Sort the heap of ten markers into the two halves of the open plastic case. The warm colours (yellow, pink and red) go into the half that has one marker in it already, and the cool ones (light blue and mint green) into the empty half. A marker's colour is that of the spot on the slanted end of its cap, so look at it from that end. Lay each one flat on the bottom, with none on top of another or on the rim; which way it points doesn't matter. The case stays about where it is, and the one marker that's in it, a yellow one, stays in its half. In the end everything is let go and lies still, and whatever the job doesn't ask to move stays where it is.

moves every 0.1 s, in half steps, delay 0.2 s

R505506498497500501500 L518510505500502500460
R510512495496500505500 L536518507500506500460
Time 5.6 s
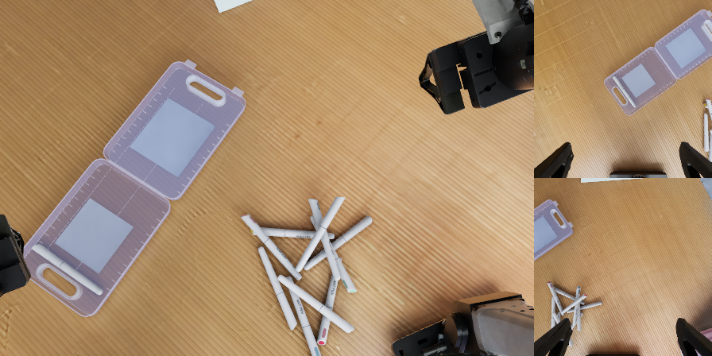C571 R555626323482588544593501537093 L428629272484590540593499538093

R524528488492500510500 L573538515498514499460
R533540481488498515500 L600544519502520501473
R539546472488496521500 L621552525502526501483
R538546468488494525500 L626554529504528501500
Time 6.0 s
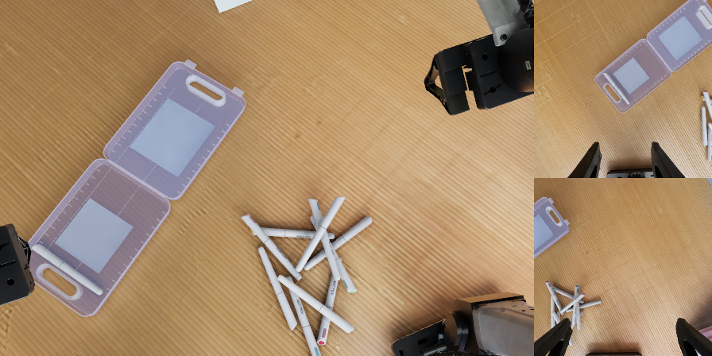C571 R558630323482589541594504534093 L436634273489592538595499530039

R540552464488492532500 L626558536504532501500
R540554464487490534500 L626560540504534501500
R536556462488488536500 L625560542504536501500
R532554463488486536500 L626560545504540500500
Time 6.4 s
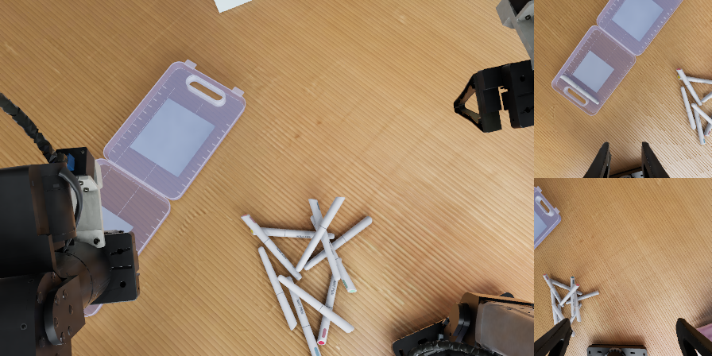C571 R569640319474591533595517527093 L460646276499593536600499506029

R524552466488486536500 L630566546502540501500
R518548470489486534500 L632568547500542500500
R506532474493488529500 L636568546500540500500
R496518477497490525500 L636566548503540499500
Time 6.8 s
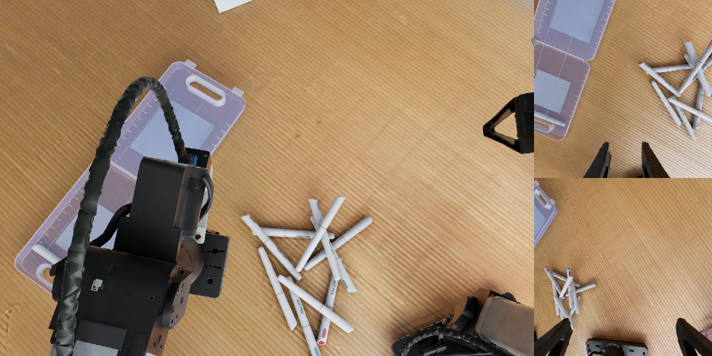C571 R580652315461588527591533524093 L485659281508595531597500476029

R485504483499490519500 L635568546503536499500
R480498486499492515500 L633566543503534499500
R479496488497494514500 L616556543503526497500
R479496488497496514500 L603542544507520494500
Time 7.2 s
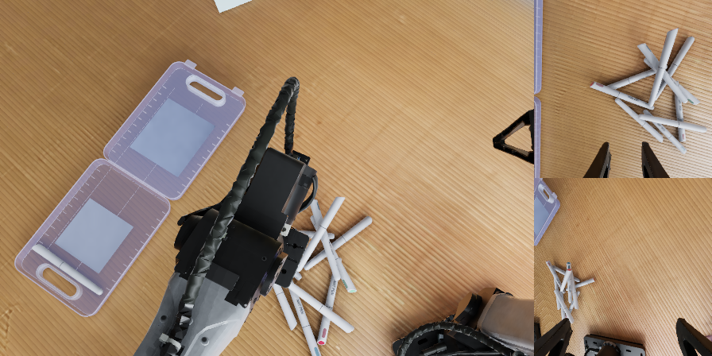C571 R582654314457586525589537526093 L504671285512596526590500457029

R479496488497496514500 L572524541509512493500
R479496488497496514500 L551518535508506495500
R480496486495498513500 L529506524508502495500
R480496486495498513500 L521498519506500496500
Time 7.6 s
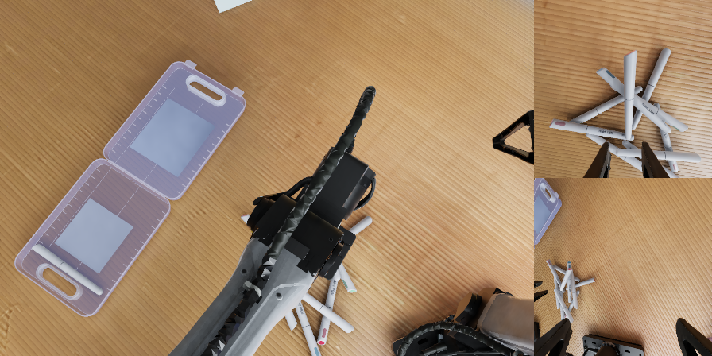C571 R582654314456586525589537527093 L518681289515596523585500447029

R480496486495498513500 L514492514506500496500
R482496486495498513500 L509494510
R482496486495498513500 L508494507
R480496486495498513500 L506494507
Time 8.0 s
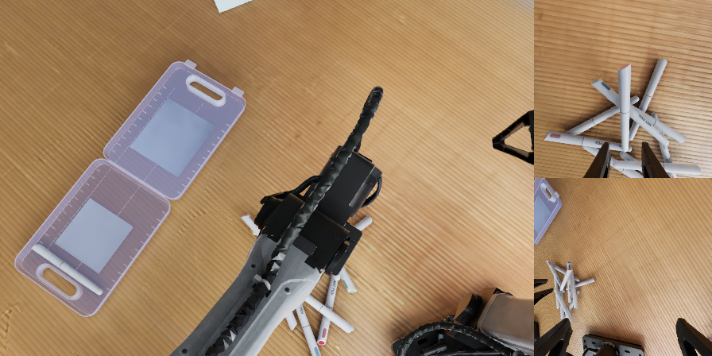C571 R582654314456586526589537528093 L520682291516595525584500446029

R482496486495498513500 L507496505
R482496486495498513500 L507496505
R482496486495498513500 L507496505
R482496486495498513500 L507496505
R482496486495498513500 L507496505
R483496489496498511500 L505496504
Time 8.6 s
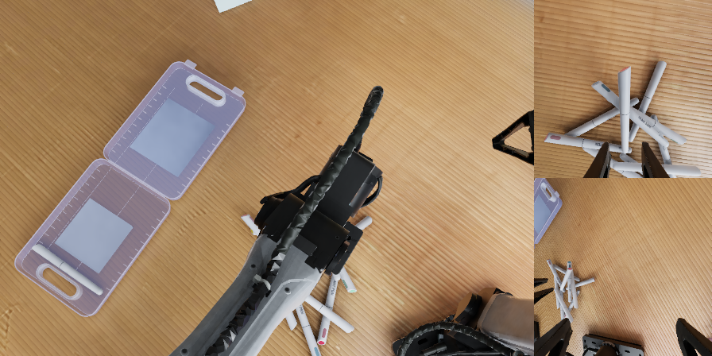C571 R582654314455586525588538528093 L520682291517595526584500446029

R488498493497500507500 L504496506
R493498495 L502498505
R494500498 L502498505
R496500499
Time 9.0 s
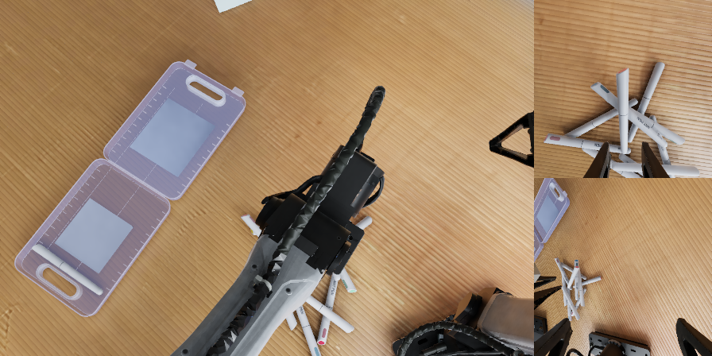C571 R580654313452584524587542528093 L521681291517595526584500446029

R496500499
hold
hold
hold
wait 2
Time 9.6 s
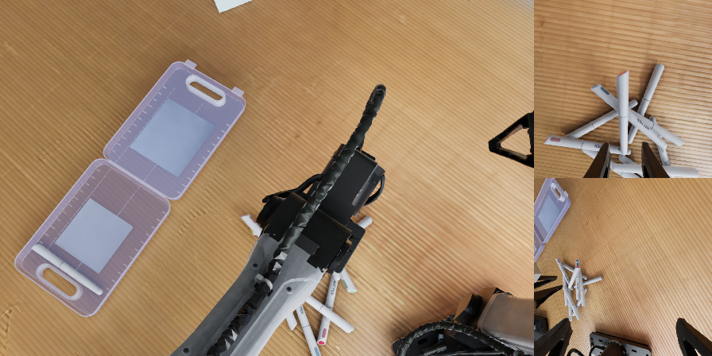C571 R580654312451584523586542527093 L521681292517595526584500446029

hold
L502512507
L507522516502500501500
L509534521504500500500
L510538523507500498500
L507536520507500498500
L503538514
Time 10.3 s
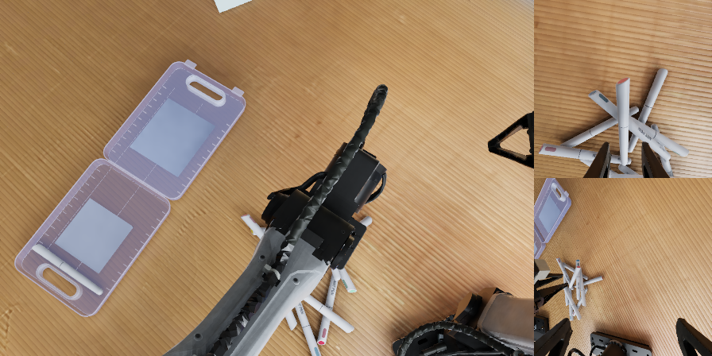C571 R580654312451584523586543527093 L522684294517595527585500447029

L500538506
L499534504
L496524499
L494518498
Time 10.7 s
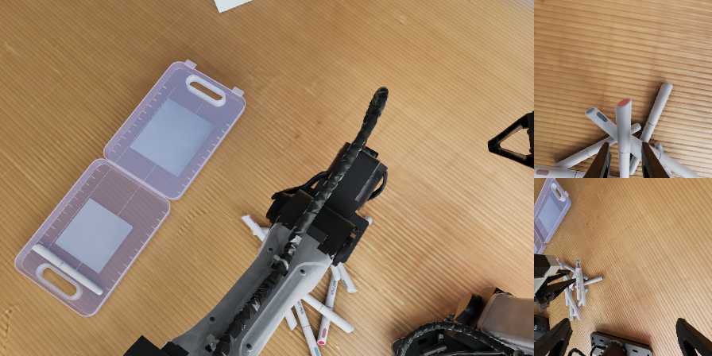C571 R580654312451584523586543527093 L524688297518594529585500447029

L491514495
L490514492
L490516492
L491516490
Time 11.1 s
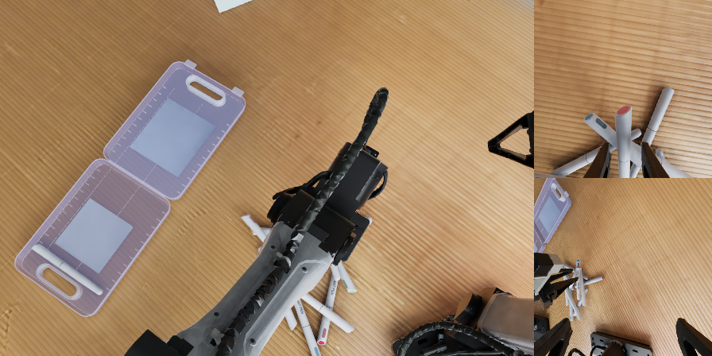C571 R580654312451584523586543527093 L525689298519593530585500447029

L491516490
L489516489
L489516489
L489516489
L489516489
L489516489
L490512492
L495506496
hold
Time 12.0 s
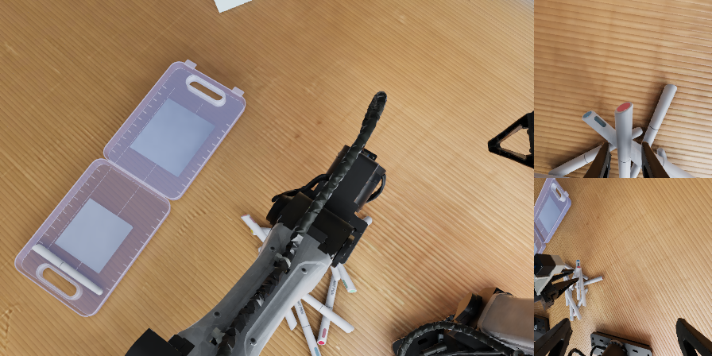C571 R580654312451584523586543527093 L524691297518594529585501447029

hold
L500500500500502500478
L500500500500502500478
L500500500500502500490
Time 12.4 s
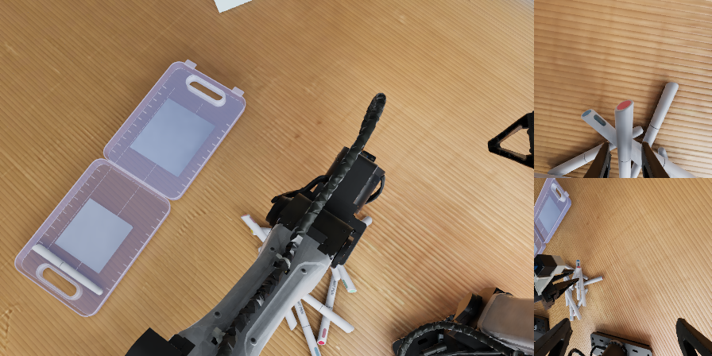C571 R580654312451584523586543527093 L524691297518594529585501447023

hold
hold
hold
L501486498
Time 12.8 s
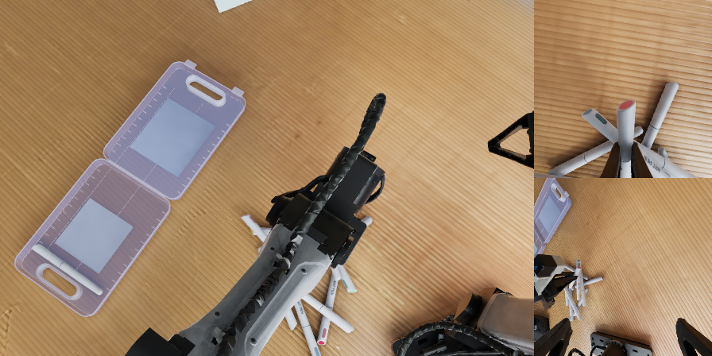C571 R580654312451584523586543527093 L524691297518594529585501447011

L501470498
L491438501
L481406504
L433404513498500499490
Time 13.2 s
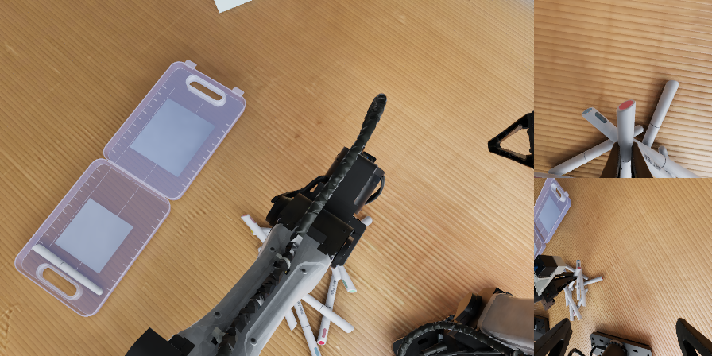C571 R580654312451584523586543527093 L523691296516595528584501446011

L382414517496500500490
L340448513490500505490
L332476508484504509490
L338492502482510508490
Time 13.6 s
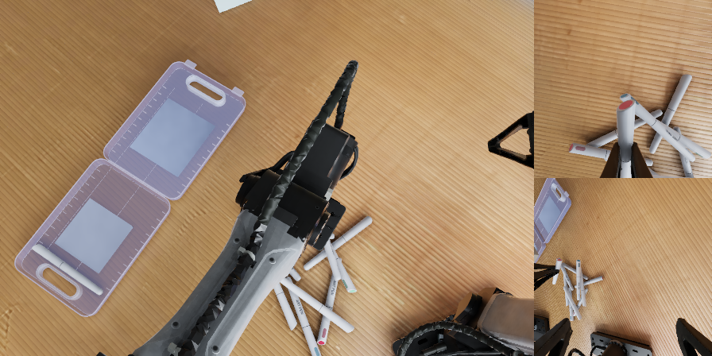C571 R580654312451584523586543527093 L507680301514595527587502450011

L344496500480514507490
L344496504480514507490
L346498511479516509490
L346504509477516508490
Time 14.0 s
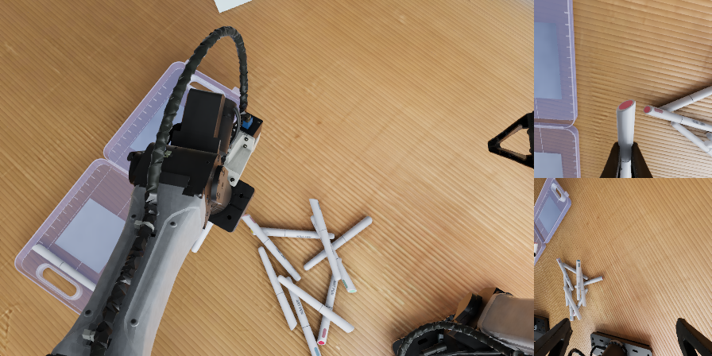C571 R580654312451584523586543527093 L482681303509598520588502452011

L348506505477516508490
L349510504478514507490
L349512502480514507490
L374526498483512506490
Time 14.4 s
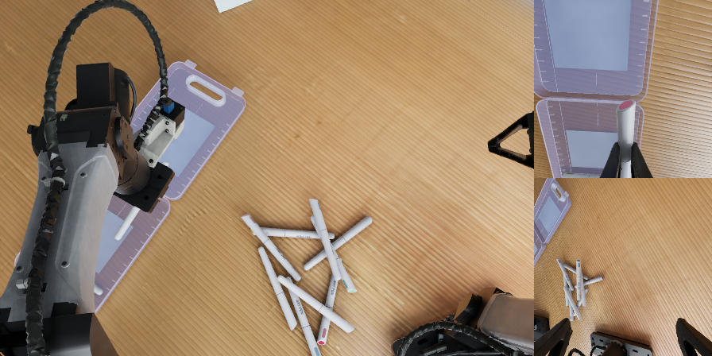C571 R580654312451584523586543527093 L454683308504599511587502450011

L399540495483512504490
L446544490487512501490
L477540493491510501490
L497520497496506499490
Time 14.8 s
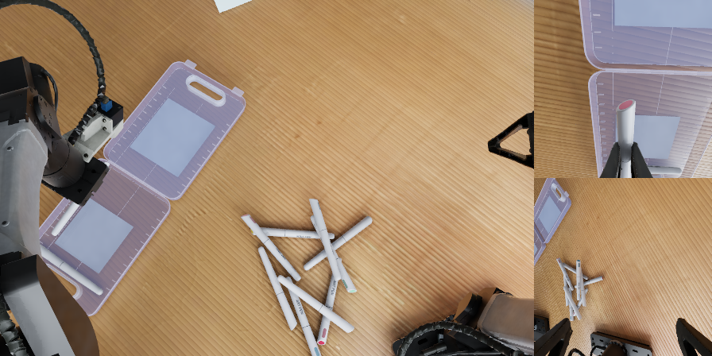C571 R580654312451584523586543527093 L432689309501600504586501449011

L501508498
L504504495
L505504493
L507504492
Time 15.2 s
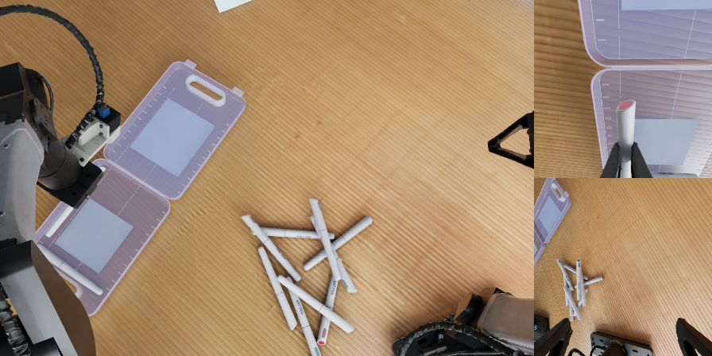C571 R580654312451584523586543527093 L430692310500600503584501446011

L507504492
L507504492
L505504491
L505504491
L505504491
L507504492
L505504491
L505502491
L505502491
L507502492
L507502492
L507502492
L505502491
L505502491
L505502491
L505502491
L505502491
L505502493
L504500495
L503500497
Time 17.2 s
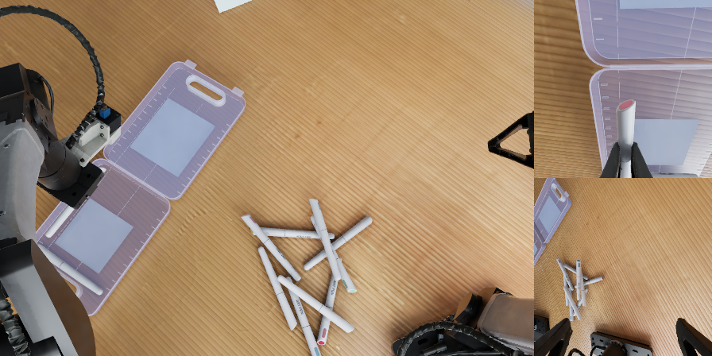C571 R580654312451584523586543527093 L431693309501600502584501446011

hold
L504498501
hold
L498512499500500500490
L494526498
L494538500
L494544504501502503490
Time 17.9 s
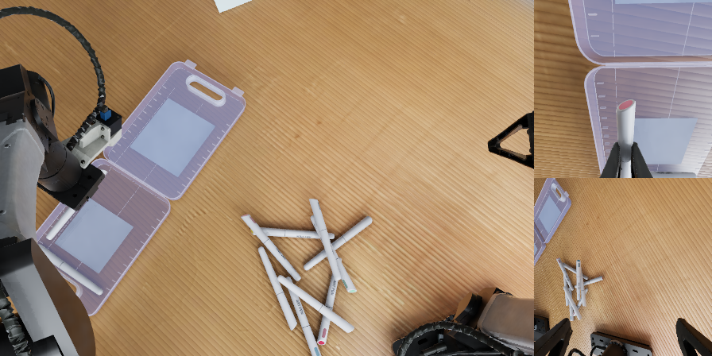C571 R580654312451584523586543527093 L431693308501600501584499446011

L493538508
L492528510505500504490
L491514512507500505514
L492510510505500504508
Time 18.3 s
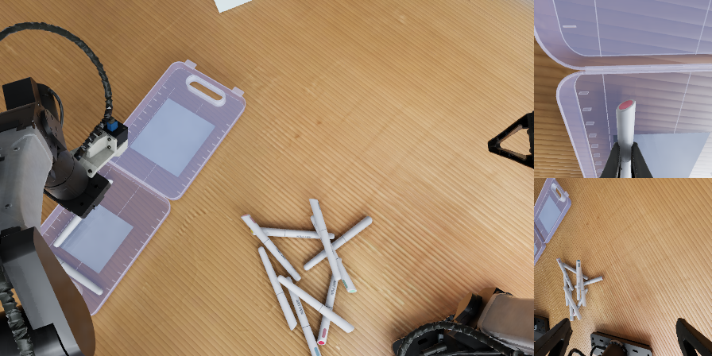C571 R580654312451584523586543527093 L431700307502600498584497445011

L492508510505500504506
L493504508
L493502506
L494502504
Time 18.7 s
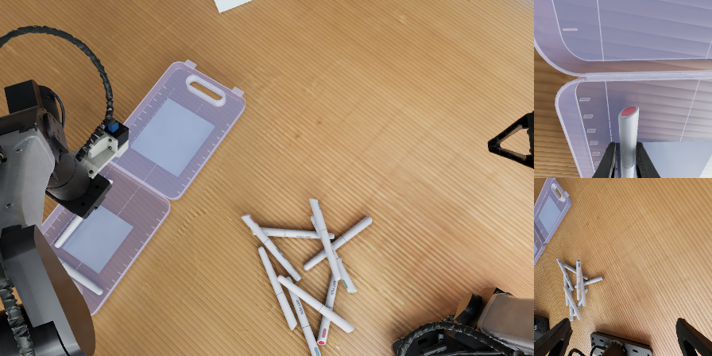C571 R580654312451584523586543527093 L431701308501600500584499445019

L494500504
L494480504
L494458504
L515418499504494501509
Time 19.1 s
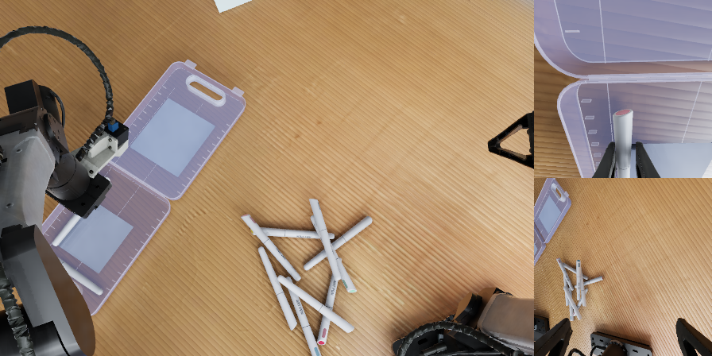C571 R580654312451584523586543527093 L431701308501600500584499445019

L532380500506486502509
L580382488508474501506
L626392480511464500500
L656424468511456500500
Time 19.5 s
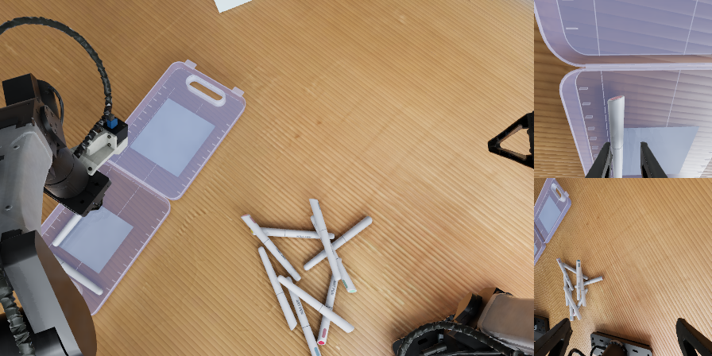C571 R580654312451584523586543527093 L434695307502600498585497448027

L665456461508446497500
L658472462510436495500
L652474473514430497500
L651468481519428496500
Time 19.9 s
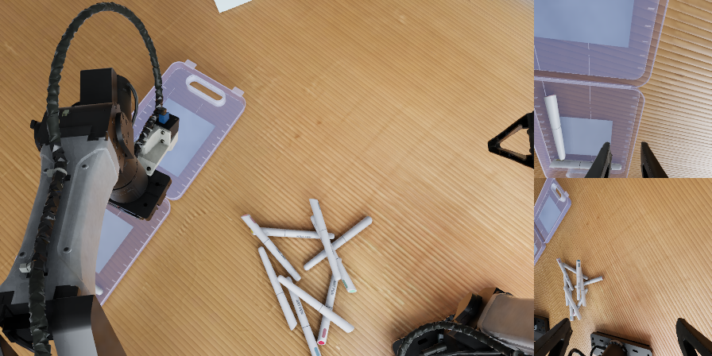C571 R580654312451584523586543527093 L459686301501600499591499459027

L651464486520426497500
L651466486522426498500
L650468483520426497500
L645470481520430499500
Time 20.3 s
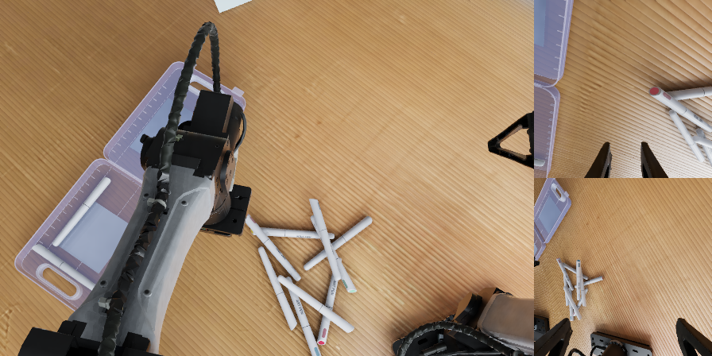C571 R580654312451584523586543527093 L490684294501600503599499486027

L641470486520434499500
L623474498518442498500
L603490499513450499500
L563506503510462502500
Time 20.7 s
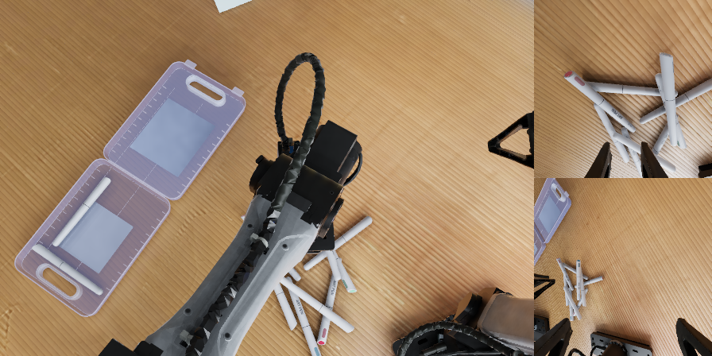C571 R580654312451584523586543527093 L512682289501600508600499506027

L534512507507470503500
L512502513507478503500
L505492519511486500500
L504484523511490500500
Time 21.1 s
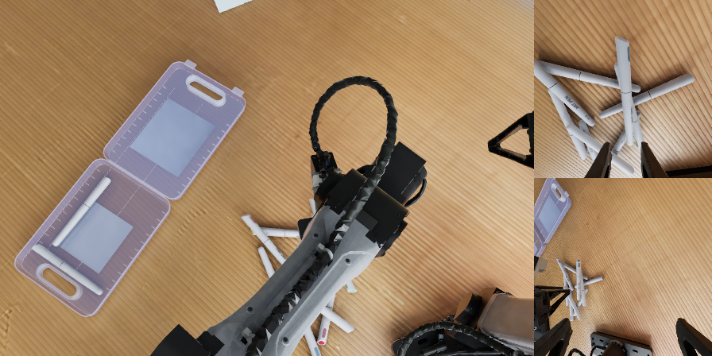C571 R580654312451584523586543527093 L524686286498600508598500521027

L502484522511492500500
L503484520511494500500
L502486518511494500500
L502486518511496500500
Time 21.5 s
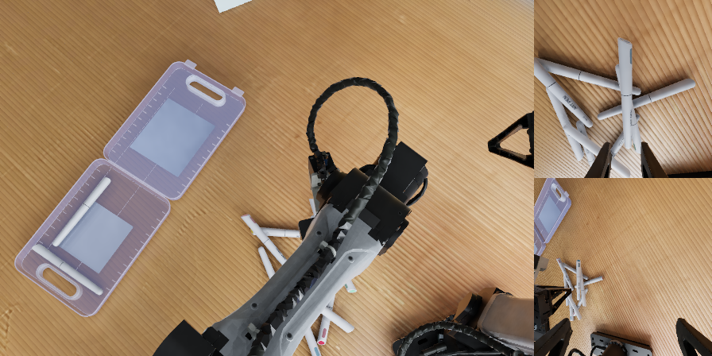C571 R580654312451584523586543527093 L524685286498600509597500523027

L502486518511496500500
L502486518511496500500
L500486517509496499500
L500486517509496499500
L501486515509496499500
L501488513509496499500
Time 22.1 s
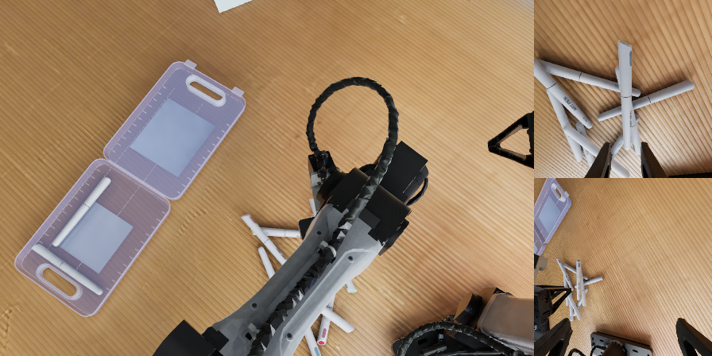C571 R580654312451584523586543527093 L524685287498600509597500524027

L502488511509496499500
L502488511506496500500
L500488511506496500500
L500488511506498500500
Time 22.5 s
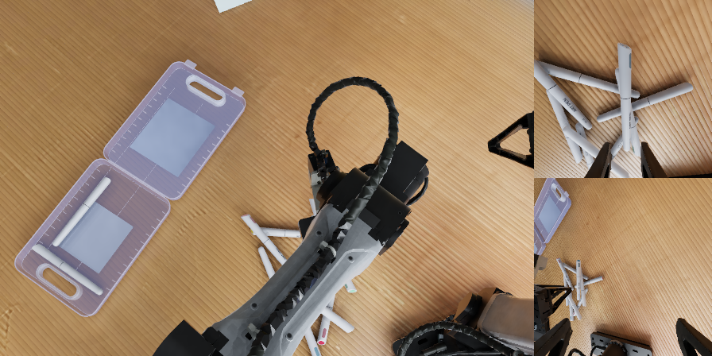C571 R580654312451584523586543527093 L524685287498599510597500524027

L500488511506498500500
L500488511506498500500
L500488511506498500500
L500488511506498500500
L500488511506498500500
L503488510
L502490507
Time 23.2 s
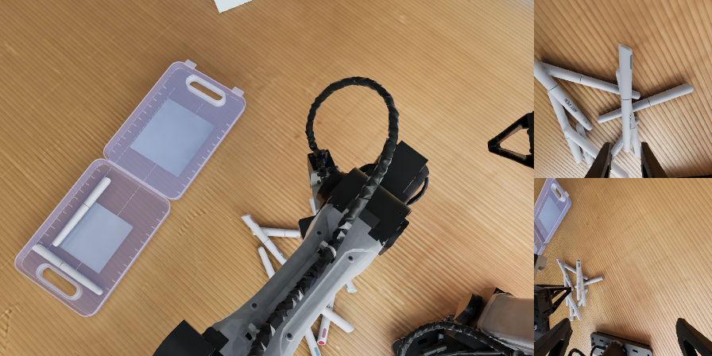C571 R580654312451584523586543527093 L524685288497599511597500525027

L501492503
L502494501
L502494501
L501510503
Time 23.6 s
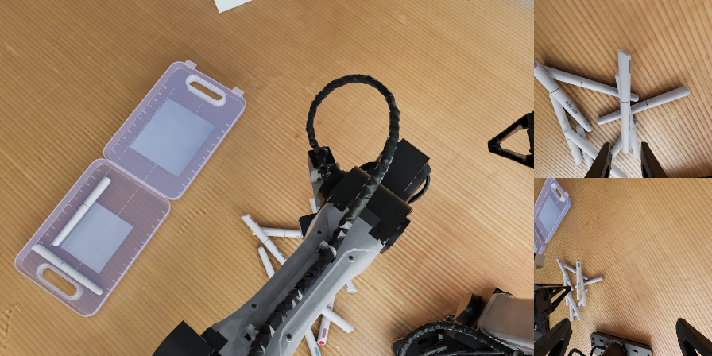C571 R580654312451584523586543527093 L524684289497599513597500525027

L501524503
L500538504
L496552500497500501500
L496554500
L496554500
L497544501
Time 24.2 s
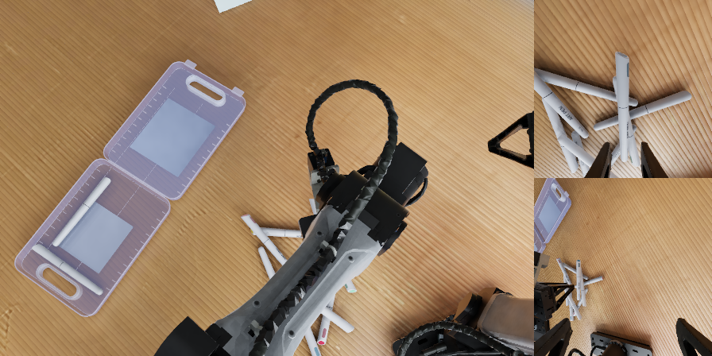C571 R580654312451584523586543527093 L524688289497599513597499525027

L497538501
L496528500
L494522498
L493518495
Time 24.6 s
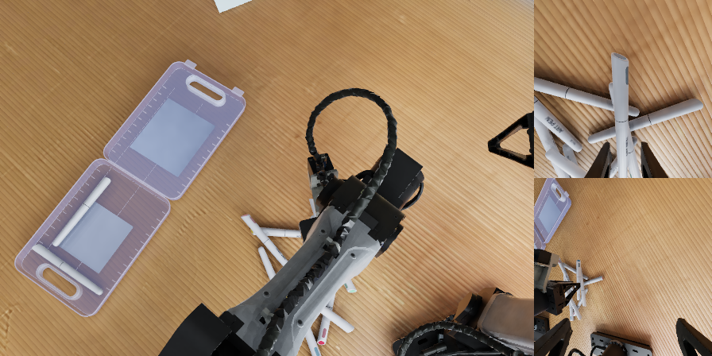C571 R580654312451584523586543527093 L525693290498599514597499525027

L491518495
L491518495
L490518492
L490518492494500504500
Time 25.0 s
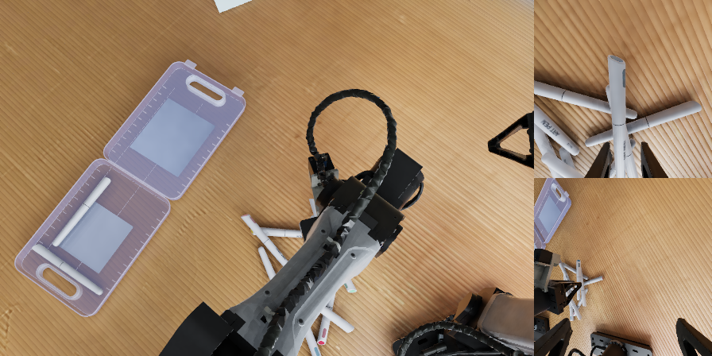C571 R580654312451584523586543527093 L525693290498599514597498525027

L490518492494500504500
L490518494
L493516495
L493514495
L493512495
L493512495
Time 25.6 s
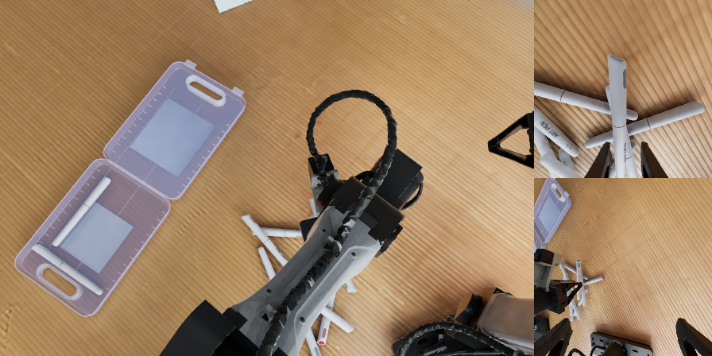C571 R580654312451584523586543527093 L525694290498599513597499525027

L493512495
L493512495
L493512495
L493512495
L493512495
L493508495
L495506496
L495504496
L495504496
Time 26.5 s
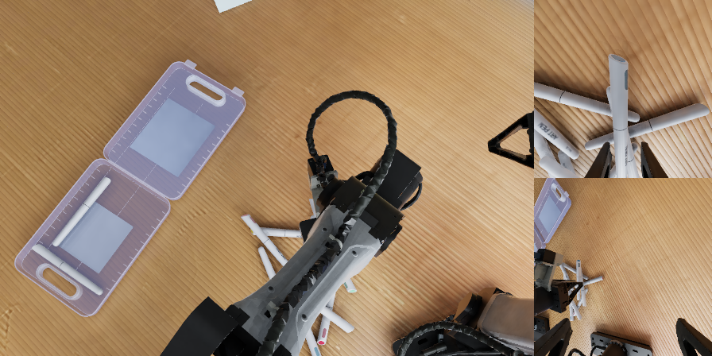C571 R580654312451584523586543527093 L525695290497599513597500525027

L495504496
L495504496
L495504496
L495506496
L497506497
L499504497
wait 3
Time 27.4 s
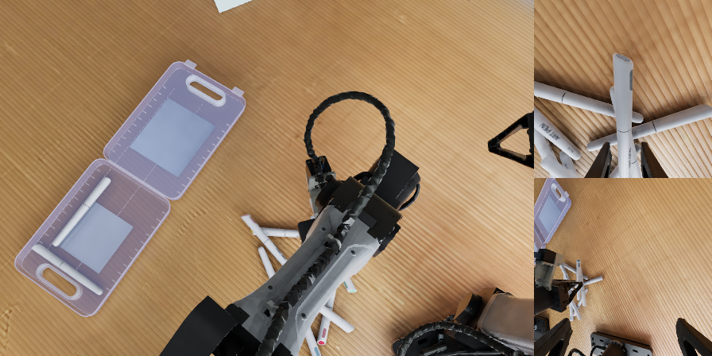C571 R580654312451584523586543527093 L524695290496599512597500526027

L500502500500502500479
L500502500500502500479
L500502500501502498490
hold
hold
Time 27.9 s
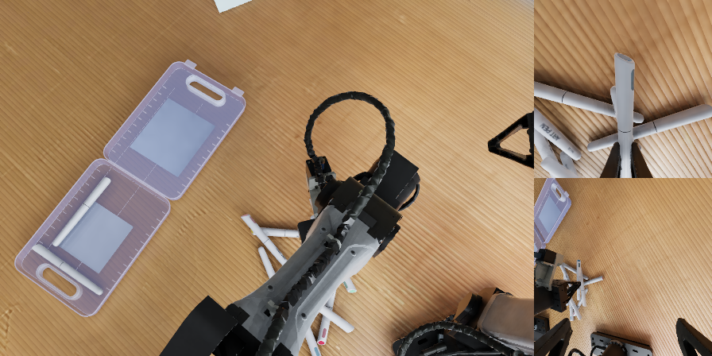C571 R580654312451584523586543527093 L524695289496599512597501525011

hold
L499486497
L499472497
L495442502
L489410506
L451402537503512499490
L418408563504522495490
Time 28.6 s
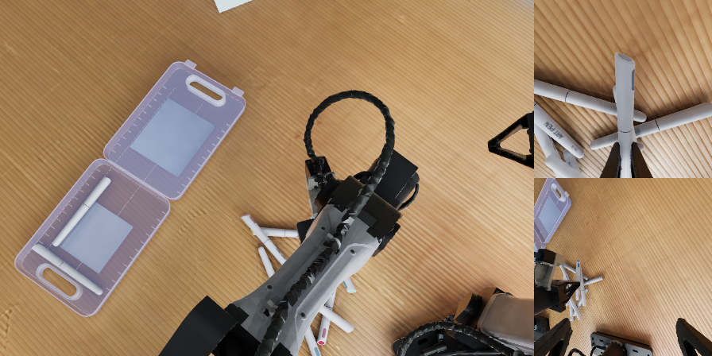C571 R580654312451584523586543527093 L523694289495599511597502525011

L381434581503536497490
L370458587505546498490
L377470590505560498490
L387474593508570497490
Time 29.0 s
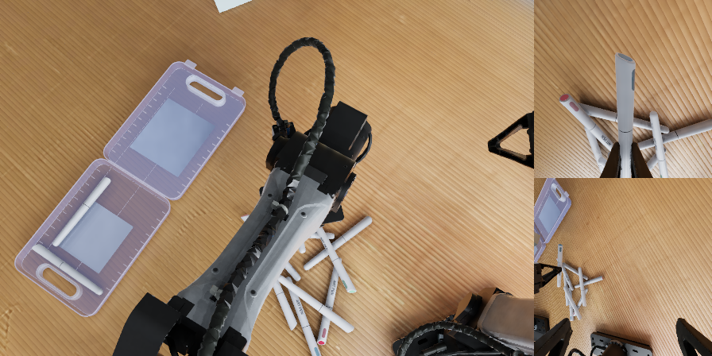C571 R580654312451584523586543527093 L504686301496599509598503518011

L390478601508574495490
L388492600506578496490
L387498598505576498490
L388498596505576498490
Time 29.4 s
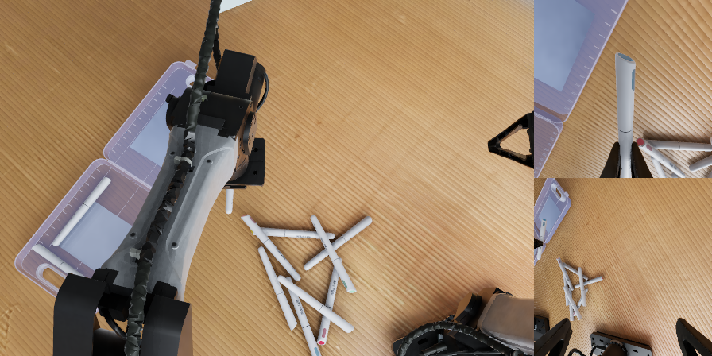C571 R580654312451584523586543527093 L484684314499599512600502495011

L392498591505572498490
L394498590505566498490
L414512572503556497490
L434524554500546496490
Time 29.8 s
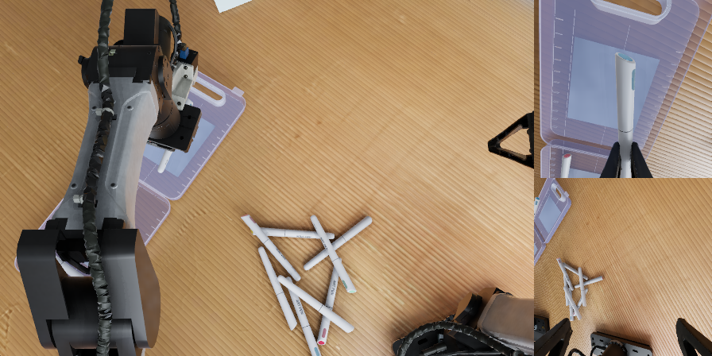C571 R580654312451584523586543527093 L462687331502599512594502466011

L473530526498534495490
L498530512498524495490
L515514501500516494490
L519500505503510493490
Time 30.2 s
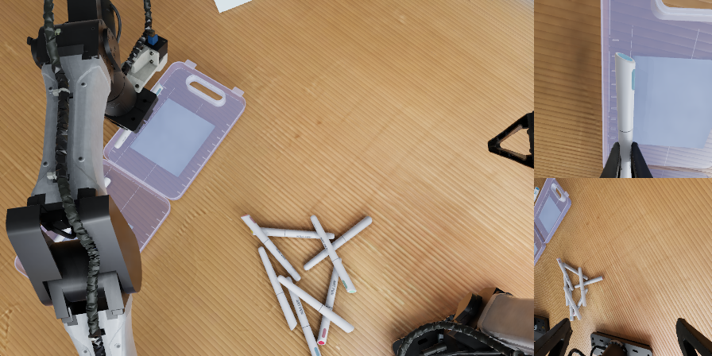C571 R580654312451584523586543527093 L448694339504599511586502449011

L518496509505506493490
L516490513507504494490
L516490513506504496490
L516490513506504496490
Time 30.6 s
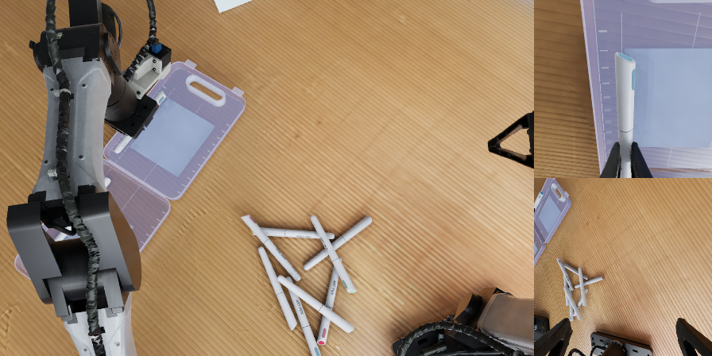C571 R580654312451584523586543527093 L448695338505599509585501447011

L516490513506502496490
L515490512506502496490
L516490513506502496490
L515490512506502496490
L516490513506502496490
L515490512506502496490
L515490512506502496490
L515490512506502496490
L515490512506502496490
L516490513506502496490
L515490510506502496490
L513490509504502495490
L510490508
L508490507
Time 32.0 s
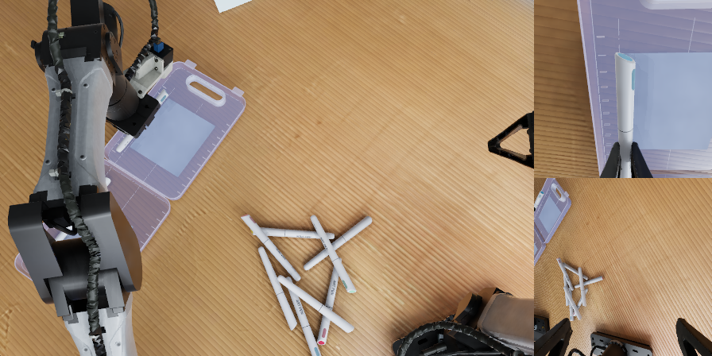C571 R580654312451584523586543527093 L449695339506599510584500446011

L506490507
L506492507
L506494507
L506494507
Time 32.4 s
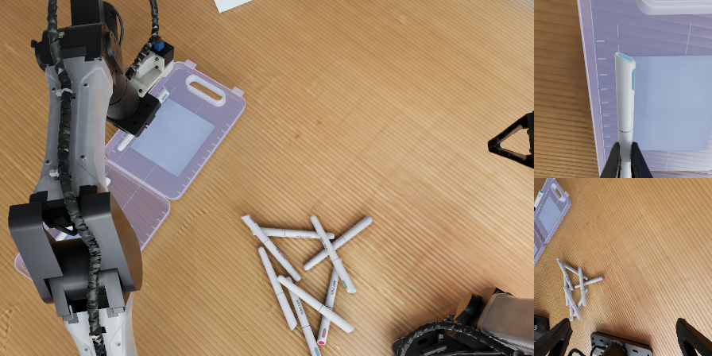C571 R580654312451584523586543527093 L449694339506599511584500446011

L505494504
L506506507
L506520507503502497490
L506530507
L507536505
L506524511507502498490
L506518513507500498490
L505508510507500498514
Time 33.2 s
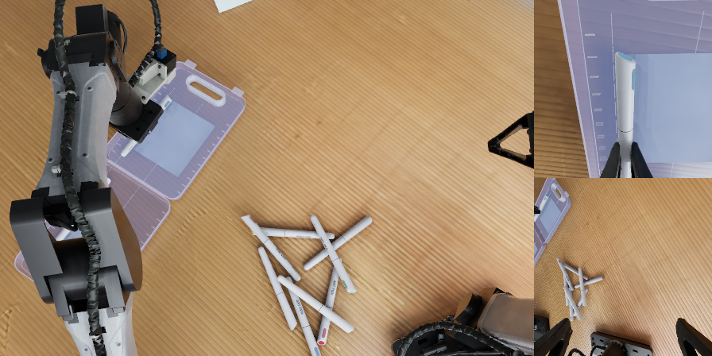C571 R580654312451584523586543527093 L450700339507599509584499446011

L504506506504500500508
L504506506503500499506
L504500506
L504500506
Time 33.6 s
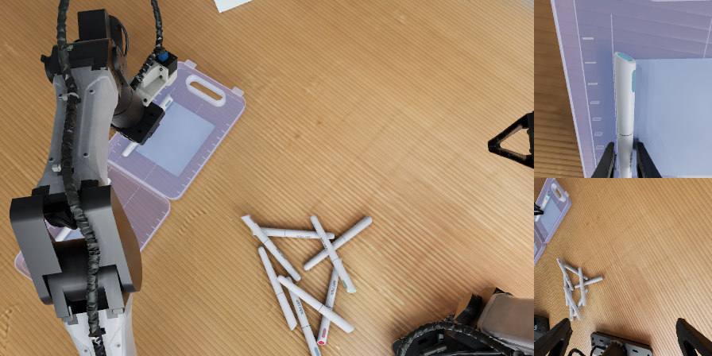C571 R580654312451584523586543527093 L450701339508599511584500446020

L504500506
L504500506
L504480506
L504460506
L519424495502492501509
L535396481500484500509
L575406443498470499506
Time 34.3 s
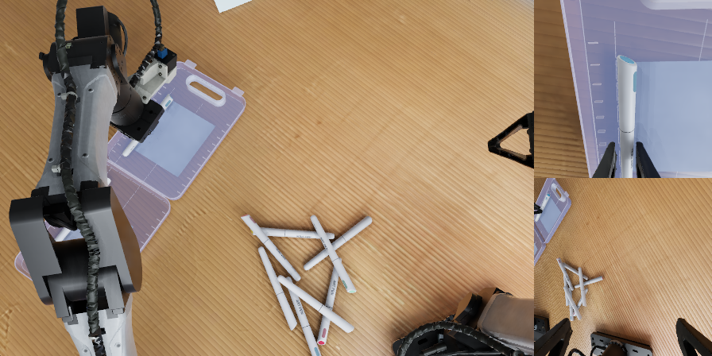C571 R580654312451584523586543527093 L450699340508599513584501446021

L605404423502460501500
L625418409506448502500
L626434422512438502500
L620458433514428503500
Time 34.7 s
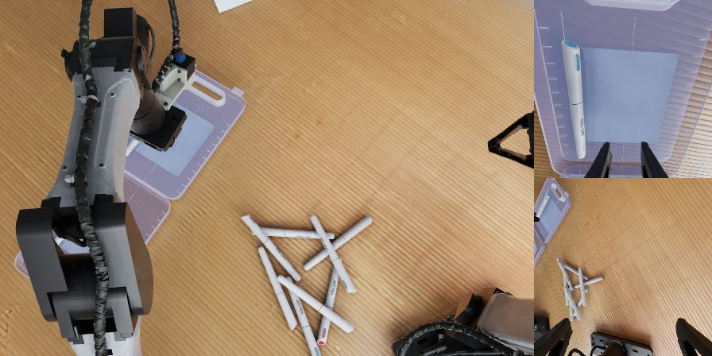C571 R580654312451584523586543527093 L463691329507600506589497454028

L615472431510420502500
L613474430510416502500
L615470431513414501500
L614466426513416501500
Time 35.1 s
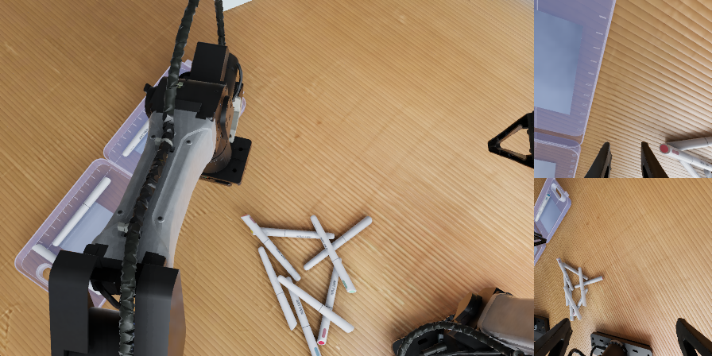C571 R580654312451584523586543527093 L486688313503600507598499479028

L613466424513416501500
L609470424511422500500
L602474424509426499500
L584482434508438501500
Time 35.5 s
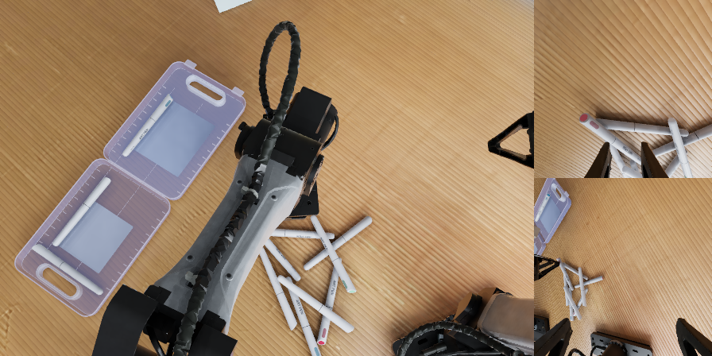C571 R580654312451584523586543527093 L508687300499600508599500510028

L566486440507446503500
L536496462506460502500
L516504480505470504500
L497504497505478504500
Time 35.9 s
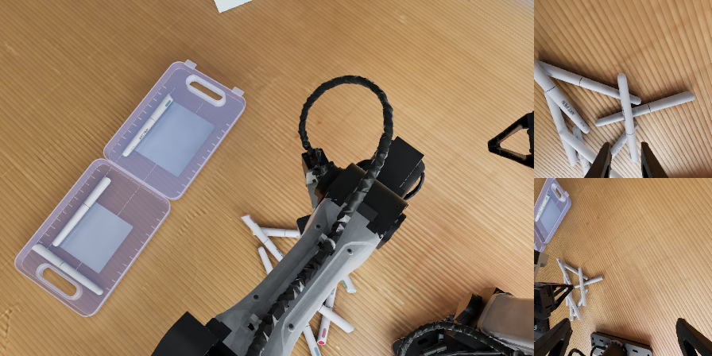C571 R580654312451584523586543527093 L525687288498599510595499532028

L491504501504486506500
L489502502504490506500
L489502502504494506500
L489502502503494508500
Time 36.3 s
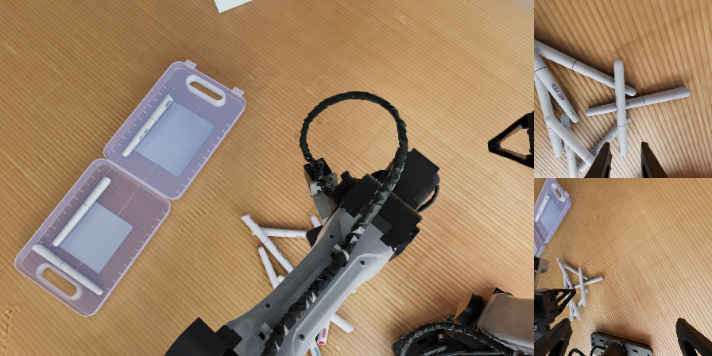C571 R580654312451584523586543527093 L527687286498599510591498541028

L489500502503496508500
L489498502503496508500
L489500502502496507500
L489500502502496505500
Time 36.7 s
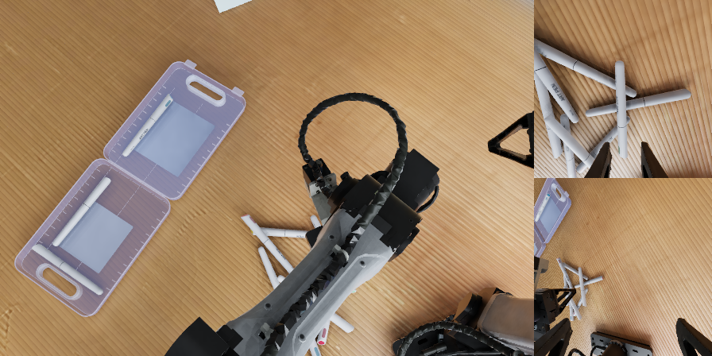C571 R580654312451584523586543527093 L527687286497599511591498542028

L489500500502496505500
L489498500502496505500
L489500500502496507500
L489498500502496507500
L489498500502496507500
L489498500502498505500
L489498500502498507500
L489500502502498507500
L489498502502498507500
L489498500502498507500
L489498500502498507500
L489498500502498507500
L489498502502498507500
L489500500502498507500
L491498501502498505500
L491498501
L491498501
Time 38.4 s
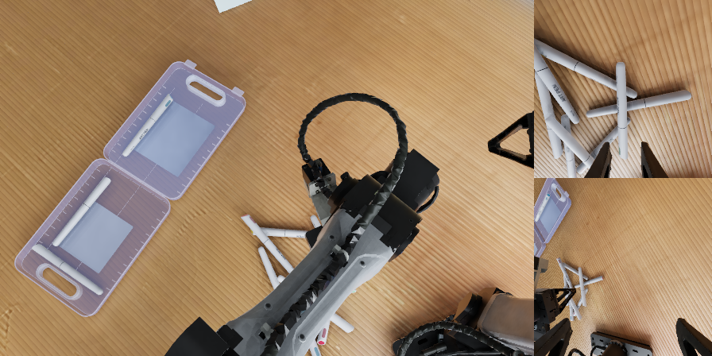C571 R580654312451584523586543527093 L527687286497599511591498542028

L490514503
L490528503
L490540505
L493548508
L496544511
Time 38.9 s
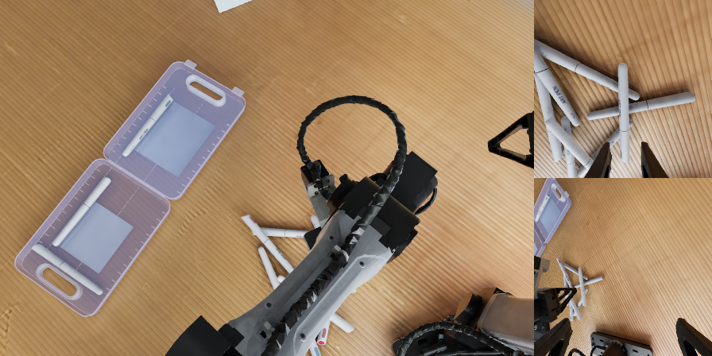C571 R580654312451584523586543527093 L526689286496599511591499542028

L498538512
L498528512
L498524512
L496516511
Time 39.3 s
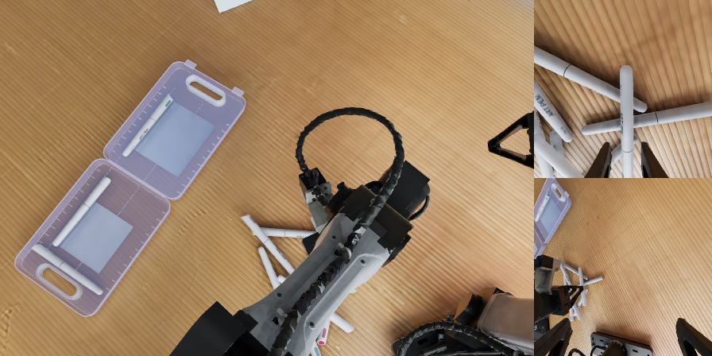C571 R580654312451584523586543527093 L526696286495599510591500542028

L495512509
L493506508
L492504505
L490506505
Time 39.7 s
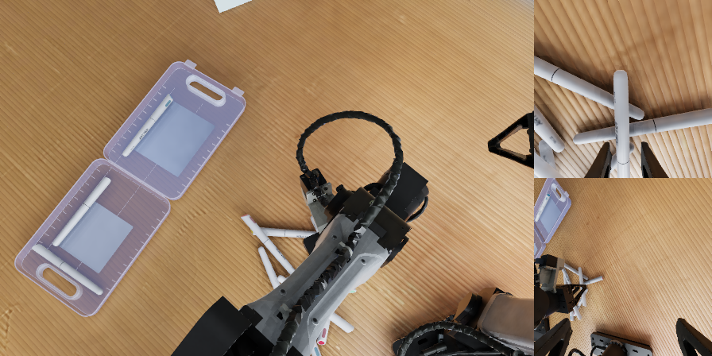C571 R580654312451584523586543527093 L526698287496599511591499542028

L490506505
L490504505
L490504505
L490504505
L490504505
L490504505
L490504503
L493504502
L496504499
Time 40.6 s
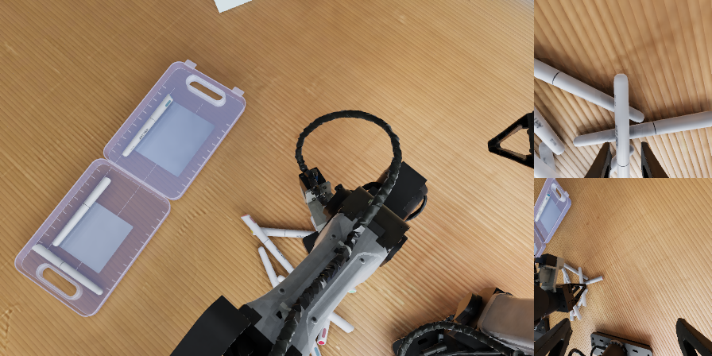C571 R580654312451584523586543527093 L526698287495599512590499543028

hold
hold
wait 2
L500500500500500500479
L500500500500500500479
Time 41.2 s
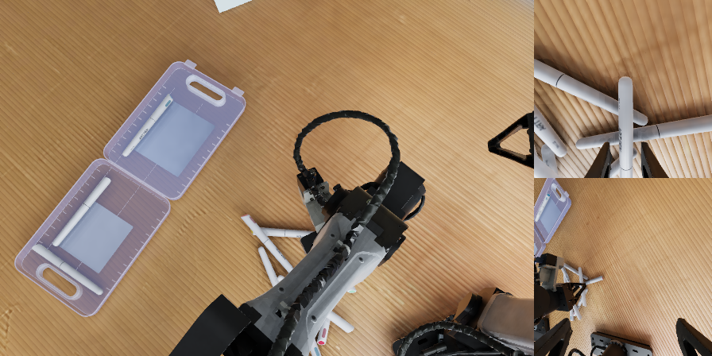C571 R580654312451584523586543527093 L525698287495599512590500543028

L500500500500500500490
hold
hold
hold
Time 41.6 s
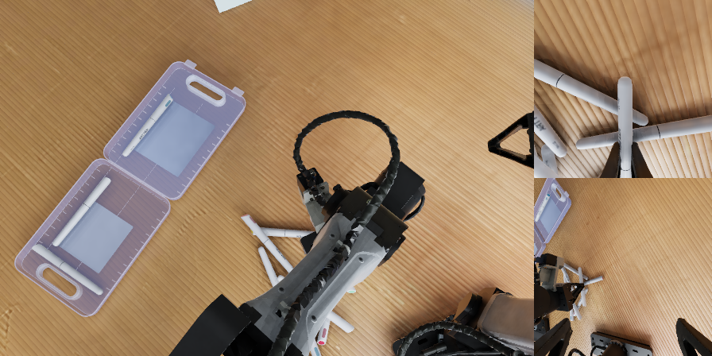C571 R580654312451584523586543527093 L525698287495599512590500543011

L500486500
L500472500
L497442503
L493412508500502500490
L460404538503514499490
L422408562503526499490
L385432580503542499490
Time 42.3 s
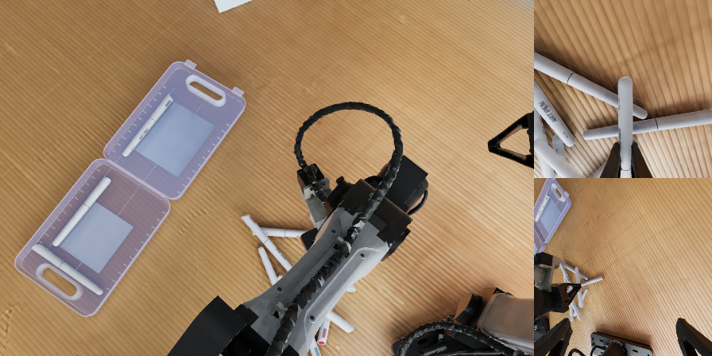C571 R580654312451584523586543527093 L524694288493599511591501542011

L377450590503556499490
L383462592503572497490
L394466596504582495490
L399470600504588495490
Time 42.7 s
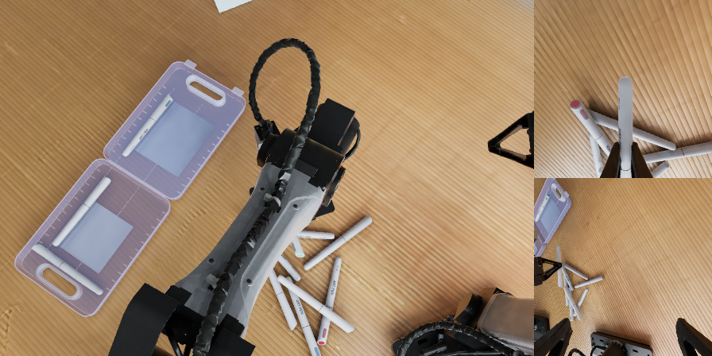C571 R580654312451584523586543527093 L504688302493599510595504530011

L401484601503592497490
L398494598501592498490
L397496595501592496490
L402494593501584496490
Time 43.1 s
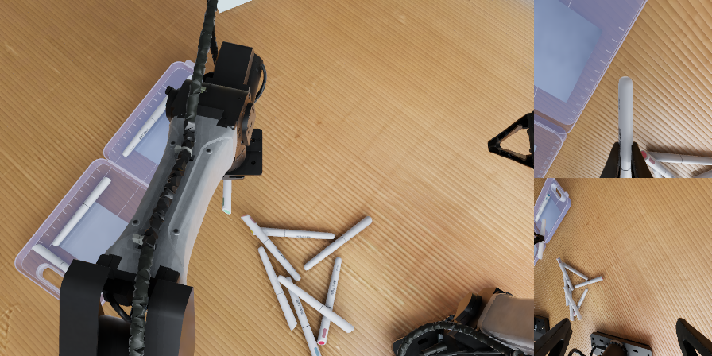C571 R580654312451584523586543527093 L484686318497599513600503496011

L405494590502578494490
L428506571500566494490
L446520552498554493490
L479530522497540492490
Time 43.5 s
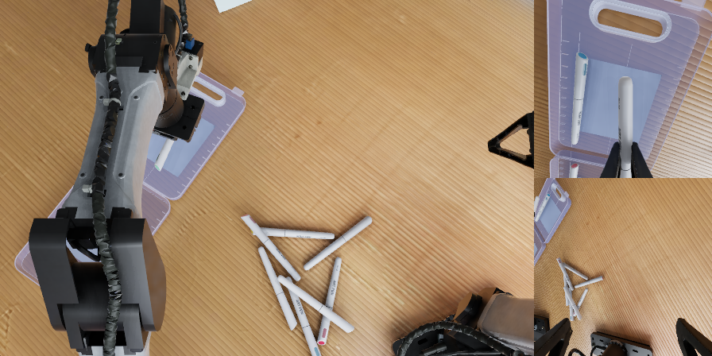C571 R580654312451584523586543527093 L461688338501599515592505460011

L499530508497526492490
L515514501499518491490
L521500506504512491490
L521496506504508491490
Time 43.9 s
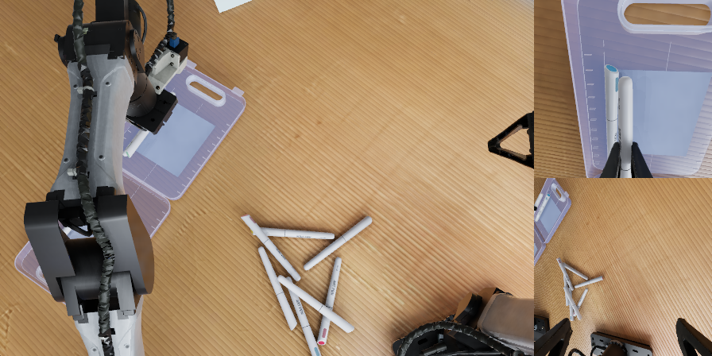C571 R580654312451584523586543527093 L455693339503599510585503448011

L519496505504504491490
L519494507504504491490
L519494507504504491490
L521492508505504491490
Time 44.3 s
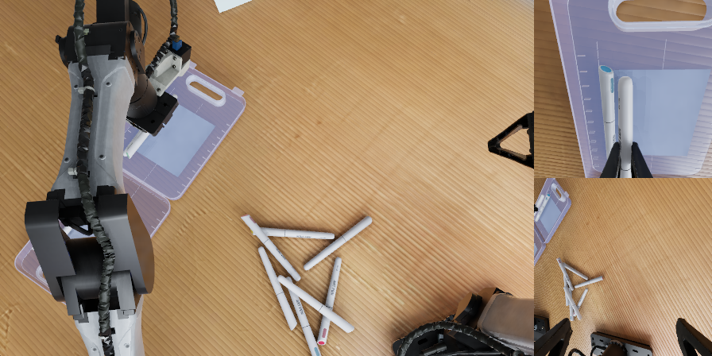C571 R580654312451584523586543527093 L455694339504599510584502446011

L519492507505502493490
L519492507505502493490
L518488509505502491490
L517488511505502491490
L517488511505502491490
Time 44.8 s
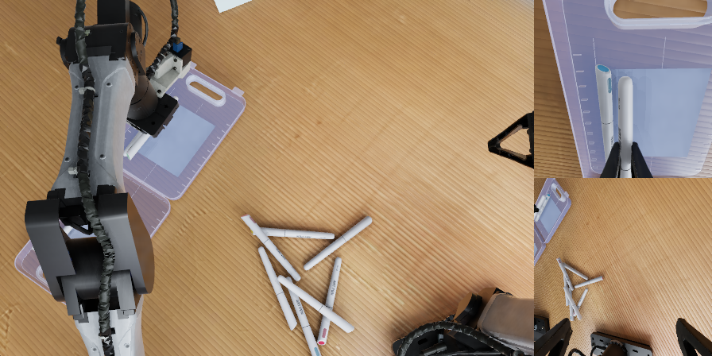C571 R580654312451584523586543527093 L455695339504600509584502446011

L517488511505502491490
L517486511505502491490
L517488511505502491490
L515488510505502493490
L513488509504502495490
L513488509504502495490
L512490509504502495490
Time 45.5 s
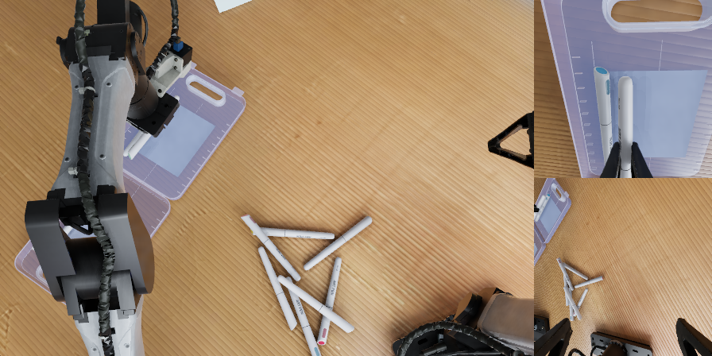C571 R580654312451584523586543527093 L456694339505599510584501446011

L512492507504502495490
L512494507504502495490
L513494505504502495490
L513494505
L513494505502502494490
L513492505504502495490
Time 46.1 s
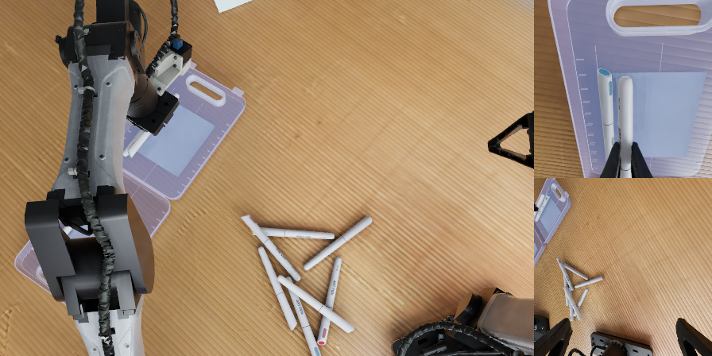C571 R580654312451584523586543527093 L456694340505599510584502446011

L513492505504502495490
L513506505504502495490
L512518507504500495490
L512526507504500495490
L513526511507500494490
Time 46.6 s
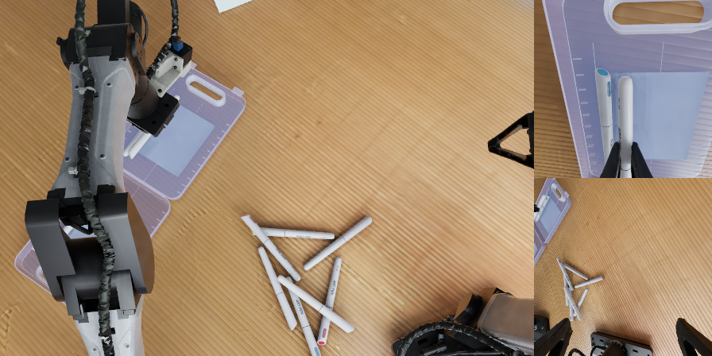C571 R580654312451584523586543527093 L456696339505599510584501446011

L514520514507500494490
L514516514507500494490
L512508513506500496514
L512506509504500495508
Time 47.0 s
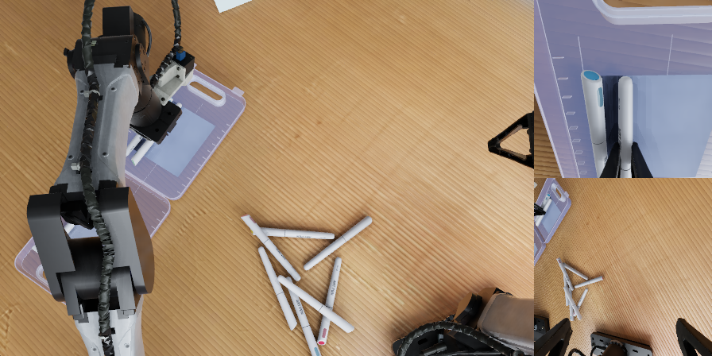C571 R580654312451584523586543527093 L456700339505599509584501446011

L513504505502500494506
L513502505
L511502504
L513502505
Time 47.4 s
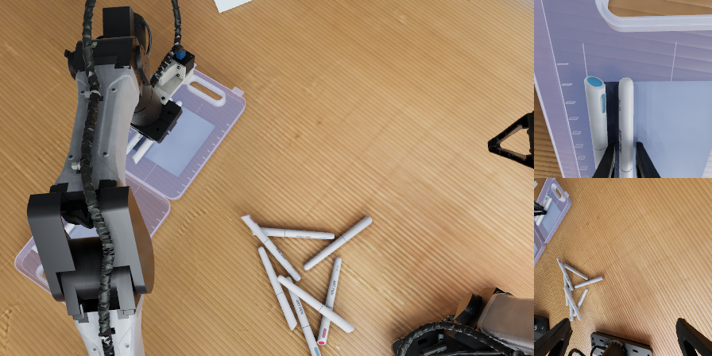C571 R580654312451584523586543527093 L456701340505599511584502446019

L513502505
L513484505
L513464505
L528428494501504496529
L545398483501506496529
L587408452501510496516
L621410431504514495500
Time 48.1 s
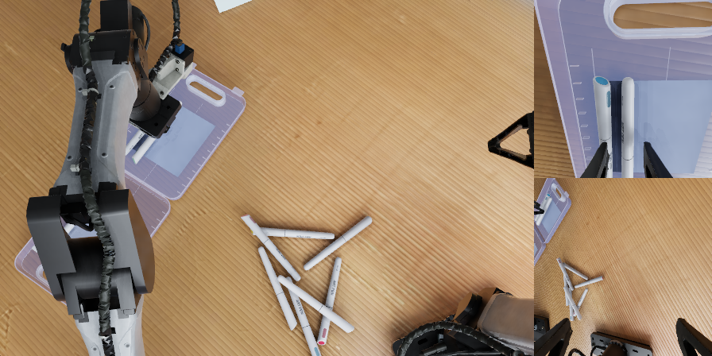C571 R580654312451584523586543527093 L457697340505599510583501445047

L642422416508518497500
L646434428515518495500
L640454436517516496500
L635468439515514495500
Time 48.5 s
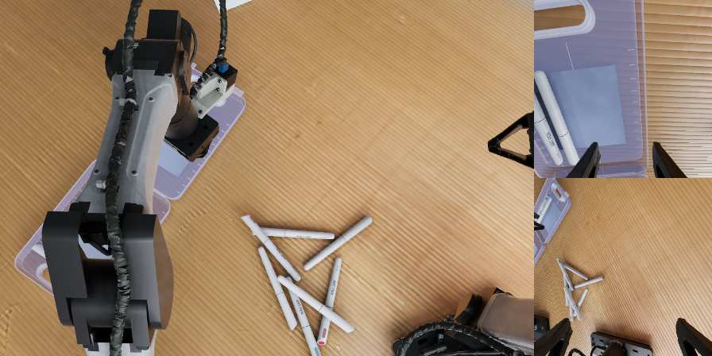C571 R580654312451584523586543527093 L475690326507600504577498436047

L633470438515512495500
L636468437515512495500
L631464437515512495500
L628464440514510492500
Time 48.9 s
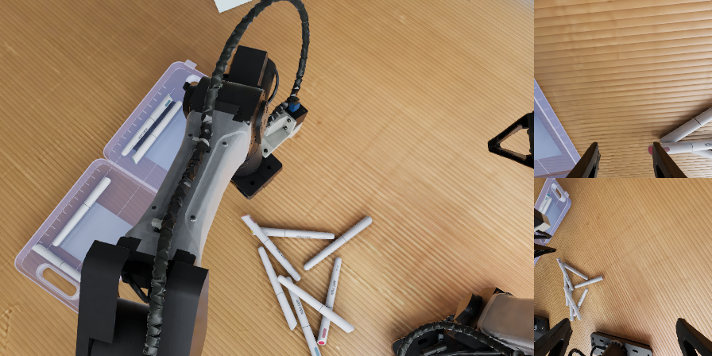C571 R580654312451584523586543527093 L497689312507600504568498427047

L615470446511506494500
L606476449511502494500
L591492458511500494500
L580506465509498493500
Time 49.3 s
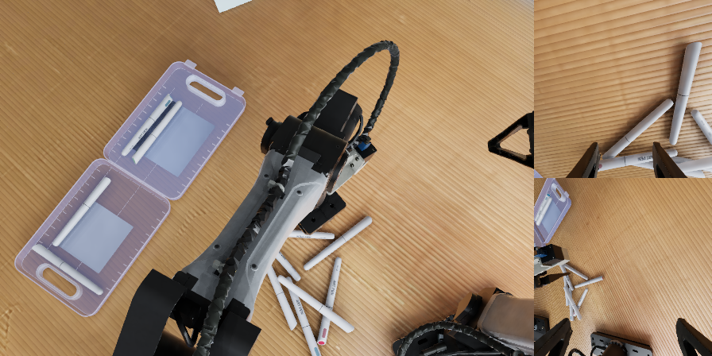C571 R580654312451584523586543527093 L518689300507600505560500420047

L561520481509496493500
L550530493509494493500
L535540503507492494500
L524548509504492495500
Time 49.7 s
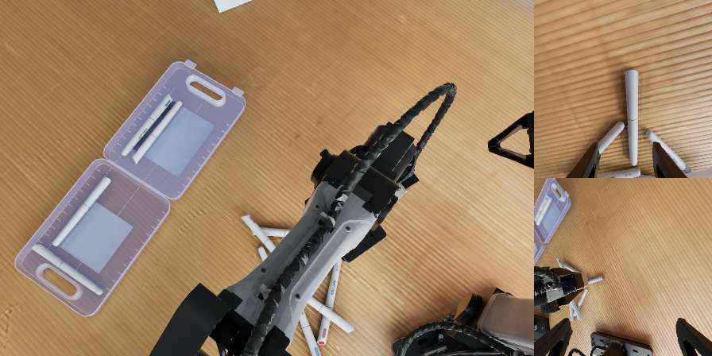C571 R580654312451584523586543527093 L530692293509599506556500417047

L517542511503494497500
L516532508503496497500
L514514508504496495500
L513504505504498495500
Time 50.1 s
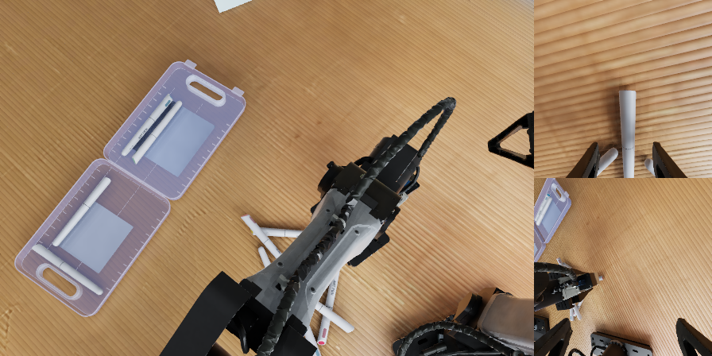C571 R580654312451584523586543527093 L532699293509599507558501419047

L510500502
L508500501
L506500500
L507500498
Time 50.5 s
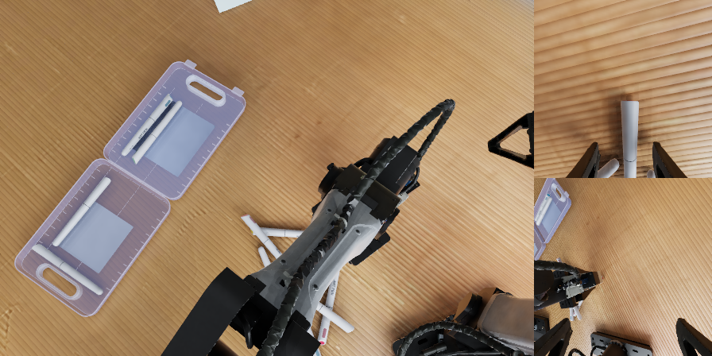C571 R580654312451584523586543527093 L533701294510599508559501419047

L507500498
L507500498
L507500498
L507500498
L507500498
L505500498
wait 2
L501496503
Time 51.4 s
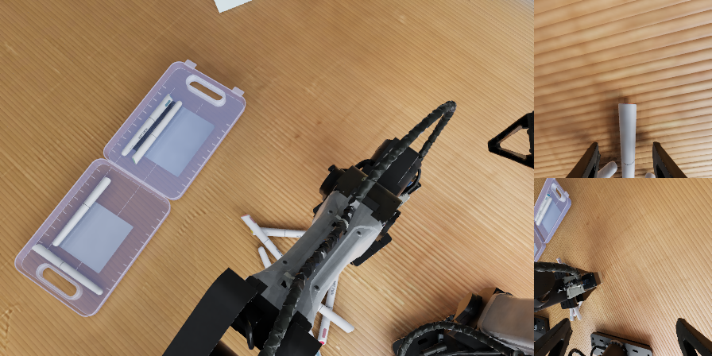C571 R580654312451584523586543527093 L533701294510599509559501419047

L501496503
L501496503
L501496503
L501496503
L501496503
L501496503
hold
L501496503
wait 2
L501496503500500500460
L502496501500500500460
L502496501500500500479
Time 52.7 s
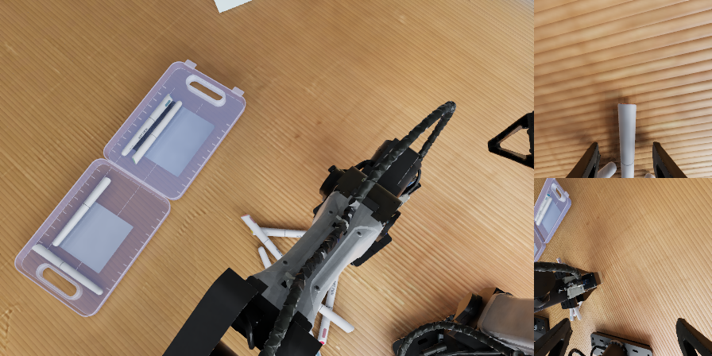C571 R580654312451584523586543527093 L533701294510599509559501419038

L500498500
hold
hold
L500486500
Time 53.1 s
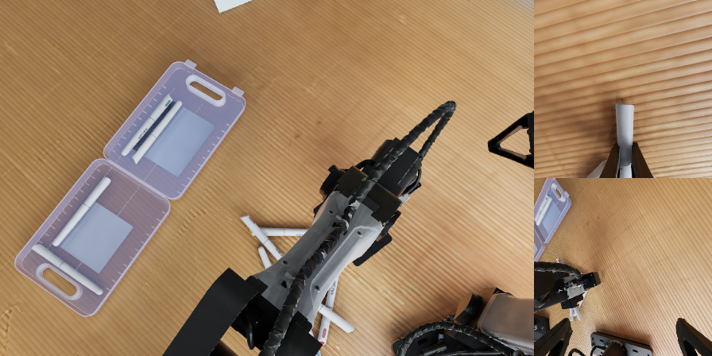C571 R580654312451584523586543527093 L534701294510599509559501419011

L500474500
L500448500
L500426500
L481404504509500488490
L460386508518502477490
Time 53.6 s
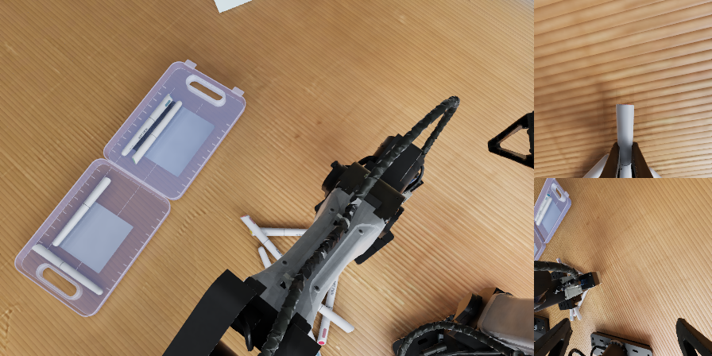C571 R580654312451584523586543527093 L534698295510599508559501419011

L441392509522502472490
L433410517522504470490
L452444518518508477490
L470472512510510485490
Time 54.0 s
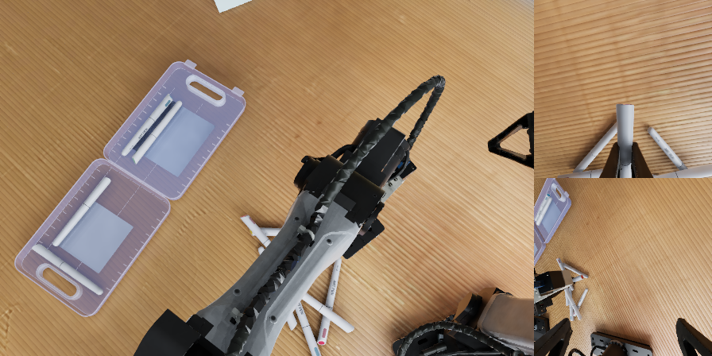C571 R580654312451584523586543527093 L527683296518597516561502421011

L492486505505512491490
L502488501505510493490
L505486498505508493490
L504486500505506493490
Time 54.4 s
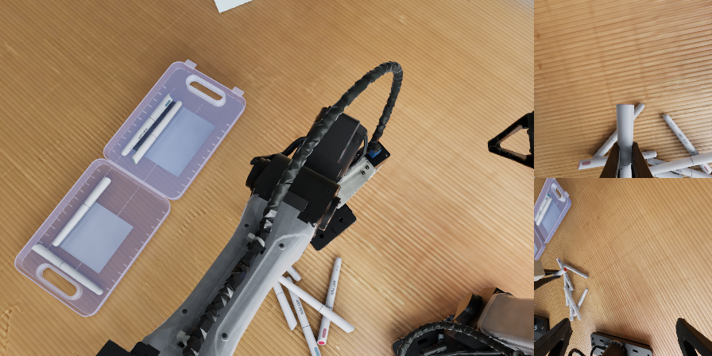C571 R580654312451584523586543527093 L521680298523595519561502421011

L504486500505506493490
L504486500505506493490
L504486500505506493490
L503486499505504493490
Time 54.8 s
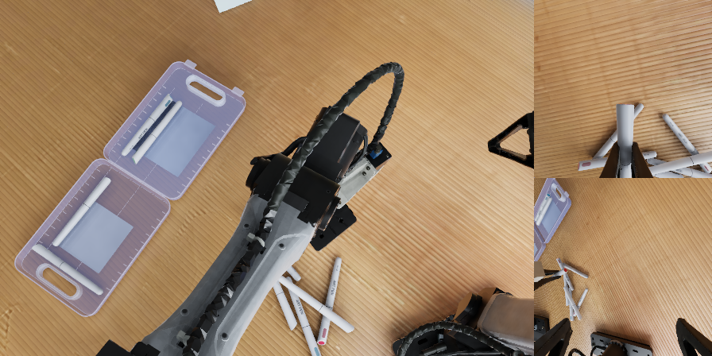C571 R580654312451584523586543527093 L521680298523595519560501420011

L503488499504504495490
L503488499504504495490
L503488499504504495490
L503488499504504495490
L503486499504504495490
L503488499504504495490
L502488501504504495490
L502492501
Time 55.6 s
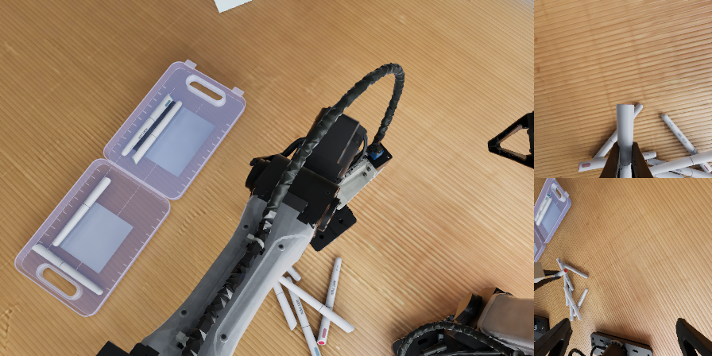C571 R580654312451584523586543527093 L521679298524595519559501419011

L500494500
L500494500
L500494500
L499492502
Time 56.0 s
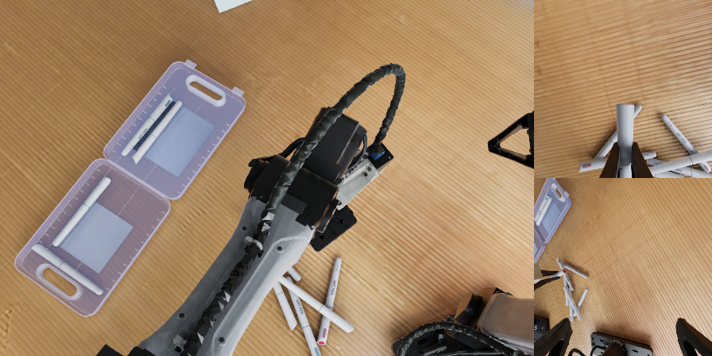C571 R580654312451584523586543527093 L522679298525595520558501419011

L499492502
L499494502
L500494500
L500496500
L500496500
L482498502501498498490
L464498503
L420502508497494501490
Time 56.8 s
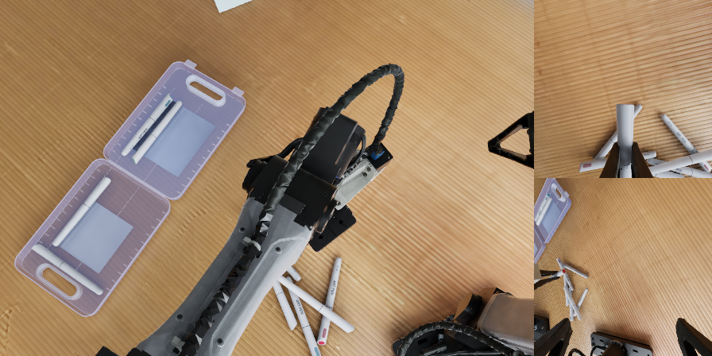C571 R580654312451584523586543527093 L521679298526595520558501419011

L391504511497490503490
L365508512495488507490
L354512506492488510490
L352514501489488511490
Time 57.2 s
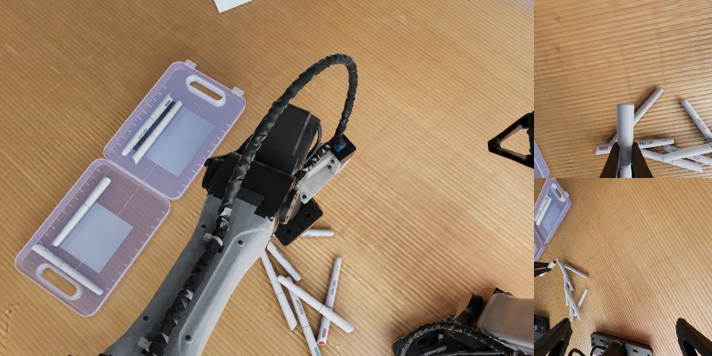C571 R580654312451584523586543527093 L508679300524595521564501423011

L351516498487486510490
L351516496486486509490
L352518494483486511490
L353520497483486511490
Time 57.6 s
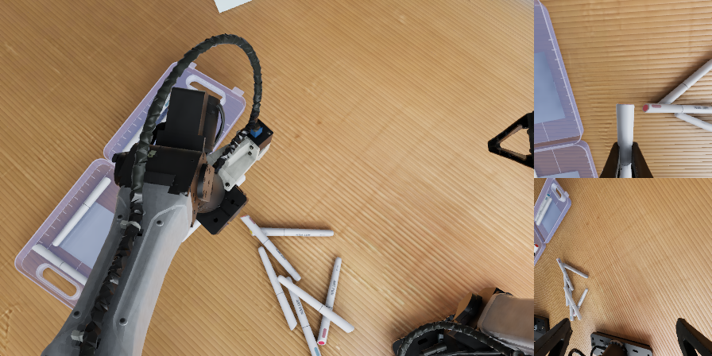C571 R580654312451584523586543527093 L479681303516597520574502433011

L353524503483486511490
L355530504481488510490
L357534503482490508490
L384544500483496506490
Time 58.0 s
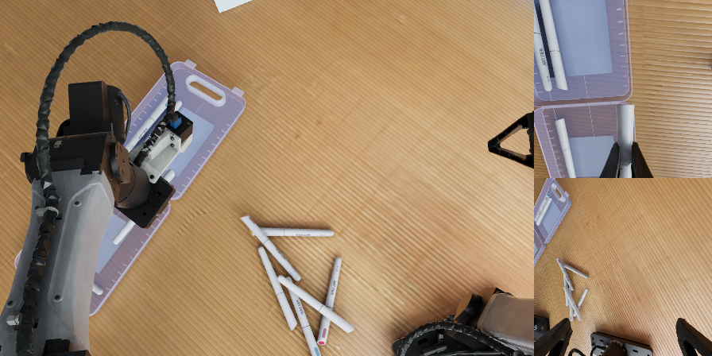C571 R580654312451584523586543527093 L457682305511598518581502441011

L409554497485498505490
L451556494488502504490
L475554497490504503490
L491538501493506502490
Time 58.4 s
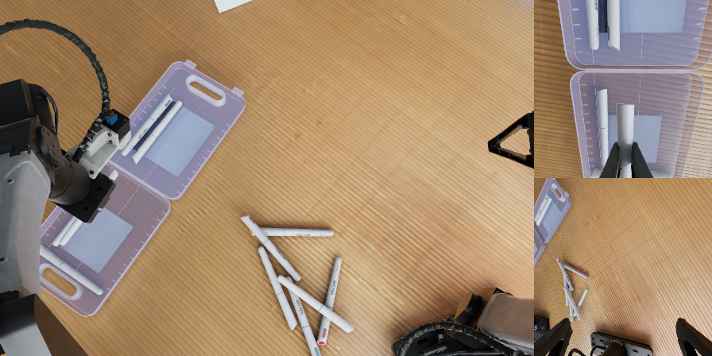C571 R580654312451584523586543527093 L437687305507599513585501447011

L497532497494504500490
L500528494492502499490
L501526492492502499490
L502526490492502499490
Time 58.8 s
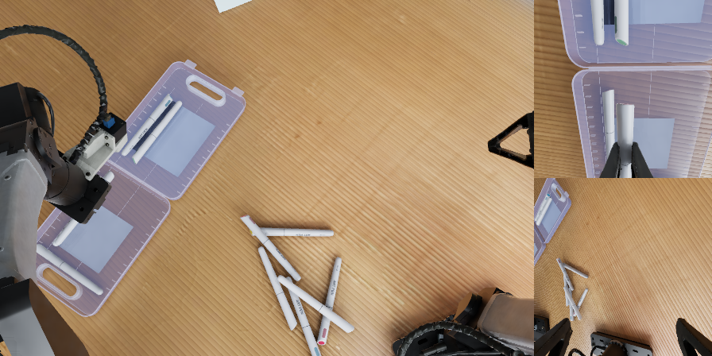C571 R580654312451584523586543527093 L436690306506599514584502446011

L502526490490502498490
L502526488490502498490
L502526488490500498490
L502526488490500498490
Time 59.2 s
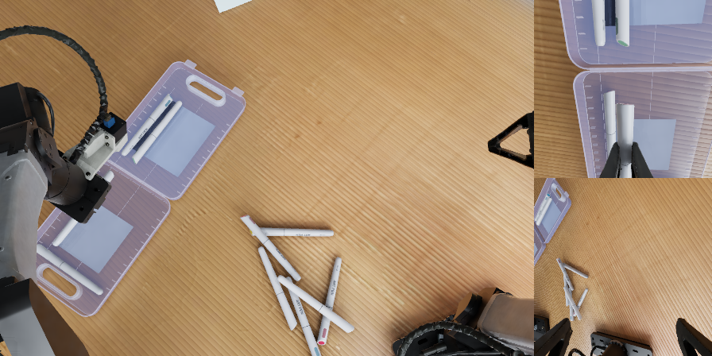C571 R580654312451584523586543527093 L436690307506599514584503445011

L502526488490500498490
L502524488490500498490
L502526488490500498490
L502526488490500498490
L502526488490500498490
L502524488490500498490
L502526488490500498490
L502522488492500499490
L502518490492500499490
L501516492492500499490
L501514492494500500490
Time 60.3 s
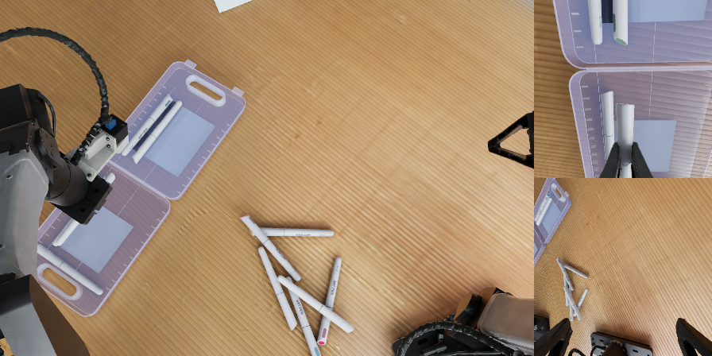C571 R580654312451584523586543527093 L436691306506599513584502445011

L501514492494500500490
L503514493494500500490
L503514493494500500490
L503514493494500500490
L501514492494500500490
L500528494
L500540494
L500550494
L500552496
L500542500
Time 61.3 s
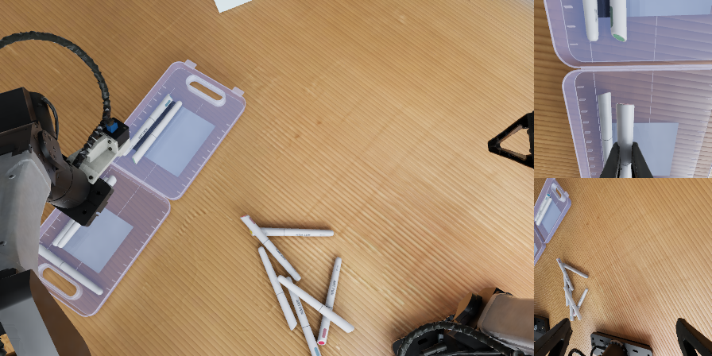C571 R580654312451584523586543527093 L436695305507599511584500445011

L499534504
L499522504502500501514
L499516502500500500508
L501512498498500499506
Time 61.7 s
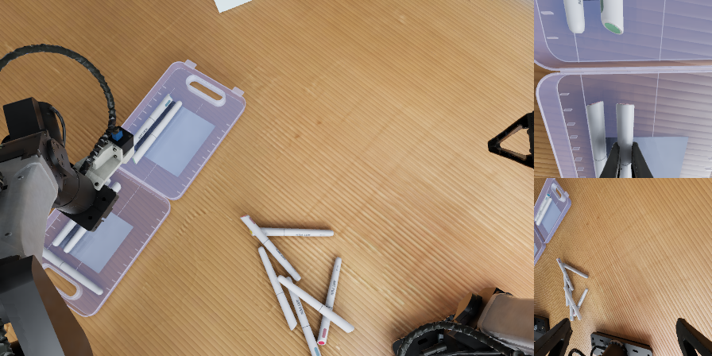C571 R580654312451584523586543527093 L436700306507599511584501445012

L501508498
L501508498
L501508498
L501508498
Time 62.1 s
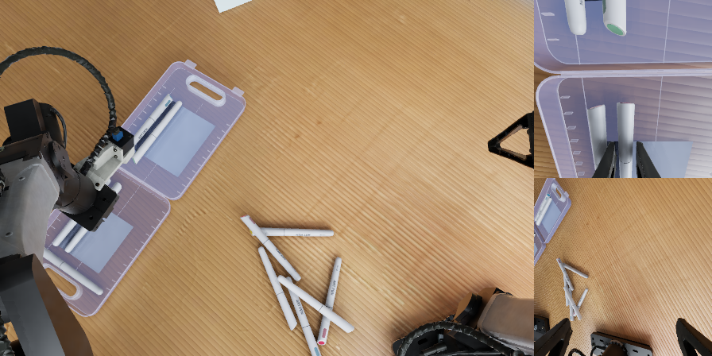C571 R580654312451584523586543527093 L436700306506599512584501445020

L501490498
L501470498
L516430493497514501509
L529396486497526501509
L574398464499548504505
L616408444498564506500
L646440428495582507500
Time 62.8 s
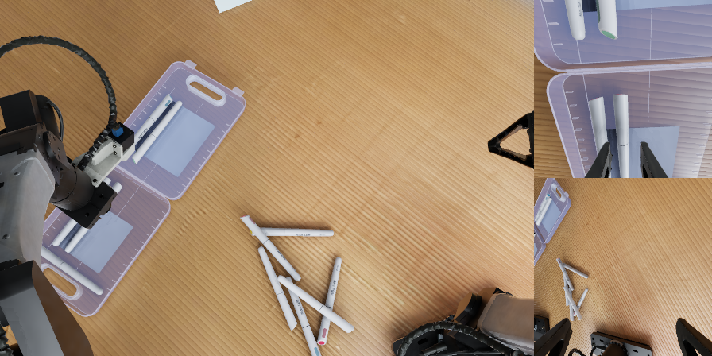C571 R580654312451584523586543527093 L437694305507599510580500440027

L653472415491590507500
L639490417492594510500
L632492420494596510500
L629486428500596511500
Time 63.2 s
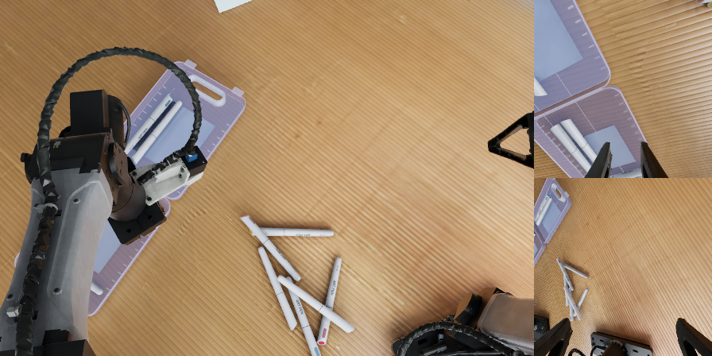C571 R580654312451584523586543527093 L464685294508600504543501410027

L627482431503598510500
L628484429503596510500
L631486428503594510500
L626488429503584510500
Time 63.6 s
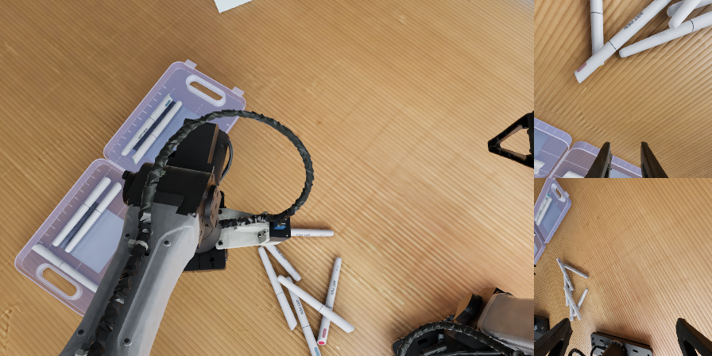C571 R580654312451584523586543527093 L484685285505600502498502400027

L622490429503574508500
L600494440502556507500
L585498451502542505500
L556506472500522504500
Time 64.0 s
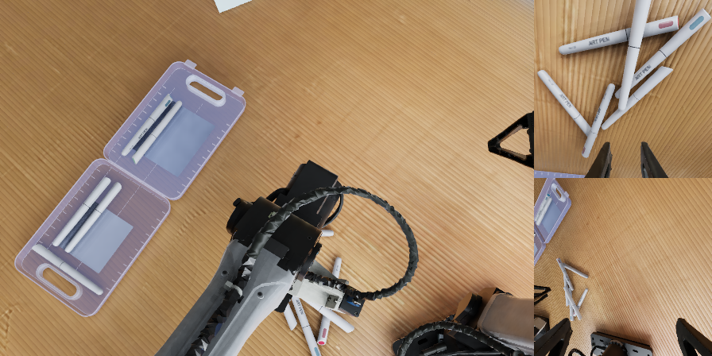C571 R580654312451584523586543527093 L510684272502600502449503414027

L533516487500510504500
L515512499
L507504503
L504500501
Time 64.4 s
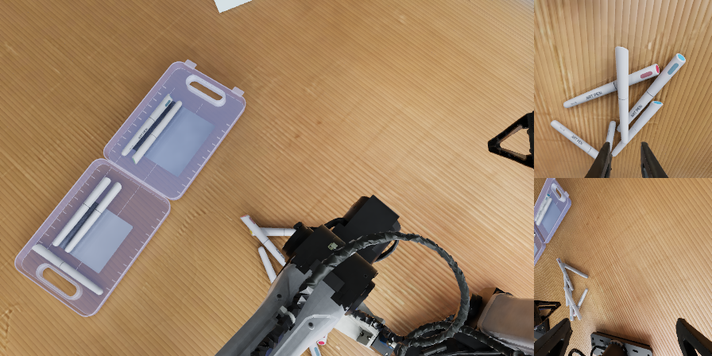C571 R580654312451584523586543527093 L517686268501600501440502420027

hold
hold
hold
hold
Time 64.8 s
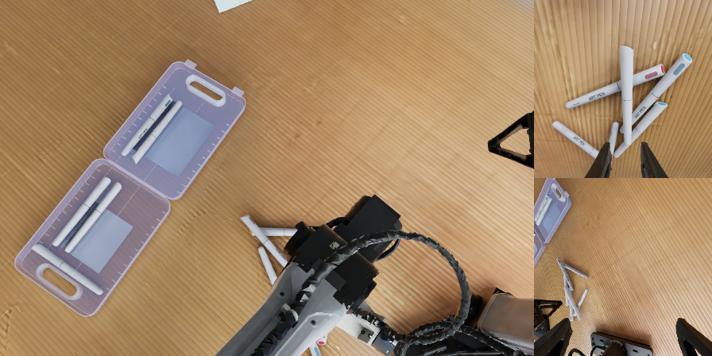C571 R580654312451584523586543527093 L517686269501600502440502420027

hold
hold
hold
hold
L499510497
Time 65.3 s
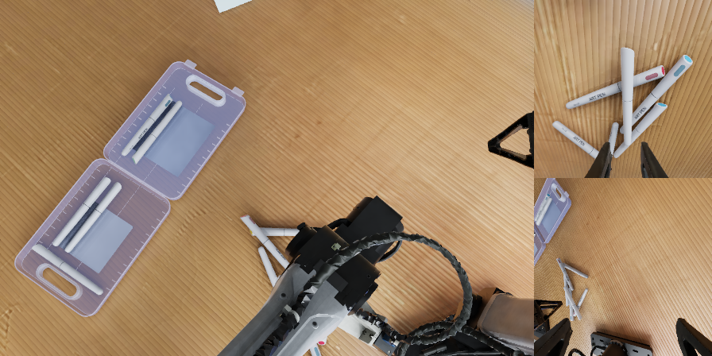C571 R580654312451584523586543527093 L518686269501600503441502420027

L500520496
L500532496496500499500
L498544495
L498546495
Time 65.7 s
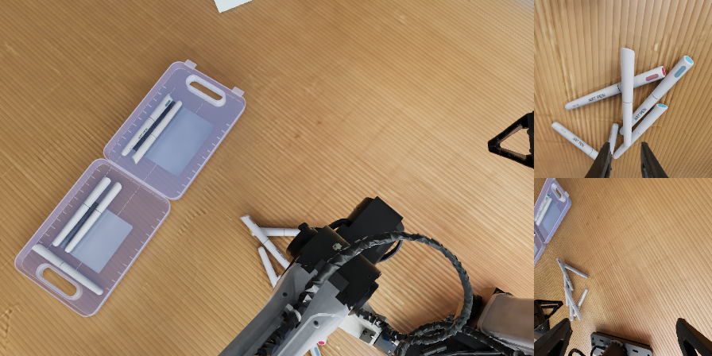C571 R580654312451584523586543527093 L518688268500600502441502420027

L501544496
L504536500
L504532500
L504528500
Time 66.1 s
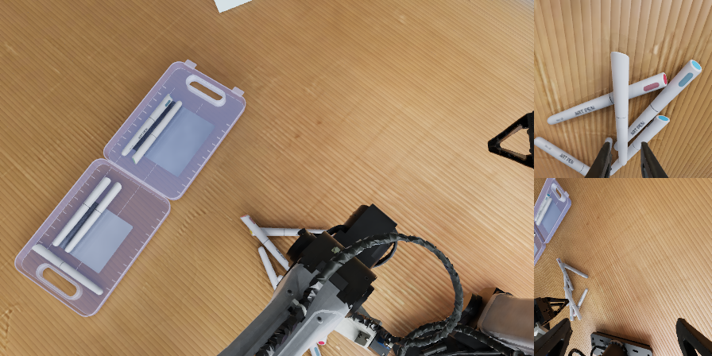C571 R580654312451584523586543527093 L517694268499600501441500420027

L503524499
L503518499
L501514496
L500510496
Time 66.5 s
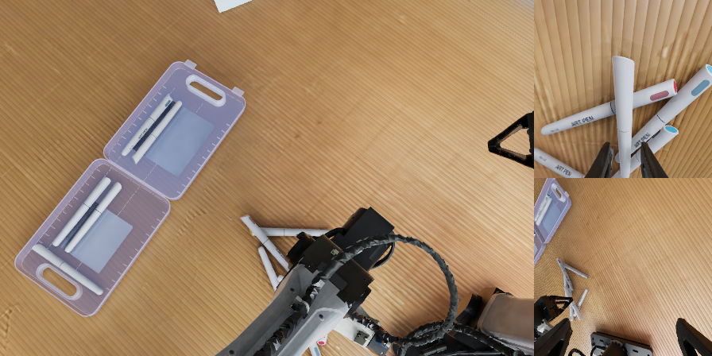C571 R580654312451584523586543527093 L517697268500600501441501420027

L498510495
L498508495
L498508493
L498508493
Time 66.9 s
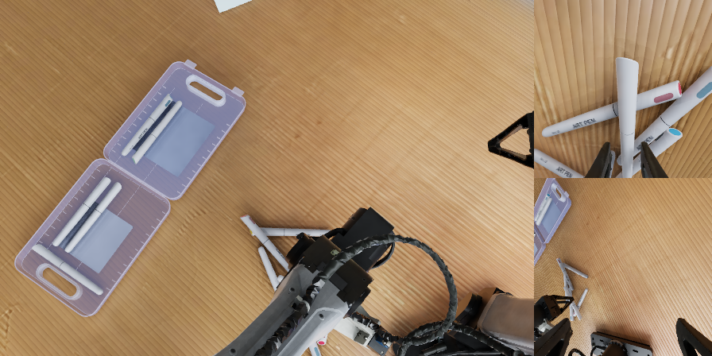C571 R580654312451584523586543527093 L518697268500600502441502420027

L498508493
L498508493
L498508493
L498506495
L500504496
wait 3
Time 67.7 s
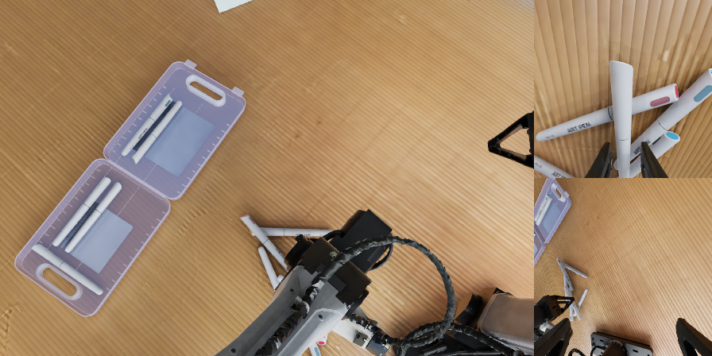C571 R580654312451584523586543527093 L517698267500600501441501420027

hold
L500500500498502499479
L500500500498502499479
L500500500498502499490
hold
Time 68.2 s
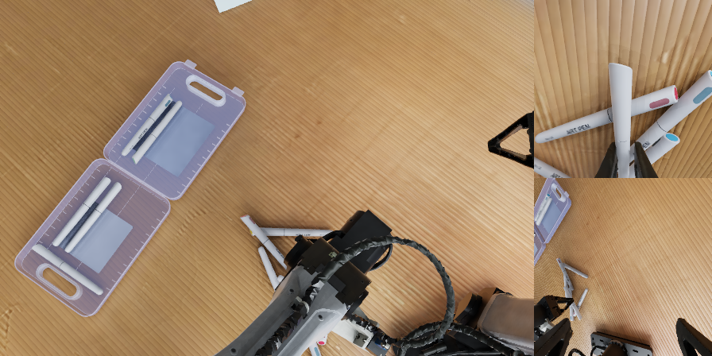C571 R580654312451584523586543527093 L518698267501600501441501420013

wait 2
L500484500
L500470500
L496438505498498499500
L492408514501496498500
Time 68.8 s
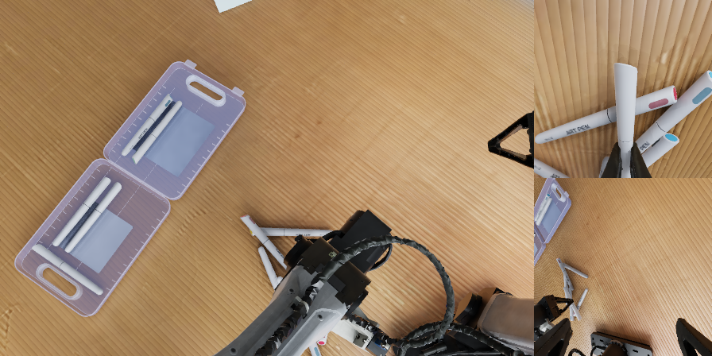C571 R580654312451584523586543527093 L517698267501600500441500420010

L462402543496470488500
L430404565493446478500
L404430577490424470500
L406450577488416465500
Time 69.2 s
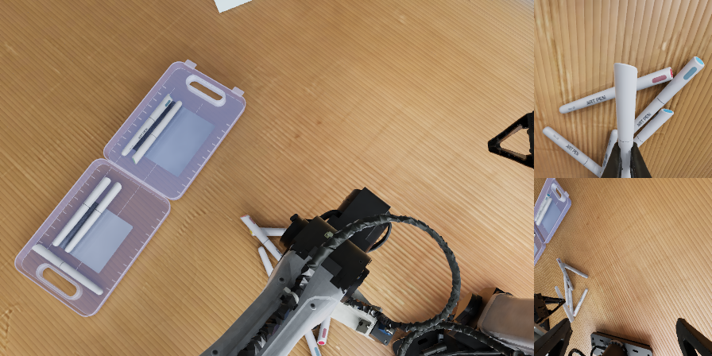C571 R580654312451584523586543527093 L515689272504600498448501415010

L420462574492416460500
L430462580499416459500
L440464582504426463500
L446466584509438467500
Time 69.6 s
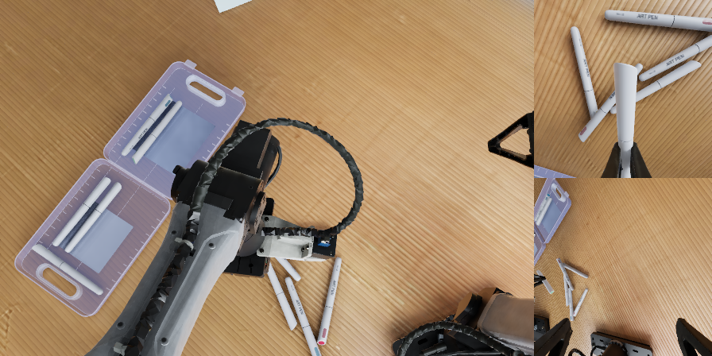C571 R580654312451584523586543527093 L497684285520598497491499400010

L464470572509460478500
L475478559508478486500
L492484538505490491500
L501486524505496493500
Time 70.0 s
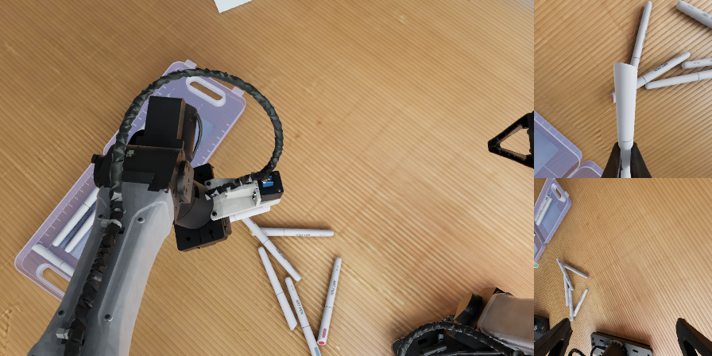C571 R580654312451584523586543527093 L486681295532594507523499403010

L503486514504498495500
L503486514505498498500
L501486515505498498500
L501488513
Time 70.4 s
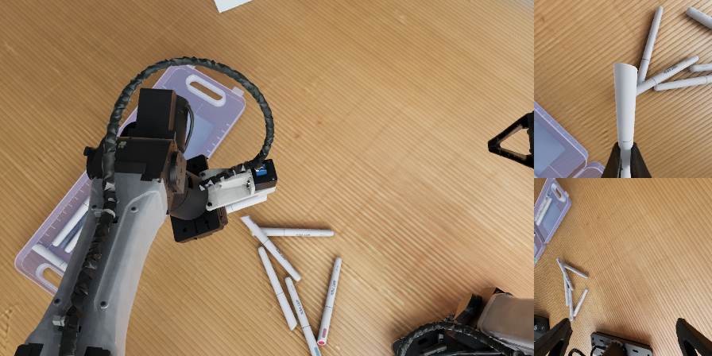C571 R580654312451584523586543527093 L485680298534594508524499403010

L501488513
L501488513
L501488513
L501488513
L501488513
L501492509
L499496504
hold
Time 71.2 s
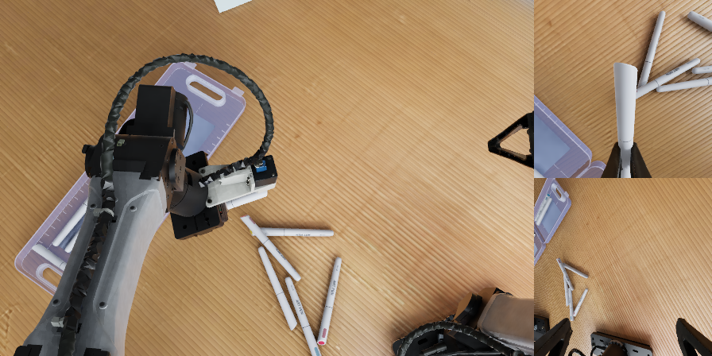C571 R580654312451584523586543527093 L486679299535593510525501403010

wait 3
L490502515499494502500
L480504531498488506500
L457510563494470515500
L435516584491454522500
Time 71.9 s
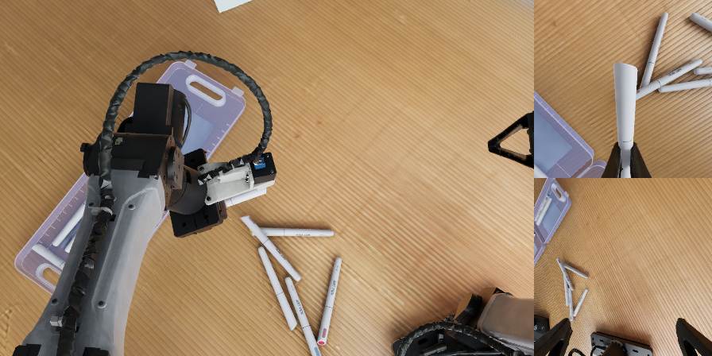C571 R580654312451584523586543527093 L485679300535593510526501403010

L418522601483434532500
L406524603477422538500
L406528599470416538500
L407534586467416536500
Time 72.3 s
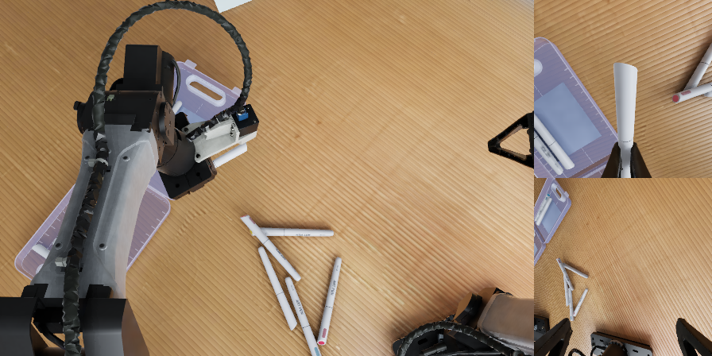C571 R580654312451584523586543527093 L476681319522596514551500414010

L417544560467430530500
L428554532467442524500
L450554496472462517500
L467548479478478513500
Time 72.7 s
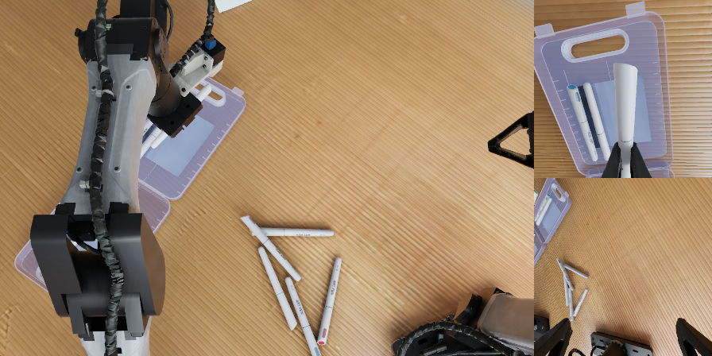C571 R580654312451584523586543527093 L466686337508599511576502435010

L481528471483490511500
L488514480490496509500
L491512486493498508500
L490512487493498508500
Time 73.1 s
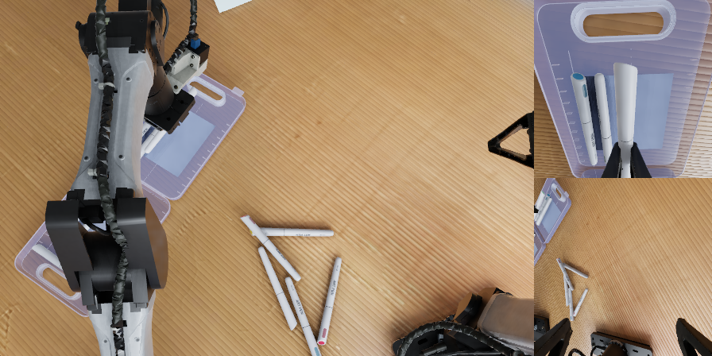C571 R580654312451584523586543527093 L462691337504600504583499444010

L490512487495498509500
L490512487495498509500
L492512488495500509500
L492504493497500507500
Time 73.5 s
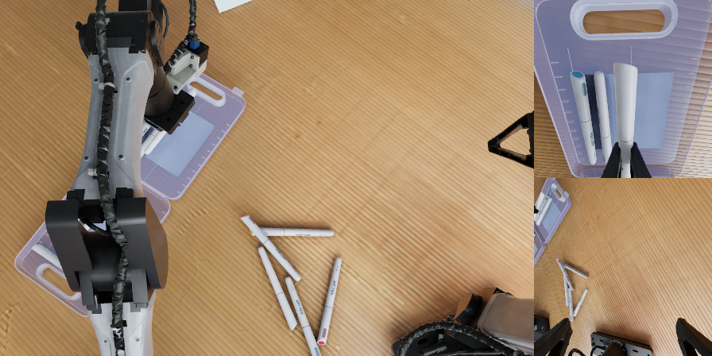C571 R580654312451584523586543527093 L462692337503600503584499445010

L491502495497500507500
L491502495497500507500
L491502496499500508500
L491502495499500508500
L491502495499500508500
L491500495497500507500
L491496496499500508500
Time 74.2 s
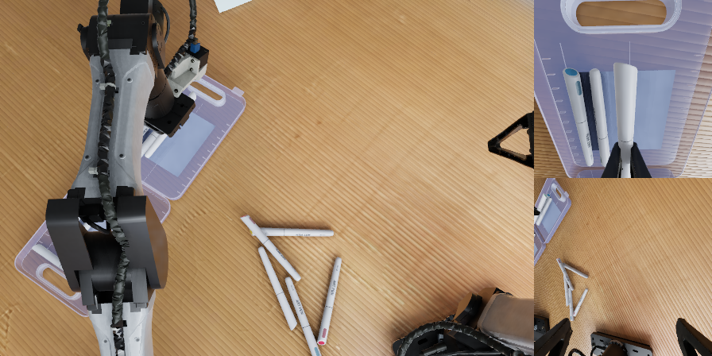C571 R580654312451584523586543527093 L462693336503600502584498445010

L492496499499500508500
L491498496499500508500
L491498496499500508500
L491500495497502507500
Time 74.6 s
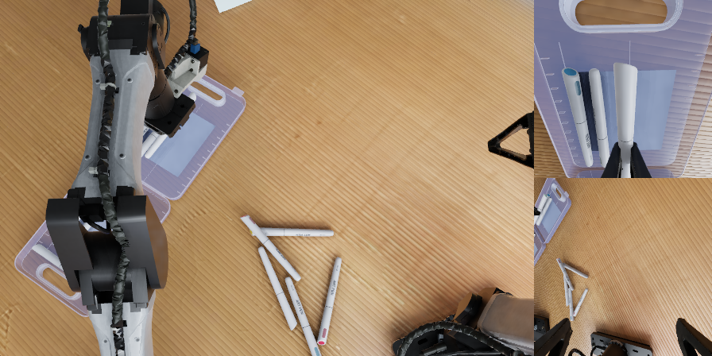C571 R580654312451584523586543527093 L462693336503600502584498445010

L491500495497500507500
L491500495499500508500
L491500495499500508500
L491502495497502507500
L491498496499502508500
L491498496499502508500
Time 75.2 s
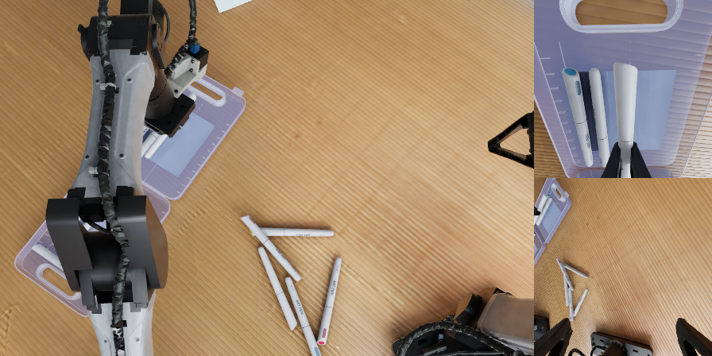C571 R580654312451584523586543527093 L462693336503600501584498445010

L493498497499502508500
L491512496499500508500
L491526495497500507500
L490538494497500507500
L490540494499500508500
L490532498502500507500
L489522502503500508500
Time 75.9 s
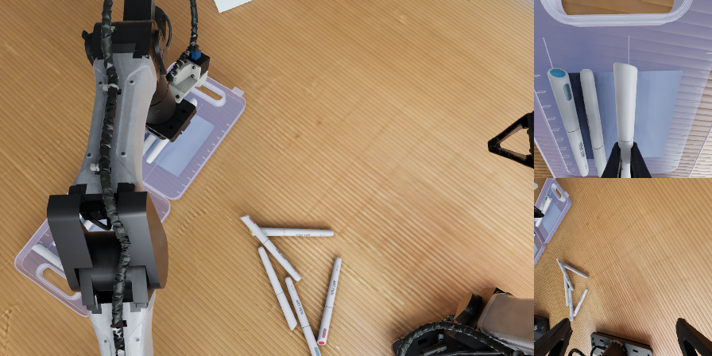C571 R580654312451584523586543527093 L462698335503600499584497446010

L489504506505500508509
L490504505503500508509
L490502505503500508507
L489500500502500507500
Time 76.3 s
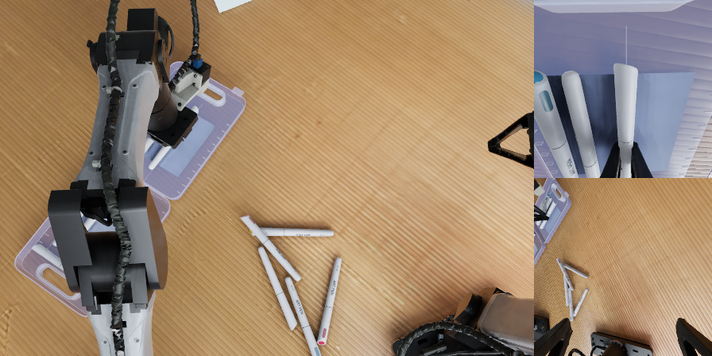C571 R580654312451584523586543527093 L462701334503600499584497446014

L490500498502500507500
L489500496499500508500
L489480496499500508500
L490460494499500508500
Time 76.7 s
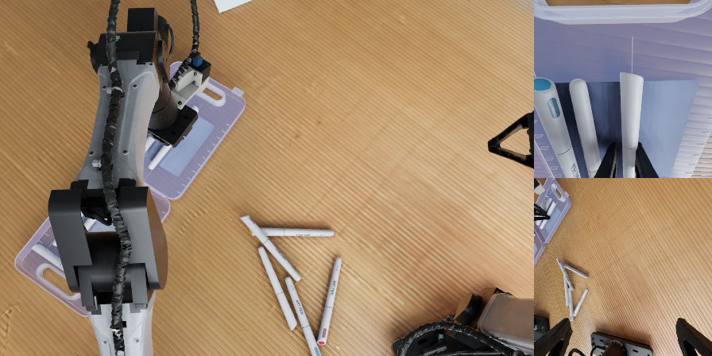C571 R580654312451584523586543527093 L462701335503600500584498446017

L503422480499498508531
L518394464499494508531
L556404423497490507516
L589410397502488507500
L613434379503486508500
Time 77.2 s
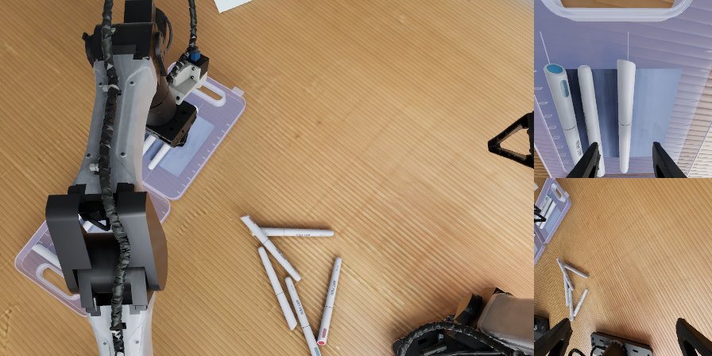C571 R580654312451584523586543527093 L463693332503600499586497449048

L618458394510482508500
L610480403512476507500
L601490404510472506500
L601488404510470506500
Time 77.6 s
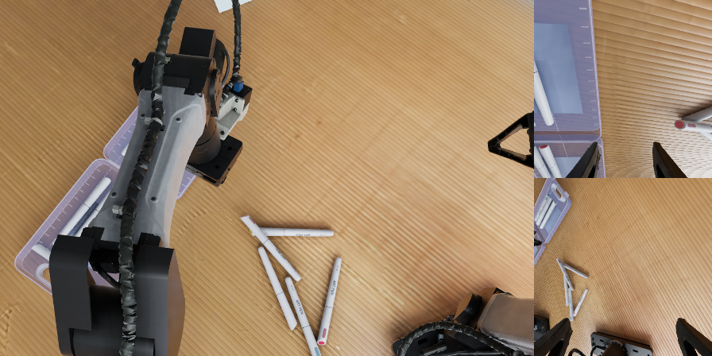C571 R580654312451584523586543527093 L482686312502600495587496451048

L604484403513470505500
L602482402513470505500
L598484403511470504500
L588490412509470504500
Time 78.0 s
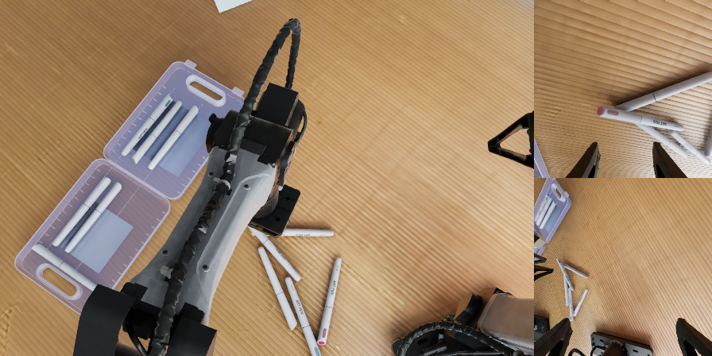C571 R580654312451584523586543527093 L500686294501600496591497459048

L579496417509472504500
L565514426509476505500
L554526437509478504500
L537542459509482504500
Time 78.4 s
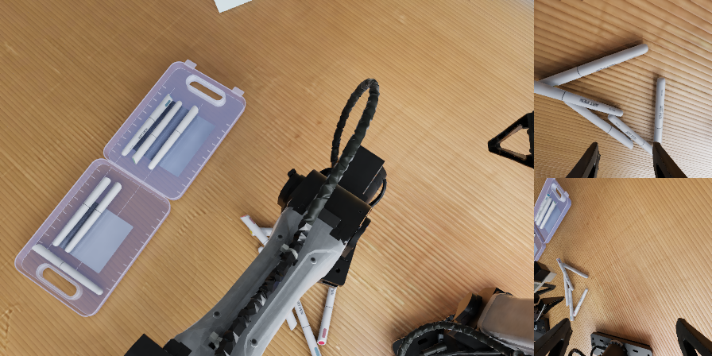C571 R580654312451584523586543527093 L519687276501600496595498468048

L525552475509486504500
L512552492510490502500
L504556501509494504500
L497552503507496505500
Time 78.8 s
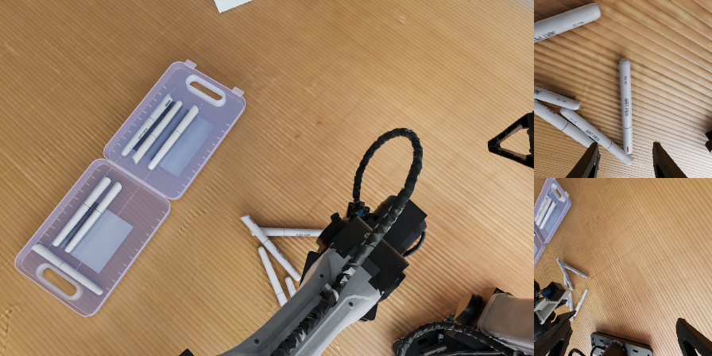C571 R580654312451584523586543527093 L525692269501600497596498473048

L496544505507498505500
L494528504507500505500
L493518502506502507500
L491512501506502507500
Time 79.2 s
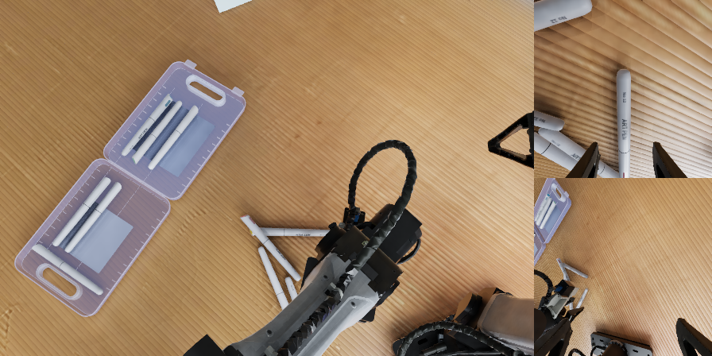C571 R580654312451584523586543527093 L526699269502600498597498476048

L488512498503502508500
L486512497503502510500
L485512494503502510500
L485512494503502510500
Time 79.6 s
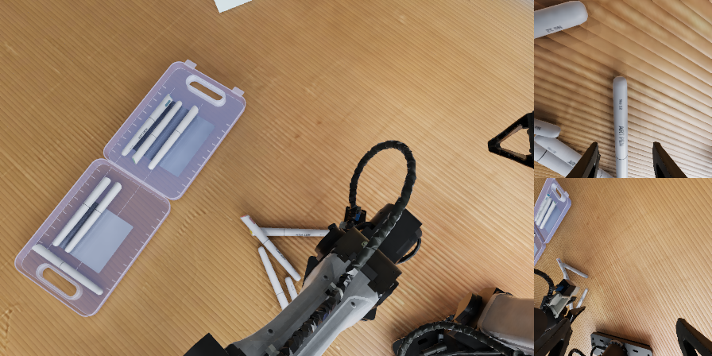C571 R580654312451584523586543527093 L526699270503600499597497476048

L484510496503502510500
L485510494503502510500
L487510495503502510500
L486510497503502510500
L484510496503502510500
L484510496503502510500
L486510497503502510500
L486510497503502510500
L486510497503502510500
L486510497503502510500
L486508497503502508500
L486508497503502508500
L488506498502500507500
L490504498
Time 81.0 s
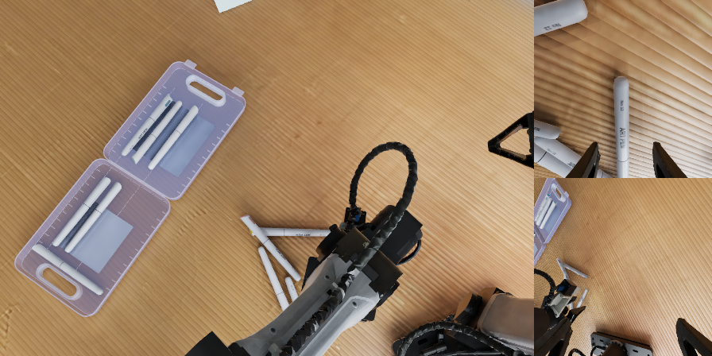C571 R580654312451584523586543527093 L526700270502600499597498476048

L492504499
L492504499
L492504499
L492504499
L492504499
L493506497
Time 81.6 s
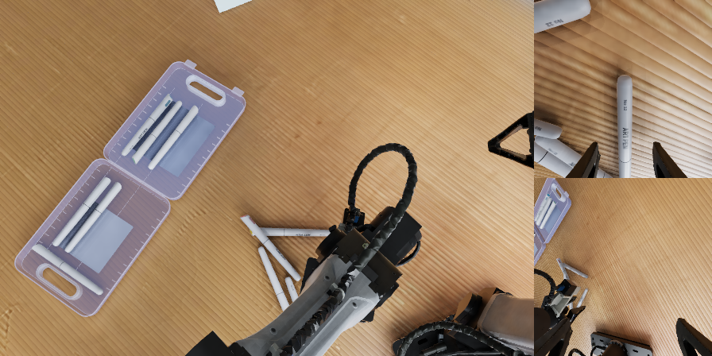C571 R580654312451584523586543527093 L525700270501600500597499476048

L495506496
L497504497
hold
hold
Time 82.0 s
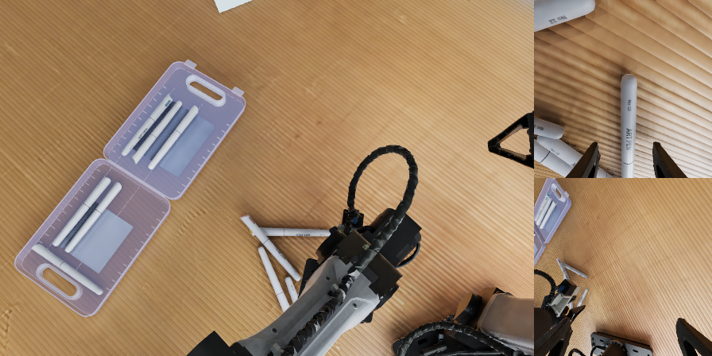C571 R580654312451584523586543527093 L525701270499600500597501476048

hold
L498502499500500500460
L498502499500500500460
L500500500500500500479
hold
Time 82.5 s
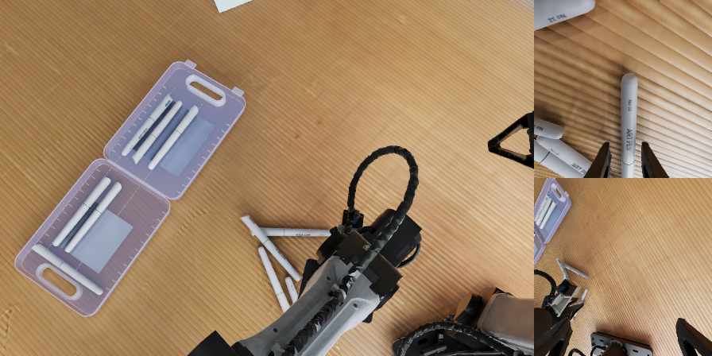C571 R580654312451584523586543527093 L525701270499600500597501476011

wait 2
L500486500
L500470500
L497436501
L494402504503502499490
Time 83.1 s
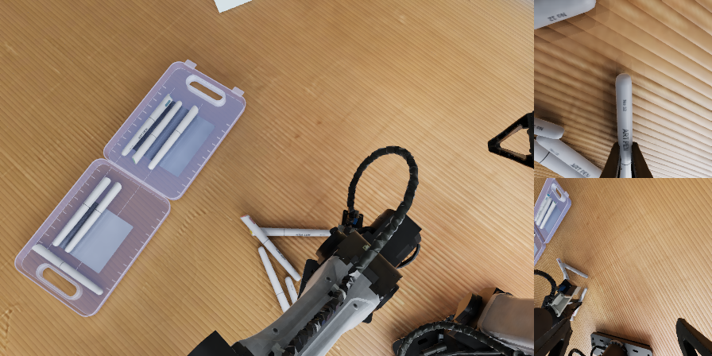C571 R580654312451584523586543527093 L524701269499600500597501476011

L453388522504506495490
L405390536506510496490
L356424545503516499490
L336456548500522500490
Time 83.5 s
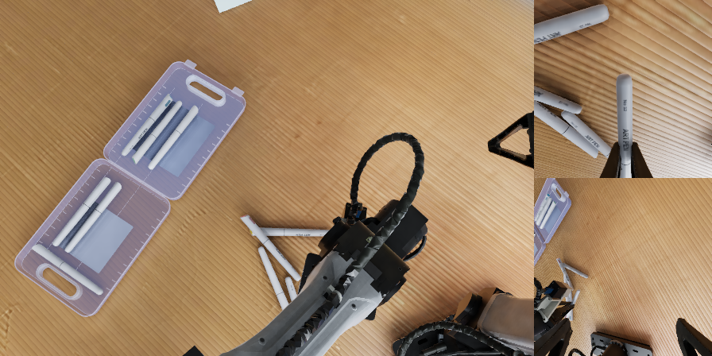C571 R580654312451584523586543527093 L522691271499600500597501475011

L332484540499532504490
L337492540499538502490
L343490546503542499490
L345486552505544498490
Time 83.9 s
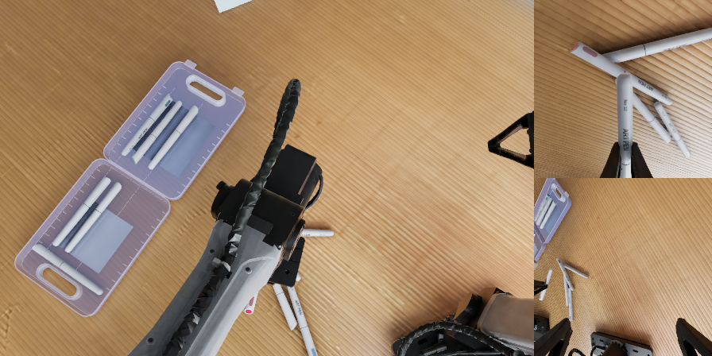C571 R580654312451584523586543527093 L495686280498600499597501474011

L346484554508544497490
L348486559508544497490
L352490567507542498490
L353496565507540498490
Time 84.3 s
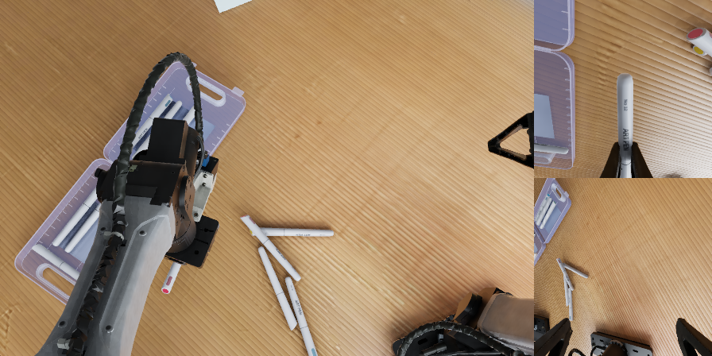C571 R580654312451584523586543527093 L468686287499600498593500464011

L377510553505536498490
L395520543505532498490
L440528533505526498490
L468530526507520498490
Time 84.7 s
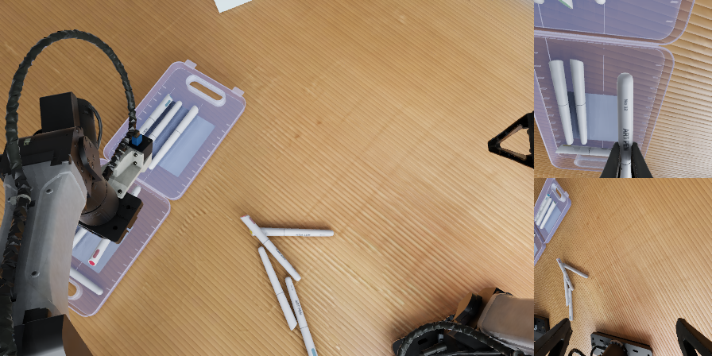C571 R580654312451584523586543527093 L441689296499600498588500453011

L491516522509516499490
L497504520509510499490
L499500513507508498490
L501498509505506498490
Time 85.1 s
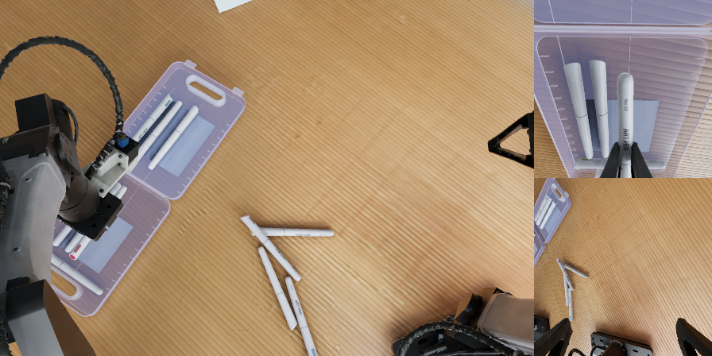C571 R580654312451584523586543527093 L438693298499600499585501448011

L502500507503504497490
L502498505503504497490
L500498504503504497490
L502498505503504497490
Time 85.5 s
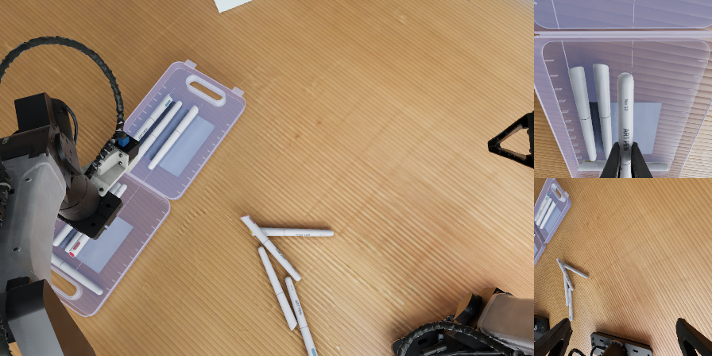C571 R580654312451584523586543527093 L437693298498600500585501447011

L502498505
L502498505
L502498505
L502498505
L502498505
L502498505
L502498505
L502498505
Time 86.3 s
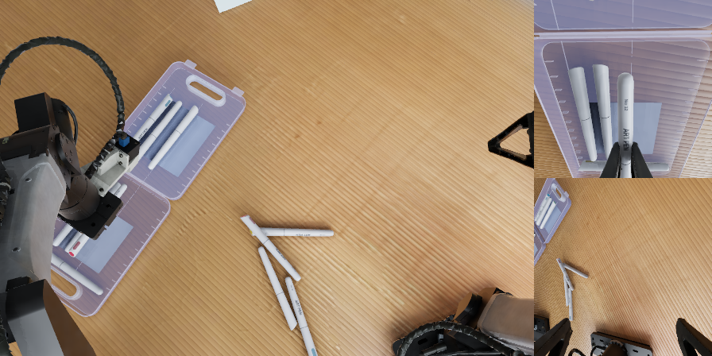C571 R580654312451584523586543527093 L437693298498600500584502446011

L502498505
L502498505
L503498503
hold
hold
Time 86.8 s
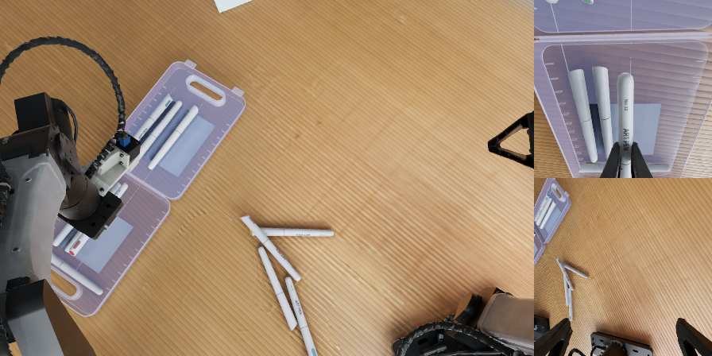C571 R580654312451584523586543527093 L438693299499600501584501445011

hold
hold
L500514500
L500528500
L499540497
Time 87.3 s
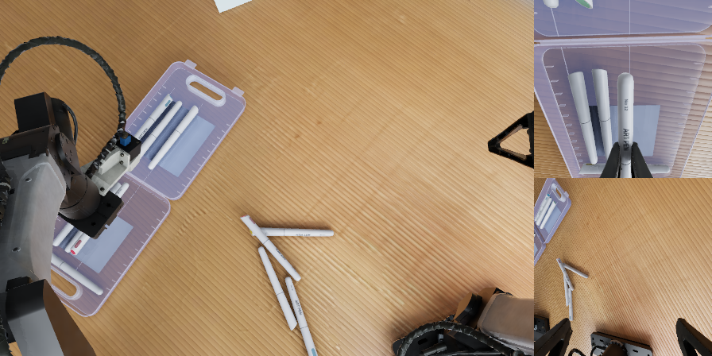C571 R580654312451584523586543527093 L438693299500600501583501445011

L499544497
L500538500
L499532504
L498518506501500498514
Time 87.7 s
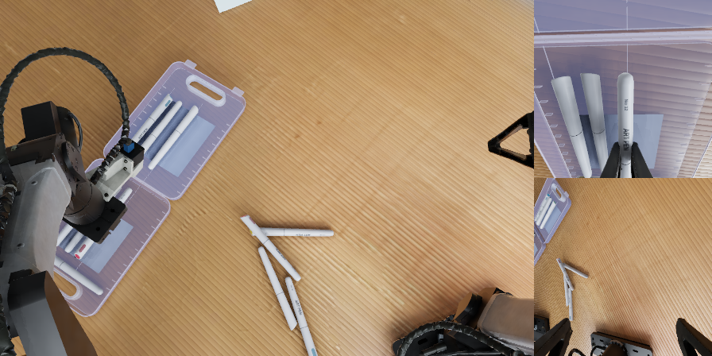C571 R580654312451584523586543527093 L438699298500600501583500445011

L499512504500500500508
L499508502500500500506
L499504502
hold
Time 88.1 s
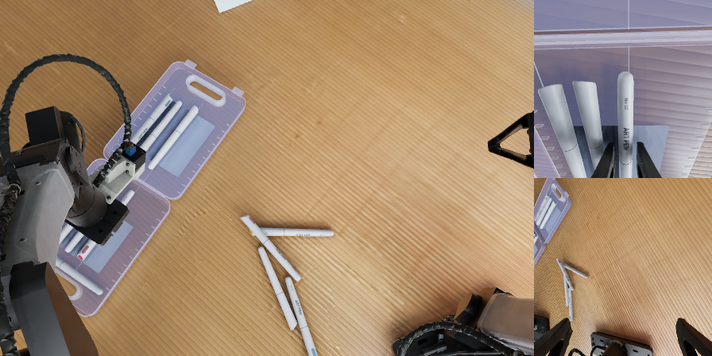C571 R580654312451584523586543527093 L438700299500600501583501445020

L501504498
L501504498
L501484498
L501464498
L517426489498492499529
L532390483500484500529
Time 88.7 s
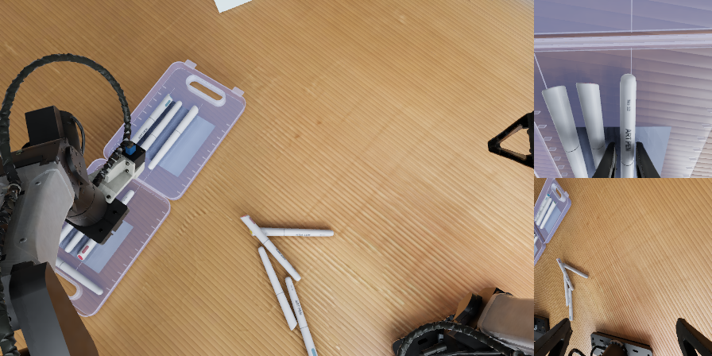C571 R580654312451584523586543527093 L438700299500600501583501445019

L576392459502472501516
L616410438502462501500
L642448416499452497500
L646480404493442495500
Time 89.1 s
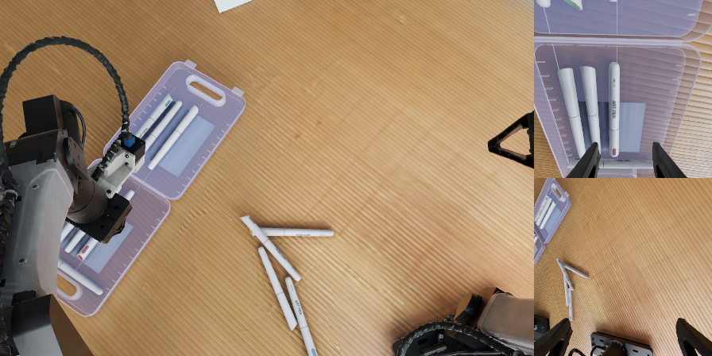C571 R580654312451584523586543527093 L444689296500600502587501450047

L639492408494432498500
L636492415498426499500
L636488420501422498500
L634488421503420499500
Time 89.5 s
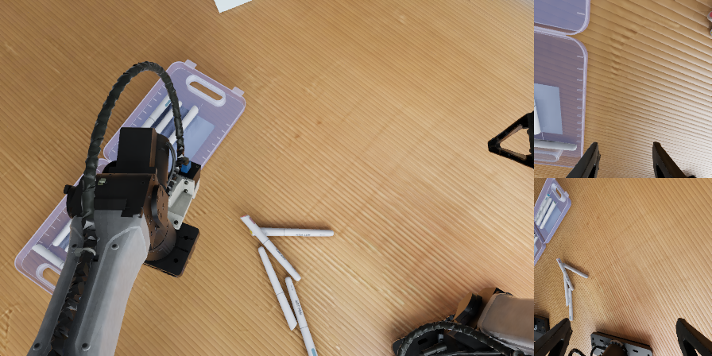C571 R580654312451584523586543527093 L469686282501600500594499467047

L628488425503420499500
L623490425503422499500
L610496433502428501500
L599500438502434501500
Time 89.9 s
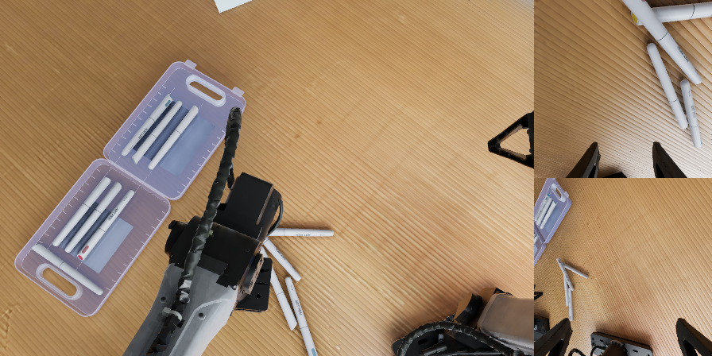C571 R580654312451584523586543527093 L493685269501600500600499493047

L583518451502444501500
L573534462502452501500
L552554475504462501500
L536564484504472501500
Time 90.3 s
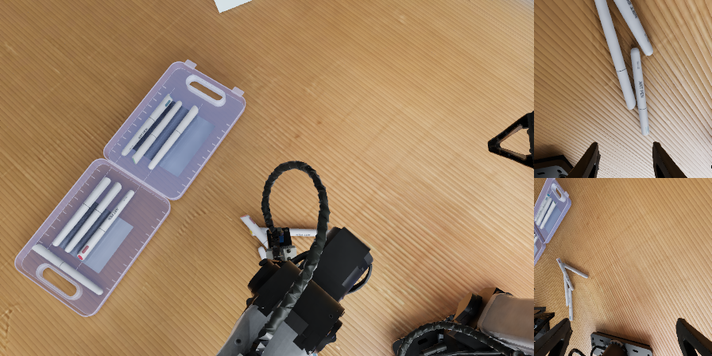C571 R580654312451584523586543527093 L510686258502600500599498516047

L521560495504480501500
L515554506506486500500
L511542511506490500500
L507532509506494500500
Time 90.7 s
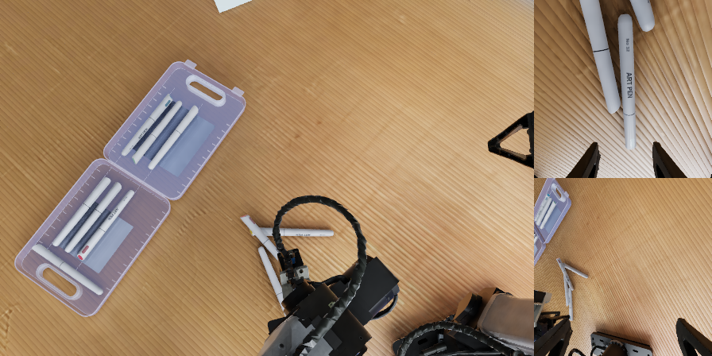C571 R580654312451584523586543527093 L515696254501600499596500526047

L505518508506494500500
L500510504506496502500
L497504503506496502500
L496504500
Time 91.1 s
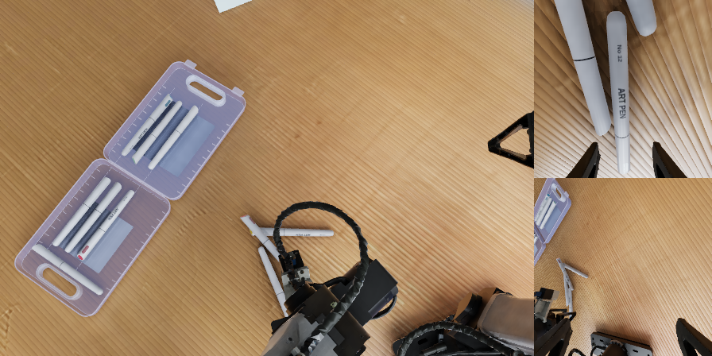C571 R580654312451584523586543527093 L517700255502600500596498529047

L494504500502498505500
L494502500
L494500500502498505500
L494500500502498505500
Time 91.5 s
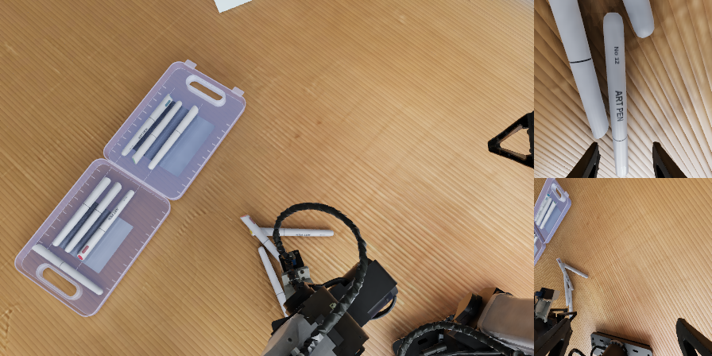C571 R580654312451584523586543527093 L517701255503600500596497529047

L494502500502498505500
L494500500502498505500
L494502500502498505500
L494502500502498505500
L494502500502498505500
L494502500502498505500
L494500500502498505500
L494500500
L494500500
L493500502
L493500502
L493500502
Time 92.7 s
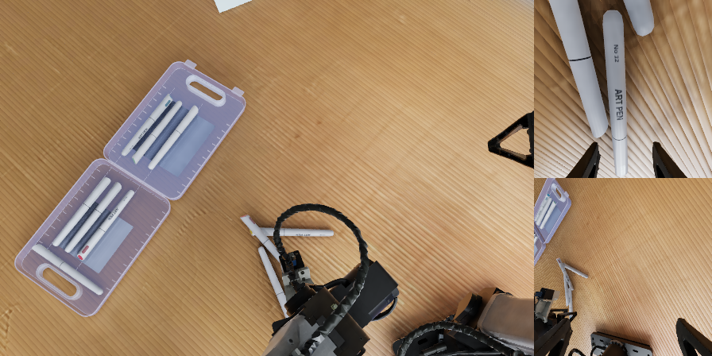C571 R580654312451584523586543527093 L517701255503600501596497529047

L493500502
L493500502
L494500500
L496500500
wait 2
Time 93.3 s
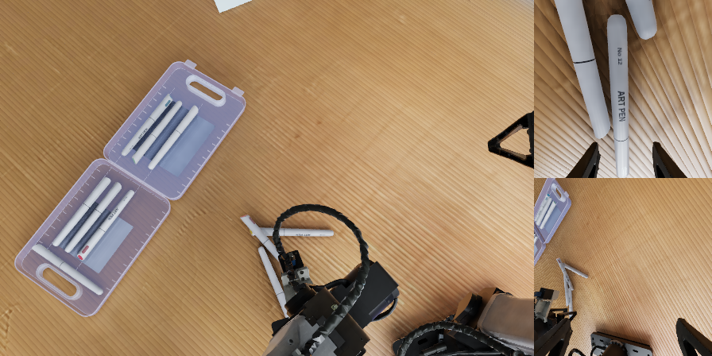C571 R580654312451584523586543527093 L517701256501600502595498530047

hold
hold
L500500500500500500460
L500500500500500500460
L500500500500500500479
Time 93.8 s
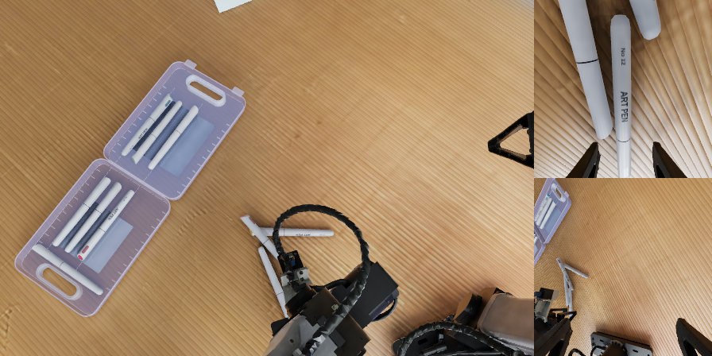C571 R580654312451584523586543527093 L516701255501600501595499530028

hold
hold
hold
L500484500
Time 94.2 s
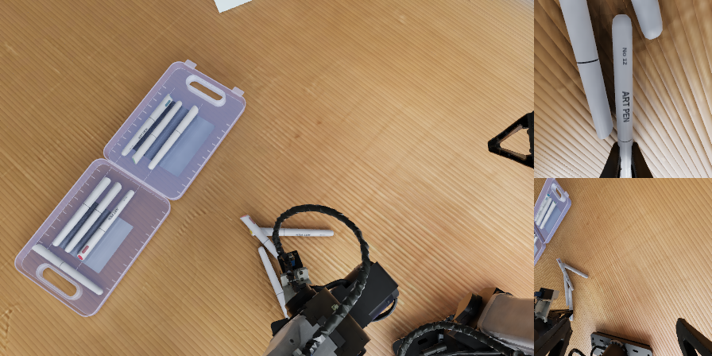C571 R580654312451584523586543527093 L516701255501600501595499530011

L500470500
L501436503
L502406507503502497490
L475394544504512495490
L441400576503524497490
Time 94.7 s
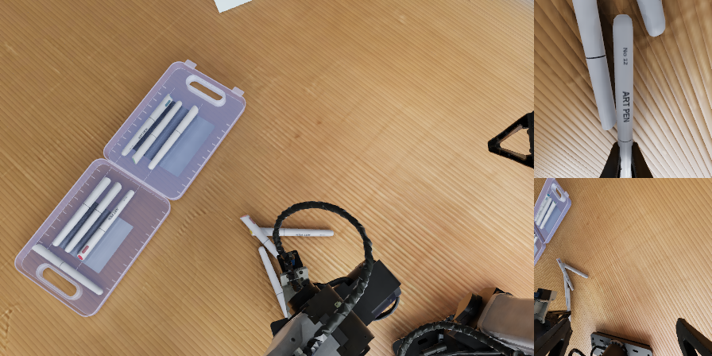C571 R580654312451584523586543527093 L516697255499600500595501530011

L406438605499538502490
L393468615498552506490
L395490616498568506490
L400502620498576506490
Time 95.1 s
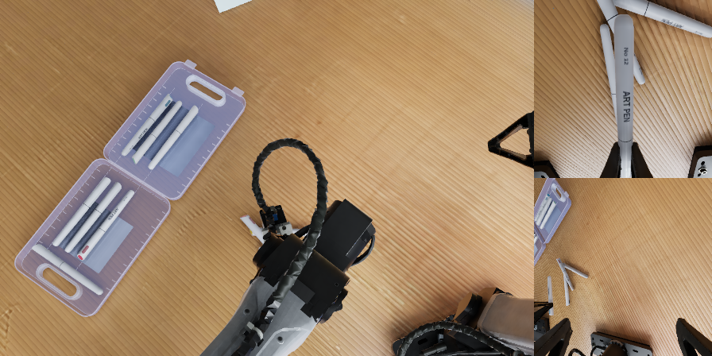C571 R580654312451584523586543527093 L508684270501600503597498526011

L403500628499582502490
L406496633503584499490
L404494637504584500490
L406494633504582500490
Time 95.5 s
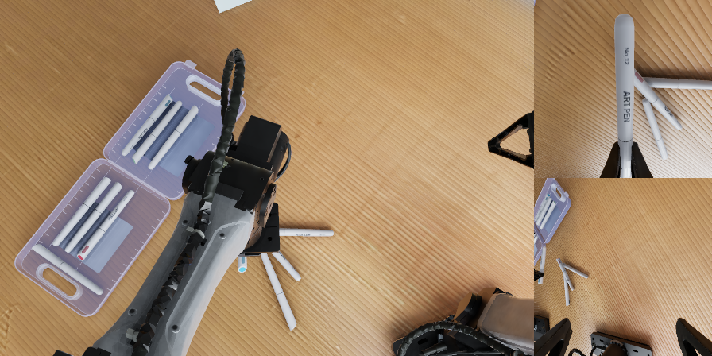C571 R580654312451584523586543527093 L490685290499600500600501499011

L408498627503576499490
L409502624503570499490
L422516601500558500490
L437528581498548499490
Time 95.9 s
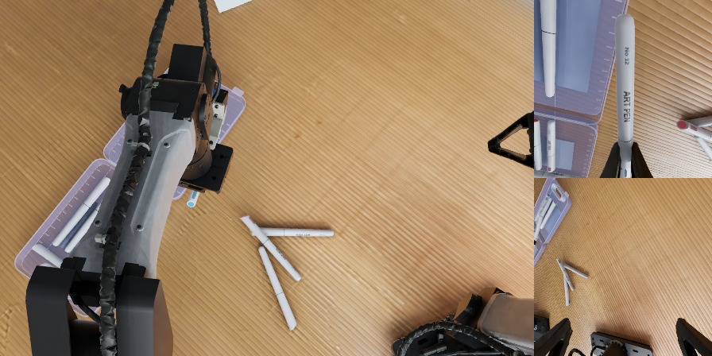C571 R580654312451584523586543527093 L472685316500600502594501465011

L464536544496536499490
L483538521499524497490
L495522507500516496490
L499510508504510495490
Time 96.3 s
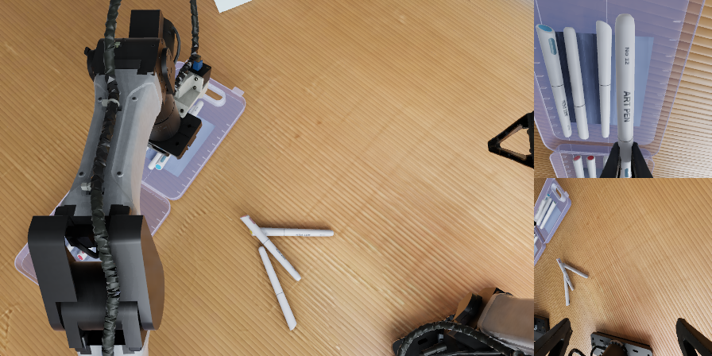C571 R580654312451584523586543527093 L463690326499600501587502450011

L498506510504506495490
L499506508504504495490
L499504508504504495490
L499506508504504495490
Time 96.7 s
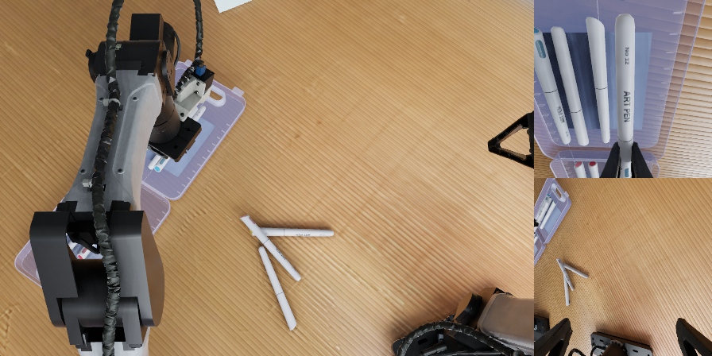C571 R580654312451584523586543527093 L463692326499600500585501447011

L499504508504504495490
L500504506504502495490
L500504506
L500504506
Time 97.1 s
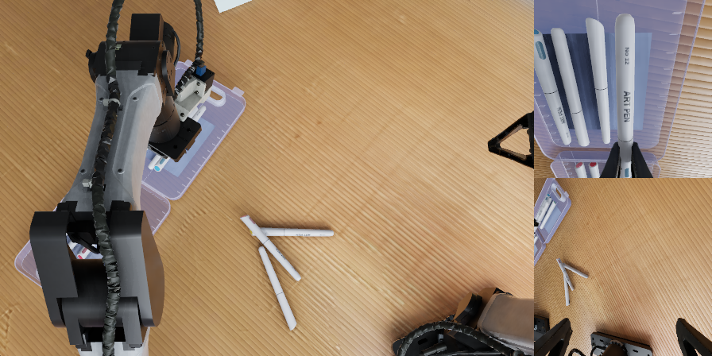C571 R580654312451584523586543527093 L463692326499600501584501446011

L499502508504502495490
L499502508
L499502508504502495490
L499502508
L499502508504502495490
L502502507
L502502505
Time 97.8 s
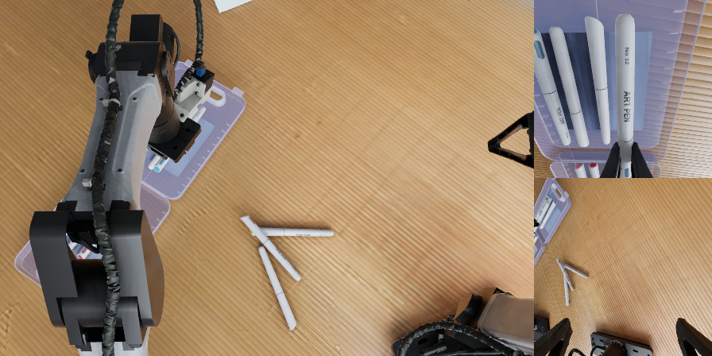C571 R580654312451584523586543527093 L463692326499600501584501446011

L504502501
L504502501
hold
hold
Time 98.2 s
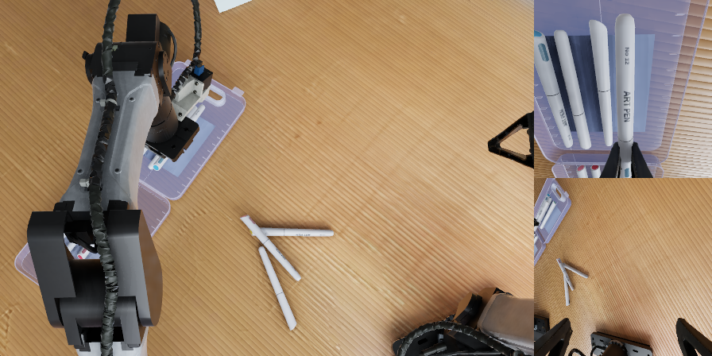C571 R580654312451584523586543527093 L463692327500600502584501446011

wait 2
L504514501
L504528501
L502540501
L501544503
L502540505
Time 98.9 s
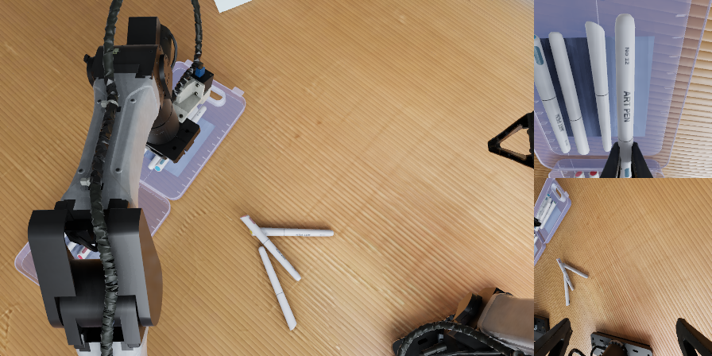C571 R580654312451584523586543527093 L463694327501600502584500446011

L502534505
L502520505502500501514
L502510505502500501508
L502506505502500501506
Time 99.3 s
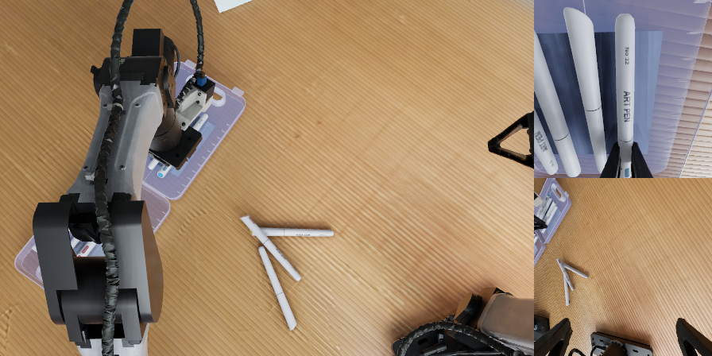C571 R580654312451584523586543527093 L463700326501600501584500446012

L502506501
L502506501
L503506499
L503504499
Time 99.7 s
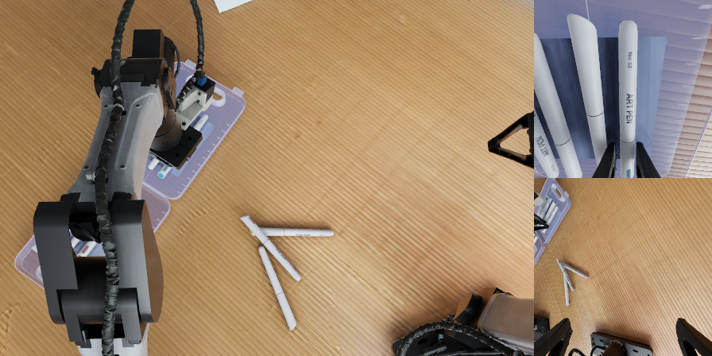C571 R580654312451584523586543527093 L463700327501600502584501446019

L503484499
L503466499
L513428488500492500524
L523394474500482500524
L554398433500464500513
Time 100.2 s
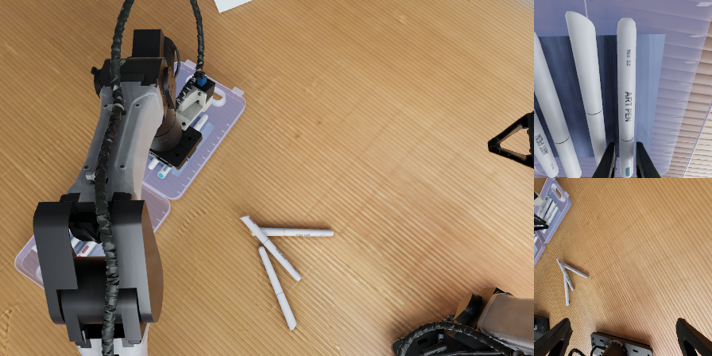C571 R580654312451584523586543527093 L463699327501600502584500446025

L581402402502450501500
L601426376504438501500
L605452378504428501500
L596474385506418502500
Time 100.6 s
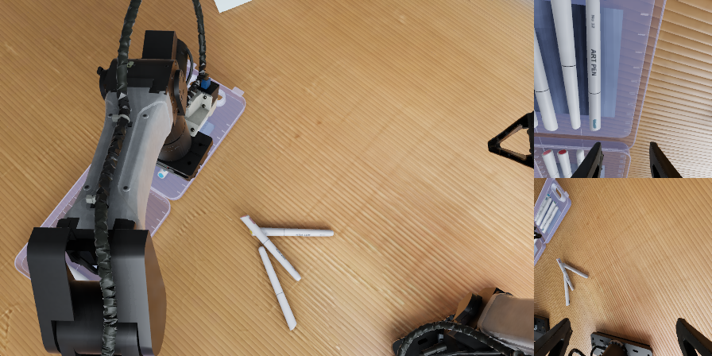C571 R580654312451584523586543527093 L473688312501600498592499461042

L591482392507410503500
L586480398510412502500
L584476404511416500500
L578482414511424500500
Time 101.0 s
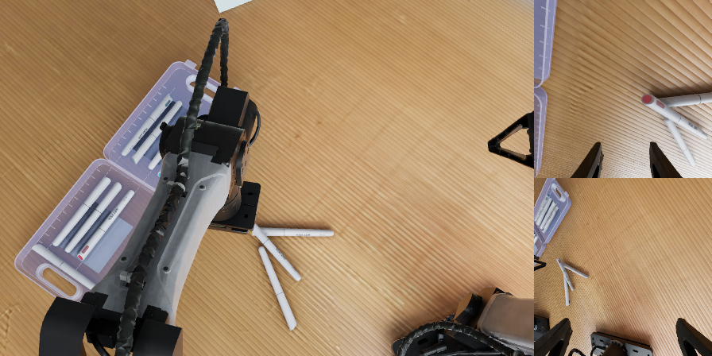C571 R580654312451584523586543527093 L487687293500600495599500489042

L572492419509430499500
L561514431509440499500
L550528442507448498500
L535540464509462499500
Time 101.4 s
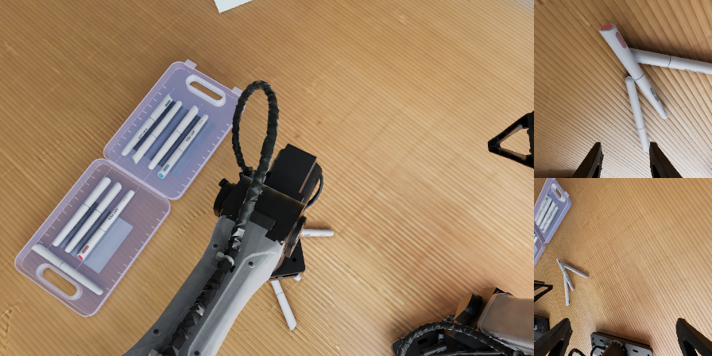C571 R580654312451584523586543527093 L502688275499600497598501521042

L526544482510472497500
L518542498511482498500
L513542505510488497500
L509534510509492499500
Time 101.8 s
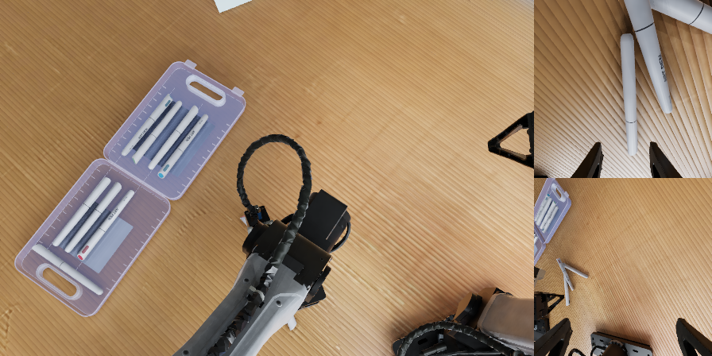C571 R580654312451584523586543527093 L505695269499600497594502533042

L505530508506494500500
L504516506506496502500
L502508505
hold
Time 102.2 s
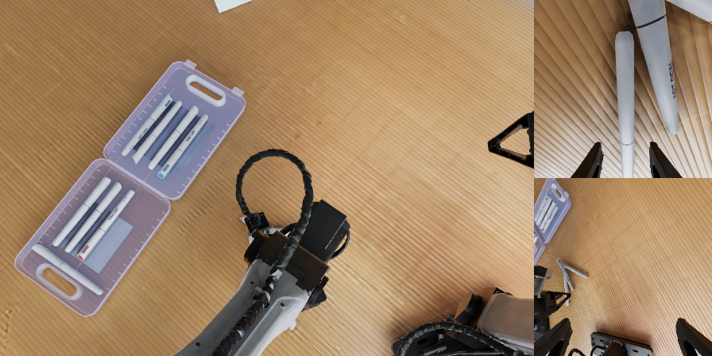C571 R580654312451584523586543527093 L507701269501600499593500536042

hold
L497502497
L495502496
L495502496
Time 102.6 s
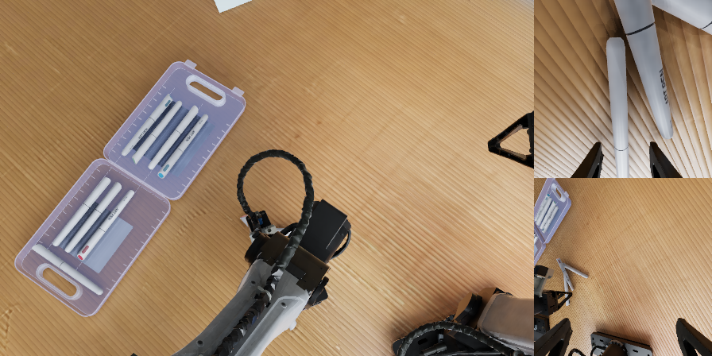C571 R580654312451584523586543527093 L507701270502600501593498536042

L494502498
L494502498
L494500500
L494500500
L494500500
L494500500
L494500500
L494500498
L494500498
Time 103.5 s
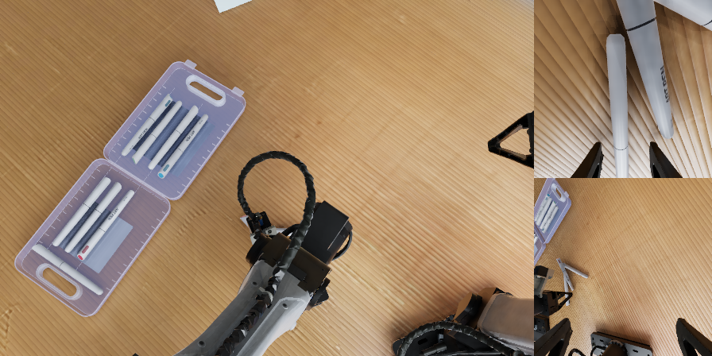C571 R580654312451584523586543527093 L507701270501600501593499537042

L496500499
L497500497
L497500497
L497500497
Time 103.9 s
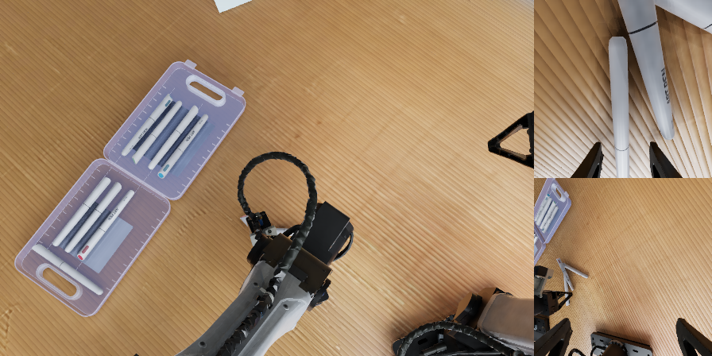C571 R580654312451584523586543527093 L507701270500600501593499537042

L497500497
L497500497
L497500497
L497500497
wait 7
L500500500500500500464
L500500500500500500464
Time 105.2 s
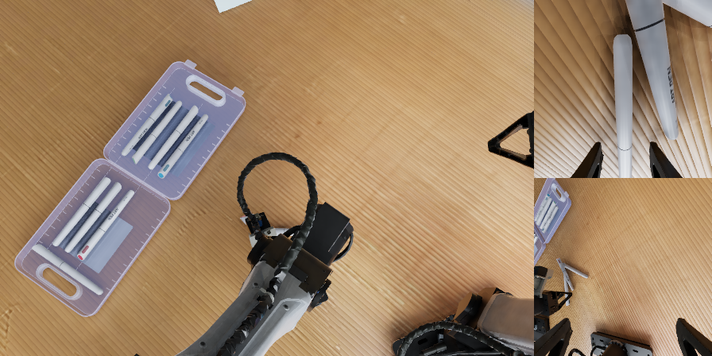C571 R580654312451584523586543527093 L507701270499600501593500537042

L500500500500500500483
hold
hold
hold
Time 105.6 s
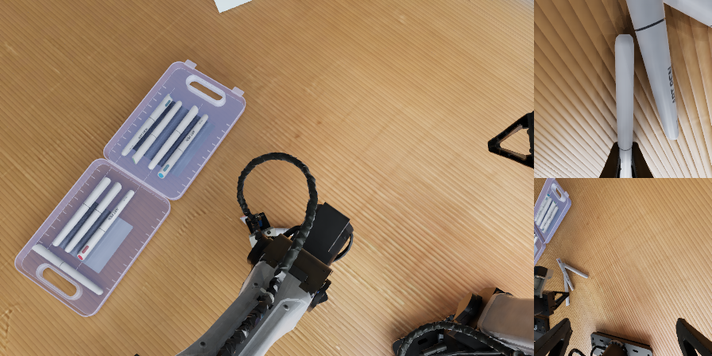C571 R580654312451584523586543527093 L507701269499600501593501537012

L502486501
L502474501
L501444503
L503414508
L486394542504514495490
L463392569506528496490
L429424599503548499490
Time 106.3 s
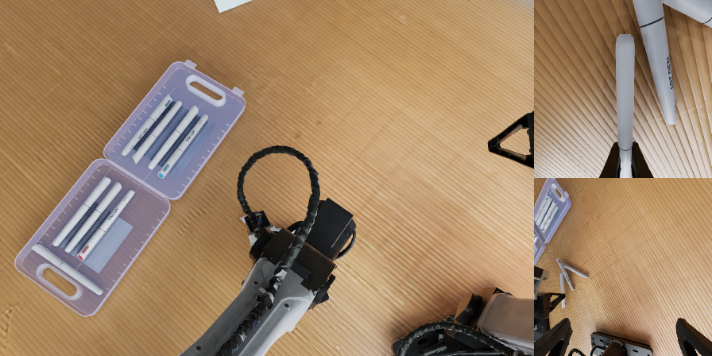C571 R580654312451584523586543527093 L507693270498600500593502536012

L412456612499566502490
L407488618499582504490
L410502622499594504490
L412502627501598503490
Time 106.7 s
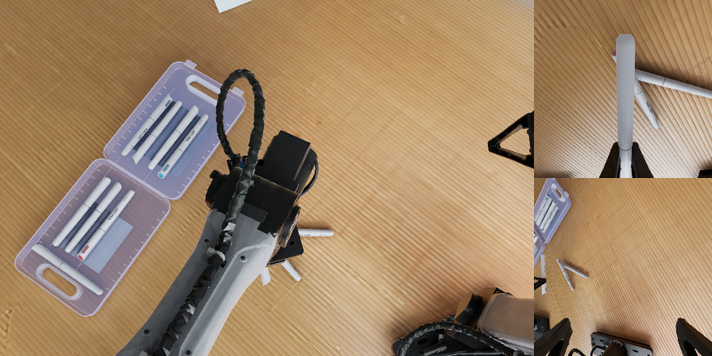C571 R580654312451584523586543527093 L494684289499600502598500518012

L416494635504600500490
L419496632506594500490
L419502625504588500490
L434516599503572499490
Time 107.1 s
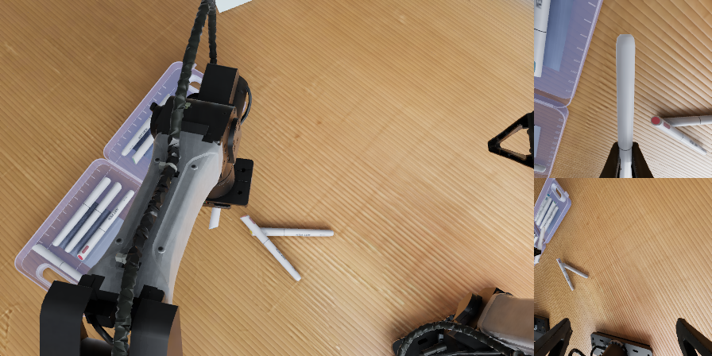C571 R580654312451584523586543527093 L481686307499600501599501483012

L447528580501560498490
L469534546499542497490
L487534529501528496490
L498518516503518497490
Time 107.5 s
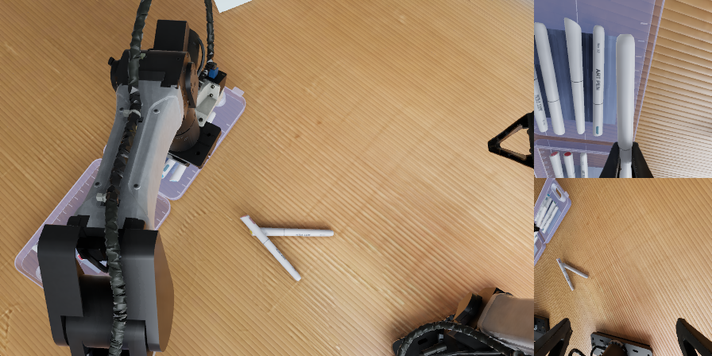C571 R580654312451584523586543527093 L470690323499600502589502454012

L502506516506512496490
L501502515506508496490
L501502513506506496490
L501502513504504495490
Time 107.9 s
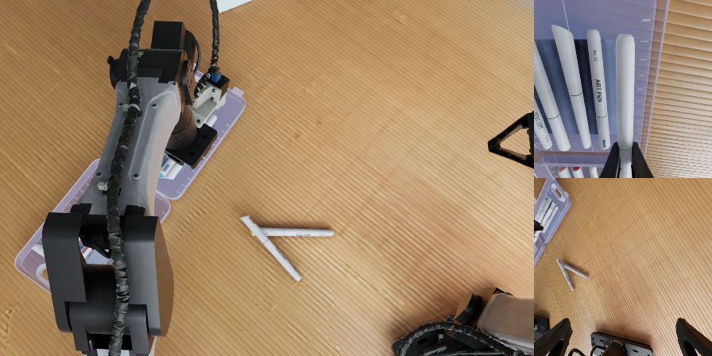C571 R580654312451584523586543527093 L469693324499600501585501447012

L501502513504504495490
L501502513504502495490
L501502513504502495490
L501502513504502495490
L501502513504502495490
L501502513504502495490
L501502513504502495490
L501498513506502496490
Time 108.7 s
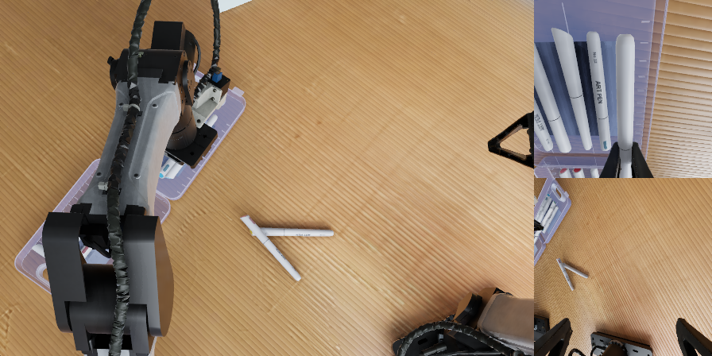C571 R580654312451584523586543527093 L469693324499600501584501446012

L500496511
L502494507
L502494505
L502494501
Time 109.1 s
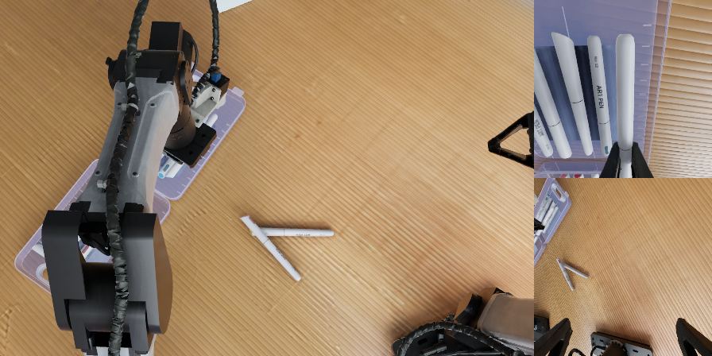C571 R580654312451584523586543527093 L469694325500600501584501445012

L502494501
L502494501
L502494501
L502494501
L502494501
L502494501
L502494501
L502494501
L500508500
L500522500
L501536498
L500542496
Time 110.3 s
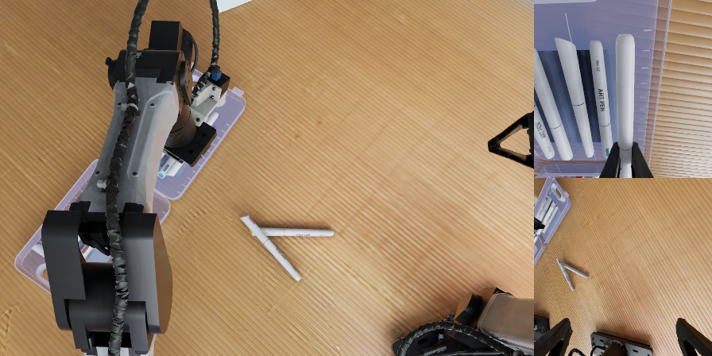C571 R580654312451584523586543527093 L469694326501600503584501445012

L501538498
L500534500
L500526500498498499514
L499522497496498499508
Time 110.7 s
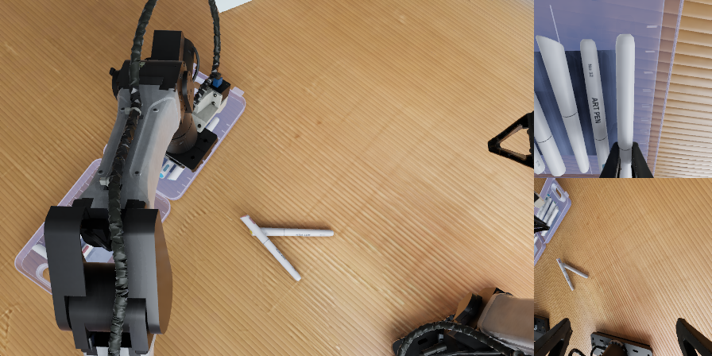C571 R580654312451584523586543527093 L469698326501600503584501445012

L500518496496498499505
L500516496
L500514496
L498514493
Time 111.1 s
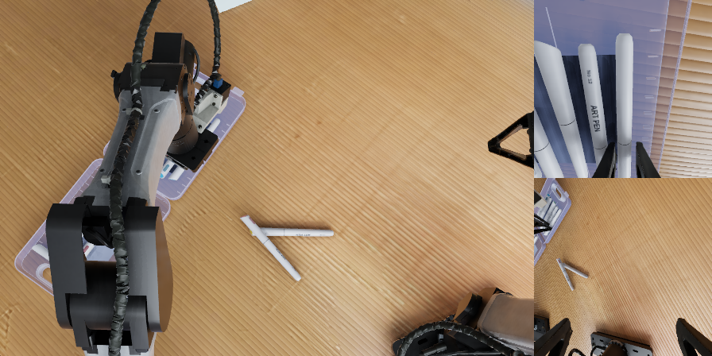C571 R580654312451584523586543527093 L469700326502600504584501445019

L498514493
L498494493
L499474491
L512434479496480499520
L526400467499460497520
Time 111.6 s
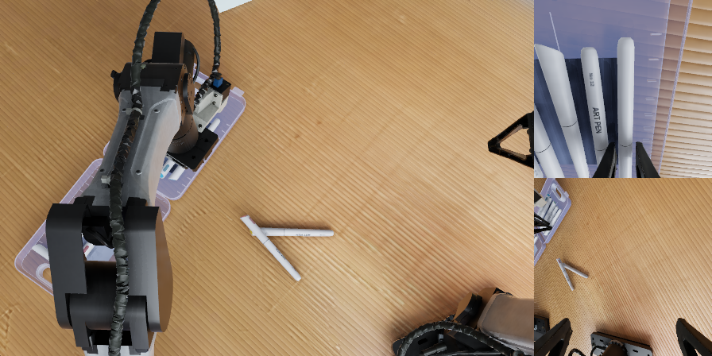C571 R580654312451584523586543527093 L469700326502600504584501445019

L554404433501432496511
L580410411508412497500
L594440397510398497500
L592468405511390500500
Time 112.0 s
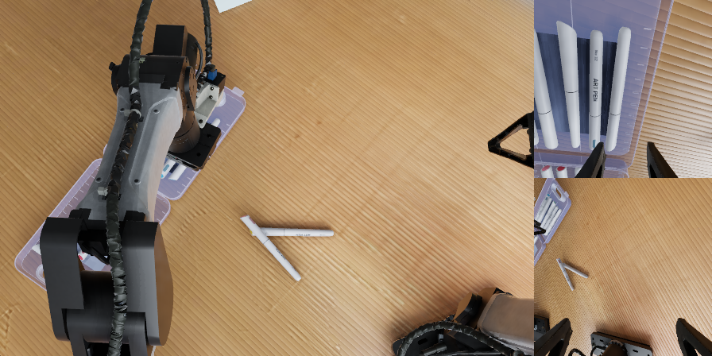C571 R580654312451584523586543527093 L473691321502600503592500462038

L578488421513386501500
L569494428513384501500
L563490430516388504500
L565486433518394505500
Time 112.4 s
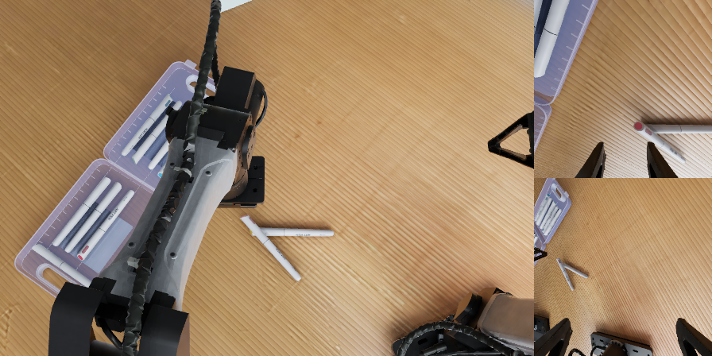C571 R580654312451584523586543527093 L489686303500600504600499506038

L559502437515406506500
L549518440513416505500
L527540457510436506500
L513550473510456506500
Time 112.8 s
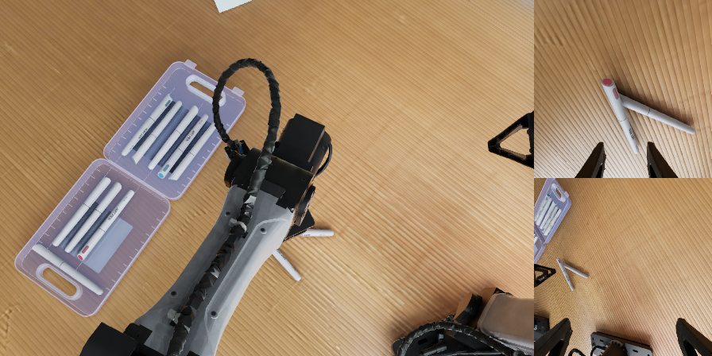C571 R580654312451584523586543527093 L502687291496600507588500547038

L502548494511472504500
L496548505511482504500
L492542510509488505500
L489540506506492507500
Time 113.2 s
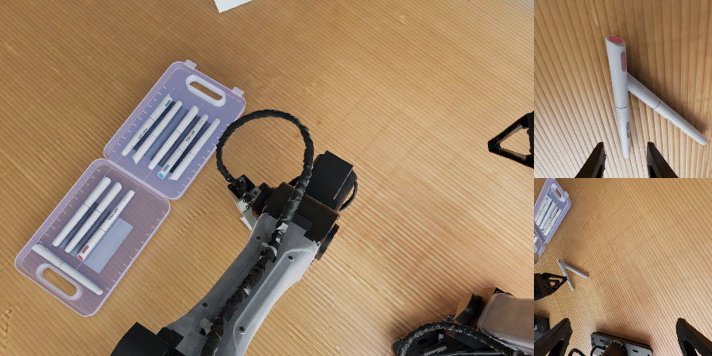C571 R580654312451584523586543527093 L506695285494600508578500563038

L488528504503494508500
L487518501503494508500
L487510499503496508500
L486510497501496509500
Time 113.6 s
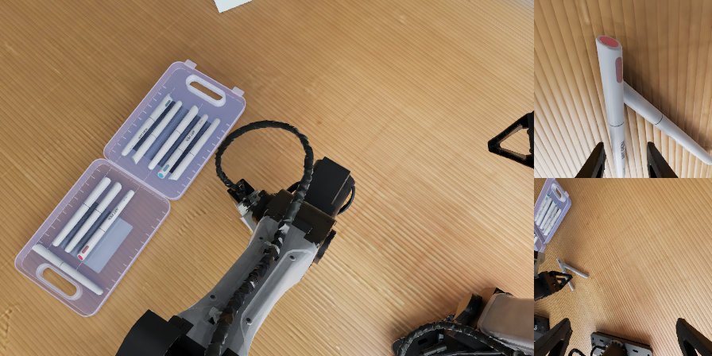C571 R580654312451584523586543527093 L507699287495599510576497565038

L485510494500496511500
L483510494500496511500
L483510494500496511500
L483508494501496509500
L483508494499496508500
L483510494499496508500
L484508492498496510500
L486508492498498510500
L486508492498498510500
L484508492498496510500
L484508492499496508500
L484508492499496508500
L486508492499496508500
L486508492499498508500
L486508492499498508500
L486508492499498508500
L486508492499498508500
L486508492499496508500
L486508492499498508500
L490506494499498508500
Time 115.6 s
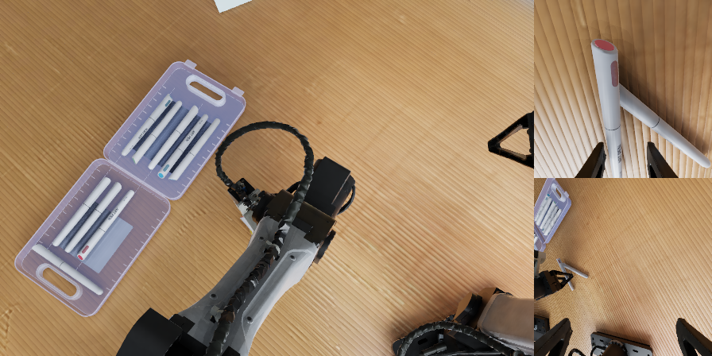C571 R580654312451584523586543527093 L507700287495599511576497565038

L491504495500498506500
L491504495500498506500
L491504495
L491504495
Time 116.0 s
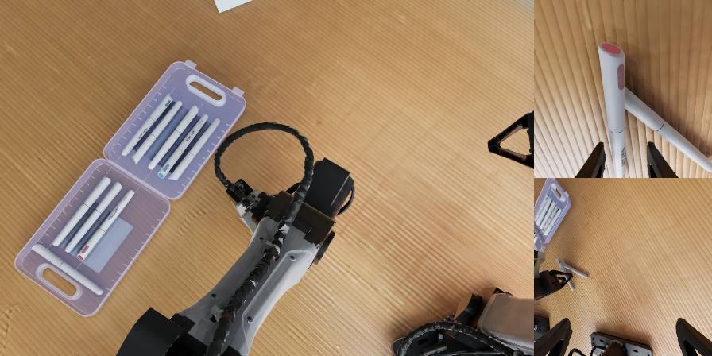C571 R580654312451584523586543527093 L506700287493599511575498566038

L491504495499498504469
L491504495499498504469
L493504495499498504485
L493504495
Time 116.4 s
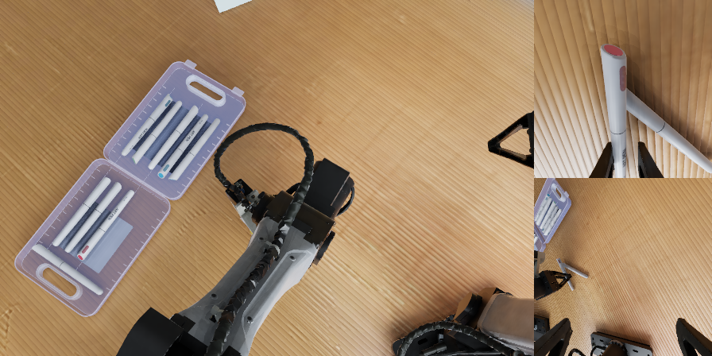C571 R580654312451584523586543527093 L506700287493599511575498566017

L495504496
L493504495
L493490495
L493476495
L493446495499502504500
L494418498500506504500
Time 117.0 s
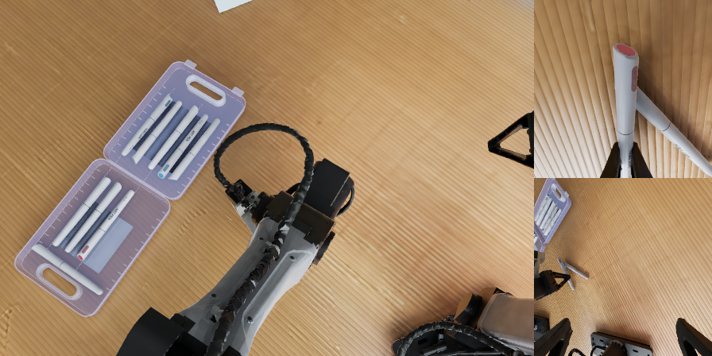C571 R580654312451584523586543527093 L506700287493599511575498566011

L490408509507536505500
L482410512511562504500
L470428512512586507500
L465444514513600509500
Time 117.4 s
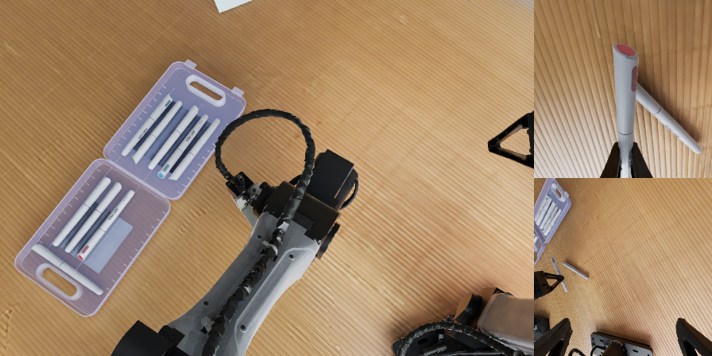C571 R580654312451584523586543527093 L505692287492599511580500560011

L461460517513608509500
L465468519517612506500
L473470526519614501500
L478470528520616497500
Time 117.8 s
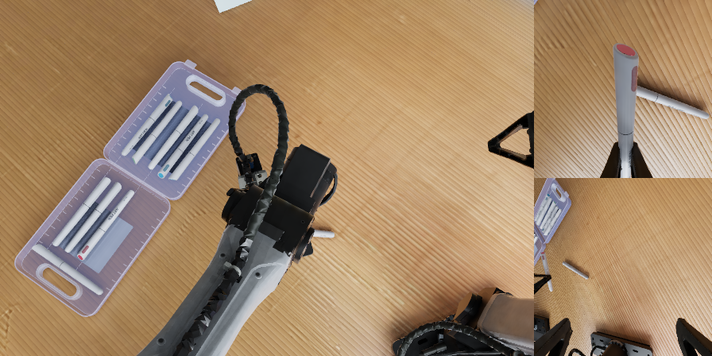C571 R580654312451584523586543527093 L499686288495598517598501521011

L483470532522616493500
L485472533523616492500
L488472532521606489500
L491472529521596489500
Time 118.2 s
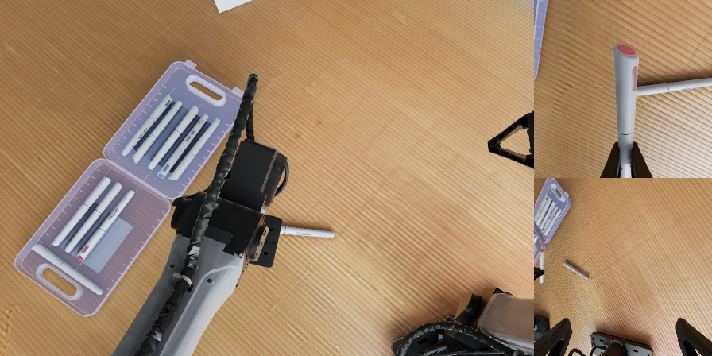C571 R580654312451584523586543527093 L492685290505598521596501472011

L492472527520572488500
L492472527517550489500
L501474524514532491500
L511474521512522492500
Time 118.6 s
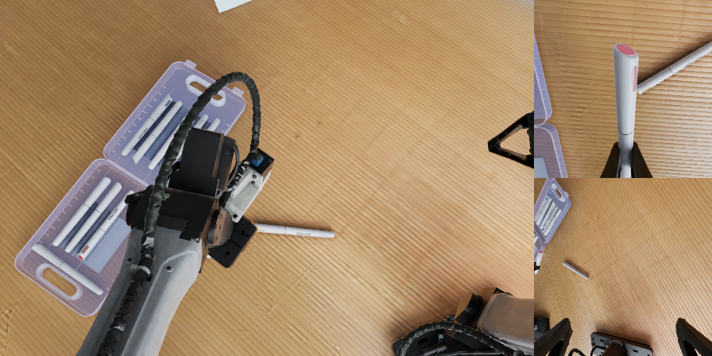C571 R580654312451584523586543527093 L486684293517597520577500436011

L516476519510514491500
L514478518510510491500
L513480516507506492500
L513480516507506492500
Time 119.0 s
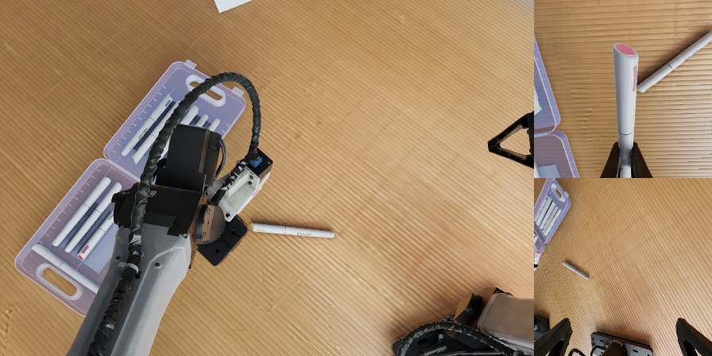C571 R580654312451584523586543527093 L486683294519596520573500431011

L513480516507504492500
L513480516507504492500
L511480515507504492500
L513480516507504492500
L511480515507504492500
L511480515507504492500
L511480515507504492500
L513480516507504492500
L513480516507504492500
L509482514507504494500
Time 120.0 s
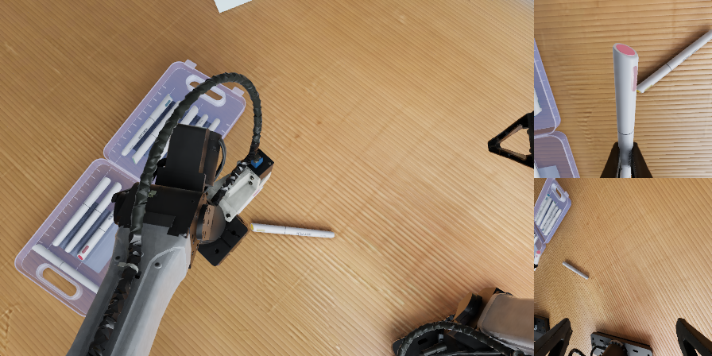C571 R580654312451584523586543527093 L486683294519596520572500431011

L508486512507504494500
L508486512507504494500
L508486512507502494500
L506486511506502496500
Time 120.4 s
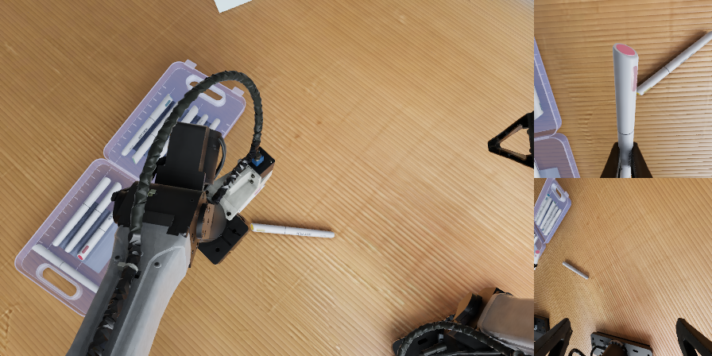C571 R580654312451584523586543527093 L487682294520596521571500430011

L506486511506502496500
L506486511506502496500
L506486511506502496500
L506486511506502496500
L506488511506502496500
L505490508504502495500
L503492508
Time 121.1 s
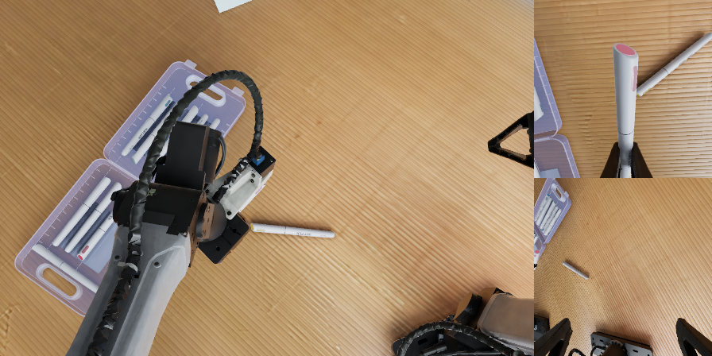C571 R580654312451584523586543527093 L487682295521595521571500430011

L502494505
L502494505
L501496503
L501496503
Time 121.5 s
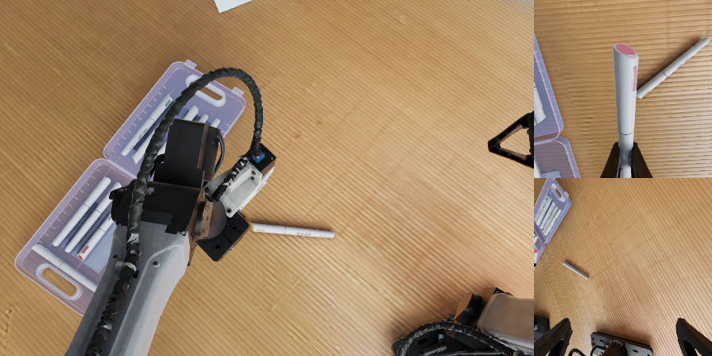C571 R580654312451584523586543527093 L488681295523595522571499429011

L482498502502498501500
L463500501499496502500
L420506495493492508500
L391510488486490514500
L363514482478486519500
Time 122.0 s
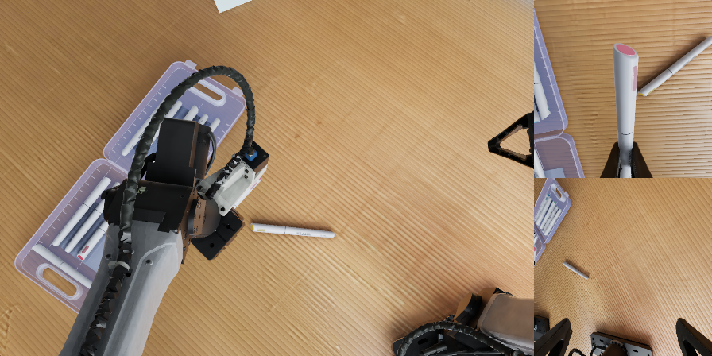C571 R580654312451584523586543527093 L482681296521595522573500431011

L350522476471484525500
L351530470466484528500
L355536465464486527500
L381544465469492520500
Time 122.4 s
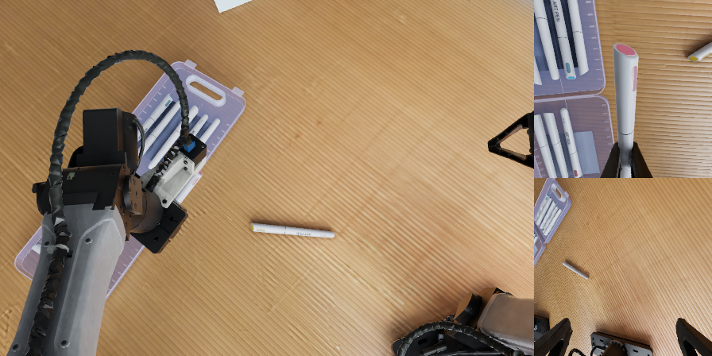C571 R580654312451584523586543527093 L462682296512598517580500440011

L401550468475494516500
L442550471480500512500
L469548480486502508500
L488532487492504505500
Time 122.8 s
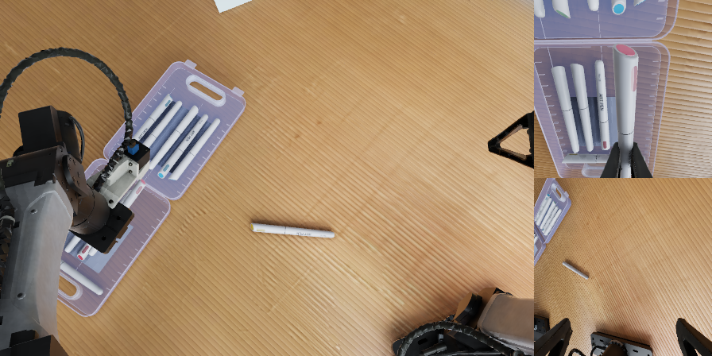C571 R580654312451584523586543527093 L443688294503600506584501446011

L494524487492502503500
L499520485492502503500
L500518483490502503500
L500520483490502503500
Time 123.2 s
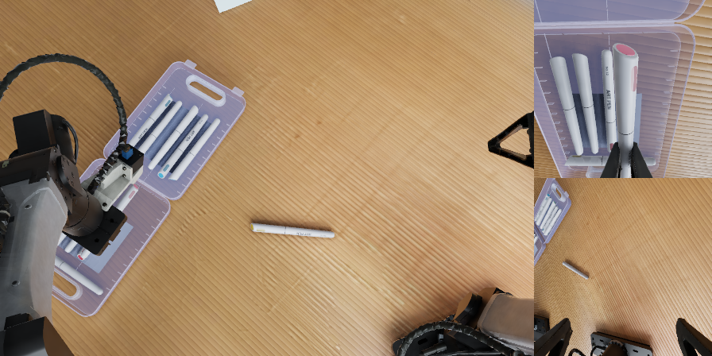C571 R580654312451584523586543527093 L441691294501600505584502446011

L501518481491502501500
L501518481491500501500
L503518482491500501500
L503518482491500501500
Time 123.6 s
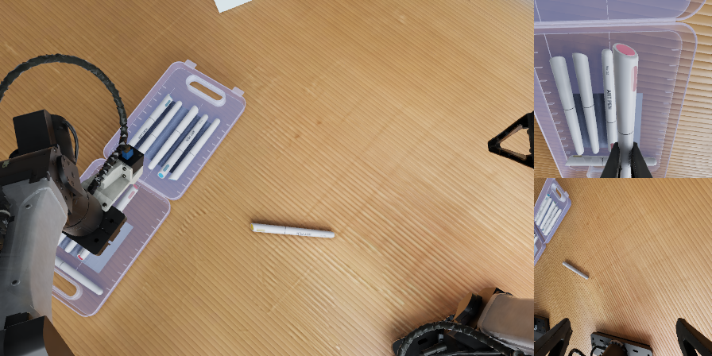C571 R580654312451584523586543527093 L440691294501600504584502445011

L503518482491500501500
L503518482491500501500
L503518482491500501500
L502516484491500501500
L500510489
L498504493
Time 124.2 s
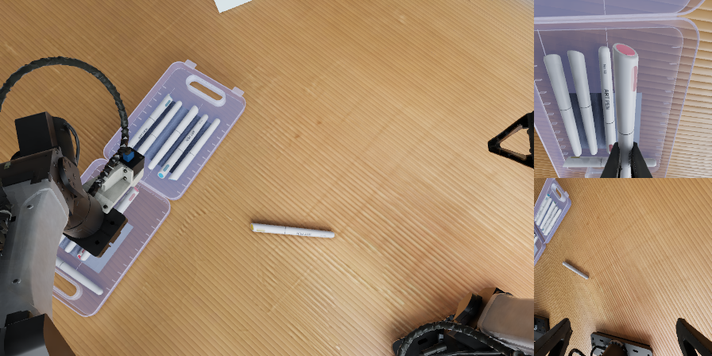C571 R580654312451584523586543527093 L440693293500600502584501445011

L500500494
L502500494
L501500496
L500500494
L500500496
L502500494
L502500494
L502500494
L500500496
L500500494
L502514494
L504530495
L503540497
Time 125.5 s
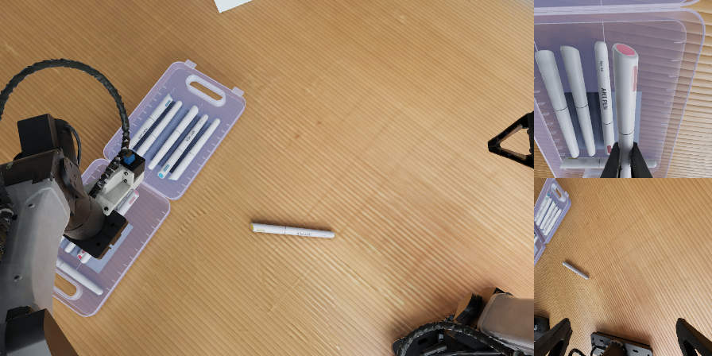C571 R580654312451584523586543527093 L440693292500600502584501445011

L502542501
L500534506
L499526508
L499514508504500501508
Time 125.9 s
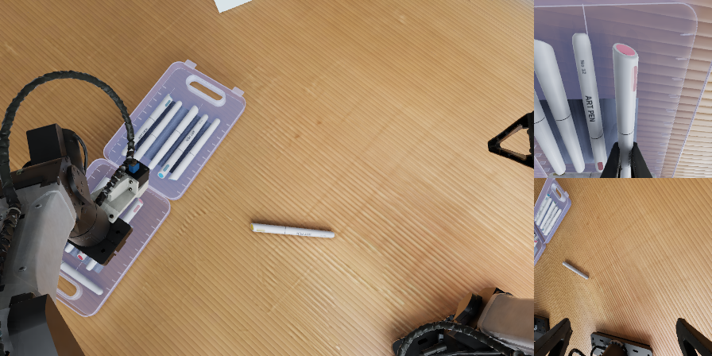C571 R580654312451584523586543527093 L441699291501600499584499445011

L500506506504500501508
L500502506502500501506
L501502503
hold
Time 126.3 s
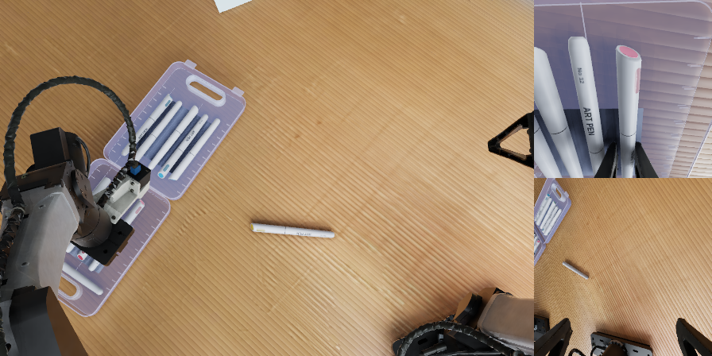C571 R580654312451584523586543527093 L440701291500600501584500445017

hold
L501480503
L501458503
L525418503499514502531
L547380507501528503531
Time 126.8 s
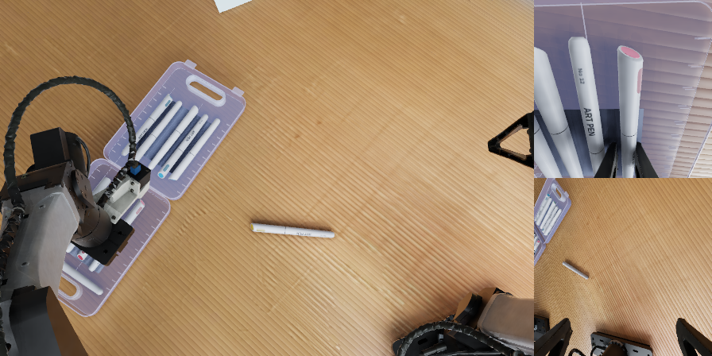C571 R580654312451584523586543527093 L441701291501600499584499445017

L598388508504550501516
L638412504504566501500
L664452493499578502500
L668476492497584501500
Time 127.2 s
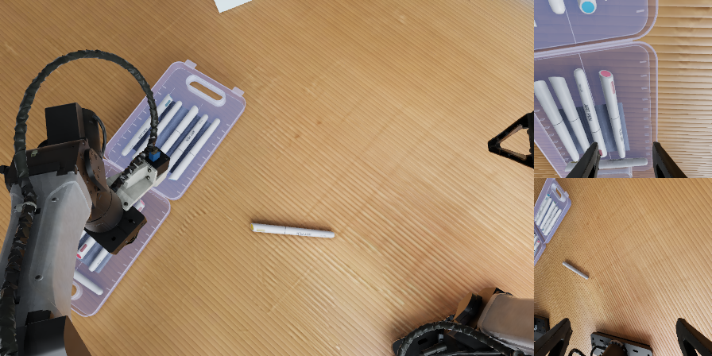C571 R580654312451584523586543527093 L450689294499600501574501432047

L659480499501584503500
L652480505504582501500
L643484512504574501500
L635492511502566501500
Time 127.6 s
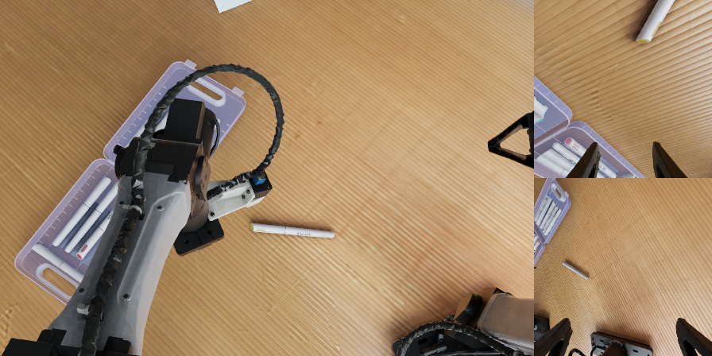C571 R580654312451584523586543527093 L479686293499600500536501407047

L615510508499554502500
L600522507499544502500
L574540507499528502500
L556550511502518501500
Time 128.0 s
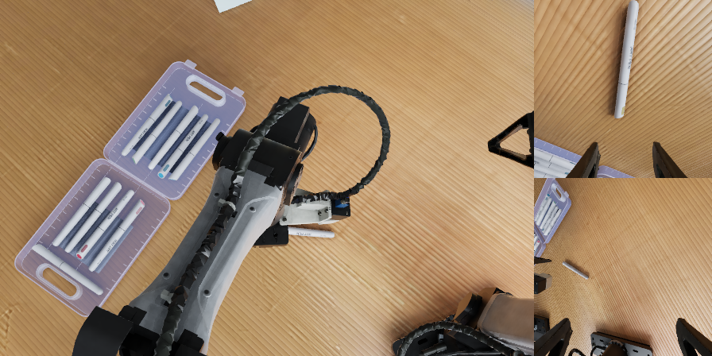C571 R580654312451584523586543527093 L502687294500600502501502400047

L535550516504508500500
L523548518505504498500
L510542513
L505536508
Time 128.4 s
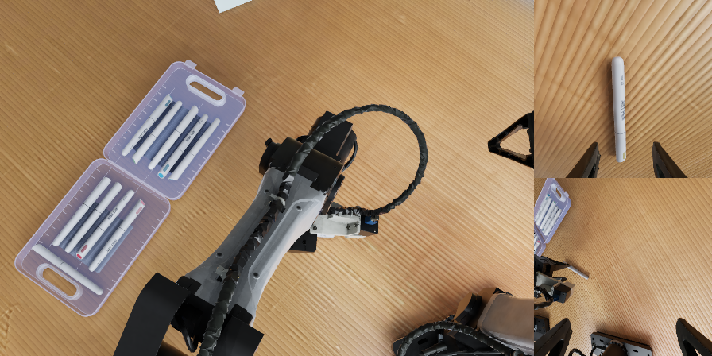C571 R580654312451584523586543527093 L511696294499600501490500400047

L504522506
L504510506
L502504505
hold
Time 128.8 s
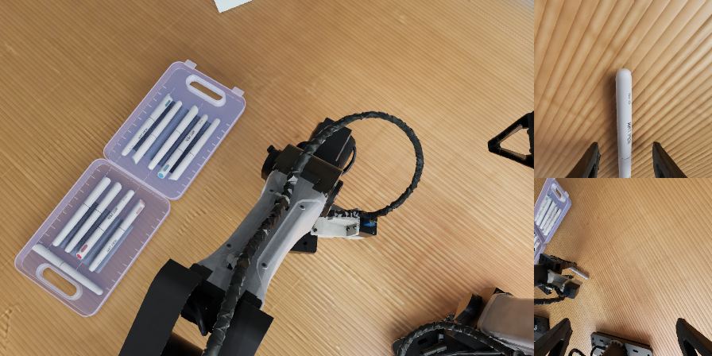C571 R580654312451584523586543527093 L511700295499600501490501400047

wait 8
L498502499
L498504499
L500504500
hold
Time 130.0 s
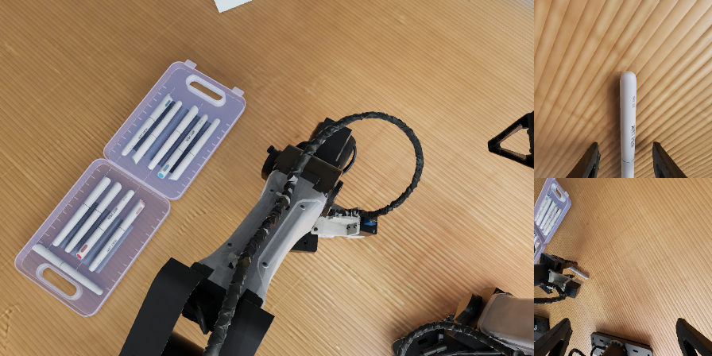C571 R580654312451584523586543527093 L512701295499600502490501401047

hold
hold
hold
L500500500503500499460
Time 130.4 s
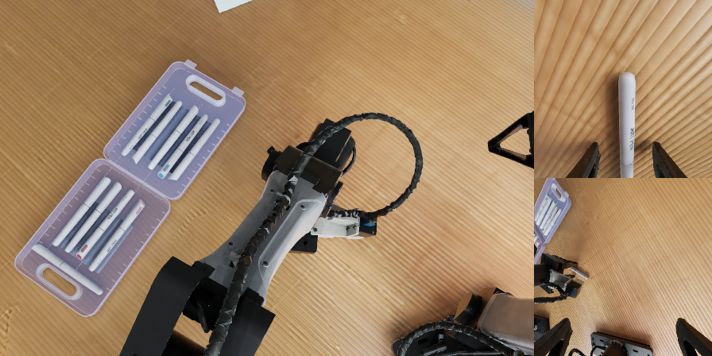C571 R580654312451584523586543527093 L512701295499600501490501401047

L500500500503500499460
L500498500500500500479
hold
L500496500
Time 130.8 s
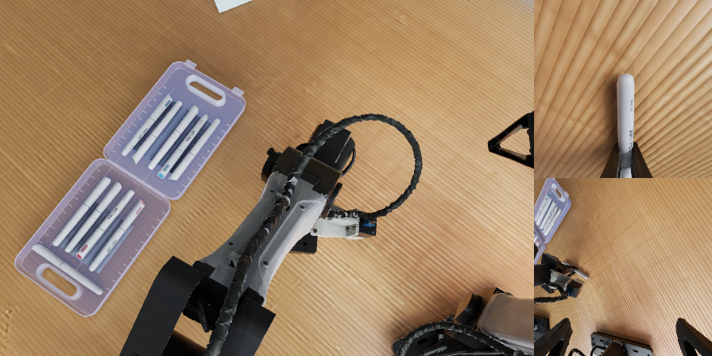C571 R580654312451584523586543527093 L512702295499600502490502401011

L500496500
L500480500
L500466500
L496430500500496500490
L493396502503494499490
L446388501505474498504
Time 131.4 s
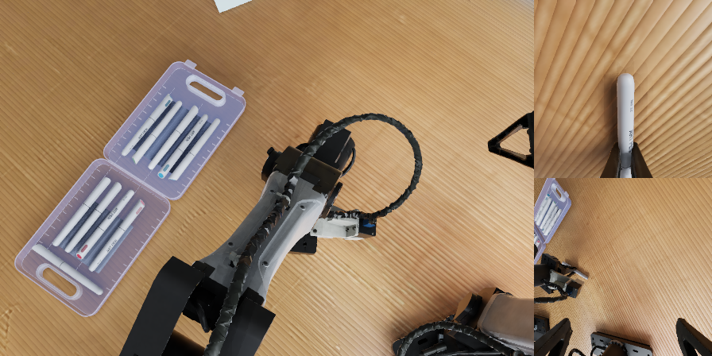C571 R580654312451584523586543527093 L511701295499600500490500400011

L395390494505454498500
L344420487503426499490
L323454481498412499490
L325482475496402500504
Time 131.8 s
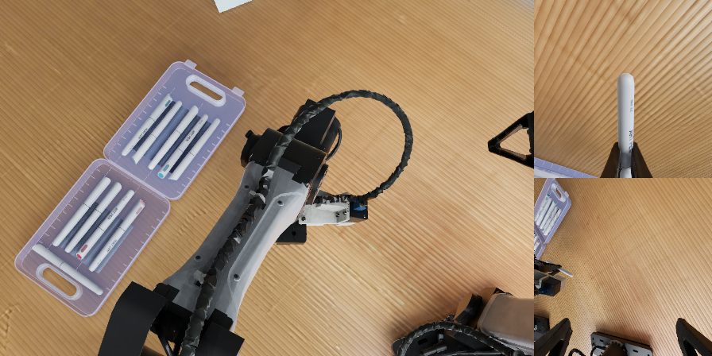C571 R580654312451584523586543527093 L499687297499600503508503400011

L333490478498400499500
L339490485503404499500
L342486488506408500490
L367496496509426499490
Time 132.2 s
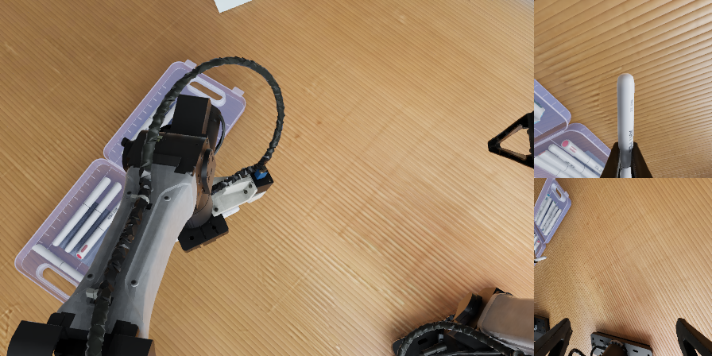C571 R580654312451584523586543527093 L473688293498600497551498414011

L389510498509442499504
L435520503508466501500
L467528507508482501490
L492522510506492500490
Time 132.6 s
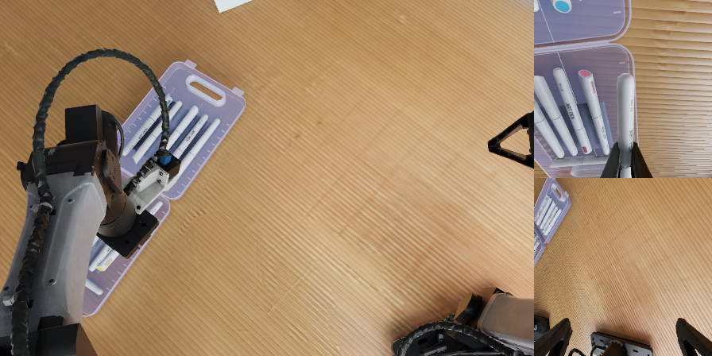C571 R580654312451584523586543527093 L450690291499600497580499441011

L497512507504494500504
L498500510504496500500
L499496508504496500490
L500496504
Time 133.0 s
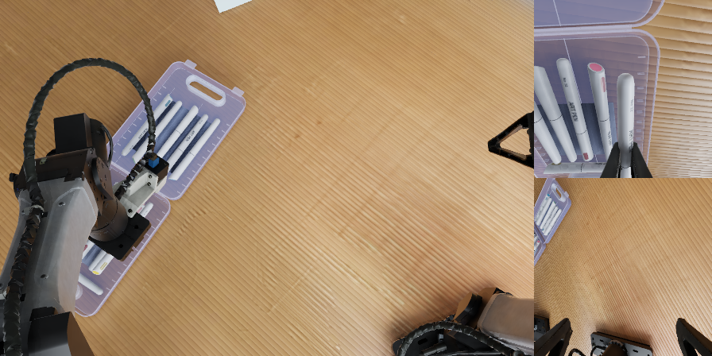C571 R580654312451584523586543527093 L448694291499600498583500444011

L500496504503496499504
L501496503
L501496503503496499490
L501496503
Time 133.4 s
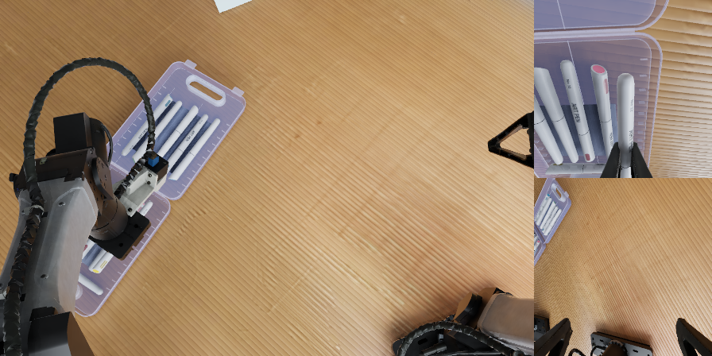C571 R580654312451584523586543527093 L447694292499600499583500444011

L501496503503498499504
L501496503
L502496501503498499490
L502496501
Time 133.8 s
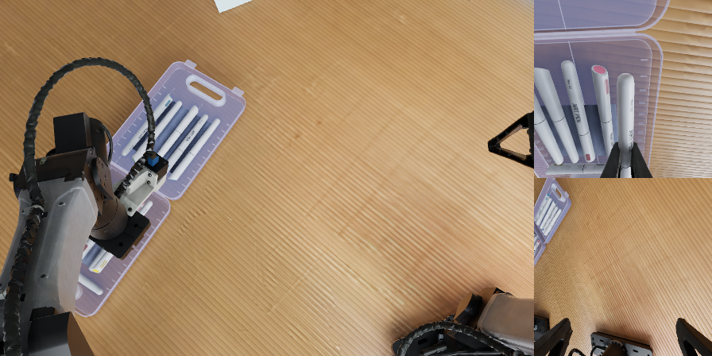C571 R580654312451584523586543527093 L447694292499600499583500444011

L502496501503498499504
L501494503
L501494503503498499490
L501494503
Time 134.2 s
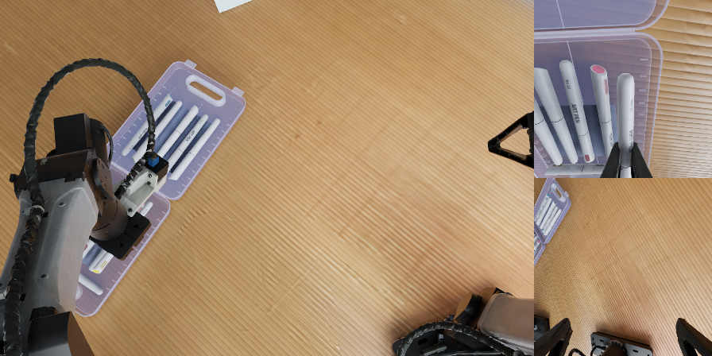C571 R580654312451584523586543527093 L447694292499600499583500444011

L501494503503498499504
L501494503
L501494503503498499490
L501494503
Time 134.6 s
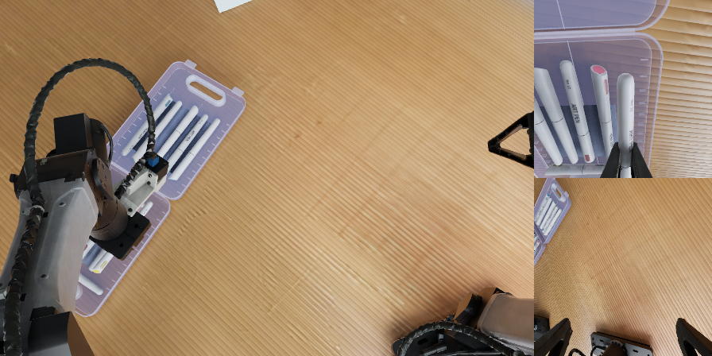C571 R580654312451584523586543527093 L447694292499600499583500444011

L501494503502498501504
L499494502
L499494502502498501490
L499494502
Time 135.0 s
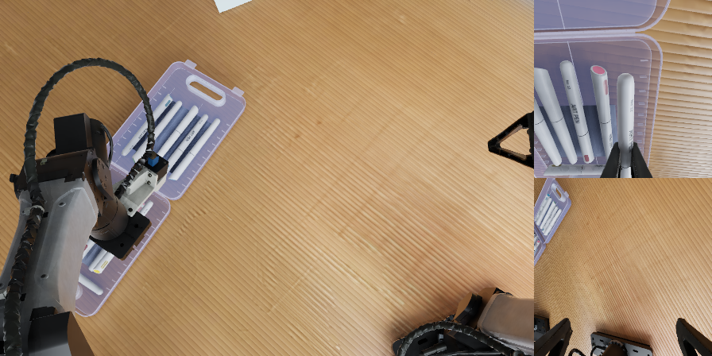C571 R580654312451584523586543527093 L448694292499600499583500445011

L499508502500500500504
L500522500
L500534500500500500490
L501544498
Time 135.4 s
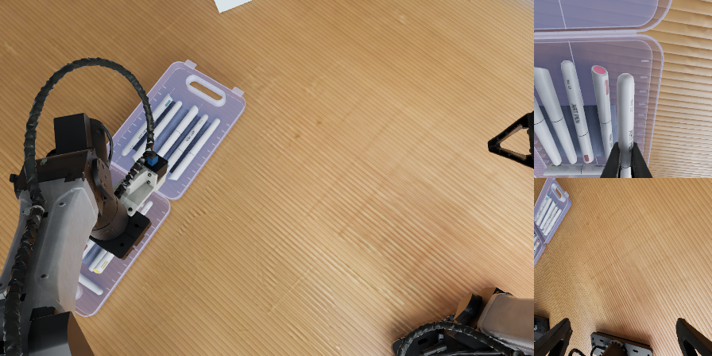C571 R580654312451584523586543527093 L448694292499600499584500445011

L500542500500500500504
L501538503
L501526503500500500514
L500516504500500500507
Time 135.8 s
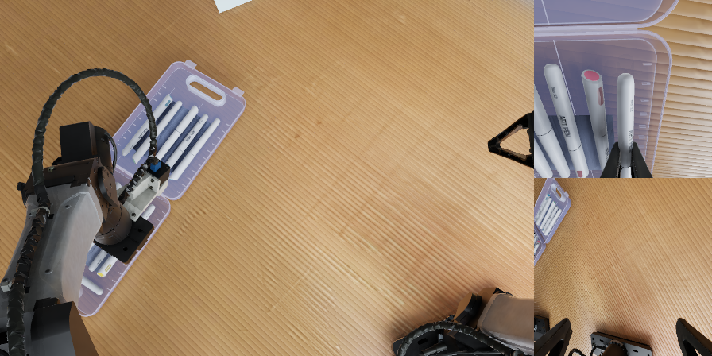C571 R580654312451584523586543527093 L448699291499600500584501445011

L501512503
L501512498
L501512496
L501510496
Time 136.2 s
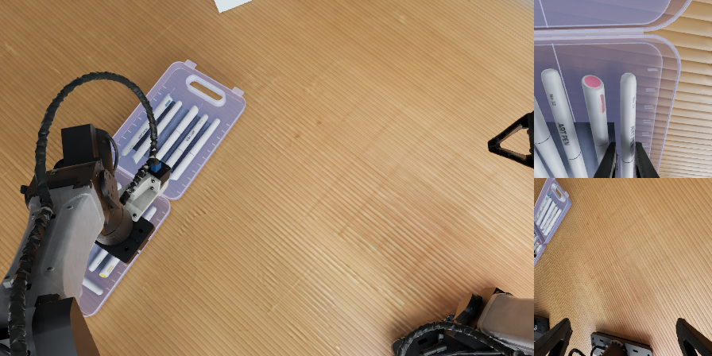C571 R580654312451584523586543527093 L448700292499600501584502445018

L501508496
L501486496
L501466496
L505418487502500494500
L505374481510500491500
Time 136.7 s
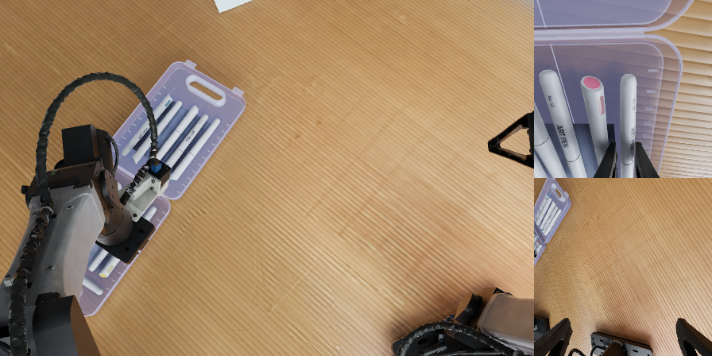C571 R580654312451584523586543527093 L448700292499600500584501445018

L512350451520500486500
L519346424524502483500
L524386415515504484500
L527430418506506485500
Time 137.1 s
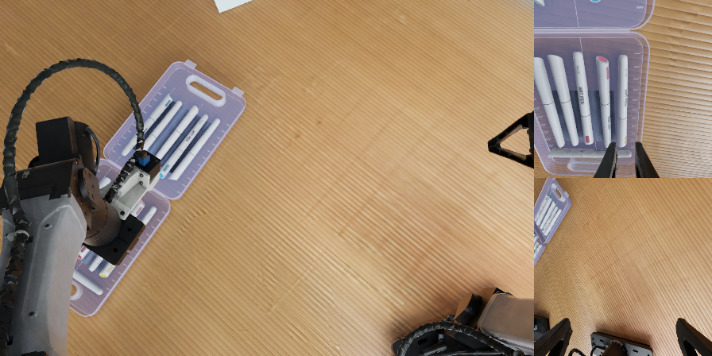C571 R580654312451584523586543527093 L448680288503599511585503448018

L522476444495508490500
L514498465492506493500
L508500484495506496500
L504498491
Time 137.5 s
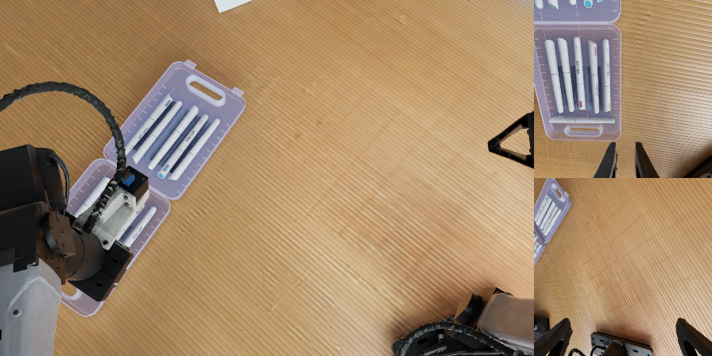C571 R580654312451584523586543527093 L450671279508599514585500447018

L503498493
L503498493
L502498494
L502498494
L502498494
L502498494
L502498494
L502498494
L500498496
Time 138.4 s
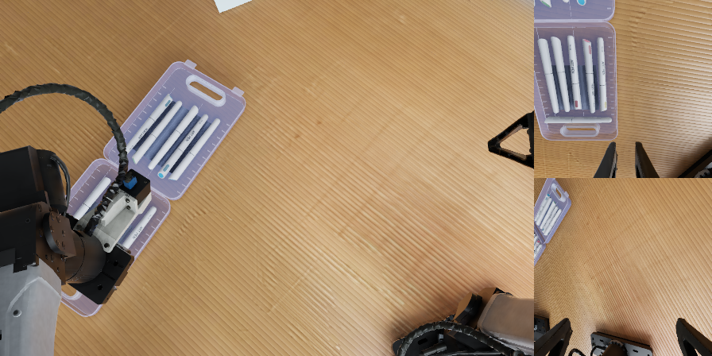C571 R580654312451584523586543527093 L451671278509599513584499446018

hold
hold
hold
hold
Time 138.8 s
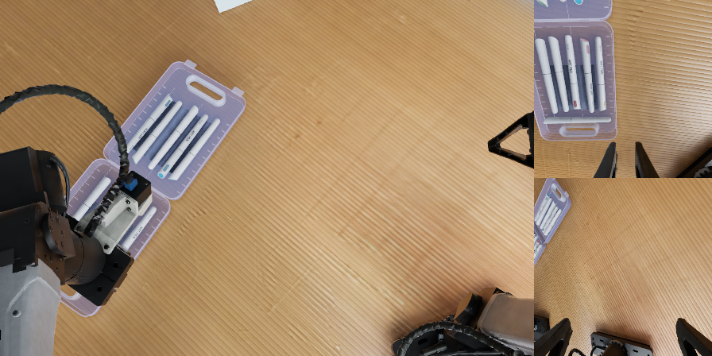C571 R580654312451584523586543527093 L451671278510599512584499446018

hold
hold
hold
hold
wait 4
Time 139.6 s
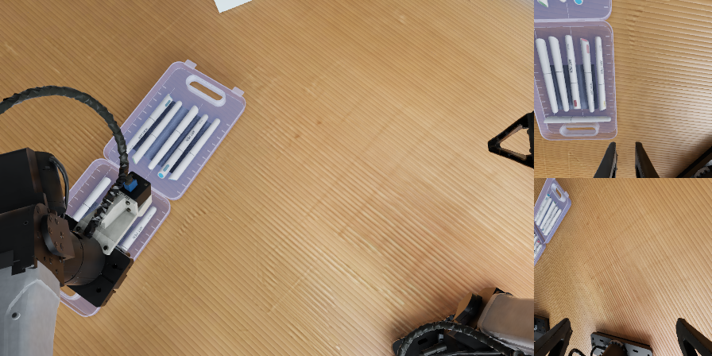C571 R580654312451584523586543527093 L451671278510599513584499445018

hold
hold
hold
hold
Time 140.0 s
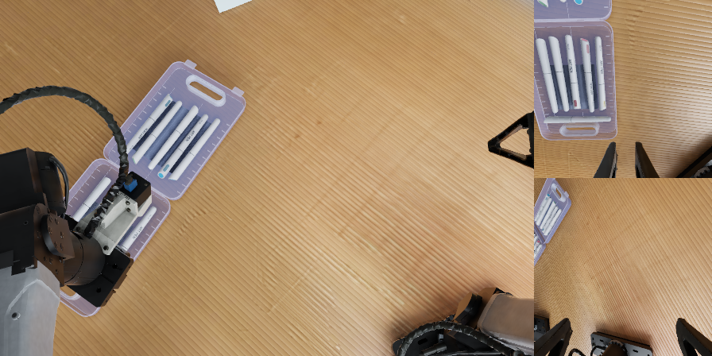C571 R580654312451584523586543527093 L451671278510599513584499445018

done
